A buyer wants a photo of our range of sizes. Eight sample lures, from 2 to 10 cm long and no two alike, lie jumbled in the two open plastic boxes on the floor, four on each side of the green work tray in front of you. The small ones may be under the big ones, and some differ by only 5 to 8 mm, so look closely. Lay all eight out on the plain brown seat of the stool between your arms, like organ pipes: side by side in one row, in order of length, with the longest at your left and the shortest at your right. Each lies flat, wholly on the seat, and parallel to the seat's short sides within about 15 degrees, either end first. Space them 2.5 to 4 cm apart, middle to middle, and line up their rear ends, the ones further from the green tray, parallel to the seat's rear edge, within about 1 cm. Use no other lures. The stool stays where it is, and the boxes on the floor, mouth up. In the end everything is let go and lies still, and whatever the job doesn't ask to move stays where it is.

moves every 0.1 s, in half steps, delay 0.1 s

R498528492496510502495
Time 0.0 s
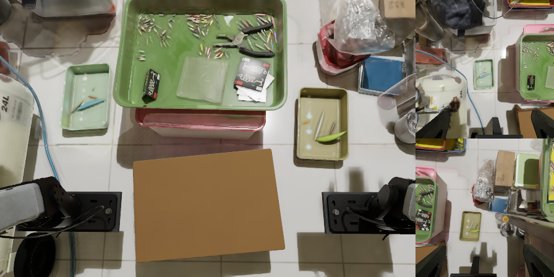C576 R590588321501587550600498502092 L413592321501588547600499499092

R495558482494518506495
R491574477494526508492
R490568473496530506492
R492566472498534506492
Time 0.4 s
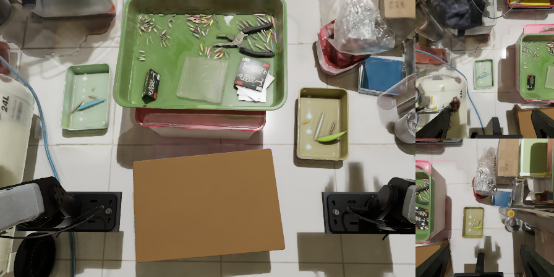C576 R588600319500590545600502496083 L413592321501588547600499499092

R496568474496536504492
R496570474496538504492
R497570476496538504492
R499570476498538504492
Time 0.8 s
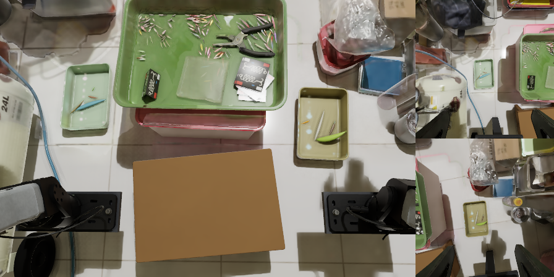C576 R586613314504592539598504481071 L413592321501588547600499499092

R499570478498540504492
R499572478498540502492
R499570480498540502492
R499570480500540502492
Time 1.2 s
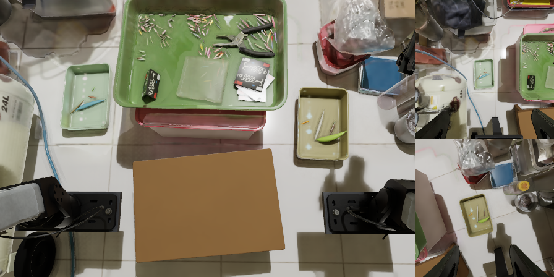C576 R585628310507594534594505465059 L413592321501588547600499499092

R499570480500540502492
R499570480500540500492
R499572482500540500492
R499574484502540498492
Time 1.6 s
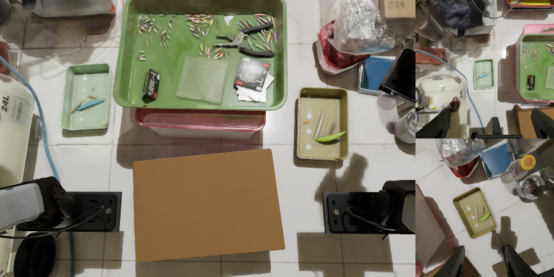C576 R583641306511595529586505450046 L413592321501588547600499499092

R499574484500540498492
R499578484498542498492
R499580486498542498494
R499578486498542498500
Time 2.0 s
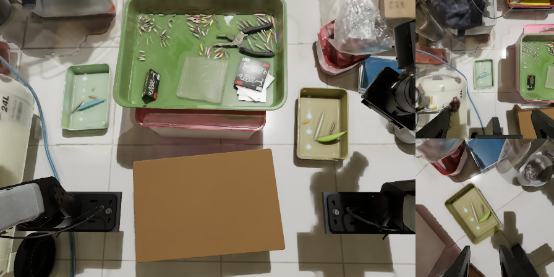C576 R581655303515596525577505436035 L413592321501588547600499499092

R501578484498542496500
R501578482498544496500
R501568484500540494500
R503568480500544494500
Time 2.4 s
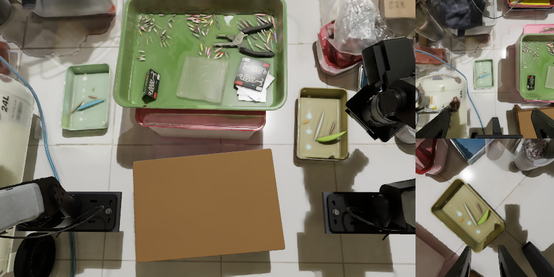C576 R580669300519596519564503423033 L413592321501588547600499499092

R505570478500548494500
R509548481500538494500
R513534475502542492500
R515526477506544492500
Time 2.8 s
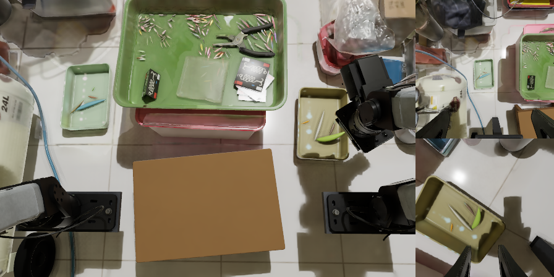C576 R579680296523597512548499413033 L413592321501588547600499499092

R513536477503550490500
R509542481503552488500
R500538502505538490500
R497528518508526492500
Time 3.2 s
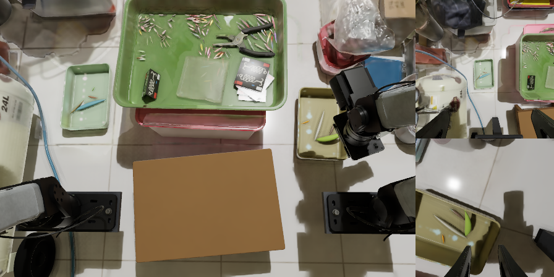C576 R579687291528596504529495404033 L413592321501588547600499499092

R494516532510514493500
R492510541510508495500
R492508541510504495500
R492508537510504495500
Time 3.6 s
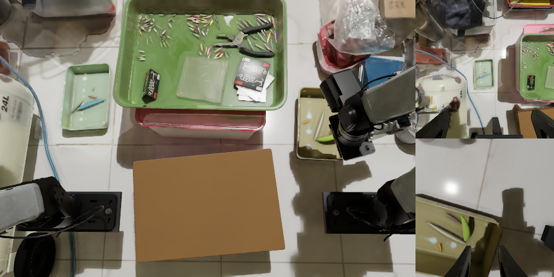C576 R578691292529596501522494403033 L413592321501588547600499499092

R492508535510502495500
R494506534510502495500
R494506534508502496500
R496502530508502496500
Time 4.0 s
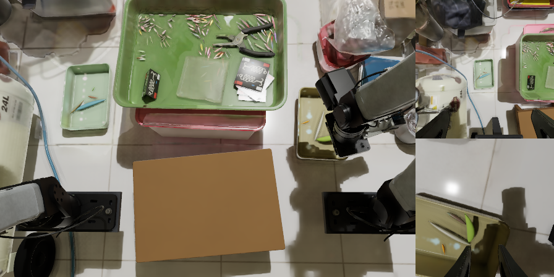C576 R577693293529596501521495402033 L413592321501588547600499499092

R498500528508502496500
R499496524508502496500
R499496524508500496500
R499496524510500495500
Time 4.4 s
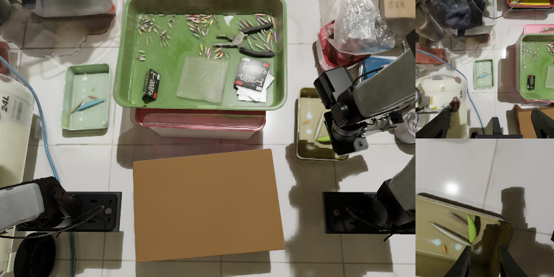C576 R577694294530596501521495402033 L413592321501588547600499499092

R499496524508500496500
R501496518506500496500
R501498512
hold
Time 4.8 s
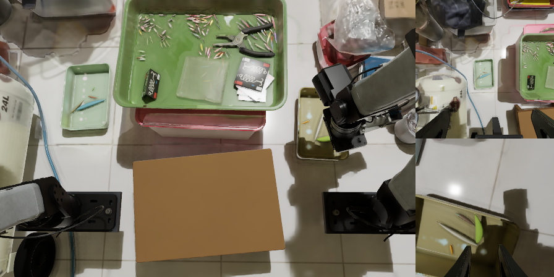C576 R576693297531595504521497402033 L413592321501588547600499499092

hold
hold
hold
R494520502
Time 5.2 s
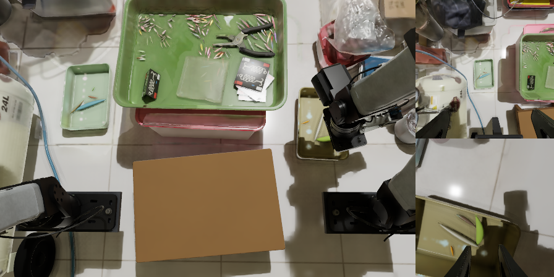C576 R577693297532595504521498402033 L413592321501588547600499499092

R490540507
R490550505
R492546502
R492534500
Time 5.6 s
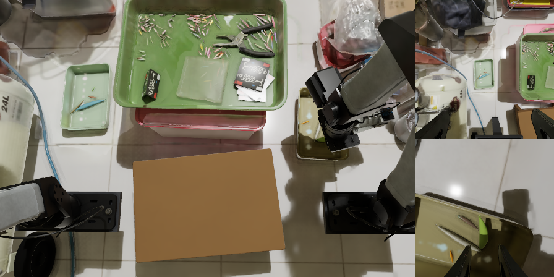C576 R575700299532595505521498402033 L413592321501588547600499499092

R496526500
R498524498
R500522496
R500520494
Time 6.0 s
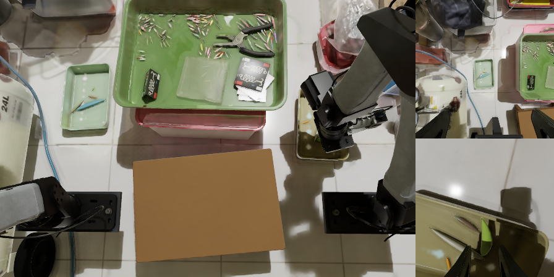C576 R575705299532595505521498402033 L413592321501588547600499499092

R500516496
R500516498
R500514496
R500512496
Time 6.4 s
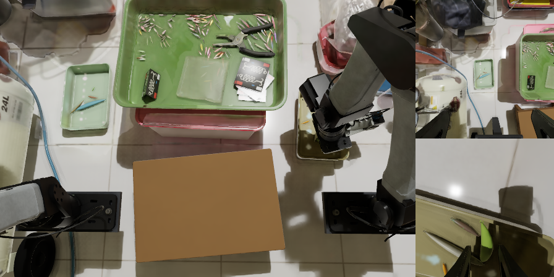C576 R574707299532595505521498402033 L413592321501588547600499499092

R502510496
R500510496
R500508496
R502504494
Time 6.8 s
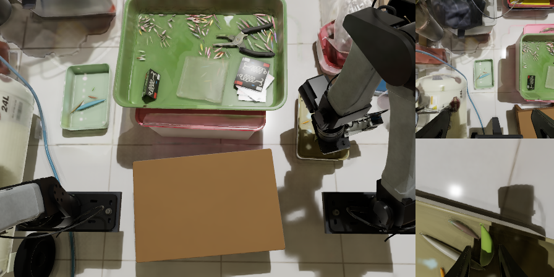C576 R574709299532595505521498402033 L413592321501588547600499499092

R500502496
R500500496
R500500496
R500500496
R500500496
R500500496
R500500496
R500500496
R502500496
R500500496
R500500496
R502500496
R502500496
R500500496
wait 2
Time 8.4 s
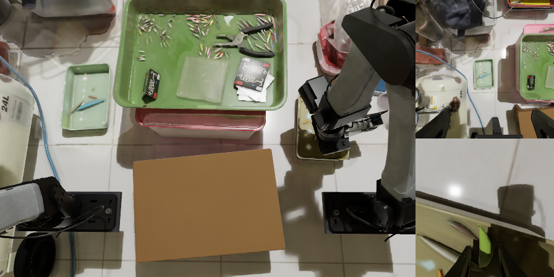C576 R575709299532595504521498402033 L413592321501588547600499499092

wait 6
R500500500500500500495
R500500500500500500495
R500500500500500500492
R500500500502500500492
R500500500500500500492
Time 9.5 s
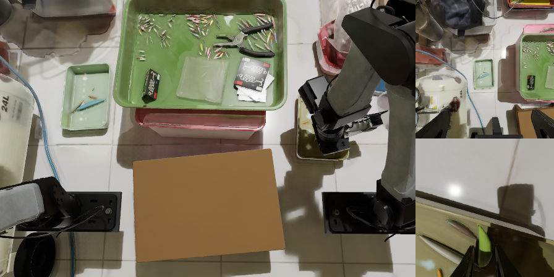C576 R574709299532595504521498402024 L413592321501588547600499499092

R500500500500500500492
R500500502500500500492
R500500502502500500493
R500500502502500500494
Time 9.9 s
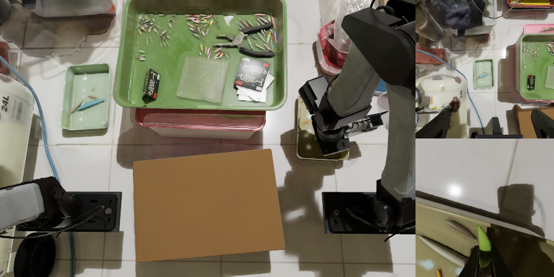C576 R575709298532595504521498402015 L413592321501588547600499499092

R500500500500500500495
R500500500500500500495
R500490506502500500506 L498530500496508504495
R499478512504500500500 L496560500492518508495
R499476516506500502500 L496556498493518510492
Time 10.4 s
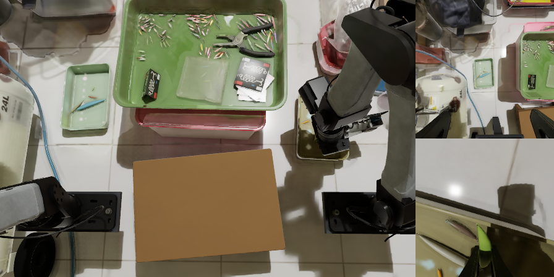C576 R574709299532595505521498402015 L413595321502589545600500497089

R497450518508500502500 L494554496495522512492
R501428510 L492556498497524514492
R499434512 L494546496497520512492
R488434509502492502500 L492546494497520512492
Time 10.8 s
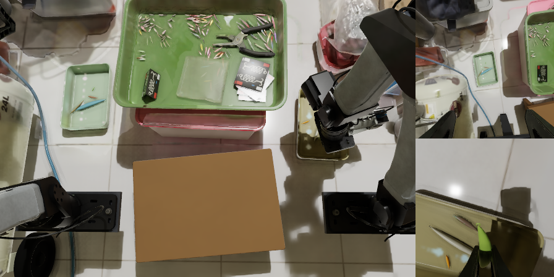C576 R574702299531595506521499402015 L412607321503592538599503486077

R483430489496484502500 L490546499499522512492
R475424489496480504500 L492552496497522512492
R469424490496474508500 L490552497497522512492
R467428480492470508500 L490552499497522512492
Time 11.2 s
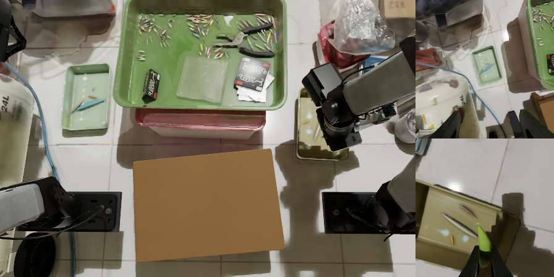C576 R572690297531595504527495404015 L412617321502594534596507474065

R463426478492468508500 L490554499495522510492
R455428477491466511500 L490558499495522510492
R447430481493466510500 L488562499493524510492
R441434491495468512500 L488564499491522511492
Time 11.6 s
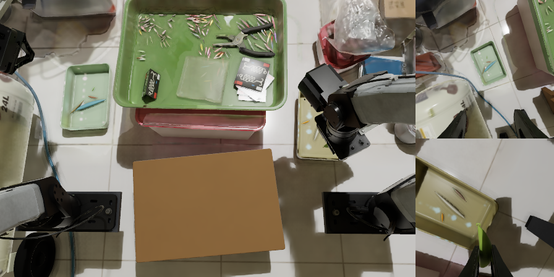C576 R569678289530596500543487411015 L411627321502595531592510463053

R431440492495470514500 L488566501490522509492
R425444486495470516500 L488566501490522509492
R423448482495470516500 L490564499490522509492
R419454479495472516500 L490564499492522508492
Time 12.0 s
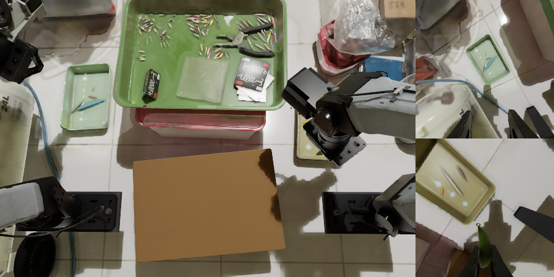C576 R560669285527596499559483421015 L411638321502597526586511451040

R413458477493474516500 L490564499492522508492
R410460473493476514500 L490566499490524507494
R408466473491476515500 L492566498490524507500
R410474469491478513500 L492566498490524507500
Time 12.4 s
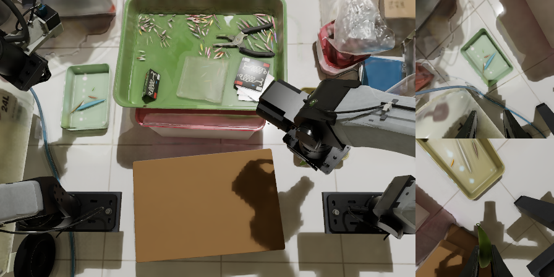C576 R548663280522598499573483434015 L410649321501598521579512440030

R410478467489478511500 L492566496490522507500
R437482478492486508500 L494544496492516504500
R435484478493486510500 L494544496492516504500
R428482474490482509500 L494548502494518504500
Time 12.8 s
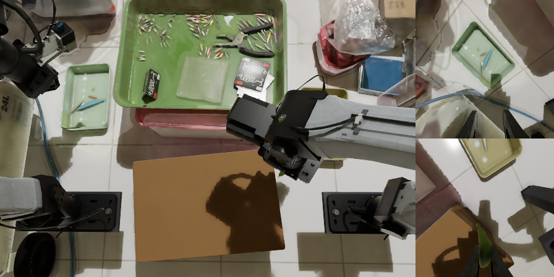C576 R537661275518598498582484445015 L409658321501599516572510432030

R410482471489476511500 L494562498492522504500
R433486480492484508500 L496546494492516502500
R435486482490482509500 L496542494492518502500
R427486480490478509500 L494546498494520502500
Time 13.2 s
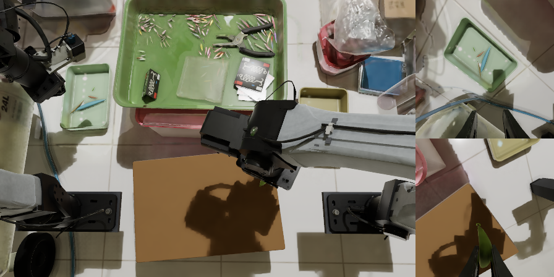C576 R526660271515599496588485454015 L409667321501599512565509425030

R407486477489470511500 L496558494492522502500
R403488480489468513500 L495560486488524503500
R403490484489466513500 L493558486488524503500
R407490485489466513500 L491554488490524503500
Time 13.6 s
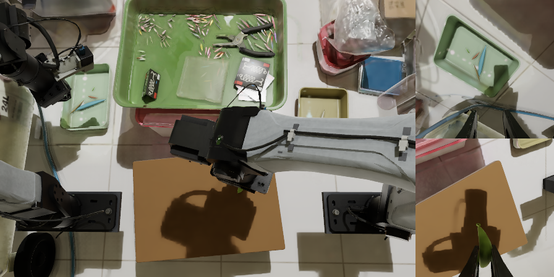C576 R513659269512599493593487467015 L409675321501600508556506418030

R407494491489464513500 L491552486490524503500
R406496495489464513500 L489550485490524503500
R408498499489464513500 L489548485490524503500
R408502501491462513500 L490550497492520500500
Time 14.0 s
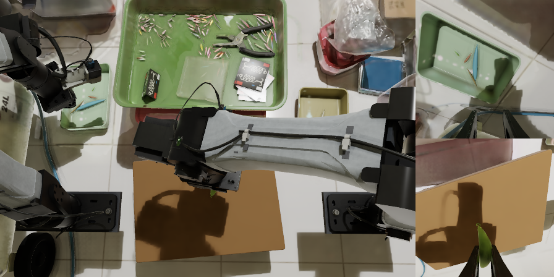C576 R498659268508599491598491483015 L408684319501600502545502411030

R412504501491462513500 L490550507494516500500
R420504501491466513500 L491546515496512500500
R438502500493472510500 L489530523500508502500
R458512494494480506500 L490520535504504502500
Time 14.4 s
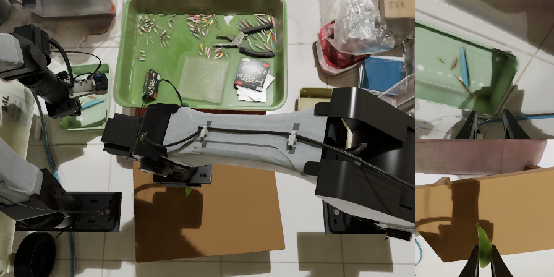C576 R486661269504599488600496499015 L408693317501600496537496407030

R473520492494484504500 L492516539506502502500
R481526489496488504500 L494514538
R483522491496492504500 L496512534
R487520491496494504500 L496510532
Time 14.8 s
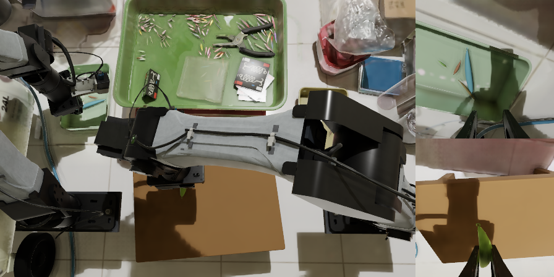C576 R482664269503599487600497505015 L408696320501600496536496407030

R493524490496494500500 L496508532
R497526490496494498500 L496508530
R501528488496494498500 L498508530
R499528490496494498500 L498508530
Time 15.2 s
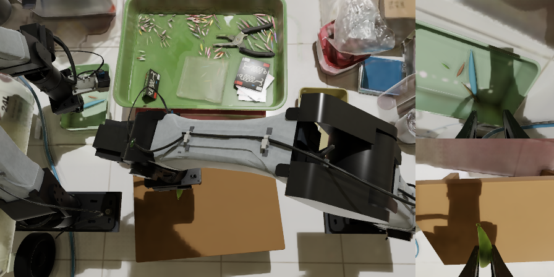C576 R481666268502599487600499507015 L407698321501600496536496407030

R503522490496496498500 L500504526
R504516492496496498500 L499502524
R504512494 L499500522
R502510494 L499500522
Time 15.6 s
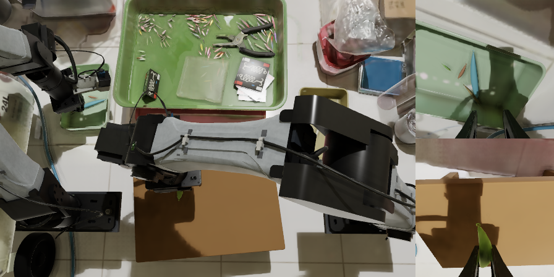C576 R481668268502599487600499507015 L407698322501600496536496407030

R502510494 L499500522
R502510494 L499500522
R504510494 L499498516
R502508496 L500500508
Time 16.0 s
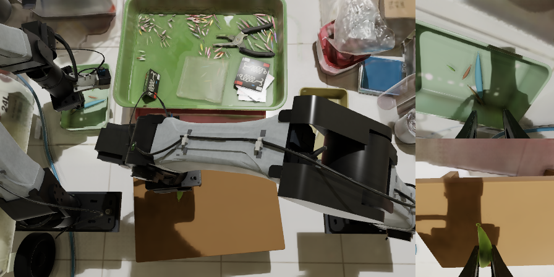C576 R481669267502599486600499508015 L407698324500600497536498407030

L500500504
hold
hold
hold
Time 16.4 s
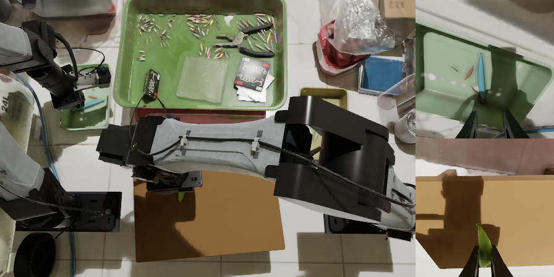C576 R481669267503599485600499509015 L407698325500600498536498407030

hold
R500500500 L502520506
L503542512
R502502498 L505558512
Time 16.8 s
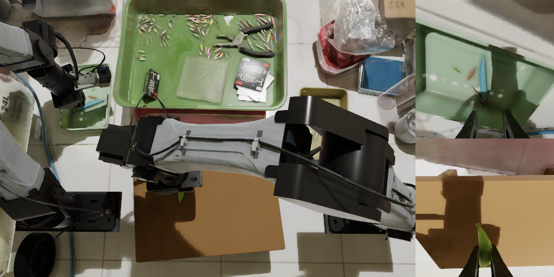C576 R481669267502599485600499509015 L407700326500600499536499407030

R502504496 L506556508
R504502496 L504538506
R504502498500498500500 L502522504
R504504498 L500514502
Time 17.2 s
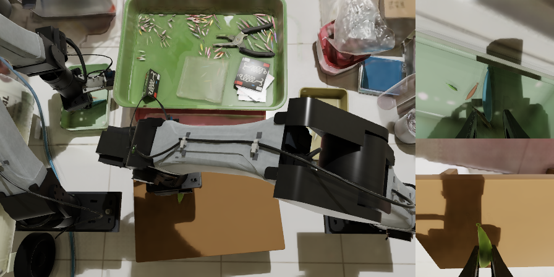C576 R481670266502599485600499510015 L408709328500600498536498407030

R504504498 L500510500
R506504496 L500506498
R506504496
R504502496
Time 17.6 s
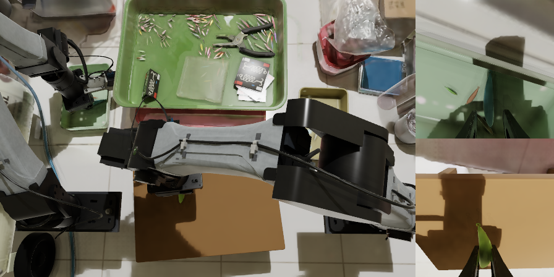C576 R481671266502599485599499510015 L408710328500600498536498407030

R504502496500498500500
R504502496
R504502496 L500504498
R504502498 L500506498
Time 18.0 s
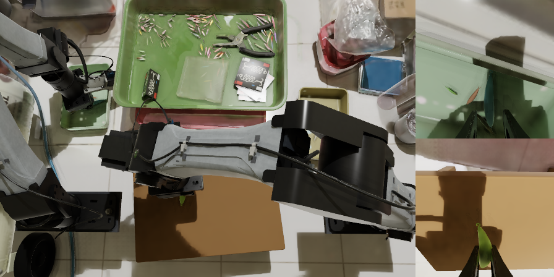C576 R481671265503599485599499511015 L408710328500600498536498407030

R504508498 L500510498
R504514500 L500514498
R504512500 L500510500
R506514500 L500510498
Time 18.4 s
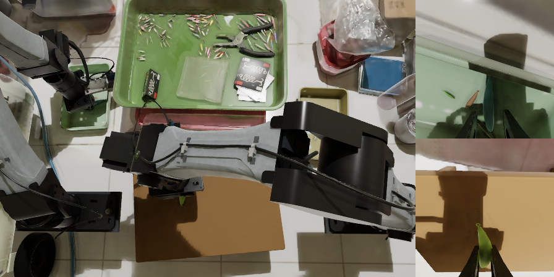C576 R481672265502599486599500511015 L408712328500600498536498407030

R506516500 L500510502
R504516500 L500512500
R506516500 L500512500
R504516500 L500510500
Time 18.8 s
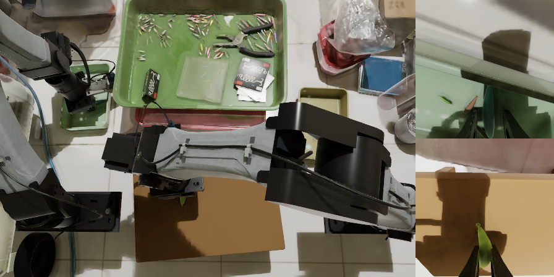C576 R481674265502599486599500511015 L408714328500600498536498407030

R506514500 L500510500
R506512500 L500508498
R506508498 L500508498
R504504500 L500508498
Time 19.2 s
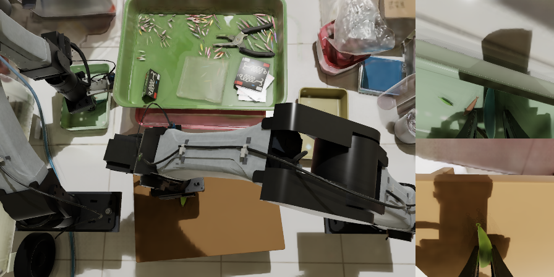C576 R481676265502599485599500511015 L408714328500600498536499407030

R504504500 L500508498
R504504500 L500508496
R504504500 L500508496
R504502500 L502508496
L502508496
L502508496
L500508496
L500506498
L500502500
R500500500500498502524 L500502500498498500495
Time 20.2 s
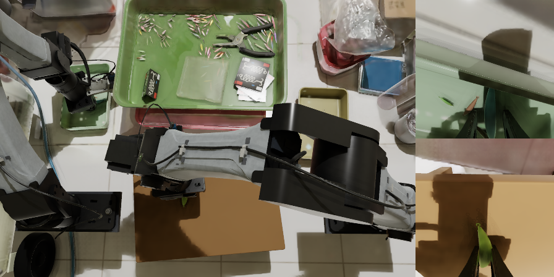C576 R482677265503599485599499511015 L407714328500600499536499407030

R500500500500498502524 L500502498498498498495
R500498500500500500512 L502502496498498498492
R498496500 L502502494498500498492
R496496500 L502502492498500498492
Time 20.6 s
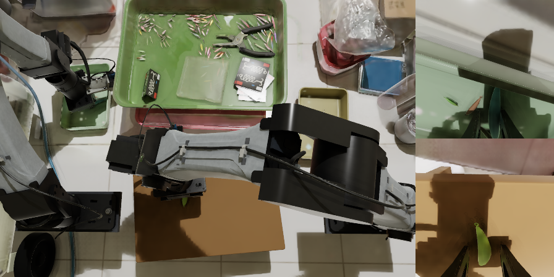C576 R482677265503599485599499512038 L407714329500600499536499407021

R496496500 L502502492498500498492
R496496500 L502502492498500498493
R496496500 L502502492498500498495
R494496500 L504502494498500498495
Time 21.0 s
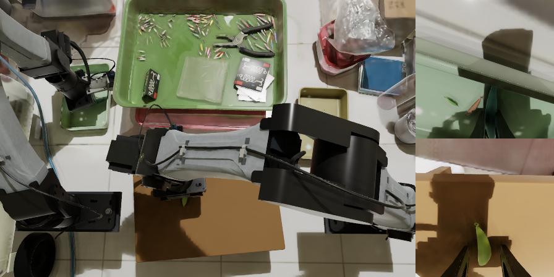C576 R482677265503599485599499512038 L407714330500600499536500407012

R494496500 L504502494498500498495
R494496502 L504502494498500500495
R478478503501500510500 L502486500500500500506
R462460506503500516500 L498472508504500500500
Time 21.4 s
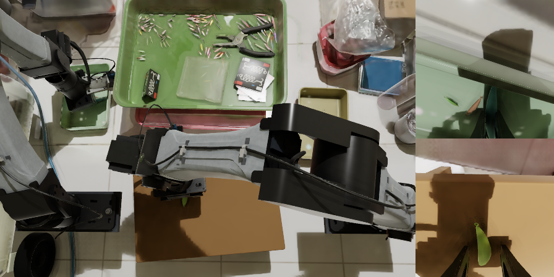C576 R482677265503599485599499512038 L407714330500600499536499407011

R468456506501500514500 L498442508
R476454503501500510500 L497414514506500502500
R486450503500500508500 L499392518510496501500
R488446503502500508500 L501388520514492503500
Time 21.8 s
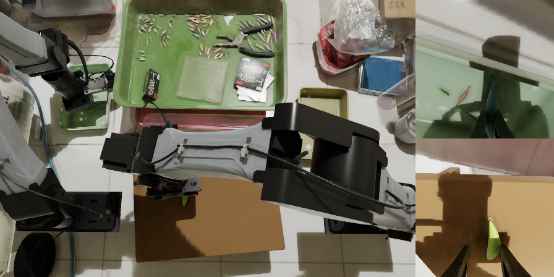C576 R479675265500599485599502512038 L408708327501600495537495407011

R486448503503500510500 L503414512512492503500
R484442505503500512500 L512422495510484501500
R486436503503500510500 L521424479506476502500
R488434503503500510500 L526420472506472502500
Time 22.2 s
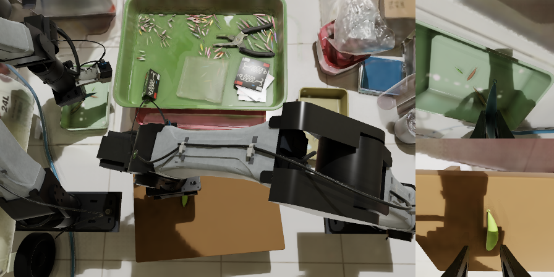C576 R480671265501599485599501512038 L409696325501600497541497409011

R513442513505510510495 L525418481510470503500
R543452522506518508495 L523420479510468503500
R576464528508526502493 L522420473508466502500
R560476527508522500495 L515442485508474502500
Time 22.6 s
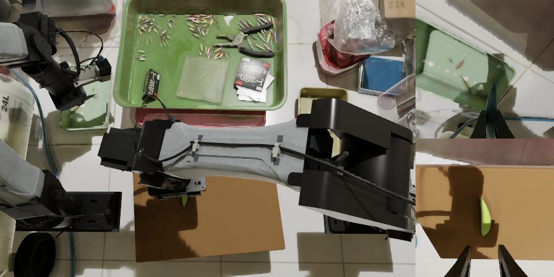C576 R483665264499599486600503509032 L413685319501600496553497415011

R562482534510524497500 L515444485510474501500
R572484536510524497500 L521440477506472502500
R590480539512526497500 L526428468506470502500
R562480534512520499500 L517444487510476503500
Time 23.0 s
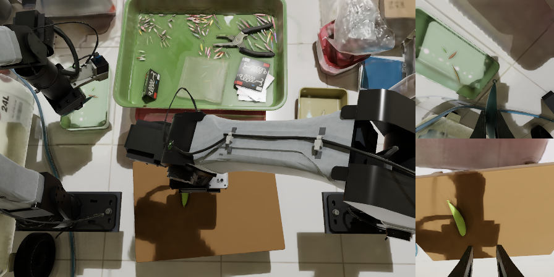C576 R492664267500599487600500500029 L416678314501600496562496422011

R562482532510518499500 L517446485510474501500
R574486534510516497500 L520442471506472502500
R592484537510518497500 L526430466508468502500
R566484532510514499500 L519448485510474501500
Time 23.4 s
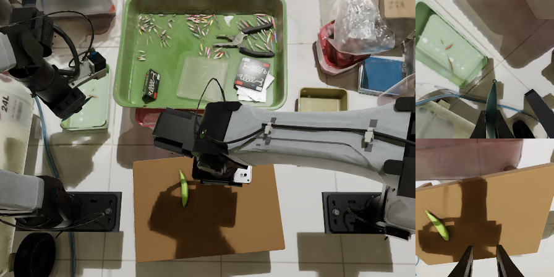C576 R503661270500599489600499491029 L419669309500600495571496430011

R566484530510512499500 L519452483510472501500
R576488528508510498500 L524448471506472502500
R594486531508512498500 L530436464508468502500
R568486526508506500500 L521450483510474501500
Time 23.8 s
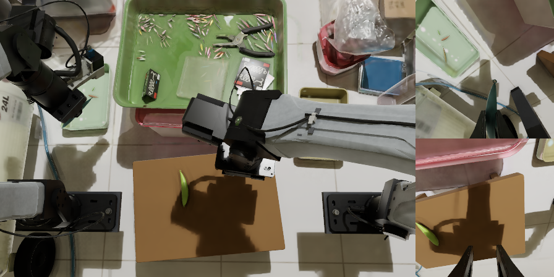C576 R515659274499600491598499483029 L424660303500600496580497440011

R572490526508504498500 L523454485510472501500
R582496525508504496500 L531450478508470502500
R600496528508506496500 L539438476512466501500
R573496522508502498500 L528448494516472501500
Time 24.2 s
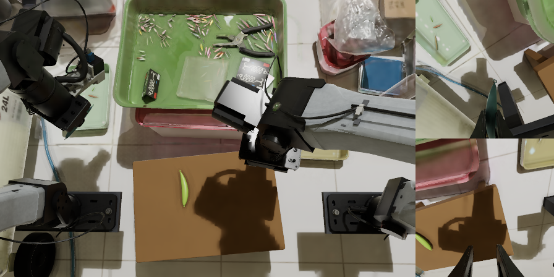C576 R525657278498600493597500478029 L429654296499600493586497449011

R573504522506500496500 L534456498516470501500
R582514525506502496500 L545460487512470501500
R596518530506504494500 L557458479512466499500
R571512520506500496500 L540462494516470499500
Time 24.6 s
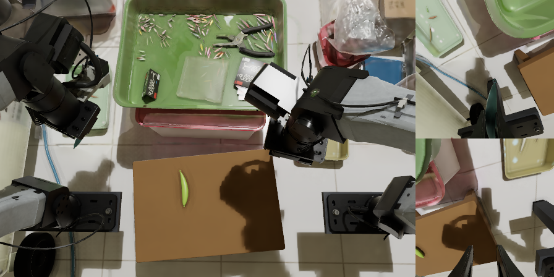C576 R536657281498600494596500473029 L436650291498600493591499458011

R563524522506498496500 L544476493516468497500
R568538526506500496500 L553486489514468499500
R580548531506502494500 L563494478512466499500
R561534518504498494500 L541494488510468497500
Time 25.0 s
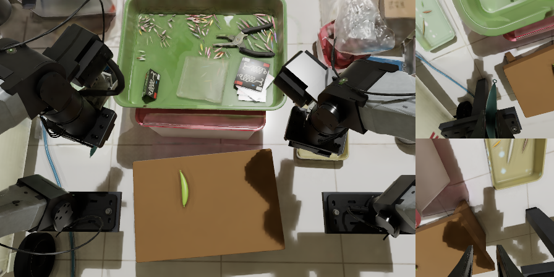C576 R546662286497600496595501469029 L444648286498600495594501467011

R553542517504496494500 L541504490510464497500
R551558521504498494500 L547516483508466500500
R563572520499502490500 L557526473506466500500
R552554505497500490500 L533522478504470502500
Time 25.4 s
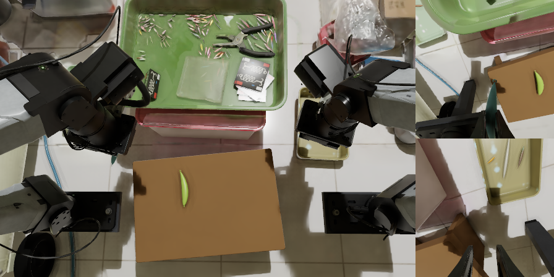C576 R552669292496600499594504467029 L453650283499600498598500478011

R549554507497498490500 L531526478504466502500
R549562515500500492500 L537532478504466500500
R557576517498502492500 L544542471504466502500
R548554499495500490500 L527528480504472502500
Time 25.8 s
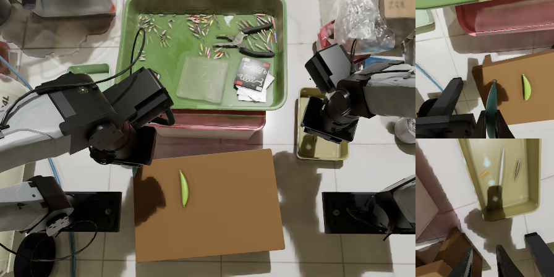C576 R556676296496600501594504465029 L460654279499600498599500488011

R544552503496498492500 L525532479504472502500
R541554516500498494500 L529536478506472500500
R545558517498500492500 L531542474504474502500
R537542508496498492500 L517530481504476502500
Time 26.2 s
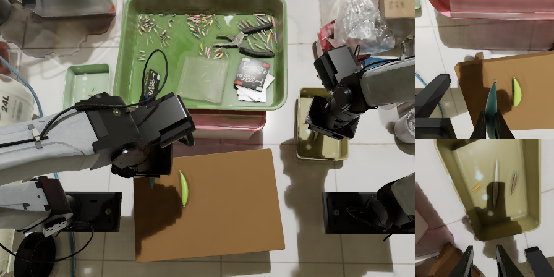C576 R562687300497600500593503463029 L467661274499600498600501500011

R529532514500498494500 L507526486504482500500
R522524529 L501524488506488500500
R520522531 L497526488504492500500
R519518525 L498522492504494500500
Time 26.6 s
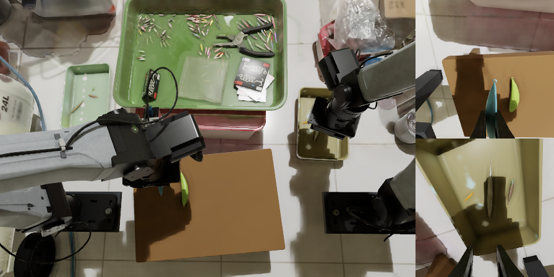C576 R564693302498600499593501463029 L469666270499600498600502507011

R519516521 L498518494504496500500
R517514519 L498514496
R517512517 L498514496
R517512517 L500514496
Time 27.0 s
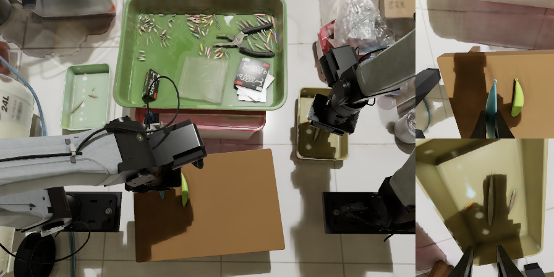C576 R565696305498600499593501464029 L469669269498600497600502508011

R517512517 L498514496
R517508515 L498508498
R515504509 L498504500
R514502507 L500500502506498500500
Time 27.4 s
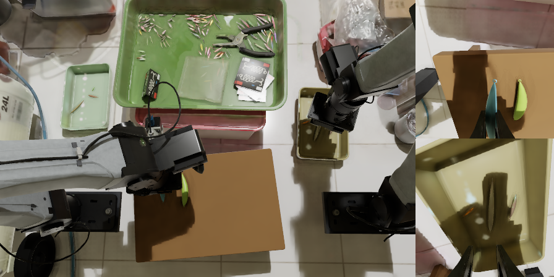C576 R566698306498600499593501464029 L469671268498600497600502509011

R512502505 L498500504
R512502505 L498500506
R512502505 L498500506
R510502505 L498500506
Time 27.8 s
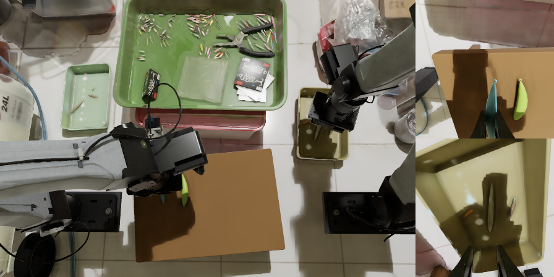C576 R566698307499600499593501464029 L469671267498600497600503509011

R508500504 L498498506
R504500502 L500496506
L502496506
L502496504
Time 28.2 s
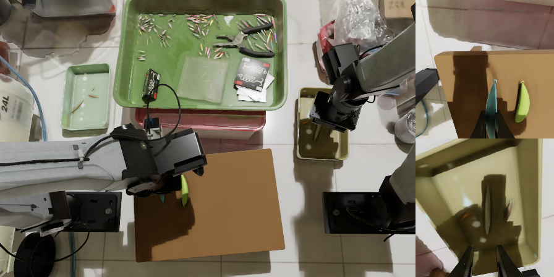C576 R568698307500600499593500464029 L468672268497600499599503510011

L502496502
hold
hold
hold
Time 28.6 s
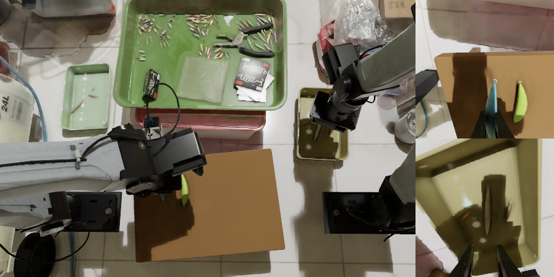C576 R568698307500600500593500464029 L469671268498600500600502510011

hold
R504518504 L506504496
R508538508 L510508493
R512550505496502500500 L512512491498498500500
R512548501 L510514491
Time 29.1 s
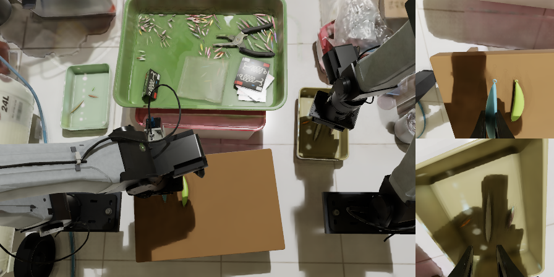C576 R568702309500600501593500463029 L470671268500600500600500509011

R508534504 L506514492
R504526500 L507512490
R500522498 L511512489498496502500
R500522496 L510518491
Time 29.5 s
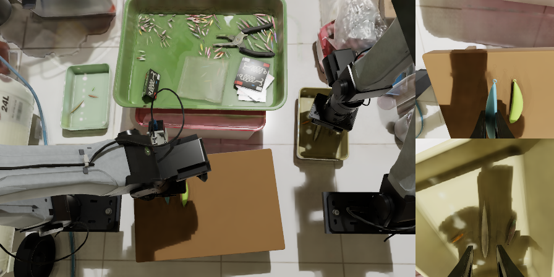C576 R570708310500600500593500463029 L471673267499600500600501509011

R500520496 L508522496
R500512496 L502518496
R500512496 L496518496496498504500
R500512496 L494520496
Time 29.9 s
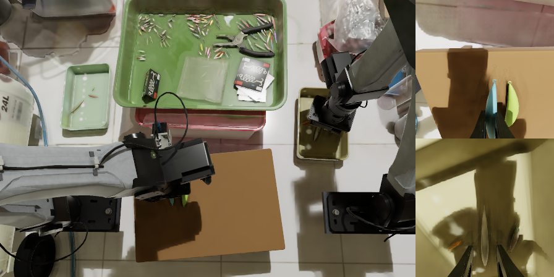C576 R570710309500600500593500463029 L473675266501600501599499511011

R500516496 L492522496496500506500
R500514494 L490522495496500506500
R500512496 L492520496
R500510496 L492520496
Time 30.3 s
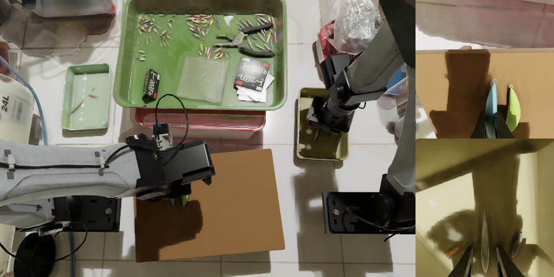C576 R570713310500600500593500463029 L473677266501600501599499511011

R500508496 L494516496496500506500
R498508496 L492514496496500506500
R500508496 L494510496
R500508496 L496508496
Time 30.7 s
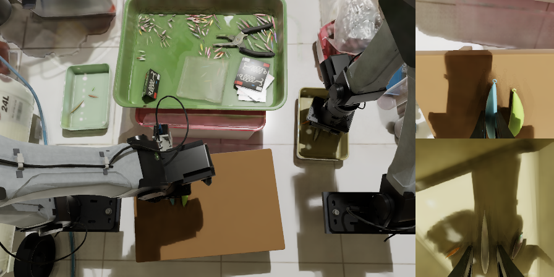C576 R570713309500600500593500463029 L473678266500600501599500511011

R500508496 L496508496
R500508496 L496508496
R498508496 L498506496
R500508496
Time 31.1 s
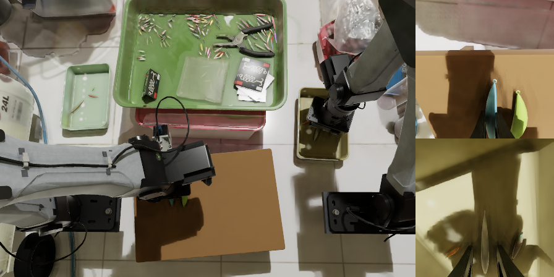C576 R570713309500600500593500463029 L472679266498600500599502511011

R500508496
R500508496
R498508496
R500508496
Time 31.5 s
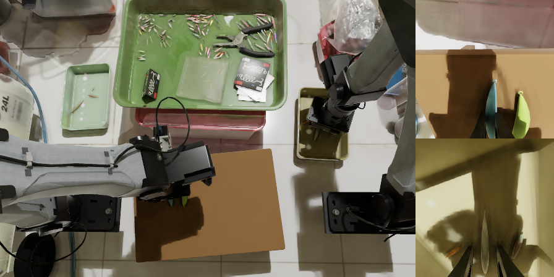C576 R570713309500600500593500463029 L472679266498600499599502511011

R500508496
R500508496
R500504498
R498502500
R498502500498500500495 L502498502502500498514
R498502502500500500495 L502500502502500498513
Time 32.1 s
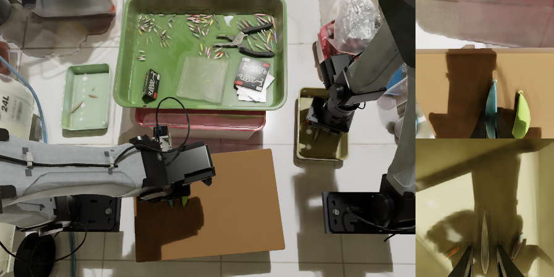C576 R570713310500600500593500463027 L472679265498600499599502511014

R500502500498500500492 L500500502502500500508
R502502492498500500492
R502502492498500500492
R501502490496500500492
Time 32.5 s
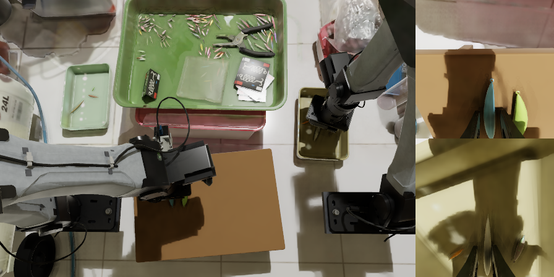C576 R570713311500600501593500463016 L472679266499600499599501511024

R501502490498500500494
R500502492498500500495
R500502492498500500495
R500502492498500500495
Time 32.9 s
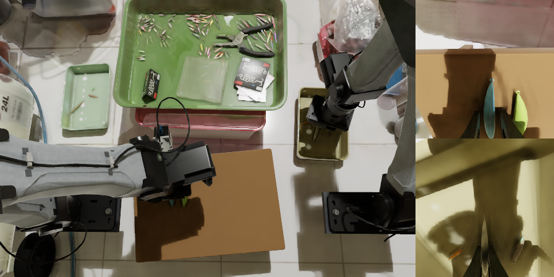C576 R570713311500600500593500463009 L472679266499600499599501511024

R500502492498500500495
R500502492498500500506
R498488500500500500500 L512490503500500494500
R498476508502500500500 L526480506501500490500
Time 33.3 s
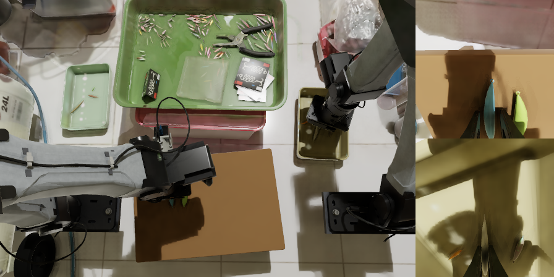C576 R570713311500600500593500463009 L472679266498600500599502511024

R497446510 L526474506501500490500
R497418514506500502500 L526470506501500490500
R494420528512500501500 L522472505502500492500
R487420525514500501500 L518470505502500492500
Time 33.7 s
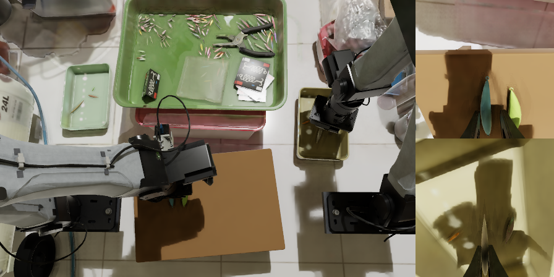C576 R570706309500600497593499463009 L473677266500600500599500511024

R482418503508500502500 L518466505502500492500
R480418499508500502500 L518466505502500492500
R468418500512498501500 L520462505502500492500
R463420490510498501500 L518458505502500494500
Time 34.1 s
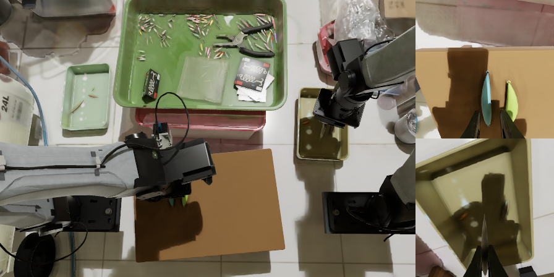C576 R569695308500600498593499464009 L473674266500600500599500511024

R459418478508500502500 L520454505502500492500
R469440492508502502500 L522464505501500490500
R461426484510502501500 L511448511502500492500
R452408467506502502500 L495430518
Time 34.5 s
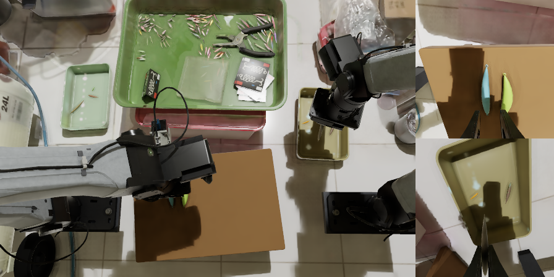C576 R563684303501600498594499467009 L473669266500600500599500511024

R446398469510502503500 L484438535501502490500
R449408481514504505500 L475458552501504488500
R451416487512506503500 L459478552502508494500
R460434504512506505500 L464490532500512496500
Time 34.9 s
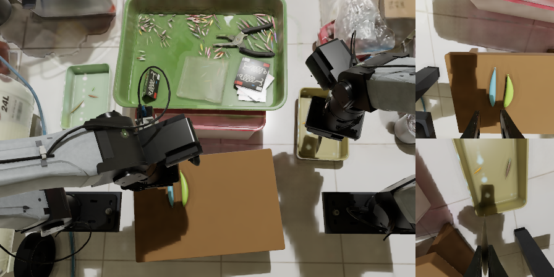C576 R557671294502600496595496470009 L469661271502600501599498514024

R456432509514506507500 L456496529498514498500
R452428497512504505500 L444498533496514500500
R443416487514502505500 L436496538496516500500
R452432501514506507500 L455496523496518500500
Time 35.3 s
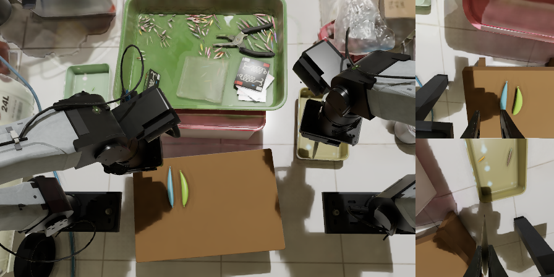C576 R552663289504600496596495472009 L461660278502600502599498513024

R450436499514506507500 L455496521496522498500
R445434491512506507500 L447496525496522498500
R433424484512502507500 L436494532496524498500
R446438497513506509500 L457494519496524498500
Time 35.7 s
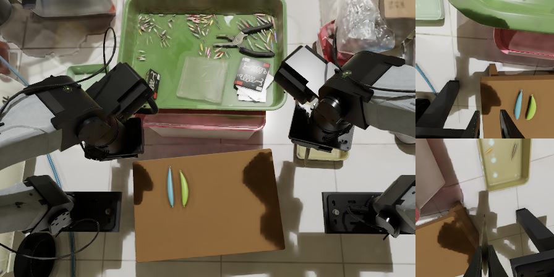C576 R545655285504600497596495474009 L452659284501600501600499509024

R440446496513506509500 L457494519496528498500
R433448486508504508500 L449492523496530498500
R419446481508502508500 L438490534498532498500
R439460490506506506500 L461490526500530496500
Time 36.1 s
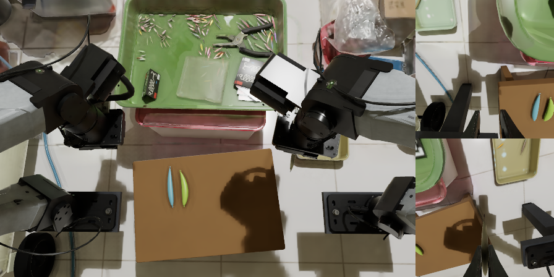C576 R536648282503600499597497476009 L443659288500600498600500502024

R437474490506506504500 L464496532500534496500
R427480488506504504500 L456500541500536498500
R409482485506502506500 L447504549498536498500
R434482494506504506500 L464500542502532498500
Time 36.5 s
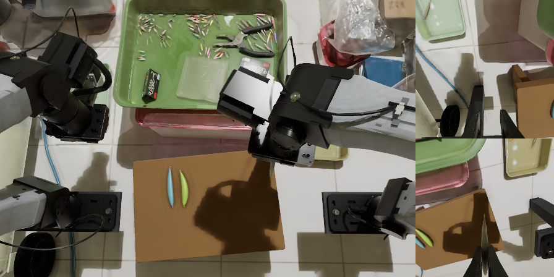C576 R526647278504600499597496477009 L435660291499600495600500491024

R434492498506504506500 L467510546504534498500
R424502500506504506500 L463520552504536498500
R408510497506500508500 L453530557500536500500
R432502500506502508500 L467518544500530500500
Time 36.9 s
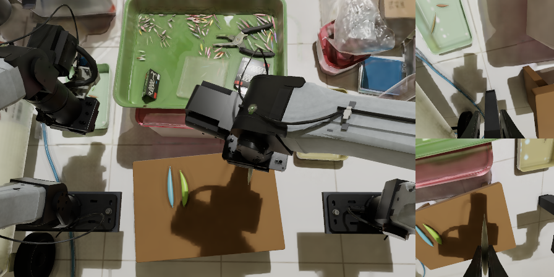C576 R516649277505600499597495478009 L428664297499600494598500478024

R432502500504500508500 L470522544502530500500
R420504501504500508500 L469530550502530500500
R404512498504496508500 L461540554500532500500
R430504496504498506500 L470528540500526500500
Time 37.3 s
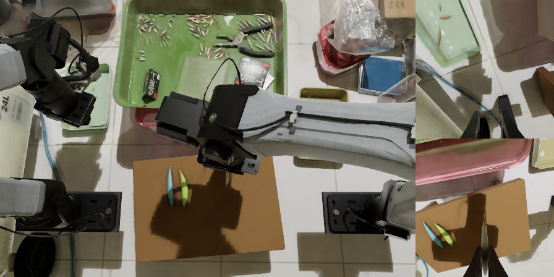C576 R506654276505600500598495480009 L423670303497600493594500466024

R428502496504496508500 L470530542502526498500
R416500497504494508500 L469536548502528498500
R402508496504492508500 L463548554500530498500
R428502496504494506500 L474532538498524500500
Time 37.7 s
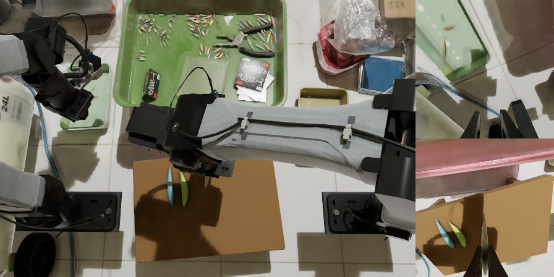C576 R495658275505600500598495483009 L419677308496600492589500455024

R430498494502490506500 L472532540500524500500
R416492495502486508500 L469538548502526498500
R401496492502480508500 L461550554500528498500
R429494488502484506500 L472536536498522498500
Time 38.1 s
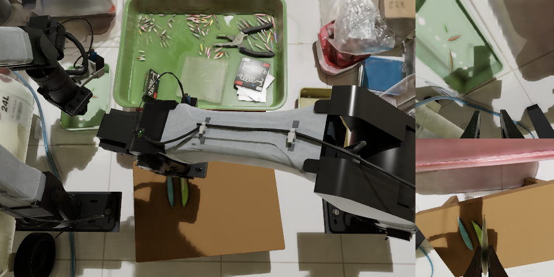C576 R483661275503600500599497488009 L414684314494599491584500445024

R429492486502478504500 L472534536500520498500
R425488486500474504500 L468536542502516498500
R413490487500472508500 L467540546502514498500
R431492486500474506500 L472532536500512498500
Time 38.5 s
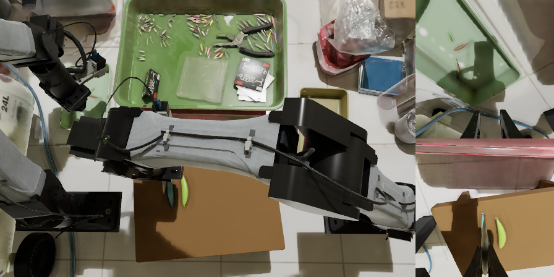C576 R472663274504600500600496498009 L410690318493599490579499438024

R453502481500482506500 L476526531502508498500
R471508478500488506500 L476524531504506498500
R481510475500492504500 L476522529
R483510477500494504500 L479520525
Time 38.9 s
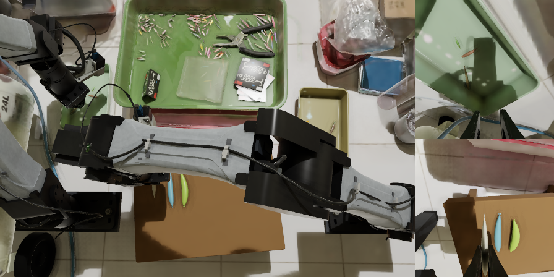C576 R467665272504600500600496506009 L407695322493599489577498436024

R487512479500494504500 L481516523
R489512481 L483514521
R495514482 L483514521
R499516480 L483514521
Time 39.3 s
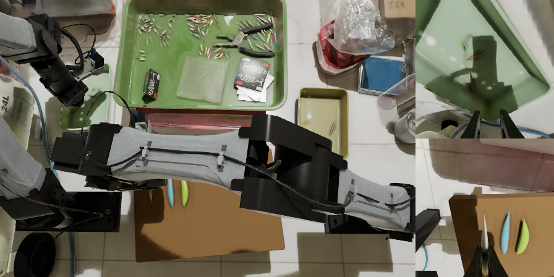C576 R465667271501600501600498508009 L405697324493599489576498435024

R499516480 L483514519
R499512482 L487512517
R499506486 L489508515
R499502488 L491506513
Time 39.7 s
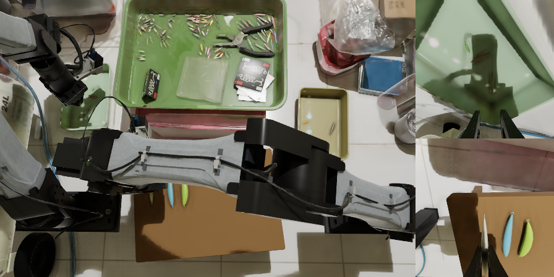C576 R465669269502600501600498509009 L404699325493599489576498435024

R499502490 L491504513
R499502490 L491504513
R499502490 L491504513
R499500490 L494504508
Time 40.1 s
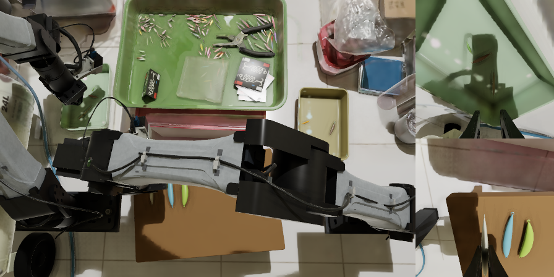C576 R465670269502600501600498509009 L404699326493599490576499435024

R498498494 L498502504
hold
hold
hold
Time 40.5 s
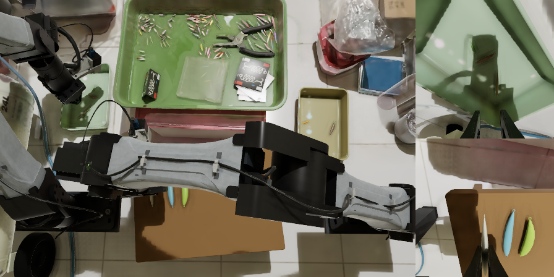C576 R465670268502600501600498510009 L403699326493599490576499435024

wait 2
R500500498 L504518492504500494500
R500502498 L505536482510500491500
R502504496 L510552461507500488500
R502506496 L516558439501502484500
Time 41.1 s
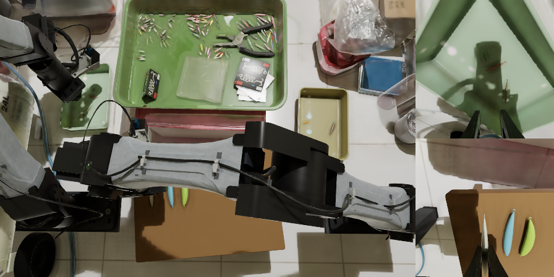C576 R464670268502600501600498509009 L402702329494600498576504435024

R504506496 L517542447497502486500
R504504494 L516532461495502490500
R506506494 L515528477496504494500
R506506494 L513522477496502496500
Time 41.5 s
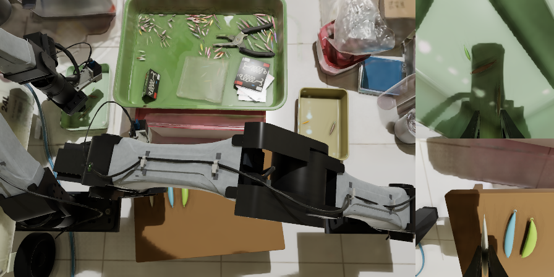C576 R465671268502600501600498509009 L403709325499600500576501435024

R506504494 L511512477494502496500
R504502494 L509504483
R504502494 L509504483
R502500494 L507502484
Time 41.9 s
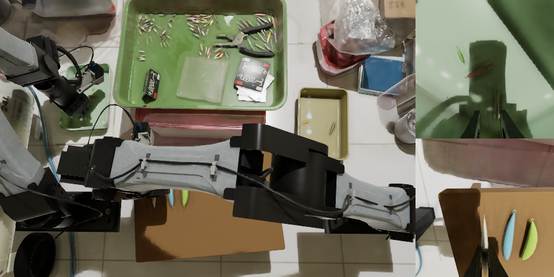C576 R465672267502600501600498509009 L403711324500600500576500435024

R504500494 L507502484
R504506496 L507506484
R502508496 L507508486
R502504496 L505508488
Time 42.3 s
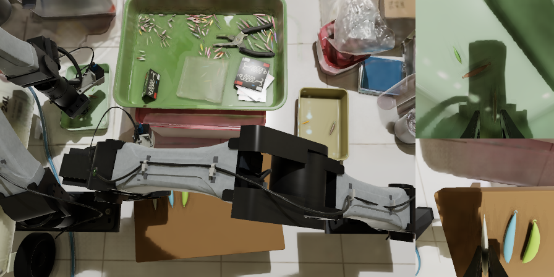C576 R466674267502600501600498509009 L403711323500600499576499434024

R502506496 L504510492
R502510498 L504512494
R502512498 L502514496
R504514498 L502514498
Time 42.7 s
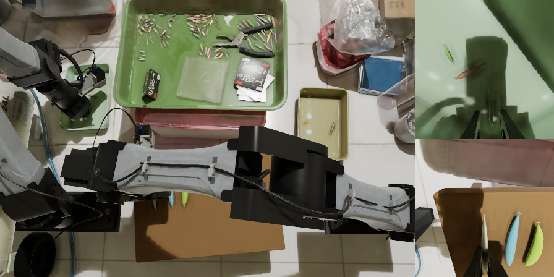C576 R465675266501600501600499509009 L404713322501600498576498435024

R504516498 L502512500
R506518498 L500510502
R506514498 L500506504
R506510498 L500506504
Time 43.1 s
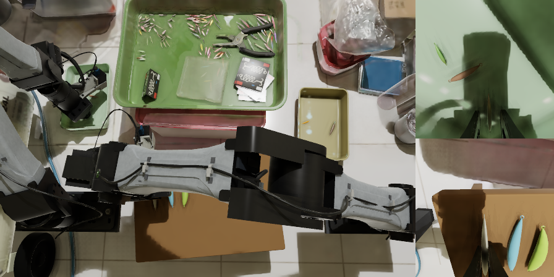C576 R465676266501600501600499509009 L404714321501600497576497435024

R504506498 L500506504
R504506498 L500504504
R504506498 L500506504
R502504498 L500504504
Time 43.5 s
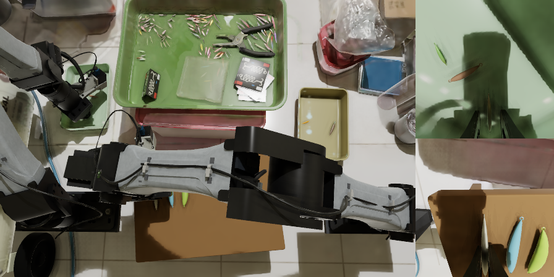C576 R466677266501600501600498509009 L404714321501600497576497435024

L500504504
L500504504
L500504504
L500504504
L500504502
L500502500
R500498500500500500516 L500502500502500502495
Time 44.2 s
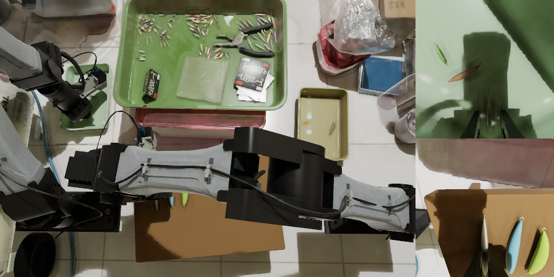C576 R466677266502600501600498509009 L404714321501600497576497435024

R500500500500500500516 L500502500502500502495
R500498500500500500510 L502502498502500500492
L502502496500500500492
L504502494500500498493
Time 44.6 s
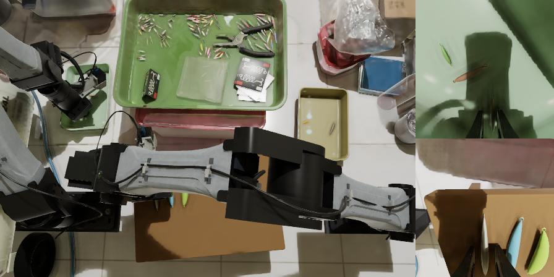C576 R466677266502600501600498509024 L403714322499600499576500434015

L506502492498500498495
L506502492498500498495
L505502490498500498495
L505502490498500498495
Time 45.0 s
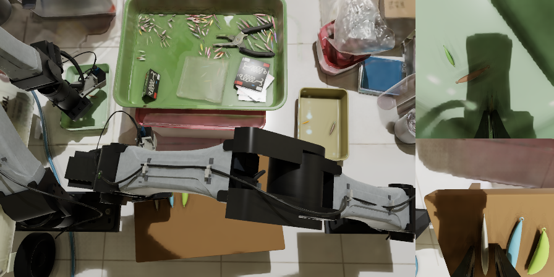C576 R466677266502600501600498509024 L403714323499600499576500435005

L505502490
L505502490
L505502490498500498506
R484478503500500508500 L504486498500500498500
R468456504501500514500 L500472504502500500500
R470450504501500514500 L500444506
R470444504503500514500 L499416510
R476440503503500512500 L497394524510498503500
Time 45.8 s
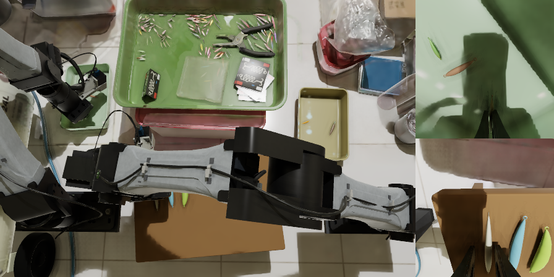C576 R465676266501600501600499509024 L404712320501600496576496435005

R478430505503500512500 L502390526512494503500
R474434506503500514500 L503422518510494503500
R474426506503500516500 L518432501508488504500
R474416506503500516500 L533432484506480502500
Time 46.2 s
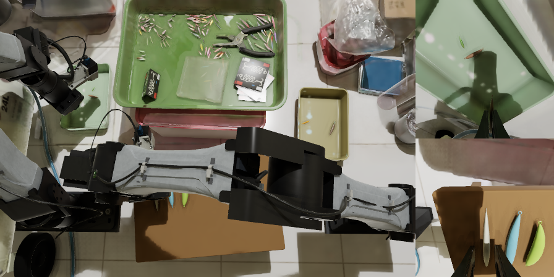C576 R465675266502600500600498509024 L404699321501600498577498436005

R474412506503500516500 L539428482506478502500
R499422514505508516500 L537424490508476504500
R529438522507516514500 L537426486506472504500
R560454529508520508500 L539428482506472504500
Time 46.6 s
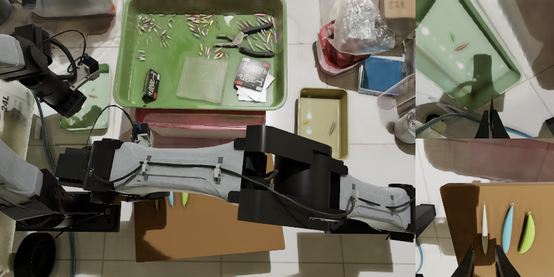C576 R467669266502600500600498508024 L410689315501600497581498442005

R570464534510522505500 L539428484508470504500
R575470544510524503500 L539428482508470504500
R575468548512526503500 L539430480506470504500
R573464548512524505500 L539430480506468504500
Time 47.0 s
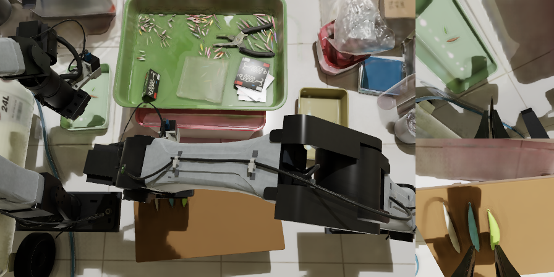C576 R480668267504600502600496500024 L417679310501600497587498451005

R575464546512522505500 L541432478506468502500
R573464544512520505500 L539432478508468504500
R575464544512520505500 L541434478508468502500
R575464542512518505500 L541434476508468502500
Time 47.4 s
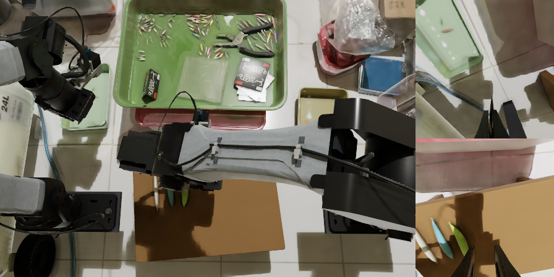C576 R493666271506600504599495490024 L424669305500600497592498462005

R575464542512516505500 L541436478508468502500
R575464542512516505500 L543434479508468502500
R577466542512514505500 L545430483510466501500
R576466540512514505500 L548428491512466501500
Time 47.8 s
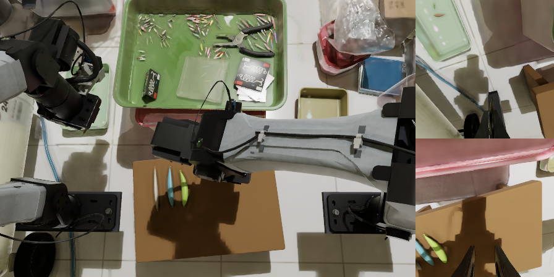C576 R507663275507600505598494482024 L431661297499600494596499472005

R576470540512512505500 L552426495516466501500
R579474542512510505500 L554430493514466499500
R580480539512508503500 L554432491514466499500
R580486539512508503500 L557440489514466499500
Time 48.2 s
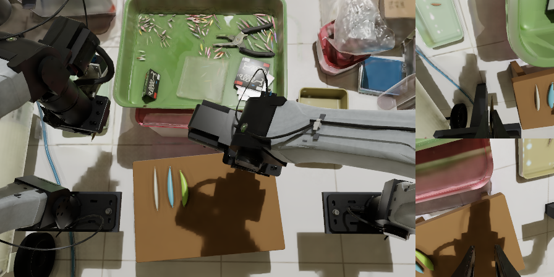C576 R520660279507600507596495473024 L439653292498600494599501483005

R580494539514508501500 L565448484514468499500
R580498539512506501500 L565454482512468497500
R580506537512506499500 L567470482512470497500
R580512537512506499500 L569484482512472497500
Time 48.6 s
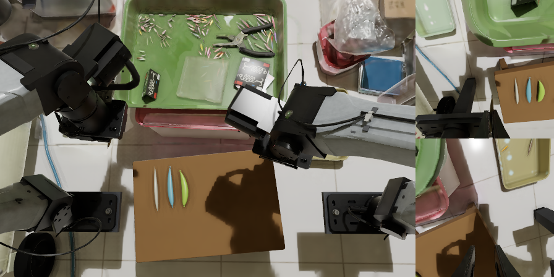C576 R534661283508599508594496467024 L449648287497600495600502492005

R578518536512506499500 L571494482510476497500
R576526536512504499500 L573502484510476497500
R574532534512504497500 L573504484508478496500
R574536532512502495500 L573506484508480496500
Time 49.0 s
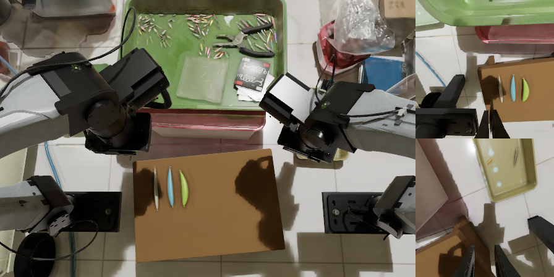C576 R546666287507599511592497460024 L459650282497600496600503497005

R572540530510502495500 L573508484508482496500
R570544528510502495500 L575510482508484496500
R570548526508502496500 L573510482508486496500
R571554522506502492500 L575510482508486496500
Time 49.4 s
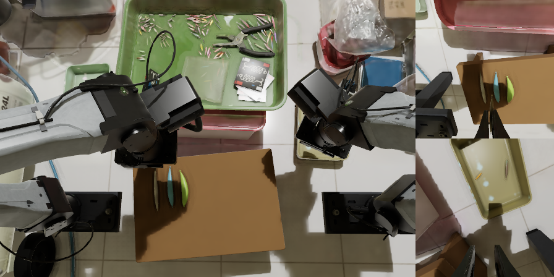C576 R556674292507599514589501455024 L470655277496600496600504501005

R575556518504502492500 L577512481508488496500
R573554516504500492500 L577512481508488496500
R569554520502500492500 L573518478508488496500
R559552523500496492500 L567520476508488494500
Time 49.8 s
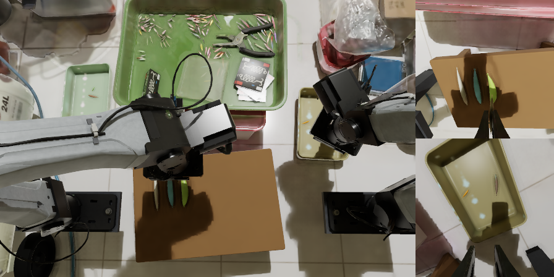C576 R566684296508598517587502450024 L480661272496600496600504503005

R549546521500496492500 L557518479508490494500
R535530512500494494500 L543506489508490496500
R527522512500494494500 L532504492506492496500
R521520519 L528506494508494494500
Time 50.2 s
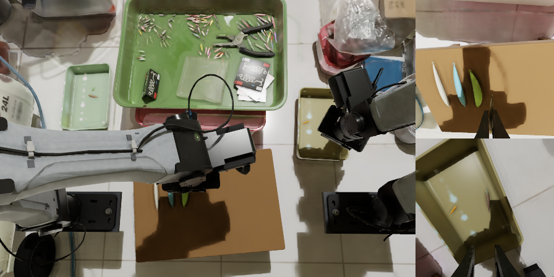C576 R572692299510598517586500450024 L486666268495600497600505505005

R519518523 L522508493508496494500
R516512529 L512510493506496496500
R512508535506498500500 L502510494506496500500
R510506535506498500500 L498512494504496502500
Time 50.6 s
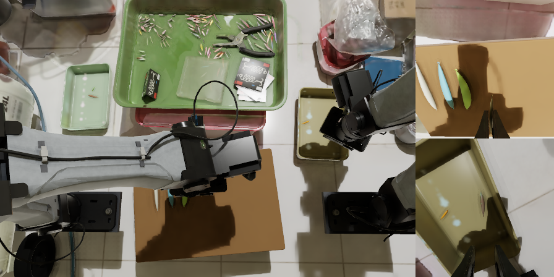C576 R575696299511598515587498450024 L490668267499600498600501506005

R508506534 L498512492
R508506534 L498512492
R508504534506500502500 L498512492
R506500528 L498506496
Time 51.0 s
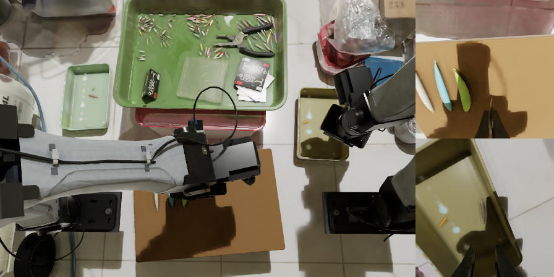C576 R576698301511598515587498451024 L489671265498600498600502507005

R503498524506498502500
R501496524506498500500
R501496522
R501494522506500500500
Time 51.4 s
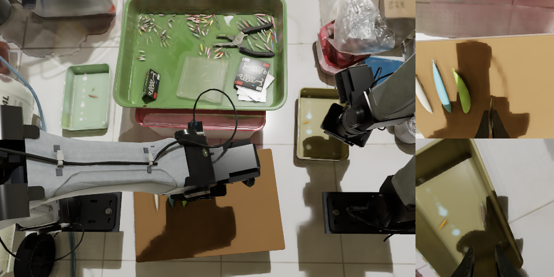C576 R576698302511598515587498451024 L489671265498600498600502507005

R503494520
R503496516 L500498504
R503496512 L500496504
R503496510 L500496504
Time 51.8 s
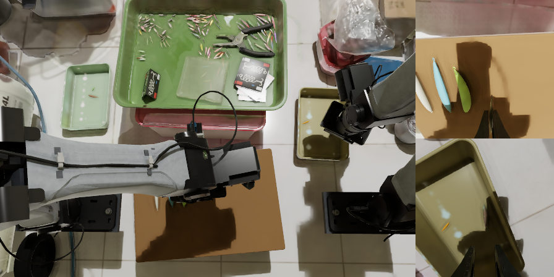C576 R576698304510598516587499451024 L489672264498600498600502508005

R502498506 L502496504
R502498504 L502496502
L502496502
hold
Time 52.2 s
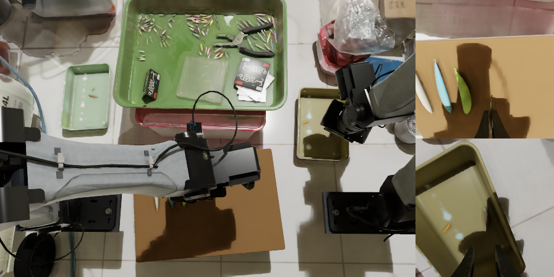C576 R576698304510598517587499451024 L489671265498600499600503508005

L502496500
hold
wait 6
R504516506500500500496 L500502498
R507534512 L500504496
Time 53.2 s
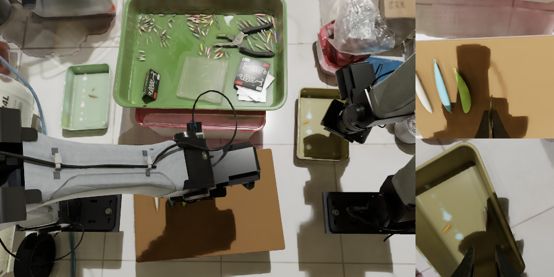C576 R576698305510598518587500451024 L489671265498600500600502508005

R510552505 L498506496
R512562497492498498500 L498508496500498500500
R508552492492498500500 L496508494
R503542488492498500500 L498508494
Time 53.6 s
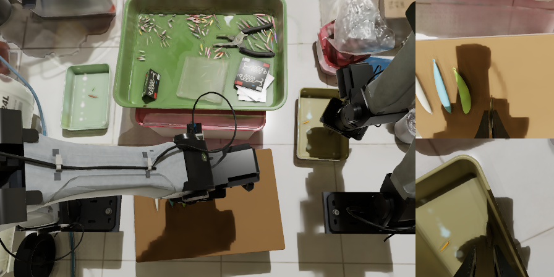C576 R578704309511597520587501450021 L489672264498600500600502508005

R499530486494498500500 L498508494500496500500
R497526486494498500500 L498508496
R497520486494498500500 L496510496
R497516486494498500500 L496510494500496502500
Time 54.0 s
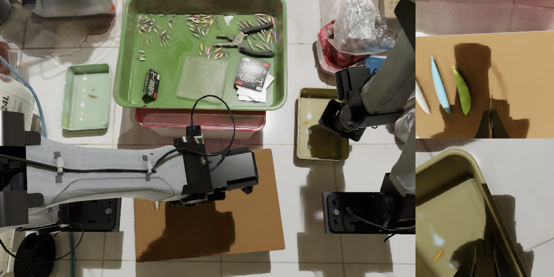C576 R578708309511597520587500450021 L489673264499600500600501509005

R497512486494498500500 L496510494
R497510486494498500500 L496510494500494502500
R497510486494498500500 L496516498
R497512486494498500500 L496522498
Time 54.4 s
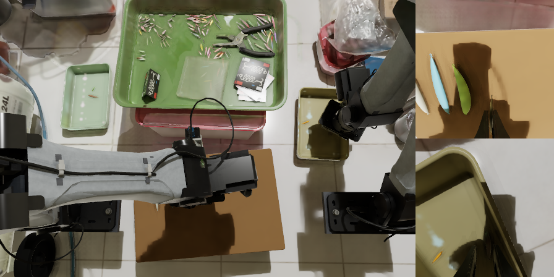C576 R578708309511597520587500451021 L489673263499600500600501510005

R497516488 L496524500
R498518492 L492526498
R498512496 L490526499498500506500
R498510498 L488526499498500508500
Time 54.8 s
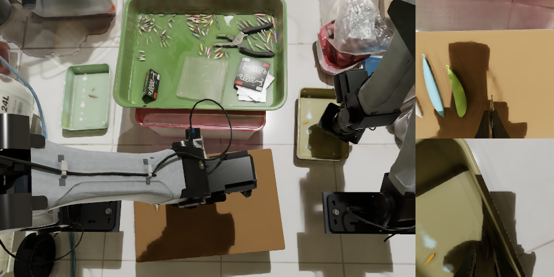C576 R579711307511598518587499451021 L490674263501600500599499511005

R498510498 L488528499498500508500
R498512498 L490528499498500506500
R498512496 L488530499498500506500
R498508496 L488526499498500508500
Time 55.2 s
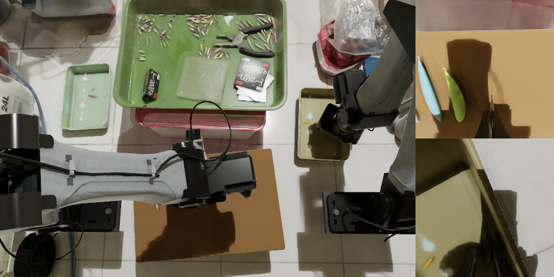C576 R579712308511598518587499451021 L490676263502600500599498511005

R498506496 L488522499498500508500
R498506496 L490518499498500508500
R498506496 L490516499498500506500
R498506496 L492516498498500506500
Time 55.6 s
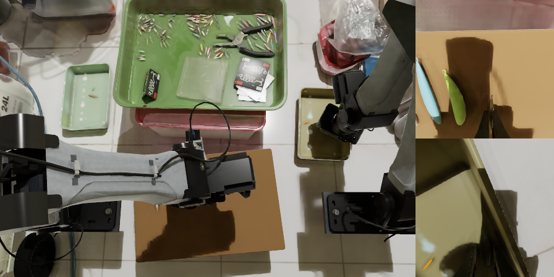C576 R579712308511598518587499451021 L489677263501600500599499511005

R498506496 L490516499498500506500
R498506496 L492512498
R498506496 L496506500
R500506496 L498504500
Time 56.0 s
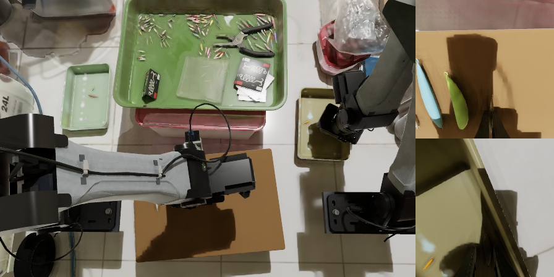C576 R578712308511598518587499451021 L488679263499600500599501511005

R500506496
R498506496
R498506496
R498506496
R498504498
R498502500
R498502500498500502495 L500500500500500500515
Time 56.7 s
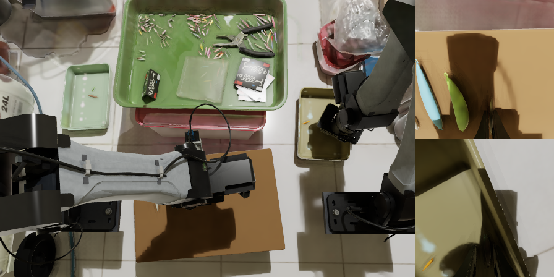C576 R578712308511598518587499451021 L488679263498600500599502511005

R498502500498500502495 L500500500500500500515
R498502500498500500492 L500500500500500500509
R500502498498500500493
R502502496498500500494
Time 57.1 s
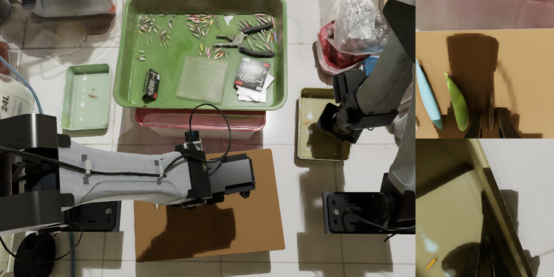C576 R578712308510598518587500451014 L488679263498600500599502511019

R502502494498500498495
R502502494498500498495
R502502494498500498495
R504502494498500498495
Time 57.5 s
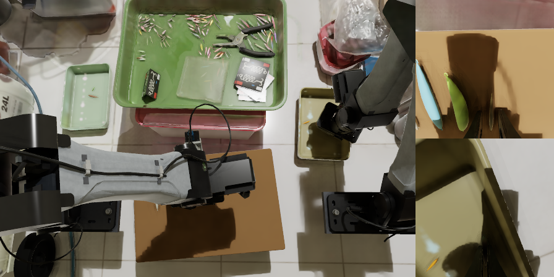C576 R578712309510598519587501451007 L488679263498600500599502511019

R504502494498500498495
R502488502500500500506 L514488501502500496500
R503476510504500500500 L528478504501500490500
R501454512 L528470504501500490500
R499434516508500500500 L526464504501500490500
R497422520510500501500 L528454504501500488500
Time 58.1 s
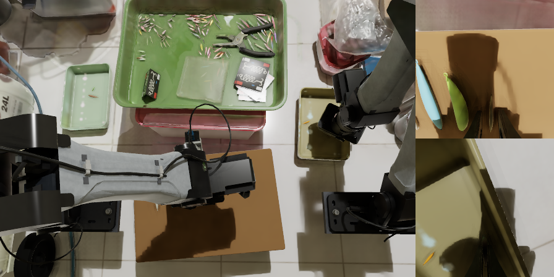C576 R578710307511598515587498451007 L488679263498600500599502511019

R497422518510500501500 L528444504501500488500
R486424507510498503500 L530432504501500488500
R474424498508496504500 L530426504501500488500
R459428484508494504500 L513414515503506488500
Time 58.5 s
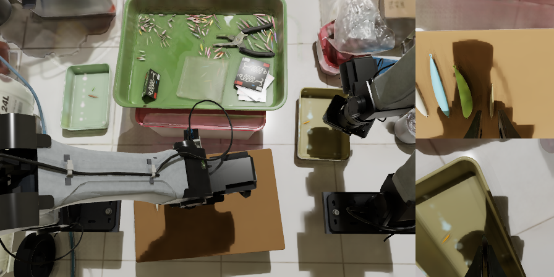C576 R578698307511598516588498452007 L488674263498600500599503511019

R449430481508494504500 L497404524503514486500
R451440479508496504500 L476420539503524486500
R457448482510500503500 L467442552503530486500
R461454482508502504500 L447466553502536492500
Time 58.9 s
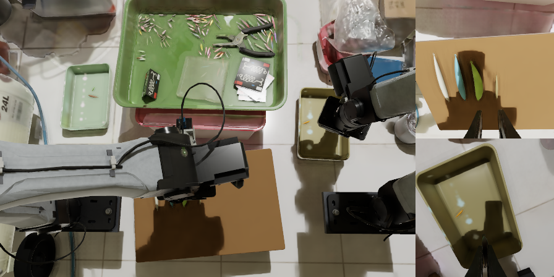C576 R571688303510598517591497458007 L485663266501600500600499505019

R475468487506504504500 L452482533502530498500
R475468489508504504500 L450484531502534498500
R471464486506502504500 L444480537502536498500
R463456482506500506500 L429478546502538498500
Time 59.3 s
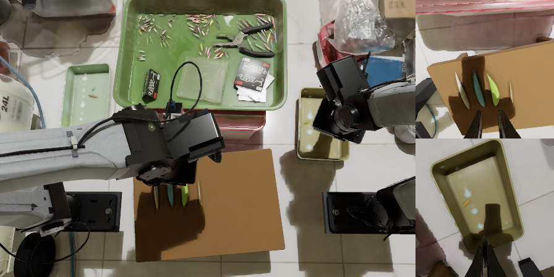C576 R567683300511598517592497460007 L476661273502600500600498492019

R470466496508502506500 L454482533502532496500
R466464500510502507500 L452482531502536496500
R464460496508502506500 L442482535502538498500
R454452497510500507500 L428480542502540498500
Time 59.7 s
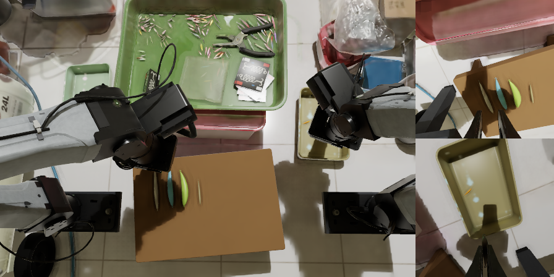C576 R563679295512598515593495462007 L467659279502600499598498478019

R461460510513502509500 L454482531502534496500
R458462508513502509500 L454482529502538498500
R456460499510502507500 L442478531502540498500
R448454495511500509500 L428474540504542498500
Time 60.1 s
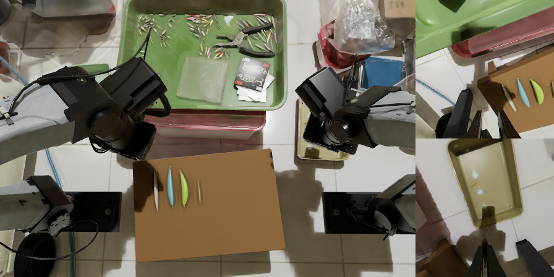C576 R559674292512598516594495465007 L457657285501600499594499465019

R456462507511502509500 L454480529504536496500
R456464505511502509500 L453478527504538498500
R452462497509500510500 L444472529504540498500
R443458491509500510500 L432464538506542498500
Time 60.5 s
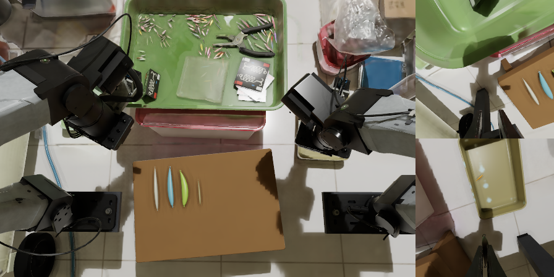C576 R554670290512598517595494468007 L447656290500600497588498453019

R454466501511502511500 L458466535508536496500
R452468499509502512500 L458458540510540495500
R449468491507500510500 L449452545512540495500
R437466488507498512500 L435448550512542495500
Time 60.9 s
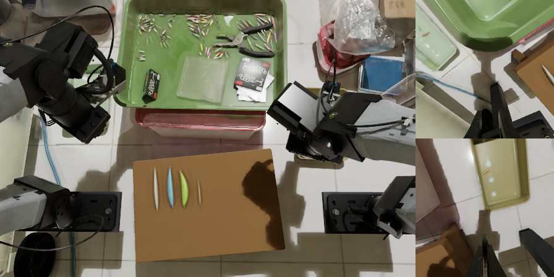C576 R548667287511598518596494472007 L437653293500600495580497441019

R427470482507498510500 L431460554512552495500
R421476477504496508500 L429474558510560497500
R439484484504500508500 L452482543506550500500
R437490484504500508500 L460500542506552500500
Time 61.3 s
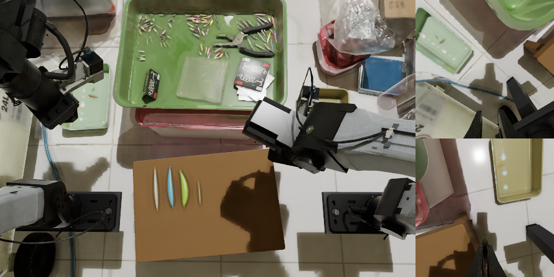C576 R538664283509598519597496478007 L426650299502600496568495427019

R431496478502498508500 L459514552510554499500
R416500473502494508500 L455534559508558500500
R414500473502492508500 L459544554506560502500
R435498482502496508500 L472530538504546502500
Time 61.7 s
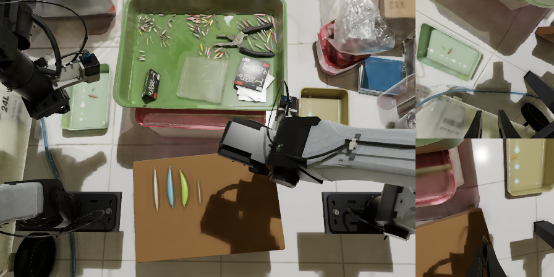C576 R529665279509598520598495483007 L419656306502600497548496412019

R433494486502496508500 L478536531504544502500
R429492484502494508500 L478548535504542502500
R433492484500494508500 L480552527500538500500
R435488482500494508500 L481560517496538500500
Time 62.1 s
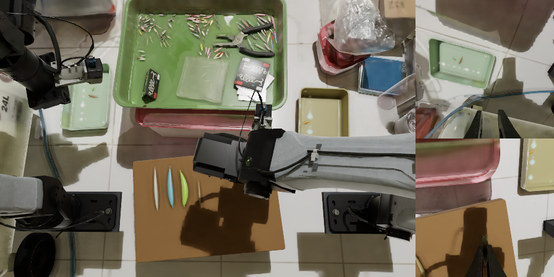C576 R519666276507598521599495489007 L416664313501600499528499404019

R433484482500492508500 L481564523500540500500
R435484480500492508500 L485558521498538502500
R435480480500490506500 L485562519496538502500
R433476480500488506500 L483564525498540502500
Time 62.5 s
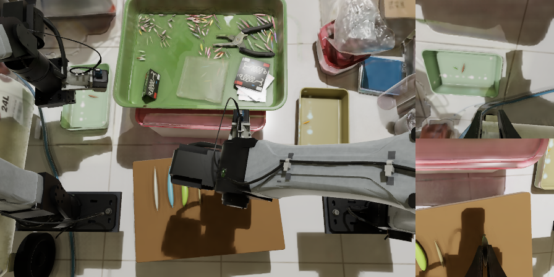C576 R510665273505598521600496494007 L414675318501600499509498400019

R435476482500488506500 L483558525500536500500
R443488479500490506500 L482556531500534500500
R453500477500490504500 L480554543502532500500
R460506474500490504500 L481550549504528500500
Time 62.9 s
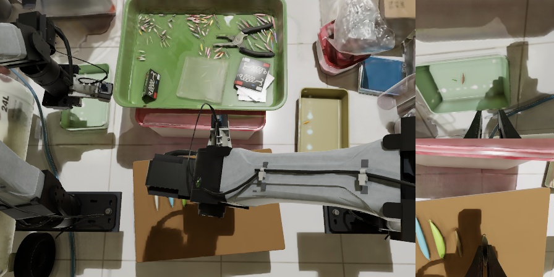C576 R501663270503598522600497500007 L413687320501600496491496400019

R469502480500492504500 L482532543506520502500
R477502483500496506500 L484520543506512502500
R481506487500498506500 L487516545504506502500
R485508487500500506500 L487516547506504502500
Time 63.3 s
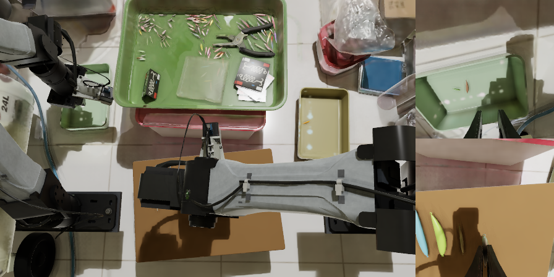C576 R499665268504598522600495504007 L412694324501600495481495402019

R487510487 L486512541506502502500
R491510488 L488508535
R495510488 L488506535
R497510490 L488506535
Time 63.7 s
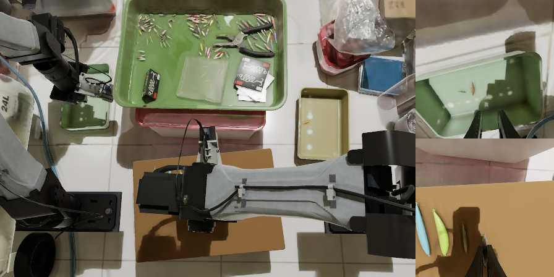C576 R498667266502598522600497505007 L411698327500600495480496402019

R501512490 L488506535
R503514490 L488506533
R505512490 L490502529
R506510492 L489498525
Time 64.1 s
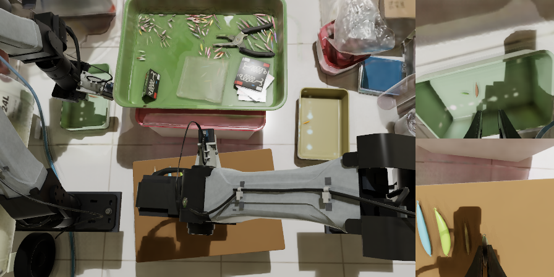C576 R497668266501598522600498504007 L411700329500600495480496402019

R506508494 L491494525
R506506496 L489494525
R506506496 L491494523
R506506496 L491496521
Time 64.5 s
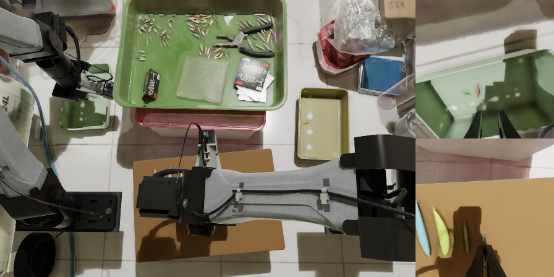C576 R497668265502598522600497504007 L411700330500600496480496402019

R504504496 L491496517
L495498510
L496498504
hold
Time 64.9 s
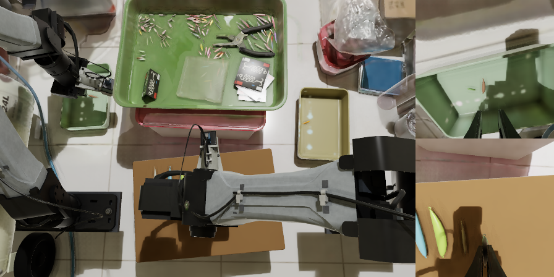C576 R498669265502598522600497504007 L410700332500600498480498402019

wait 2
R500500498 L500518504500504500500
R500502496498498500500 L500536506
R500504496 L502550504498508498500
R500504496500496500500 L502552502498508498500
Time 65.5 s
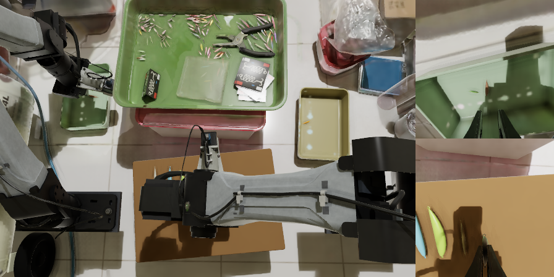C576 R498669265502598522600498504007 L410703334500600498479498402019

R502506494 L502540502500508500500
R502506494 L502528502
R502508496 L502520500
R502508496498496500500 L502518500
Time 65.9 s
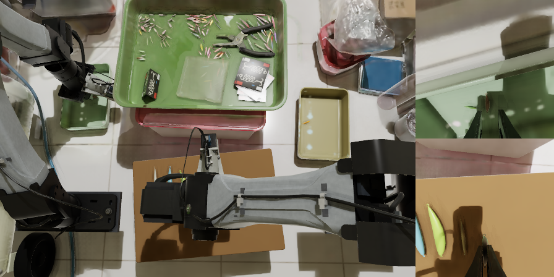C576 R498670264501598522600498505007 L409710334500600498476498403019

R504510496 L504512500
R504508496 L504506498
R502508494
R502508494500494498500
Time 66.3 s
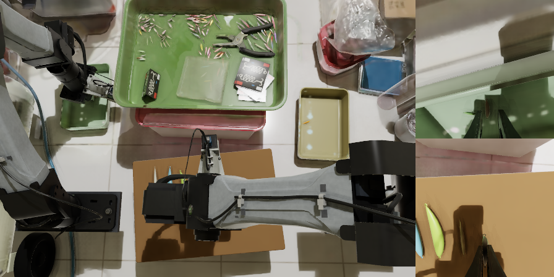C576 R498671264500598522600499505007 L410712334500600498475498403019

R502514494
R502520496
R504518500
R506518500 L502506500
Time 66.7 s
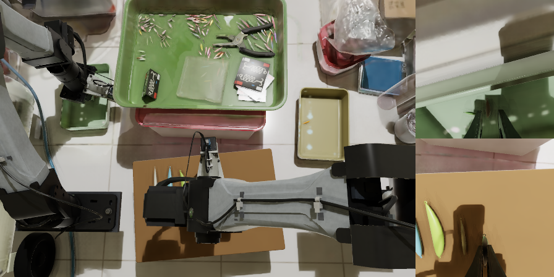C576 R498672263499598522600499506007 L409712334500600498475498403019

R504516500 L502510498
R502518500 L502514498
R504518500 L502512498
R504518500 L502510500
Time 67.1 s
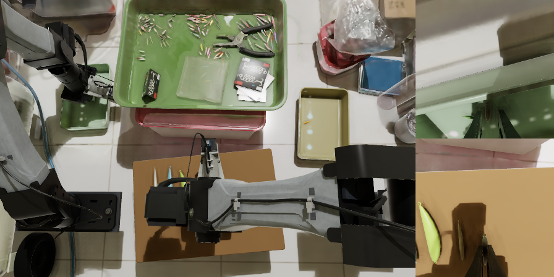C576 R498674263499598522600499506007 L410713334500600498475498403019

R504518500 L502510502
R504514500 L502506502
R504510500 L502504500
R504506500 L502504498
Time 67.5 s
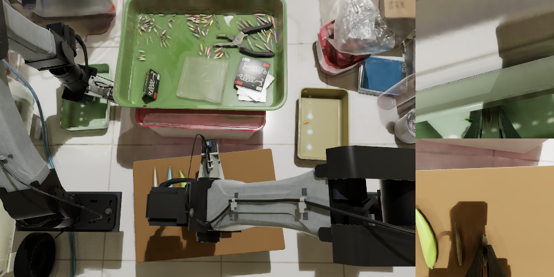C576 R498676263500598522600499506007 L409714334500600498475498403019

R502506500 L502504498
R502504500 L502504498
L502504498
L502504498
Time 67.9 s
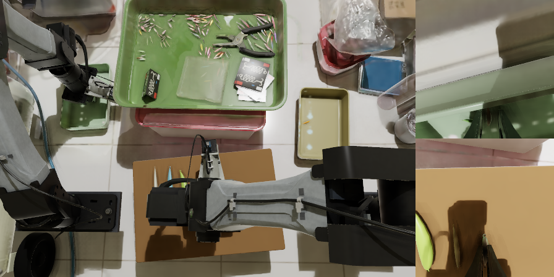C576 R498677263500598522600498507007 L409714334500600498475498403019

L502504498
L500502498
L498502500
R500500500498502500522 L498502500498500498495
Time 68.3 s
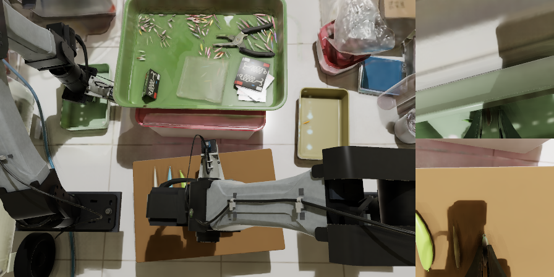C576 R498677263500598522600498508007 L409714334500600498475498403019

R500500500498502500522 L500502498498500498495
R500500500498502500512 L500502496498498498492
L500502494498498498494
L499502490498498498495
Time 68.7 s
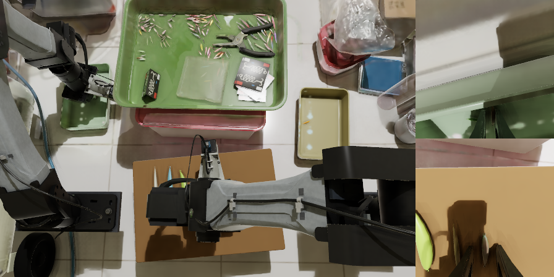C576 R498677263500598522600498508028 L409714335500600499475499403010

L499502490498498500495
L499502490498498500495
L499502488
L499502490
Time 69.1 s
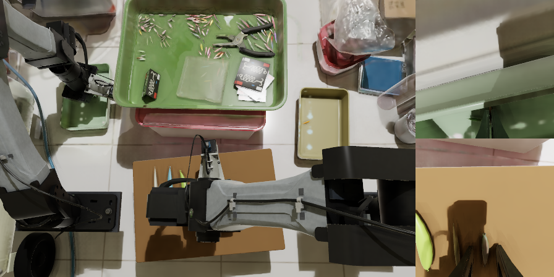C576 R498677263500598522600498508028 L409714336500600500475500403004

L499502488
R484484501502500506500 L500486496500500500506
R468470504503498512500 L498470504502500500500
R468464506503498512500 L498442504
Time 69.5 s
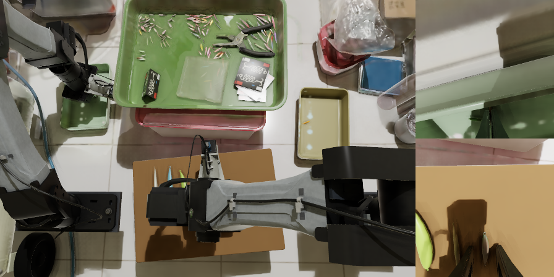C576 R498677262500598521600498508028 L409714335500600499475499403004

R468456506503500512500 L496414508
R472450504503500512500 L497388522512496501500
R474442504503498512500 L496378528516490503500
R472444506503498514500 L497404522514490503500
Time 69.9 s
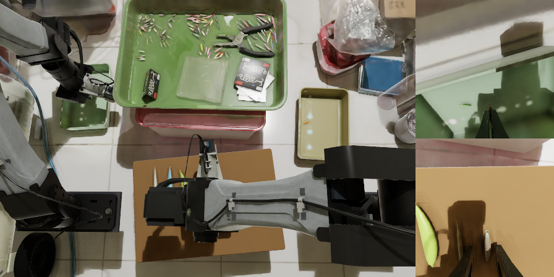C576 R498675262501598521600497508028 L410705332501600495475495403004

R470438506503500516500 L500416504512482501500
R474436504503500514500 L505416484508474502500
R474434504503498514500 L507412476508470502500
R485430511501492514495 L505406484512466503500
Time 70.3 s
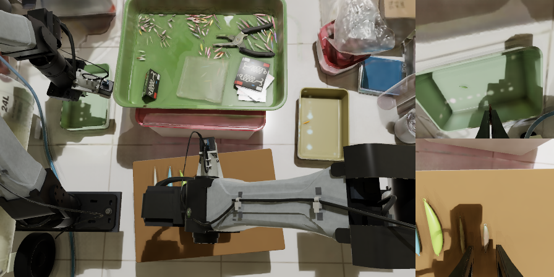C576 R498671262501598521600498508028 L410694328501600495483495402004

R501430516501484514495 L507406480512464501500
R511432519499480512495 L507412480510466501500
R535458524498472508500 L509412479512464501500
R554482527498466504500 L511412475512462501500
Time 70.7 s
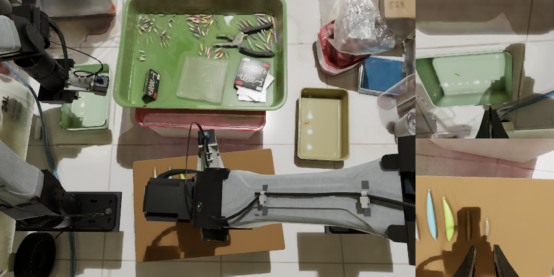C576 R499663264495598521599503514022 L411682321501600495499495400004

R558494525498464502500 L511418475510464501500
R556494525498458504500 L519420475510464501500
R558494527496454506500 L524422471510462501500
R549494523498460504500 L525434475510466501500
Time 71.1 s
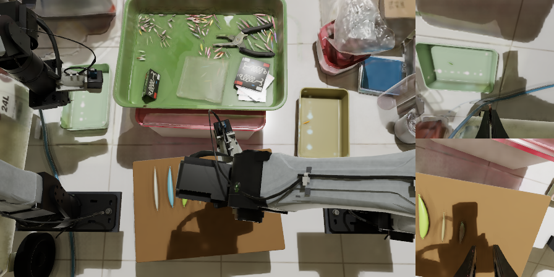C576 R509664269493598517596502528021 L413671314501600495517495402004

R551494523498456506500 L535438478512464501500
R558496525498452506500 L544440469510462501500
R551494523498458506500 L539448474508466502500
R549494523500456508500 L543452479510464501500
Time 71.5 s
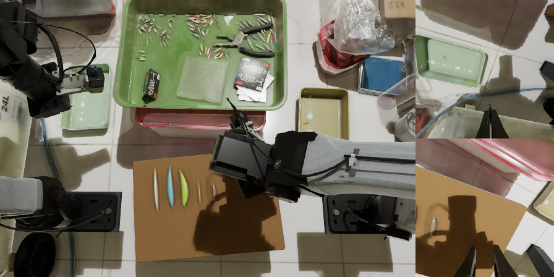C576 R520665274490599513590504544021 L418662307500600496533496406004

R554496527500452508500 L551456473508462502500
R553496523500456508500 L551460473508464502500
R552496525500454508500 L555464477510462501500
R556496527501452510500 L561470474510460501500
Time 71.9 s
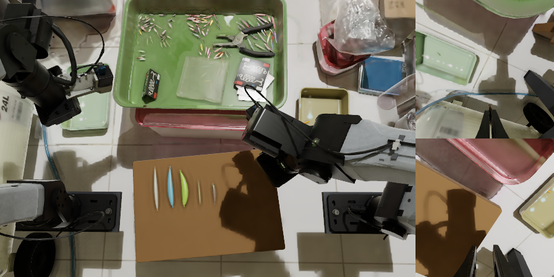C576 R530666279486599510581506558021 L425657302500600496546497411004

R556496527503454510500 L561472472508460500500
R558496525503450510500 L563476474508458500500
R562496524503448510500 L569480474508458500500
R564496526503448510500 L570484472508458500500
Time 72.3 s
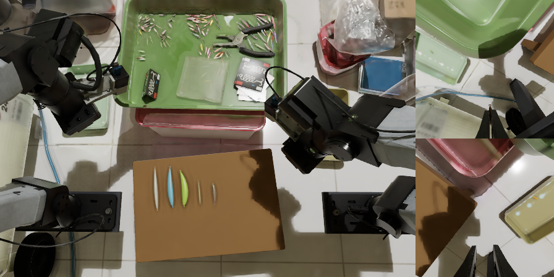C576 R541666285482598507571508570021 L435655297499600497559498419004

R562496528505444512500 L574486472508454500500
R560496529505442514500 L576486470508452498500
R552498525505444512500 L573488474508454498500
R541504524507442514500 L575488476508452498500
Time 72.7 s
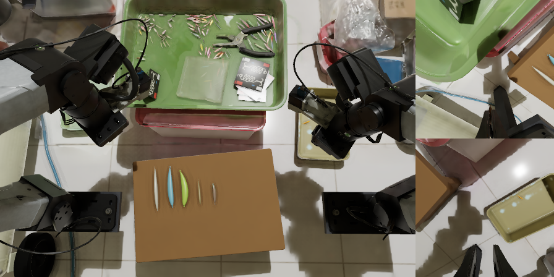C576 R554667291478598502559511580021 L447654292498600497570500429004

R532502530509442516500 L581490477506452498500
R524498537511446515500 L581486483508454496500
R516500539513448515500 L589484489512454493500
R512504539515450515500 L595484488512454491500
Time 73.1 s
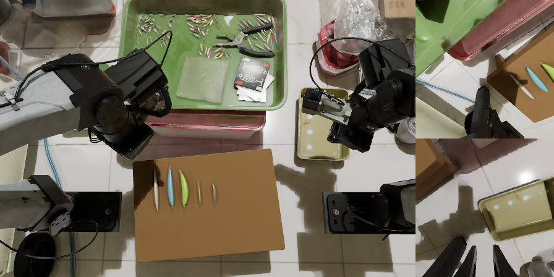C576 R562670293475597495539515591021 L457656285494600496582502442004

R508506536513454515500 L593486489510456491500
R502510538515456515500 L593486487510456491500
R498514538517456517500 L597488482509456489500
R496514532515460515500 L595488482509458489500
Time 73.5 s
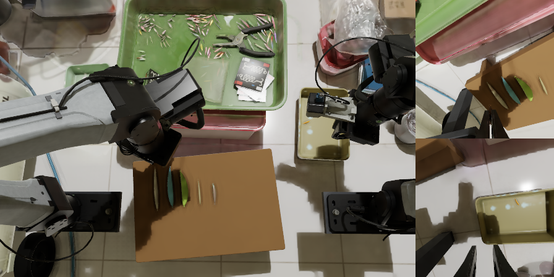C576 R564673296471595490520516597021 L469657281494600497590505457004

R492518531515460517500 L595490480507458490500
R486520533515460517500 L599492478505456490500
R484520529513462517500 L595492478505460490500
R484520527513462517500 L595494476505460490500
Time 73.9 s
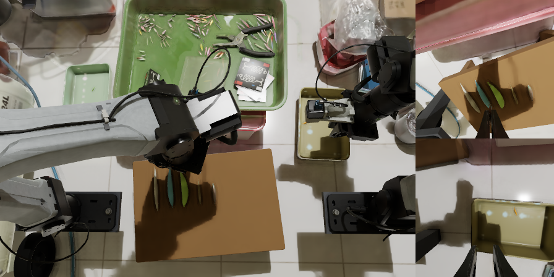C576 R564679297467594487500514599021 L482660277493600497596506474004

R482524529515462517500 L599494474505460490500
R482522529515466517500 L595494474505462488500
R482530533515464517500 L594500470505462488500
R482536539515466517500 L586502469505464490500
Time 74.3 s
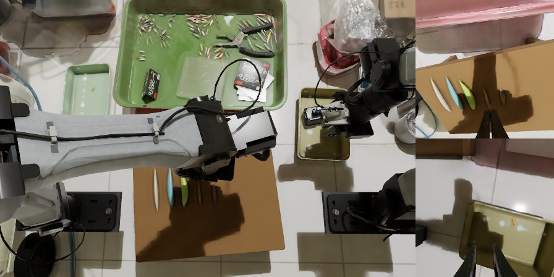C576 R562685299464592484482510598021 L493663273493600498599506491004

R482536541513468517500 L582504469503468490500
R484520531511476513500 L561494478503476490500
R486514535511484511500 L543496483503482488500
R490514539509492510500 L533500484503490488500
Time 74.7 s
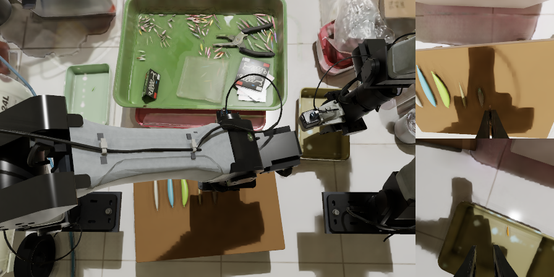C576 R561691302462591481469506595021 L502667269494600498600507505004

R490516541506496508500 L527504480504494492500
R490512537506496506500 L515508479
R492508533506498506500 L511508481
R492508531506498506500 L509506483
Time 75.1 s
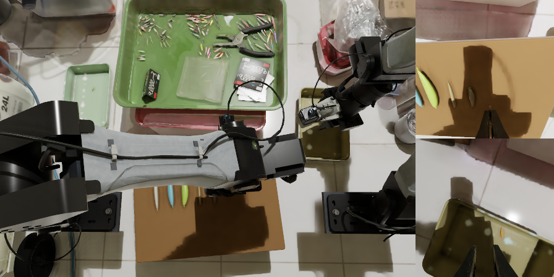C576 R561695306462590481467505594021 L504669267496600499600504508004

R492508529506498506500 L507508484
R492508529506498506500 L505508484
R492506529504498506500 L505508484
R493502524504498506500 L505502488
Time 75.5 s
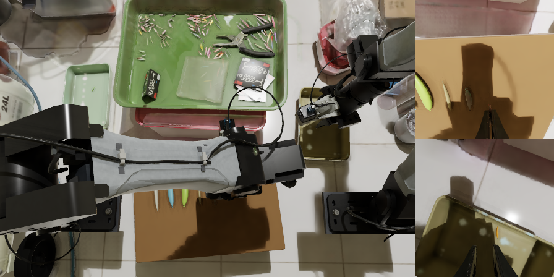C576 R561697308462590482467505594021 L505671266496600499600504509004

R493498520506498506500 L507498490
R493496516506498506500 L508494492
R491494515504498506500 L508492492
R493494514504498506500 L508492492
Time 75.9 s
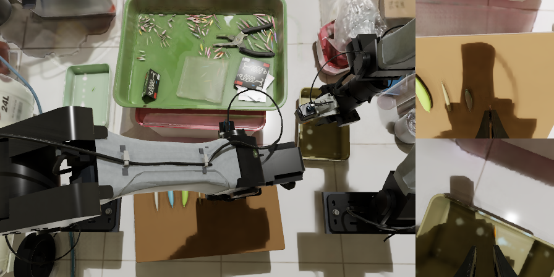C576 R561698309462590482466505594021 L504672265496600499600504509004

R493496516506500506500 L508492492
R493496514504500506500 L508492494
R494496506 L504494498
R496498504 L504494500
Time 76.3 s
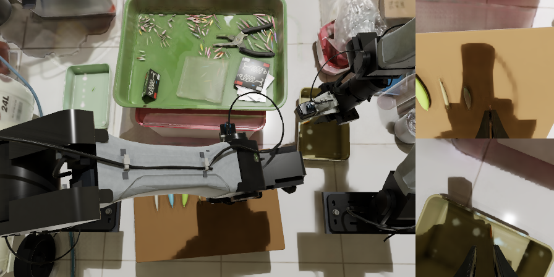C576 R560697311460590483466502594021 L505672264496600499600504508004

L502494502
L502494502
L502494502
L502494502
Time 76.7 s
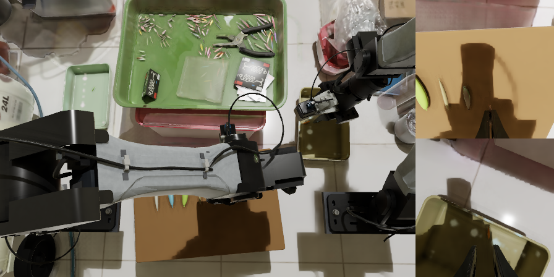C576 R560697311459590484466501594021 L505672264497600499600504508004

L502494502
L502494502
L504494502
L502496500
L502498500
hold
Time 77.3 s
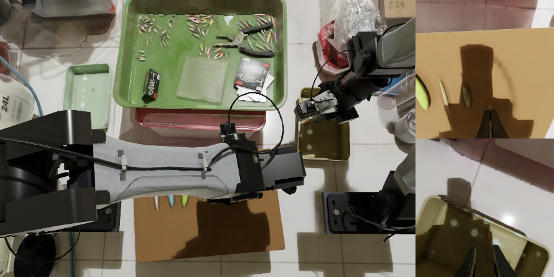C576 R560697311459590484466502594021 L505671264497600500600503508004

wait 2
R500518504 L500500498
R500536506 L500502498
R500548506 L500504496
R498550504 L498506494
R498538504 L498508494
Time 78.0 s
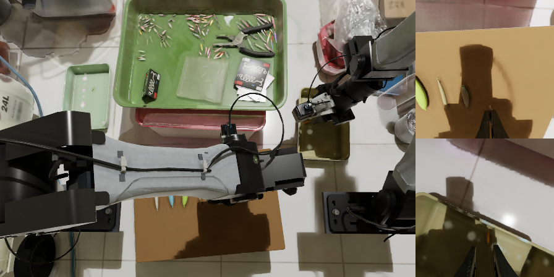C576 R560703312459590483466502594021 L506672264498600500600502508004

R500528502 L496510494
R500520500 L496510496
R500518500 L494510494
R500512498 L496510494
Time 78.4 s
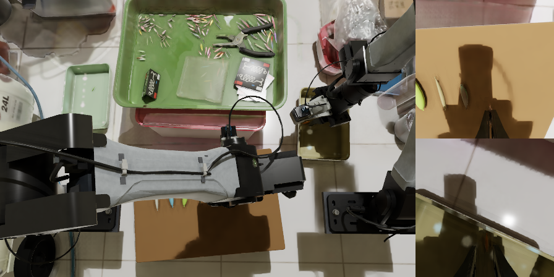C576 R560708312459590483466502594021 L506672263498600500600502508004

R500506498 L496512494
L496514494
L494514494
L492520496
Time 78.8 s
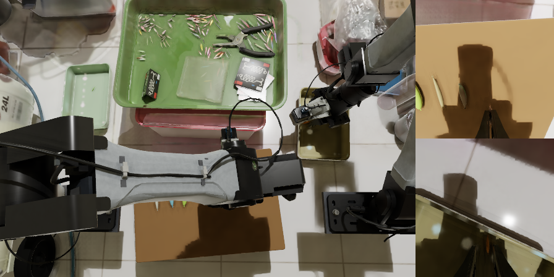C576 R560709312459590483466502594021 L506673262499600500600501508004

L492526498
L492524498
R500504500 L490526499
R500510500 L488530499498498506500
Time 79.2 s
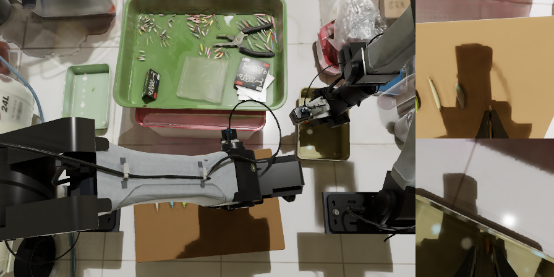C576 R560710312459590483466502594021 L506673262501600500600499508004

R500512500 L488534499498498506500
R500512498 L486536499498498508500
R500510500 L486536499499500510500
R500508500 L484538499499500510500
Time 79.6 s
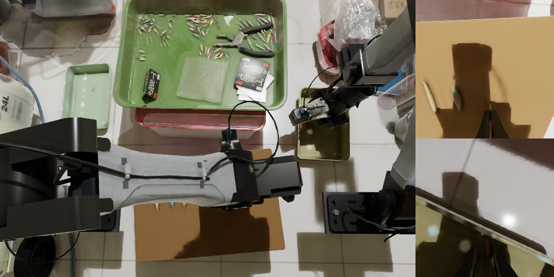C576 R560712312459590483466502594021 L507675262503600501600497508004

R500504500 L484534499499500510500
L484530499499500510500
L484528499499500510500
L484528499499500510500
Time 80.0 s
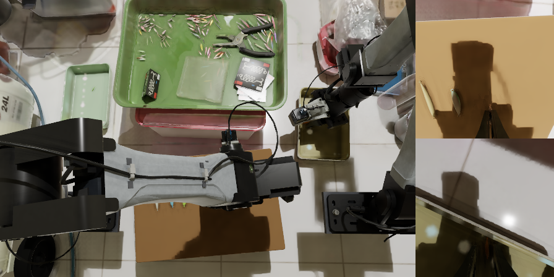C576 R560712312459590483466502594021 L507676262502600501600498508004

L484528499499500510500
L484526499499500510500
L488520499498500508500
L494510498
L498504500
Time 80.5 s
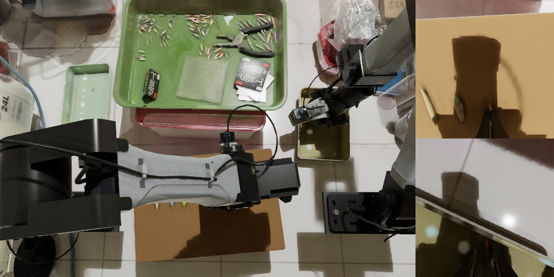C576 R560712312459589483466502594021 L505679262499600500600501508004

hold
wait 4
R500502500
R500502500500502498495 L502500500500500500522
R500502500500502498495 L502500500500500498522
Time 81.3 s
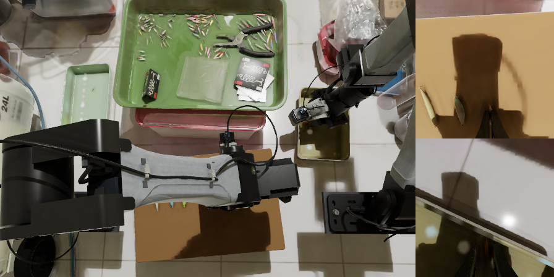C576 R559712312458589483466502594020 L505679262498600500600502508009

R500502498500502498492 L502498500500500498512
R502502496498500498493
R502502496498500498494
R502502496500498498495
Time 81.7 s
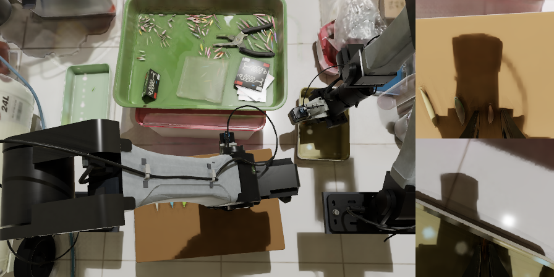C576 R559712313458589484467501594009 L505679262498600500600502508025

R502502498500498498495
hold
hold
hold
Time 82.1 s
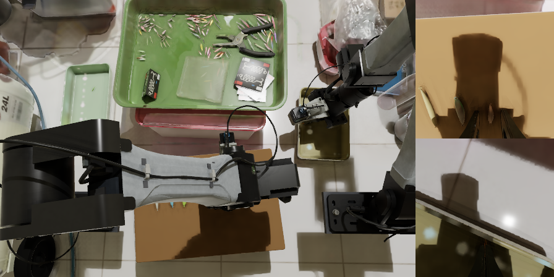C576 R559712313458589484467502594003 L505679262498600500600502508025

hold
R500488506504500498506 L516484501500500494500
R499474512 L530468502501500488500
R499446512 L530462502501500488500
R499418516508500500500 L530456502501500488500
R503396514508506500500 L530448502501500488500
R504392504508512500500 L526446502501500490500
R504422496504512500500 L526452502501500490500
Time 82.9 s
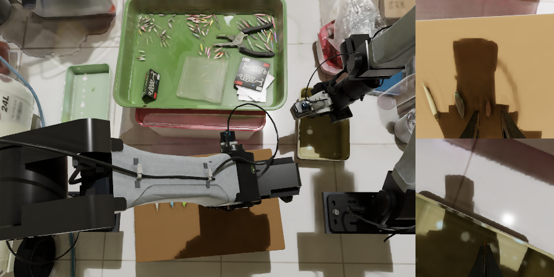C576 R559702314460590485467501594003 L506676262499600500600501508025

R511432483502522496500 L524444503501500490500
R518432469498532492500 L520436503500500492500
R524422459497542490500 L503426516501502490500
R528420466499546490500 L488424527501504488500
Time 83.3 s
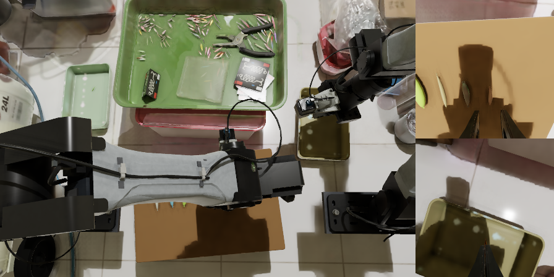C576 R560692310462592488475502597003 L505671262499600500600501508025

R526430468498544492500 L464432536501506490500
R520442469498542494500 L441448546500508496500
R516448471500538494500 L428460544500510500500
R512452467500536494500 L430460542500512500500
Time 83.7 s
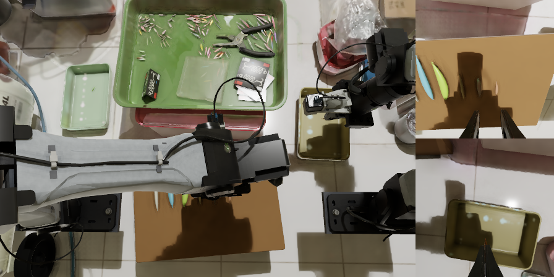C576 R564681306465594495494503600003 L499662267503600501600497507025

R506454468500536496500 L432456540500512498500
R502458466498536496500 L434456540500512498500
R494462464498536498500 L432456540500512498500
R488466465500536498500 L432456540500514500500
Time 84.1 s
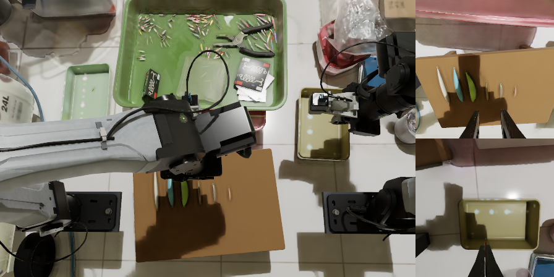C576 R565675302468595501511503599003 L487655274503600501600497505025

R482468463500536498500 L432456538500514500500
R476472459498536498500 L434456538500514498500
R472474460498538498500 L434458538500514498500
R469478458498540498500 L434458538500514498500
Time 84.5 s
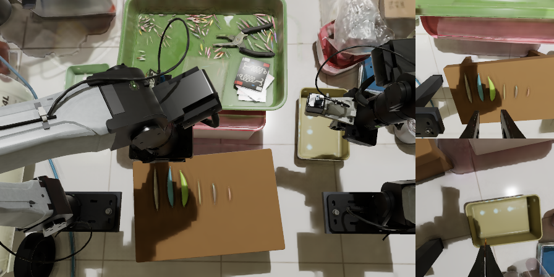C576 R562670297471595506524501597003 L476648281502600501600498502025

R465482458498542498500 L432462538500516498500
R462486458498542500500 L432466542500518498500
R460488458498544500500 L432468542500518498500
R456492459498546500500 L432476544500520498500
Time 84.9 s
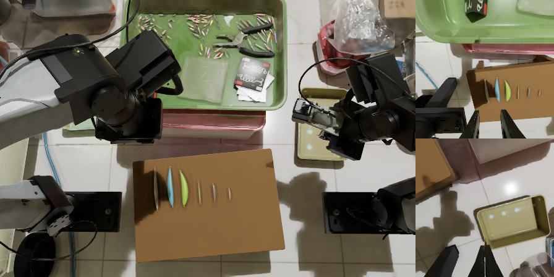C576 R554666291474596511536500593003 L464643287502600500600498500025

R454494459498548500500 L435480548502522498500
R454498459498552500500 L435482550502524498500
R452498465500554500500 L435494552502524498500
R450496471502554502500 L437502554504524498500
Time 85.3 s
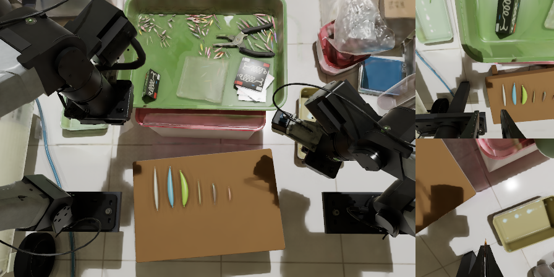C576 R544665283477596513547499588003 L451642295501600498600499496025

R449494477502554502500 L439510554502526498500
R445486485506554504500 L443528551500526500500
R438478494508552508500 L445542549498526500500
R438478494511550509500 L447548545498526502500
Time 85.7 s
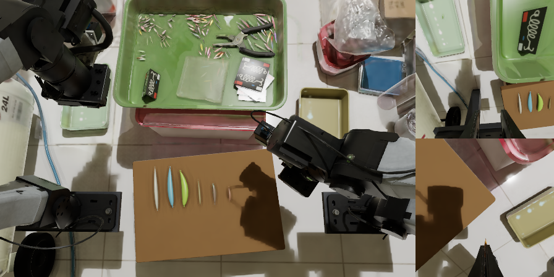C576 R536667276484597516562497579003 L441644304502600500599498489025

R442478495511550511500 L450556539496524502500
R446478493511548511500 L454562537496522502500
R448478495511546511500 L456566533496520502500
R452478497511544511500 L460568530496520502500
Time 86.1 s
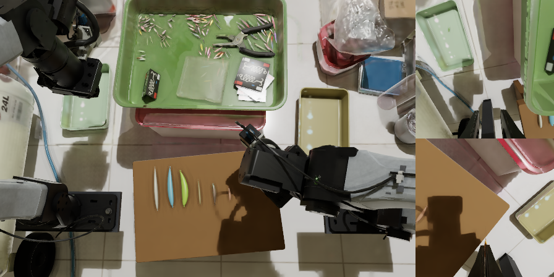C576 R527666272487596523575494566003 L434654312502600501598498481025

R458478496509542510500 L462570530496520502500
R462478496509542510500 L462572530494518502500
R466478498511540511500 L462574528494516502500
R470478500511540511500 L462574528494516502500
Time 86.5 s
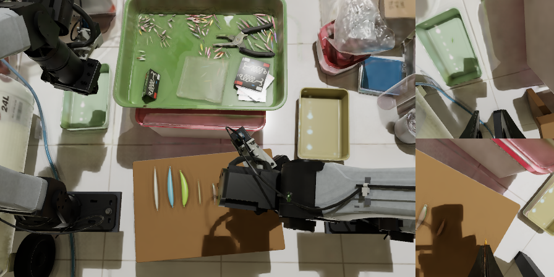C576 R521665270490595528585493552003 L428665319502600501596498474025

R474476504511538511500 L461574526494516502500
R476478503511538511500 L460574528494516502500
R478478503511536511500 L460572534498516502500
R478480503511536511500 L460568542500516502500
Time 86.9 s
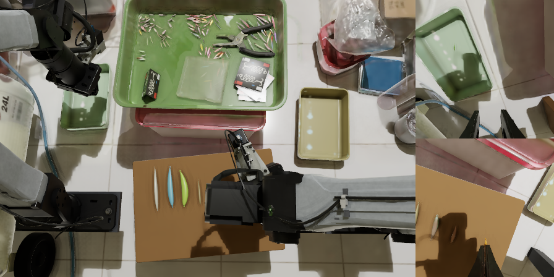C576 R517664268493594533592494538003 L423679323502600498595498468025

R478484501513538511500 L461562552502514502500
R480488499513536513500 L461556556502512502500
R484490499511534513500 L463548552502510502500
R488486503509526512500 L470534540502508502500
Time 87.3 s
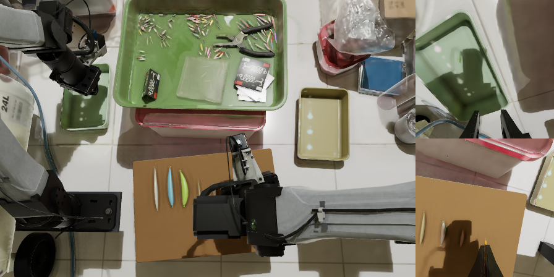C576 R515664266496592538597495523003 L418690329501600497593498463025

R490494501509520510500 L474526538502506502500
R492502496506514508500 L476522537
R496508494506510506500 L476522539
R496506496506510506500 L476520533
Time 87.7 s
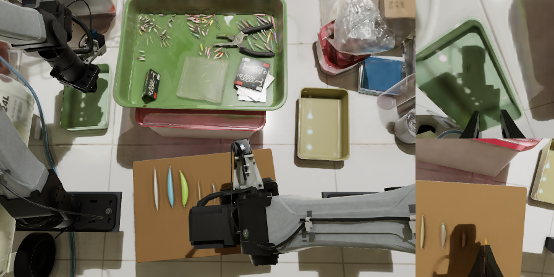C576 R515666265499592540599495514003 L415695332501600497592498460025

R496504498506508506500 L480516529
R498502502504506506500 L480514527
R498502502504506506500 L482514527
R500504502504506504500 L482514527
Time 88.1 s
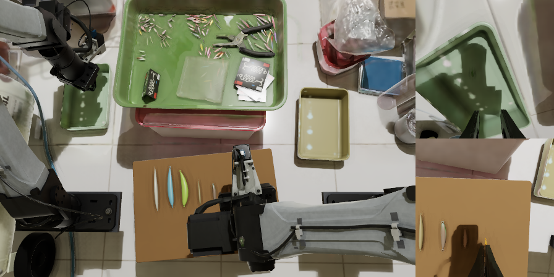C576 R514668263498591541599497512003 L413697334501600497592498460025

R504506500506504502500 L482514527
R504502502504504504500 L483510523
R504496506504504504500 L485506521
R506494508504504502500 L487504517
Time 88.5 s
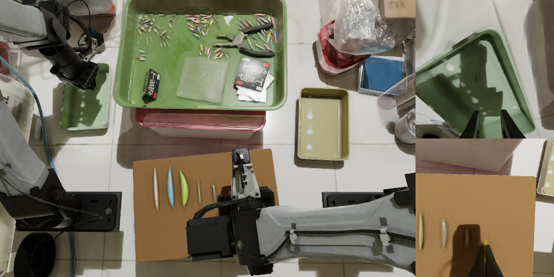C576 R513669262498591541599498511003 L412699336501600497591498460025

R509494510 L489504517
R509494510 L489504517
R508494508 L489504517
R508496508 L491502513
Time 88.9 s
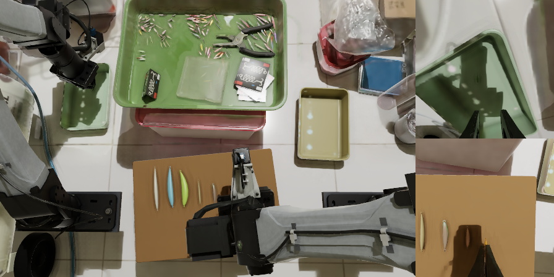C576 R513669262498591541599498510003 L411699337500600497591498460025

R506496506 L494500506
R504494504
R500494502
R498494502
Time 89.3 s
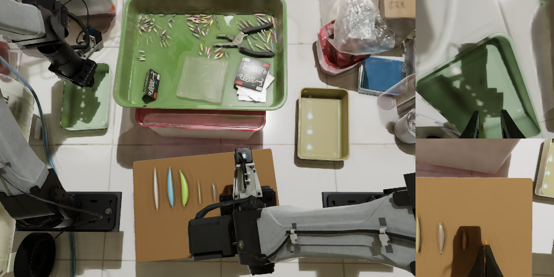C576 R514670263498590543600497509003 L411699338500600498591499460025

R496494500
R500498500
hold
hold
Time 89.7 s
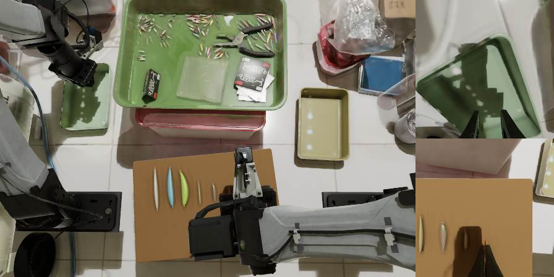C576 R514669263498590543600498509003 L410699338500600498591499460025

R500502498 L496518504500502500500
R500504498 L493536510500506500500
R502506496 L489550513500508500500
R504508496 L489552511498510500500
R504508494 L492540506500508500500
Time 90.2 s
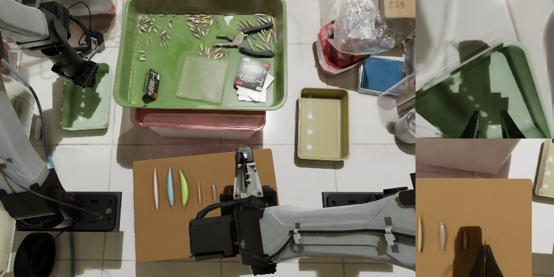C576 R514669263498590543600498509003 L409706340500600498591499458025

R502510494500498500500 L496528504
R502510492 L500520500
R502510492 L502518500
R502510492 L502512498
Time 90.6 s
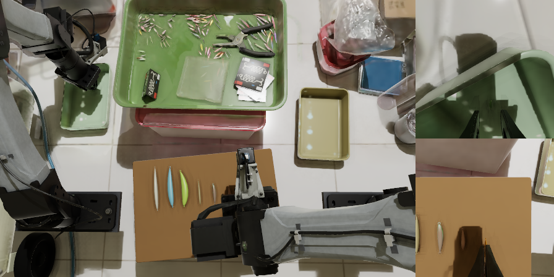C576 R515670262498590543600498509003 L408711341500600499589499455025

R500512492 L502506498
R502514492500496498500
R502514492
R504520494
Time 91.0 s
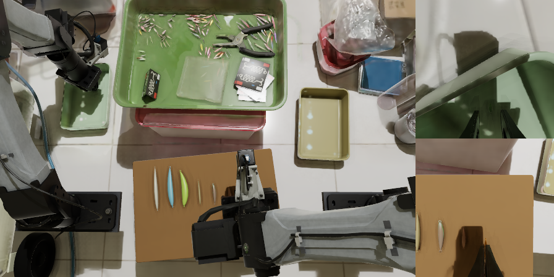C576 R515670262496590543600499509003 L408712341500600498589499455025

R504526494
R506524496
R508526496502498492500 L502506500
R506526496502498494500 L502510500
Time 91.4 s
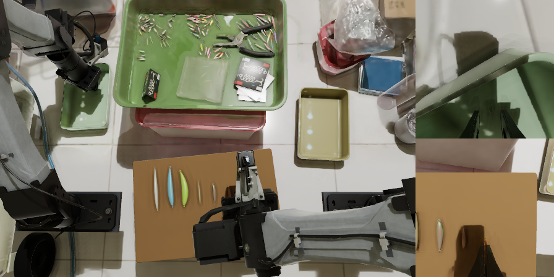C576 R514672261495590543600500510003 L408712341500600499589499455025

R504528496 L502512498
R506526498 L500512500
R508526498 L500510502
R508526498502498494500 L500510502
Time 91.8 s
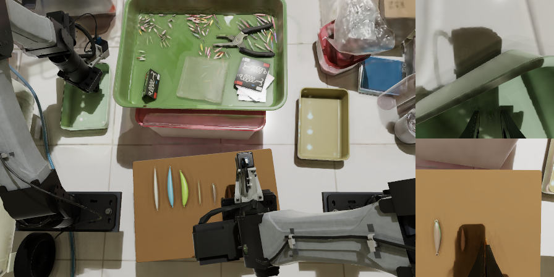C576 R514674261495590543599500510003 L408714341500600498589499455025

R508522498502498494500 L500506500
R508518498500498494500 L502504500
R506516498 L502504498
R506516498 L502504498
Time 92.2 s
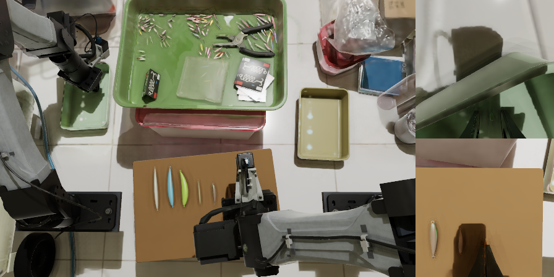C576 R514675261496590543599500510003 L408714341500600499589500455025

R506516498 L502504498
R506516498 L502504498
R506512498 L502504498
R502506498 L502504498
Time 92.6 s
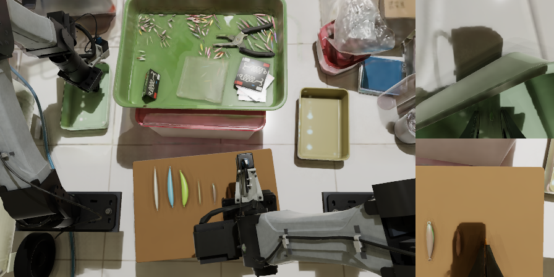C576 R515676261497590543599499510003 L408714341500600499589500455025

R500504498 L502504498
L502504498
L502504498
L502504498
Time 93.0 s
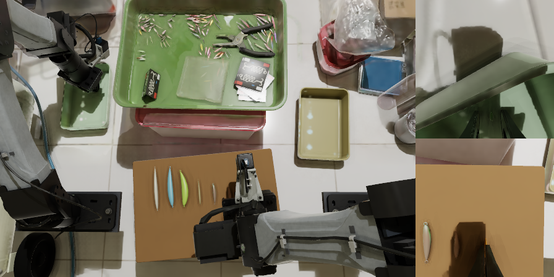C576 R515677261497590543599498510003 L408714341500600499589500455025

L502504498
L500504498
L498502500
R500500498500500500525 L500502500498500500495
R500500498500500500525 L500502498498500500495
R500500498500500500513 L500502496498500498492
L502502494498500498492
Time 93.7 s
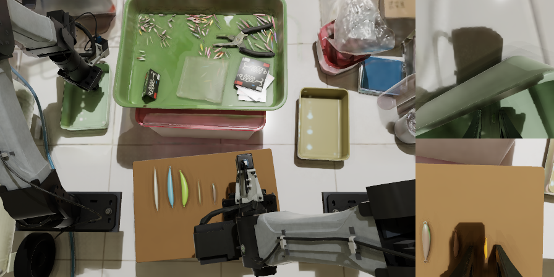C576 R515677261497590543599498511026 L408714342500600499589500455019

L502502492498500498492
L502502492498500498494
L502502492498500498495
L502502492498500498495
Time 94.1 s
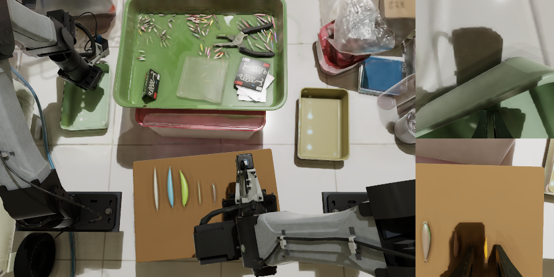C576 R515677261497590543599498511026 L408714342500600499589500455007

L502502492498500498495
L502502492
L502502492
L502502492
R484490501500500506500 L500486500500500500506
R468478502501498512500 L498470506502500500500
R470472502501498512500 L498440508
R470466502501500512500 L499410510
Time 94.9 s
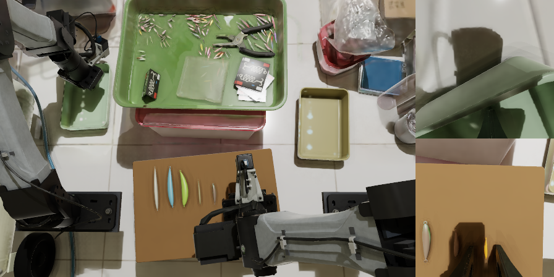C576 R515677261497590543599498511026 L408714341500600498589499455002

R472464504501500510500 L497410524510500501500
R470458502501500512500 L503402522516498503500
R476452503501500512500 L512402495512496501500
R476454503501500512500 L515410481506494502500
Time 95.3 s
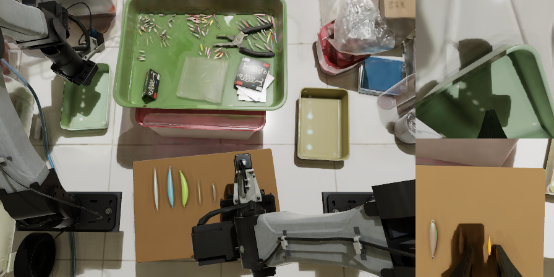C576 R514675261496590543599498511026 L408705340500600497589499455002

R474448504501500512500 L523414479508492502500
R476446503501500510500 L530418470510490501500
R476442501501500510500 L535420454508488502500
R474440502501500512500 L539418454508488502500
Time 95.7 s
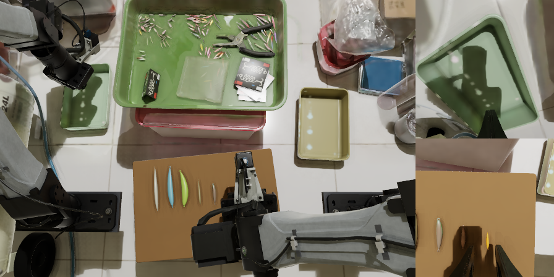C576 R514671261497590543599498511026 L410695333500600497591499458002

R476442503501500512500 L539420454508488502500
R478444503501500512500 L537422454508486502500
R484446509499500512513 L537424452508486502500
R491446513497500512513 L537426450508486502500
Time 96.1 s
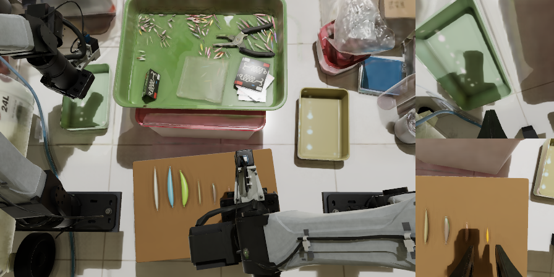C576 R514665261497590543599498511030 L416685323500600497593499462002

R497448516497500510507 L537428450508486502500
R507454522494502508500 L539432450508486502500
R515462525494502506500 L541434448508484502500
R524468529492502504500 L541436448506484500500
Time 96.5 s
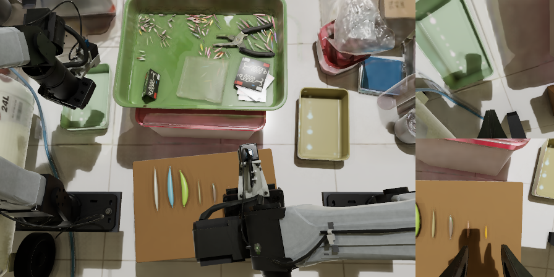C576 R515660262494591541599502511040 L421675313500600497594499466002

R534474528494500502500 L543438447508484500500
R538476528494500500500 L547442449508484500500
R538476526494500500500 L551446447508484500500
R536474526 L557452449506482500500
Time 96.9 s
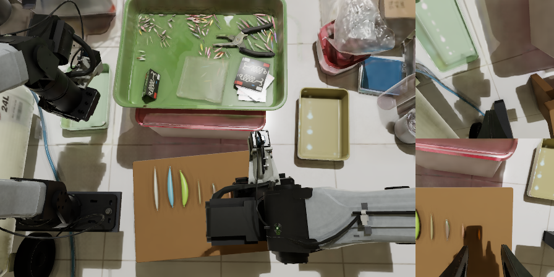C576 R519657266494593537599503510040 L428666303499600498596500470002

R536474526494500500500 L561456448506480500500
R536476526 L561460448506480500500
R536476526496500500500 L565466450506478500500
R537476524496498500500 L569470454506478500500
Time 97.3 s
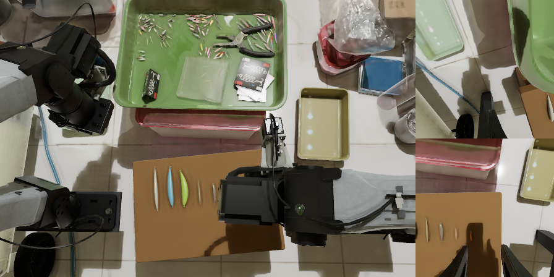C576 R524653269494594534600503508040 L438660295499600498596501473002

R535474524 L572474456506476500500
R535474522496498500500 L576476468508476498500
R535474522 L583478477510476495500
R535476522496498500500 L587478485510476495500
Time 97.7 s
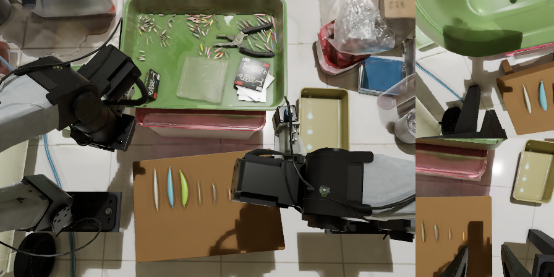C576 R529650273495595532600503508040 L450658286497600497597502476002

R535474522496498502500 L589486487508476496500
R535474522494498502500 L594490491508478496500
R535474520494498500500 L596492492508480494500
R533474520494498500500 L596494490508482494500
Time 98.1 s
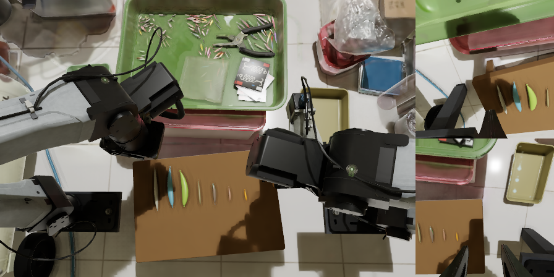C576 R535647276496596528600502506040 L463659283495600497598504481002

R529472520494498502500 L598492490508482494500
R525468523494498504500 L597492488506482494500
R523464523494498506500 L599492488506482492500
R519460525494496506500 L599492484506484492500
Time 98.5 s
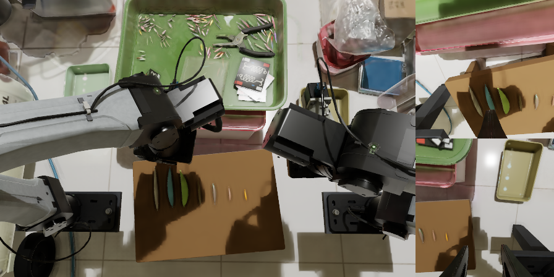C576 R542645278500597523600499504040 L477661280495600498599505486002

R517458525494496508500 L599490482506484492500
R517458525494496508500 L599490480506484492500
R519460525494496508500 L599490480506482492500
R519460525494496508500 L597490478504482494500
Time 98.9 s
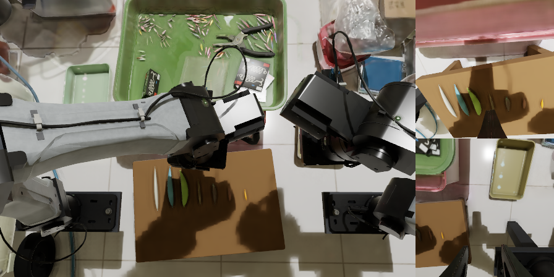C576 R547642282501599517600499502040 L491662278495600498599505491002

R521460525494496506500 L597488474504482494500
R521460525494496506500 L594486470504482494500
R519460525494496506500 L590484467504482494500
R521464525494496504500 L590488465504482494500
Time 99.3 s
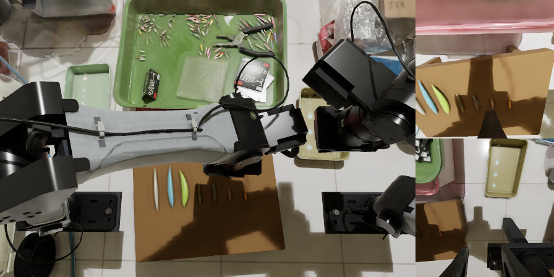C576 R552638285501599511600499500040 L506664274497600499600503497002

R513472519496494506500 L563488474502486496500
R503478514500494506500 L533486484502490496500
R496480508502494506500 L514482491502492496500
R494482508504498506500 L512480493504494496500
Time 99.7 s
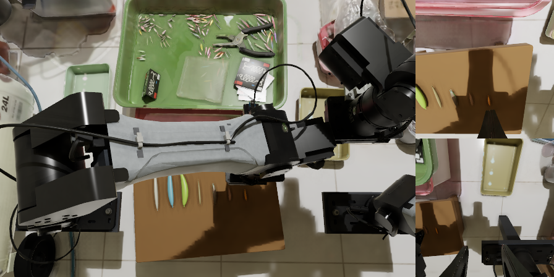C576 R555637286501600507600498502040 L514665271497600499600503503002

R494482508504500506500 L512480493504496496500
R496482508504500506500 L512480493
R494484508504500506500 L512482495
R496488506 L510484497
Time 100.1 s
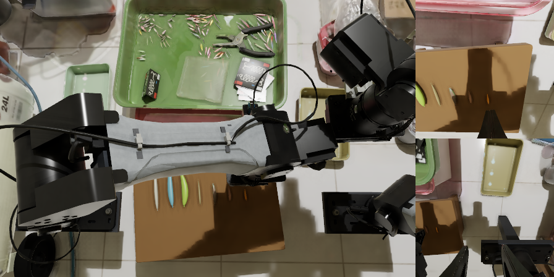C576 R555635287501600507600499503040 L515664271497600499600503505002

R496492504 L508486500
R496494502 L506488502
R496496500 L504490502
R496498500 L504492502
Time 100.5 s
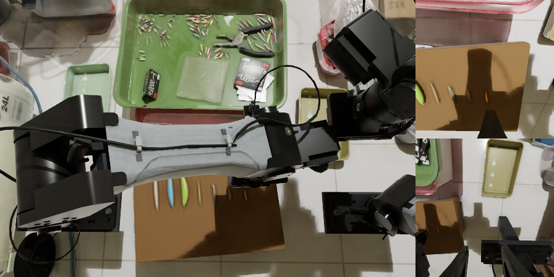C576 R555634287500600508600500503040 L515663271497600499600503505002

L504492502
L504492500
L502494500
L502494500
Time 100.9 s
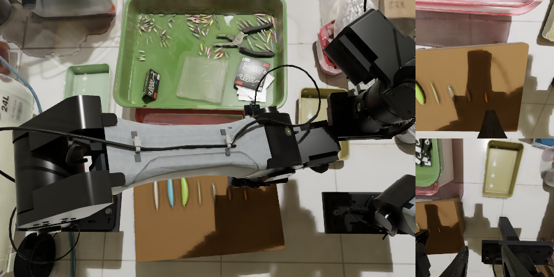C576 R555634287499600509600500503040 L515663271497600500600503505002

L502496500
hold
hold
hold
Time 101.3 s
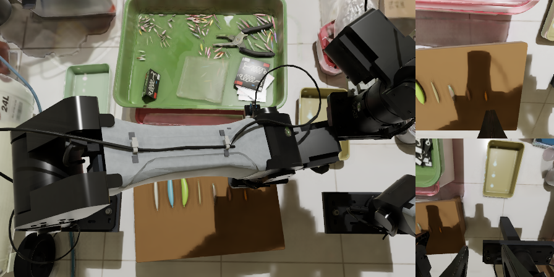C576 R554634287499600509600501502040 L515662270498600500600502505002

R529496512496502498500 L514508493
R555492523492502496500 L527516484498496500500
R551492519494496496500 L521518485
R553496513492488494500 L509540483496494506500
R553496511490486493500 L501558482497494510500
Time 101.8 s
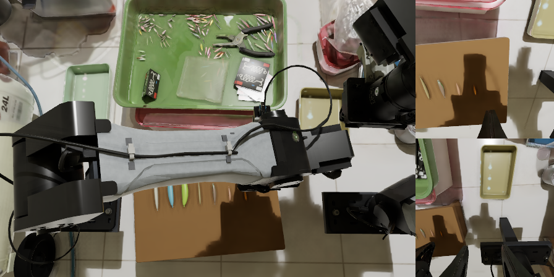C576 R560632291497600508600504495040 L521659269503600501600497505002

R555496513490488493500 L503562482497494510500
R539498508492486492500 L497554486497496512500
R534500504494486494500 L495550490497496510500
R532500502494488494500 L495548490497496510500
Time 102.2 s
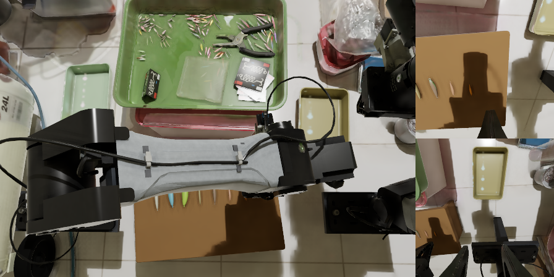C576 R567631294498600505600503496040 L522663266502600501600498506002

R532498502492490494500 L493550490497496510500
R528500500492490494500 L491550488497496510500
R526500500492490494500 L492548492497496510500
R524500499492490494500 L489548491497498510500
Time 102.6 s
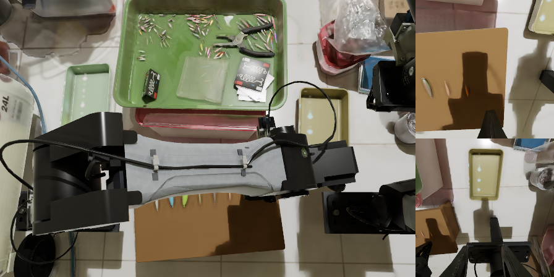C576 R571631296498600504600502496040 L523664265503600501600497507002

R524500499492492494500 L487550491497498510500
R524502499492492494500 L487548491497498510500
R520502497494492494500 L482548493497498512500
R516502493494492496500 L480548495497498514500
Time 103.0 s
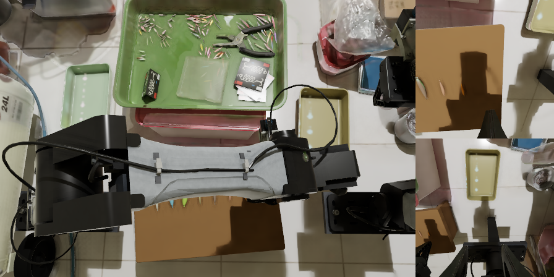C576 R573630297499600503600502497040 L525665264504600501600496507002

R512504491494492496500 L480548497497498514500
R510504491494494496500 L480546497497498514500
R508504492494494496500 L480544497497498512500
R508504492494494496500 L484534497497498510500
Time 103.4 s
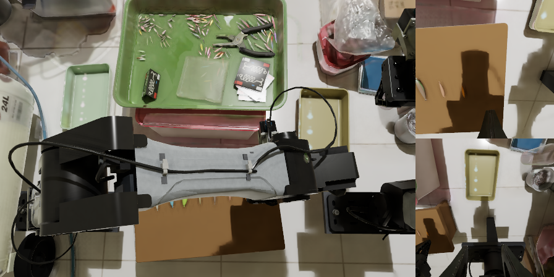C576 R574630297499600503600501498040 L524668264502600501600498507002

R508502496496496496500 L486522497496498506500
R506502498 L488514497
R504502498 L490510499
L494506500
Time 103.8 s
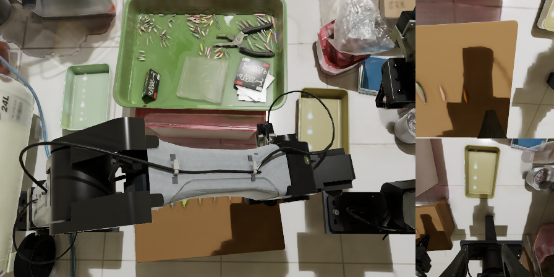C576 R574630296499600501600501500040 L523670264499600500600501508002

L496504500
hold
hold
hold
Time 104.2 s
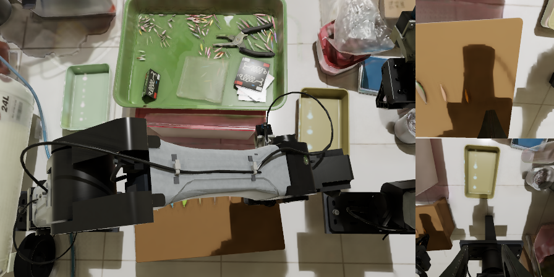C576 R574630296499600500600501500040 L522671263499600499600502508002

hold
hold
hold
L500512494
L499522490
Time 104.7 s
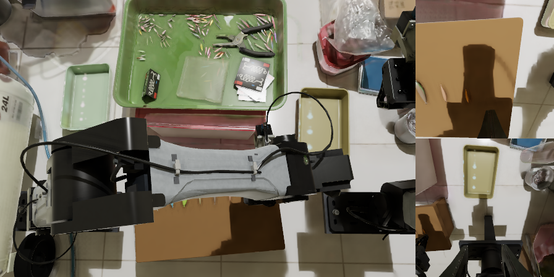C576 R575630296500600501600500500040 L522671263499600499600501508002

L497522490
L496520492
L500516494
L500510496
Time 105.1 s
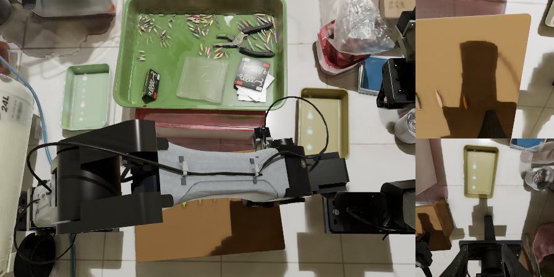C576 R575630296500600501600500500040 L522674263499600499600501508002

L500510496
L500512496
L500514496
L498514496
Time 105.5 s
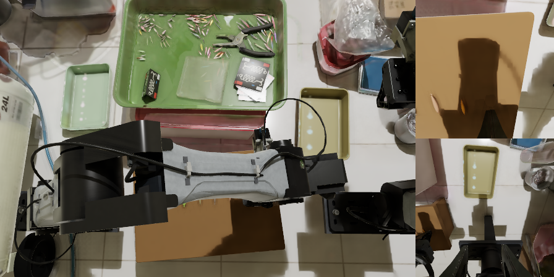C576 R575630296500600501600500500040 L522677263499600499600501508002

L500512496
L502510496
L500508496
L500504496
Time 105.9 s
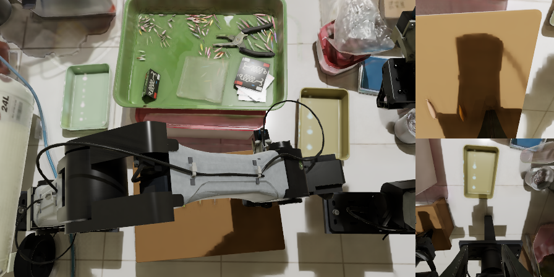C576 R575630296500600501600500500040 L522679263499600499600501508002

L500502496
L500500496
L502500496
L502500496
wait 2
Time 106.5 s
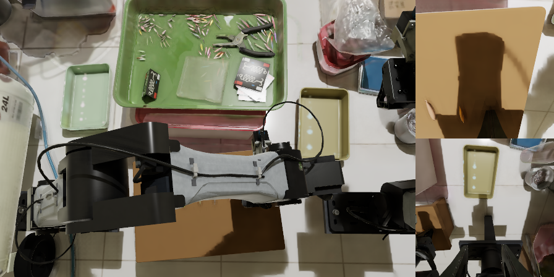C576 R575630296500600501600500500040 L522679262498600499600502508002

hold
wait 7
L502498500502500500526
L502498500502500500526
L502498500500500500514
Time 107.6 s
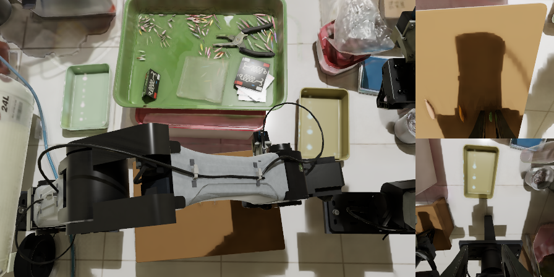C576 R575630296500600500600500500040 L522679262498600499600502508020

hold
L502498504
L502498504
L518480505502500492500
L532462506503500486500
L528456506501500488500
L522452505501500490500
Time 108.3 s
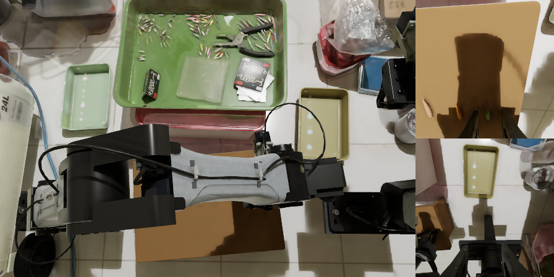C576 R575631296500600500600500500040 L523678262500600499600500508027

L514448505502500492500
L512442503502500492500
L514428503501500490500
L516414505501500488500
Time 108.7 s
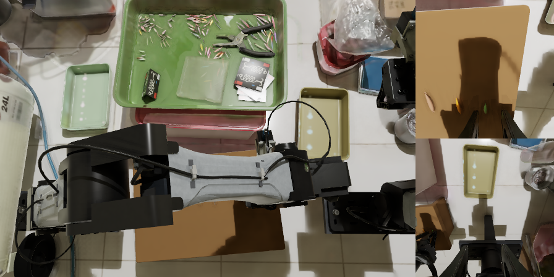C576 R575631296500600500600500500040 L523676262498600499600502508027

L495400512503500486513
L473392520503502486513
L445408527501502490507
L422436537
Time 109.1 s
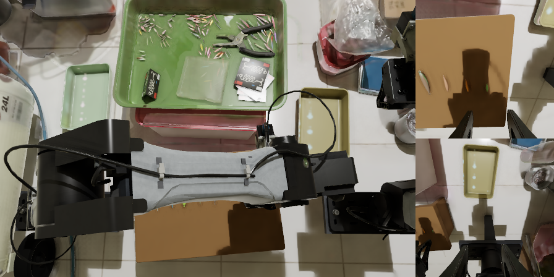C576 R575631296500600500600500500040 L522664262502600500600498508039

L410460541502504500500
L408468537
L412464533500508498500
L414462535502508498500
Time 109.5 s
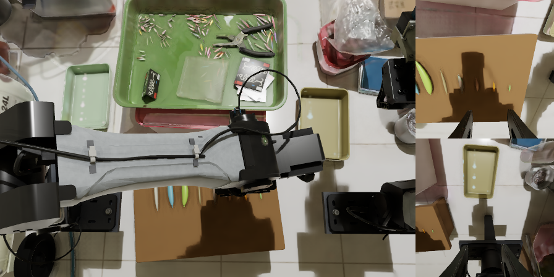C576 R575631296500600500600500500040 L509659268502600500600499508040

L414462533502508498500
L410464531500508498500
L410466531500508498500
L410466531500508498500
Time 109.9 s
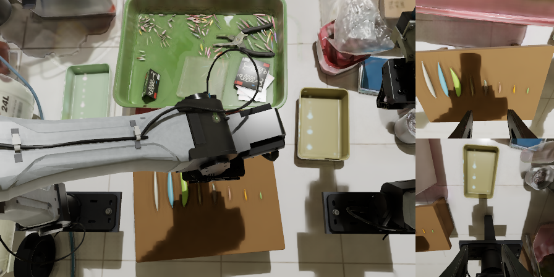C576 R575631296500600500600500500040 L496654273502600500600498508040

L411468527500508500500
L411470525500508500500
L411472525500510498500
L411472525500510498500
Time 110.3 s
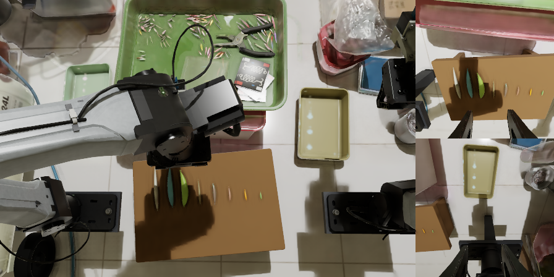C576 R575631296500600500600500500040 L482649278501600500600499507040

L411472523500510498500
L413474523500512498500
L411474521500512500500
L413476521500514500500
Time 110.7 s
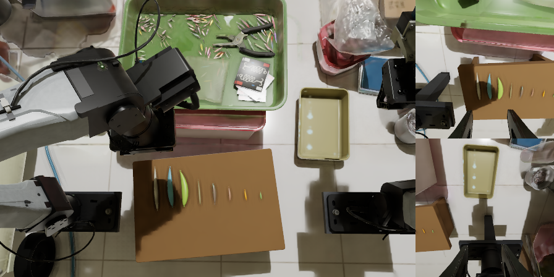C576 R575631296500600500600500500040 L468644283501600500600499508040

L413478519500514500500
L413478519500514500500
L413478519500514500500
L415478519500516498500
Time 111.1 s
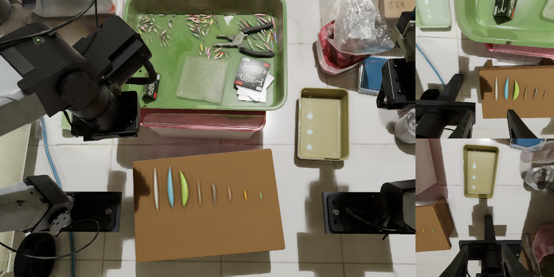C576 R575631296500600500600500500040 L455640288500600499600500508040

L415478521502516498500
L423478521502518498500
L449480513504518498500
L459478514506518498500
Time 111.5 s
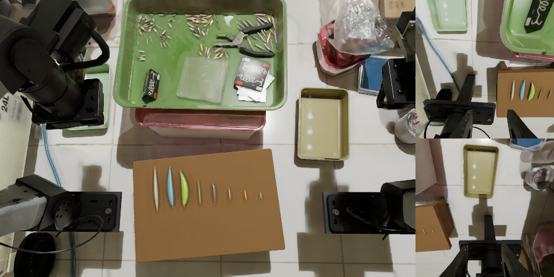C576 R575631296500600500600500500040 L441637291499600496600501507040

L463476516508514498500
L461474516508510498500
L467476512508510498500
L471478512508510498500
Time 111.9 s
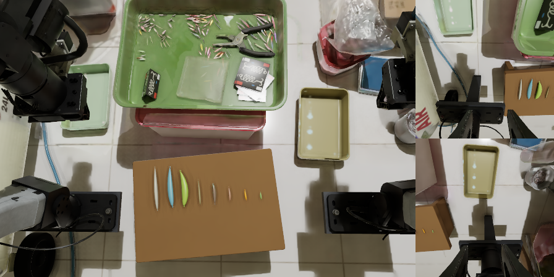C576 R575631296500600500600500500040 L435636293500600496600500504040

L477482509506510500500
L478482507506508500500
L480484507506506500500
L478484507506506500500
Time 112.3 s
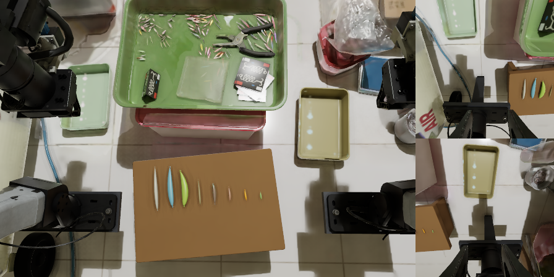C576 R575631296500600500600500500040 L432634295500600496600500501040

L480484507506504500500
L484486505504504500500
L490488505504504500500
L494490502
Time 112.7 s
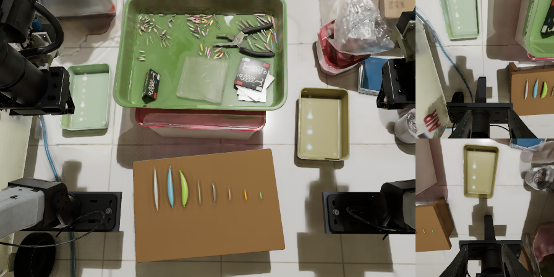C576 R575631296500600500600500500040 L430634296501600497600499501040

L494490502
L494490502
L494490502
L496494502
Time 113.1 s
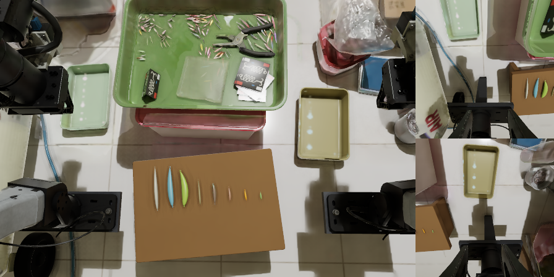C576 R575631296500600500600500500040 L429633296501600497600499500040

L498494500
L498496500
L498496500
hold
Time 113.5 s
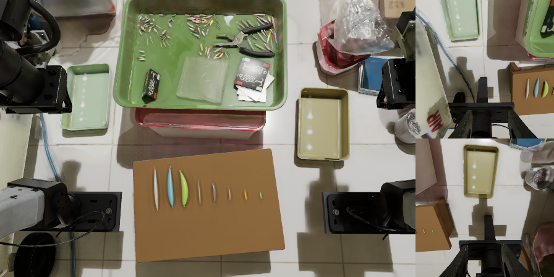C576 R575631296500600500600500500040 L429633296501600498600499499040

hold
hold
hold
hold
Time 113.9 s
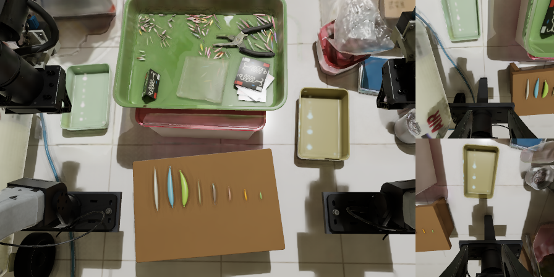C576 R575631296500600500600500500040 L429632296501600499600499499040

hold
hold
hold
hold
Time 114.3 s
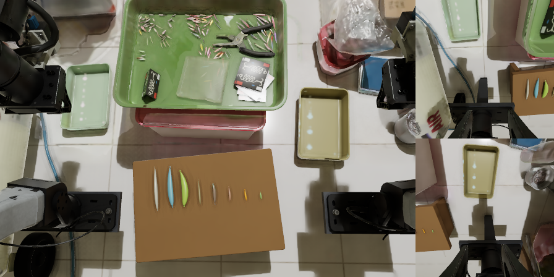C576 R575631296500600500600500500040 L429632296501600499600499499040

hold
hold
hold
hold
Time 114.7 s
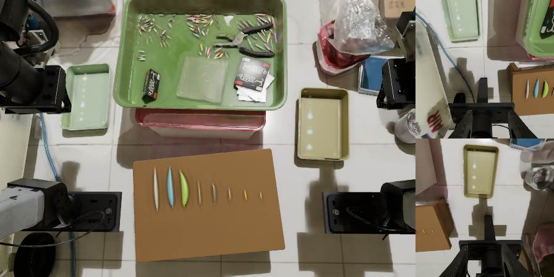C576 R575631296500600500600500500040 L429632296501600499600499499040

hold
hold
hold
hold
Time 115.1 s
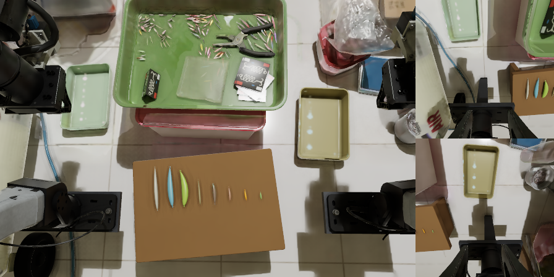C576 R575631296500600500600500500040 L429632296501600499600499499040

done
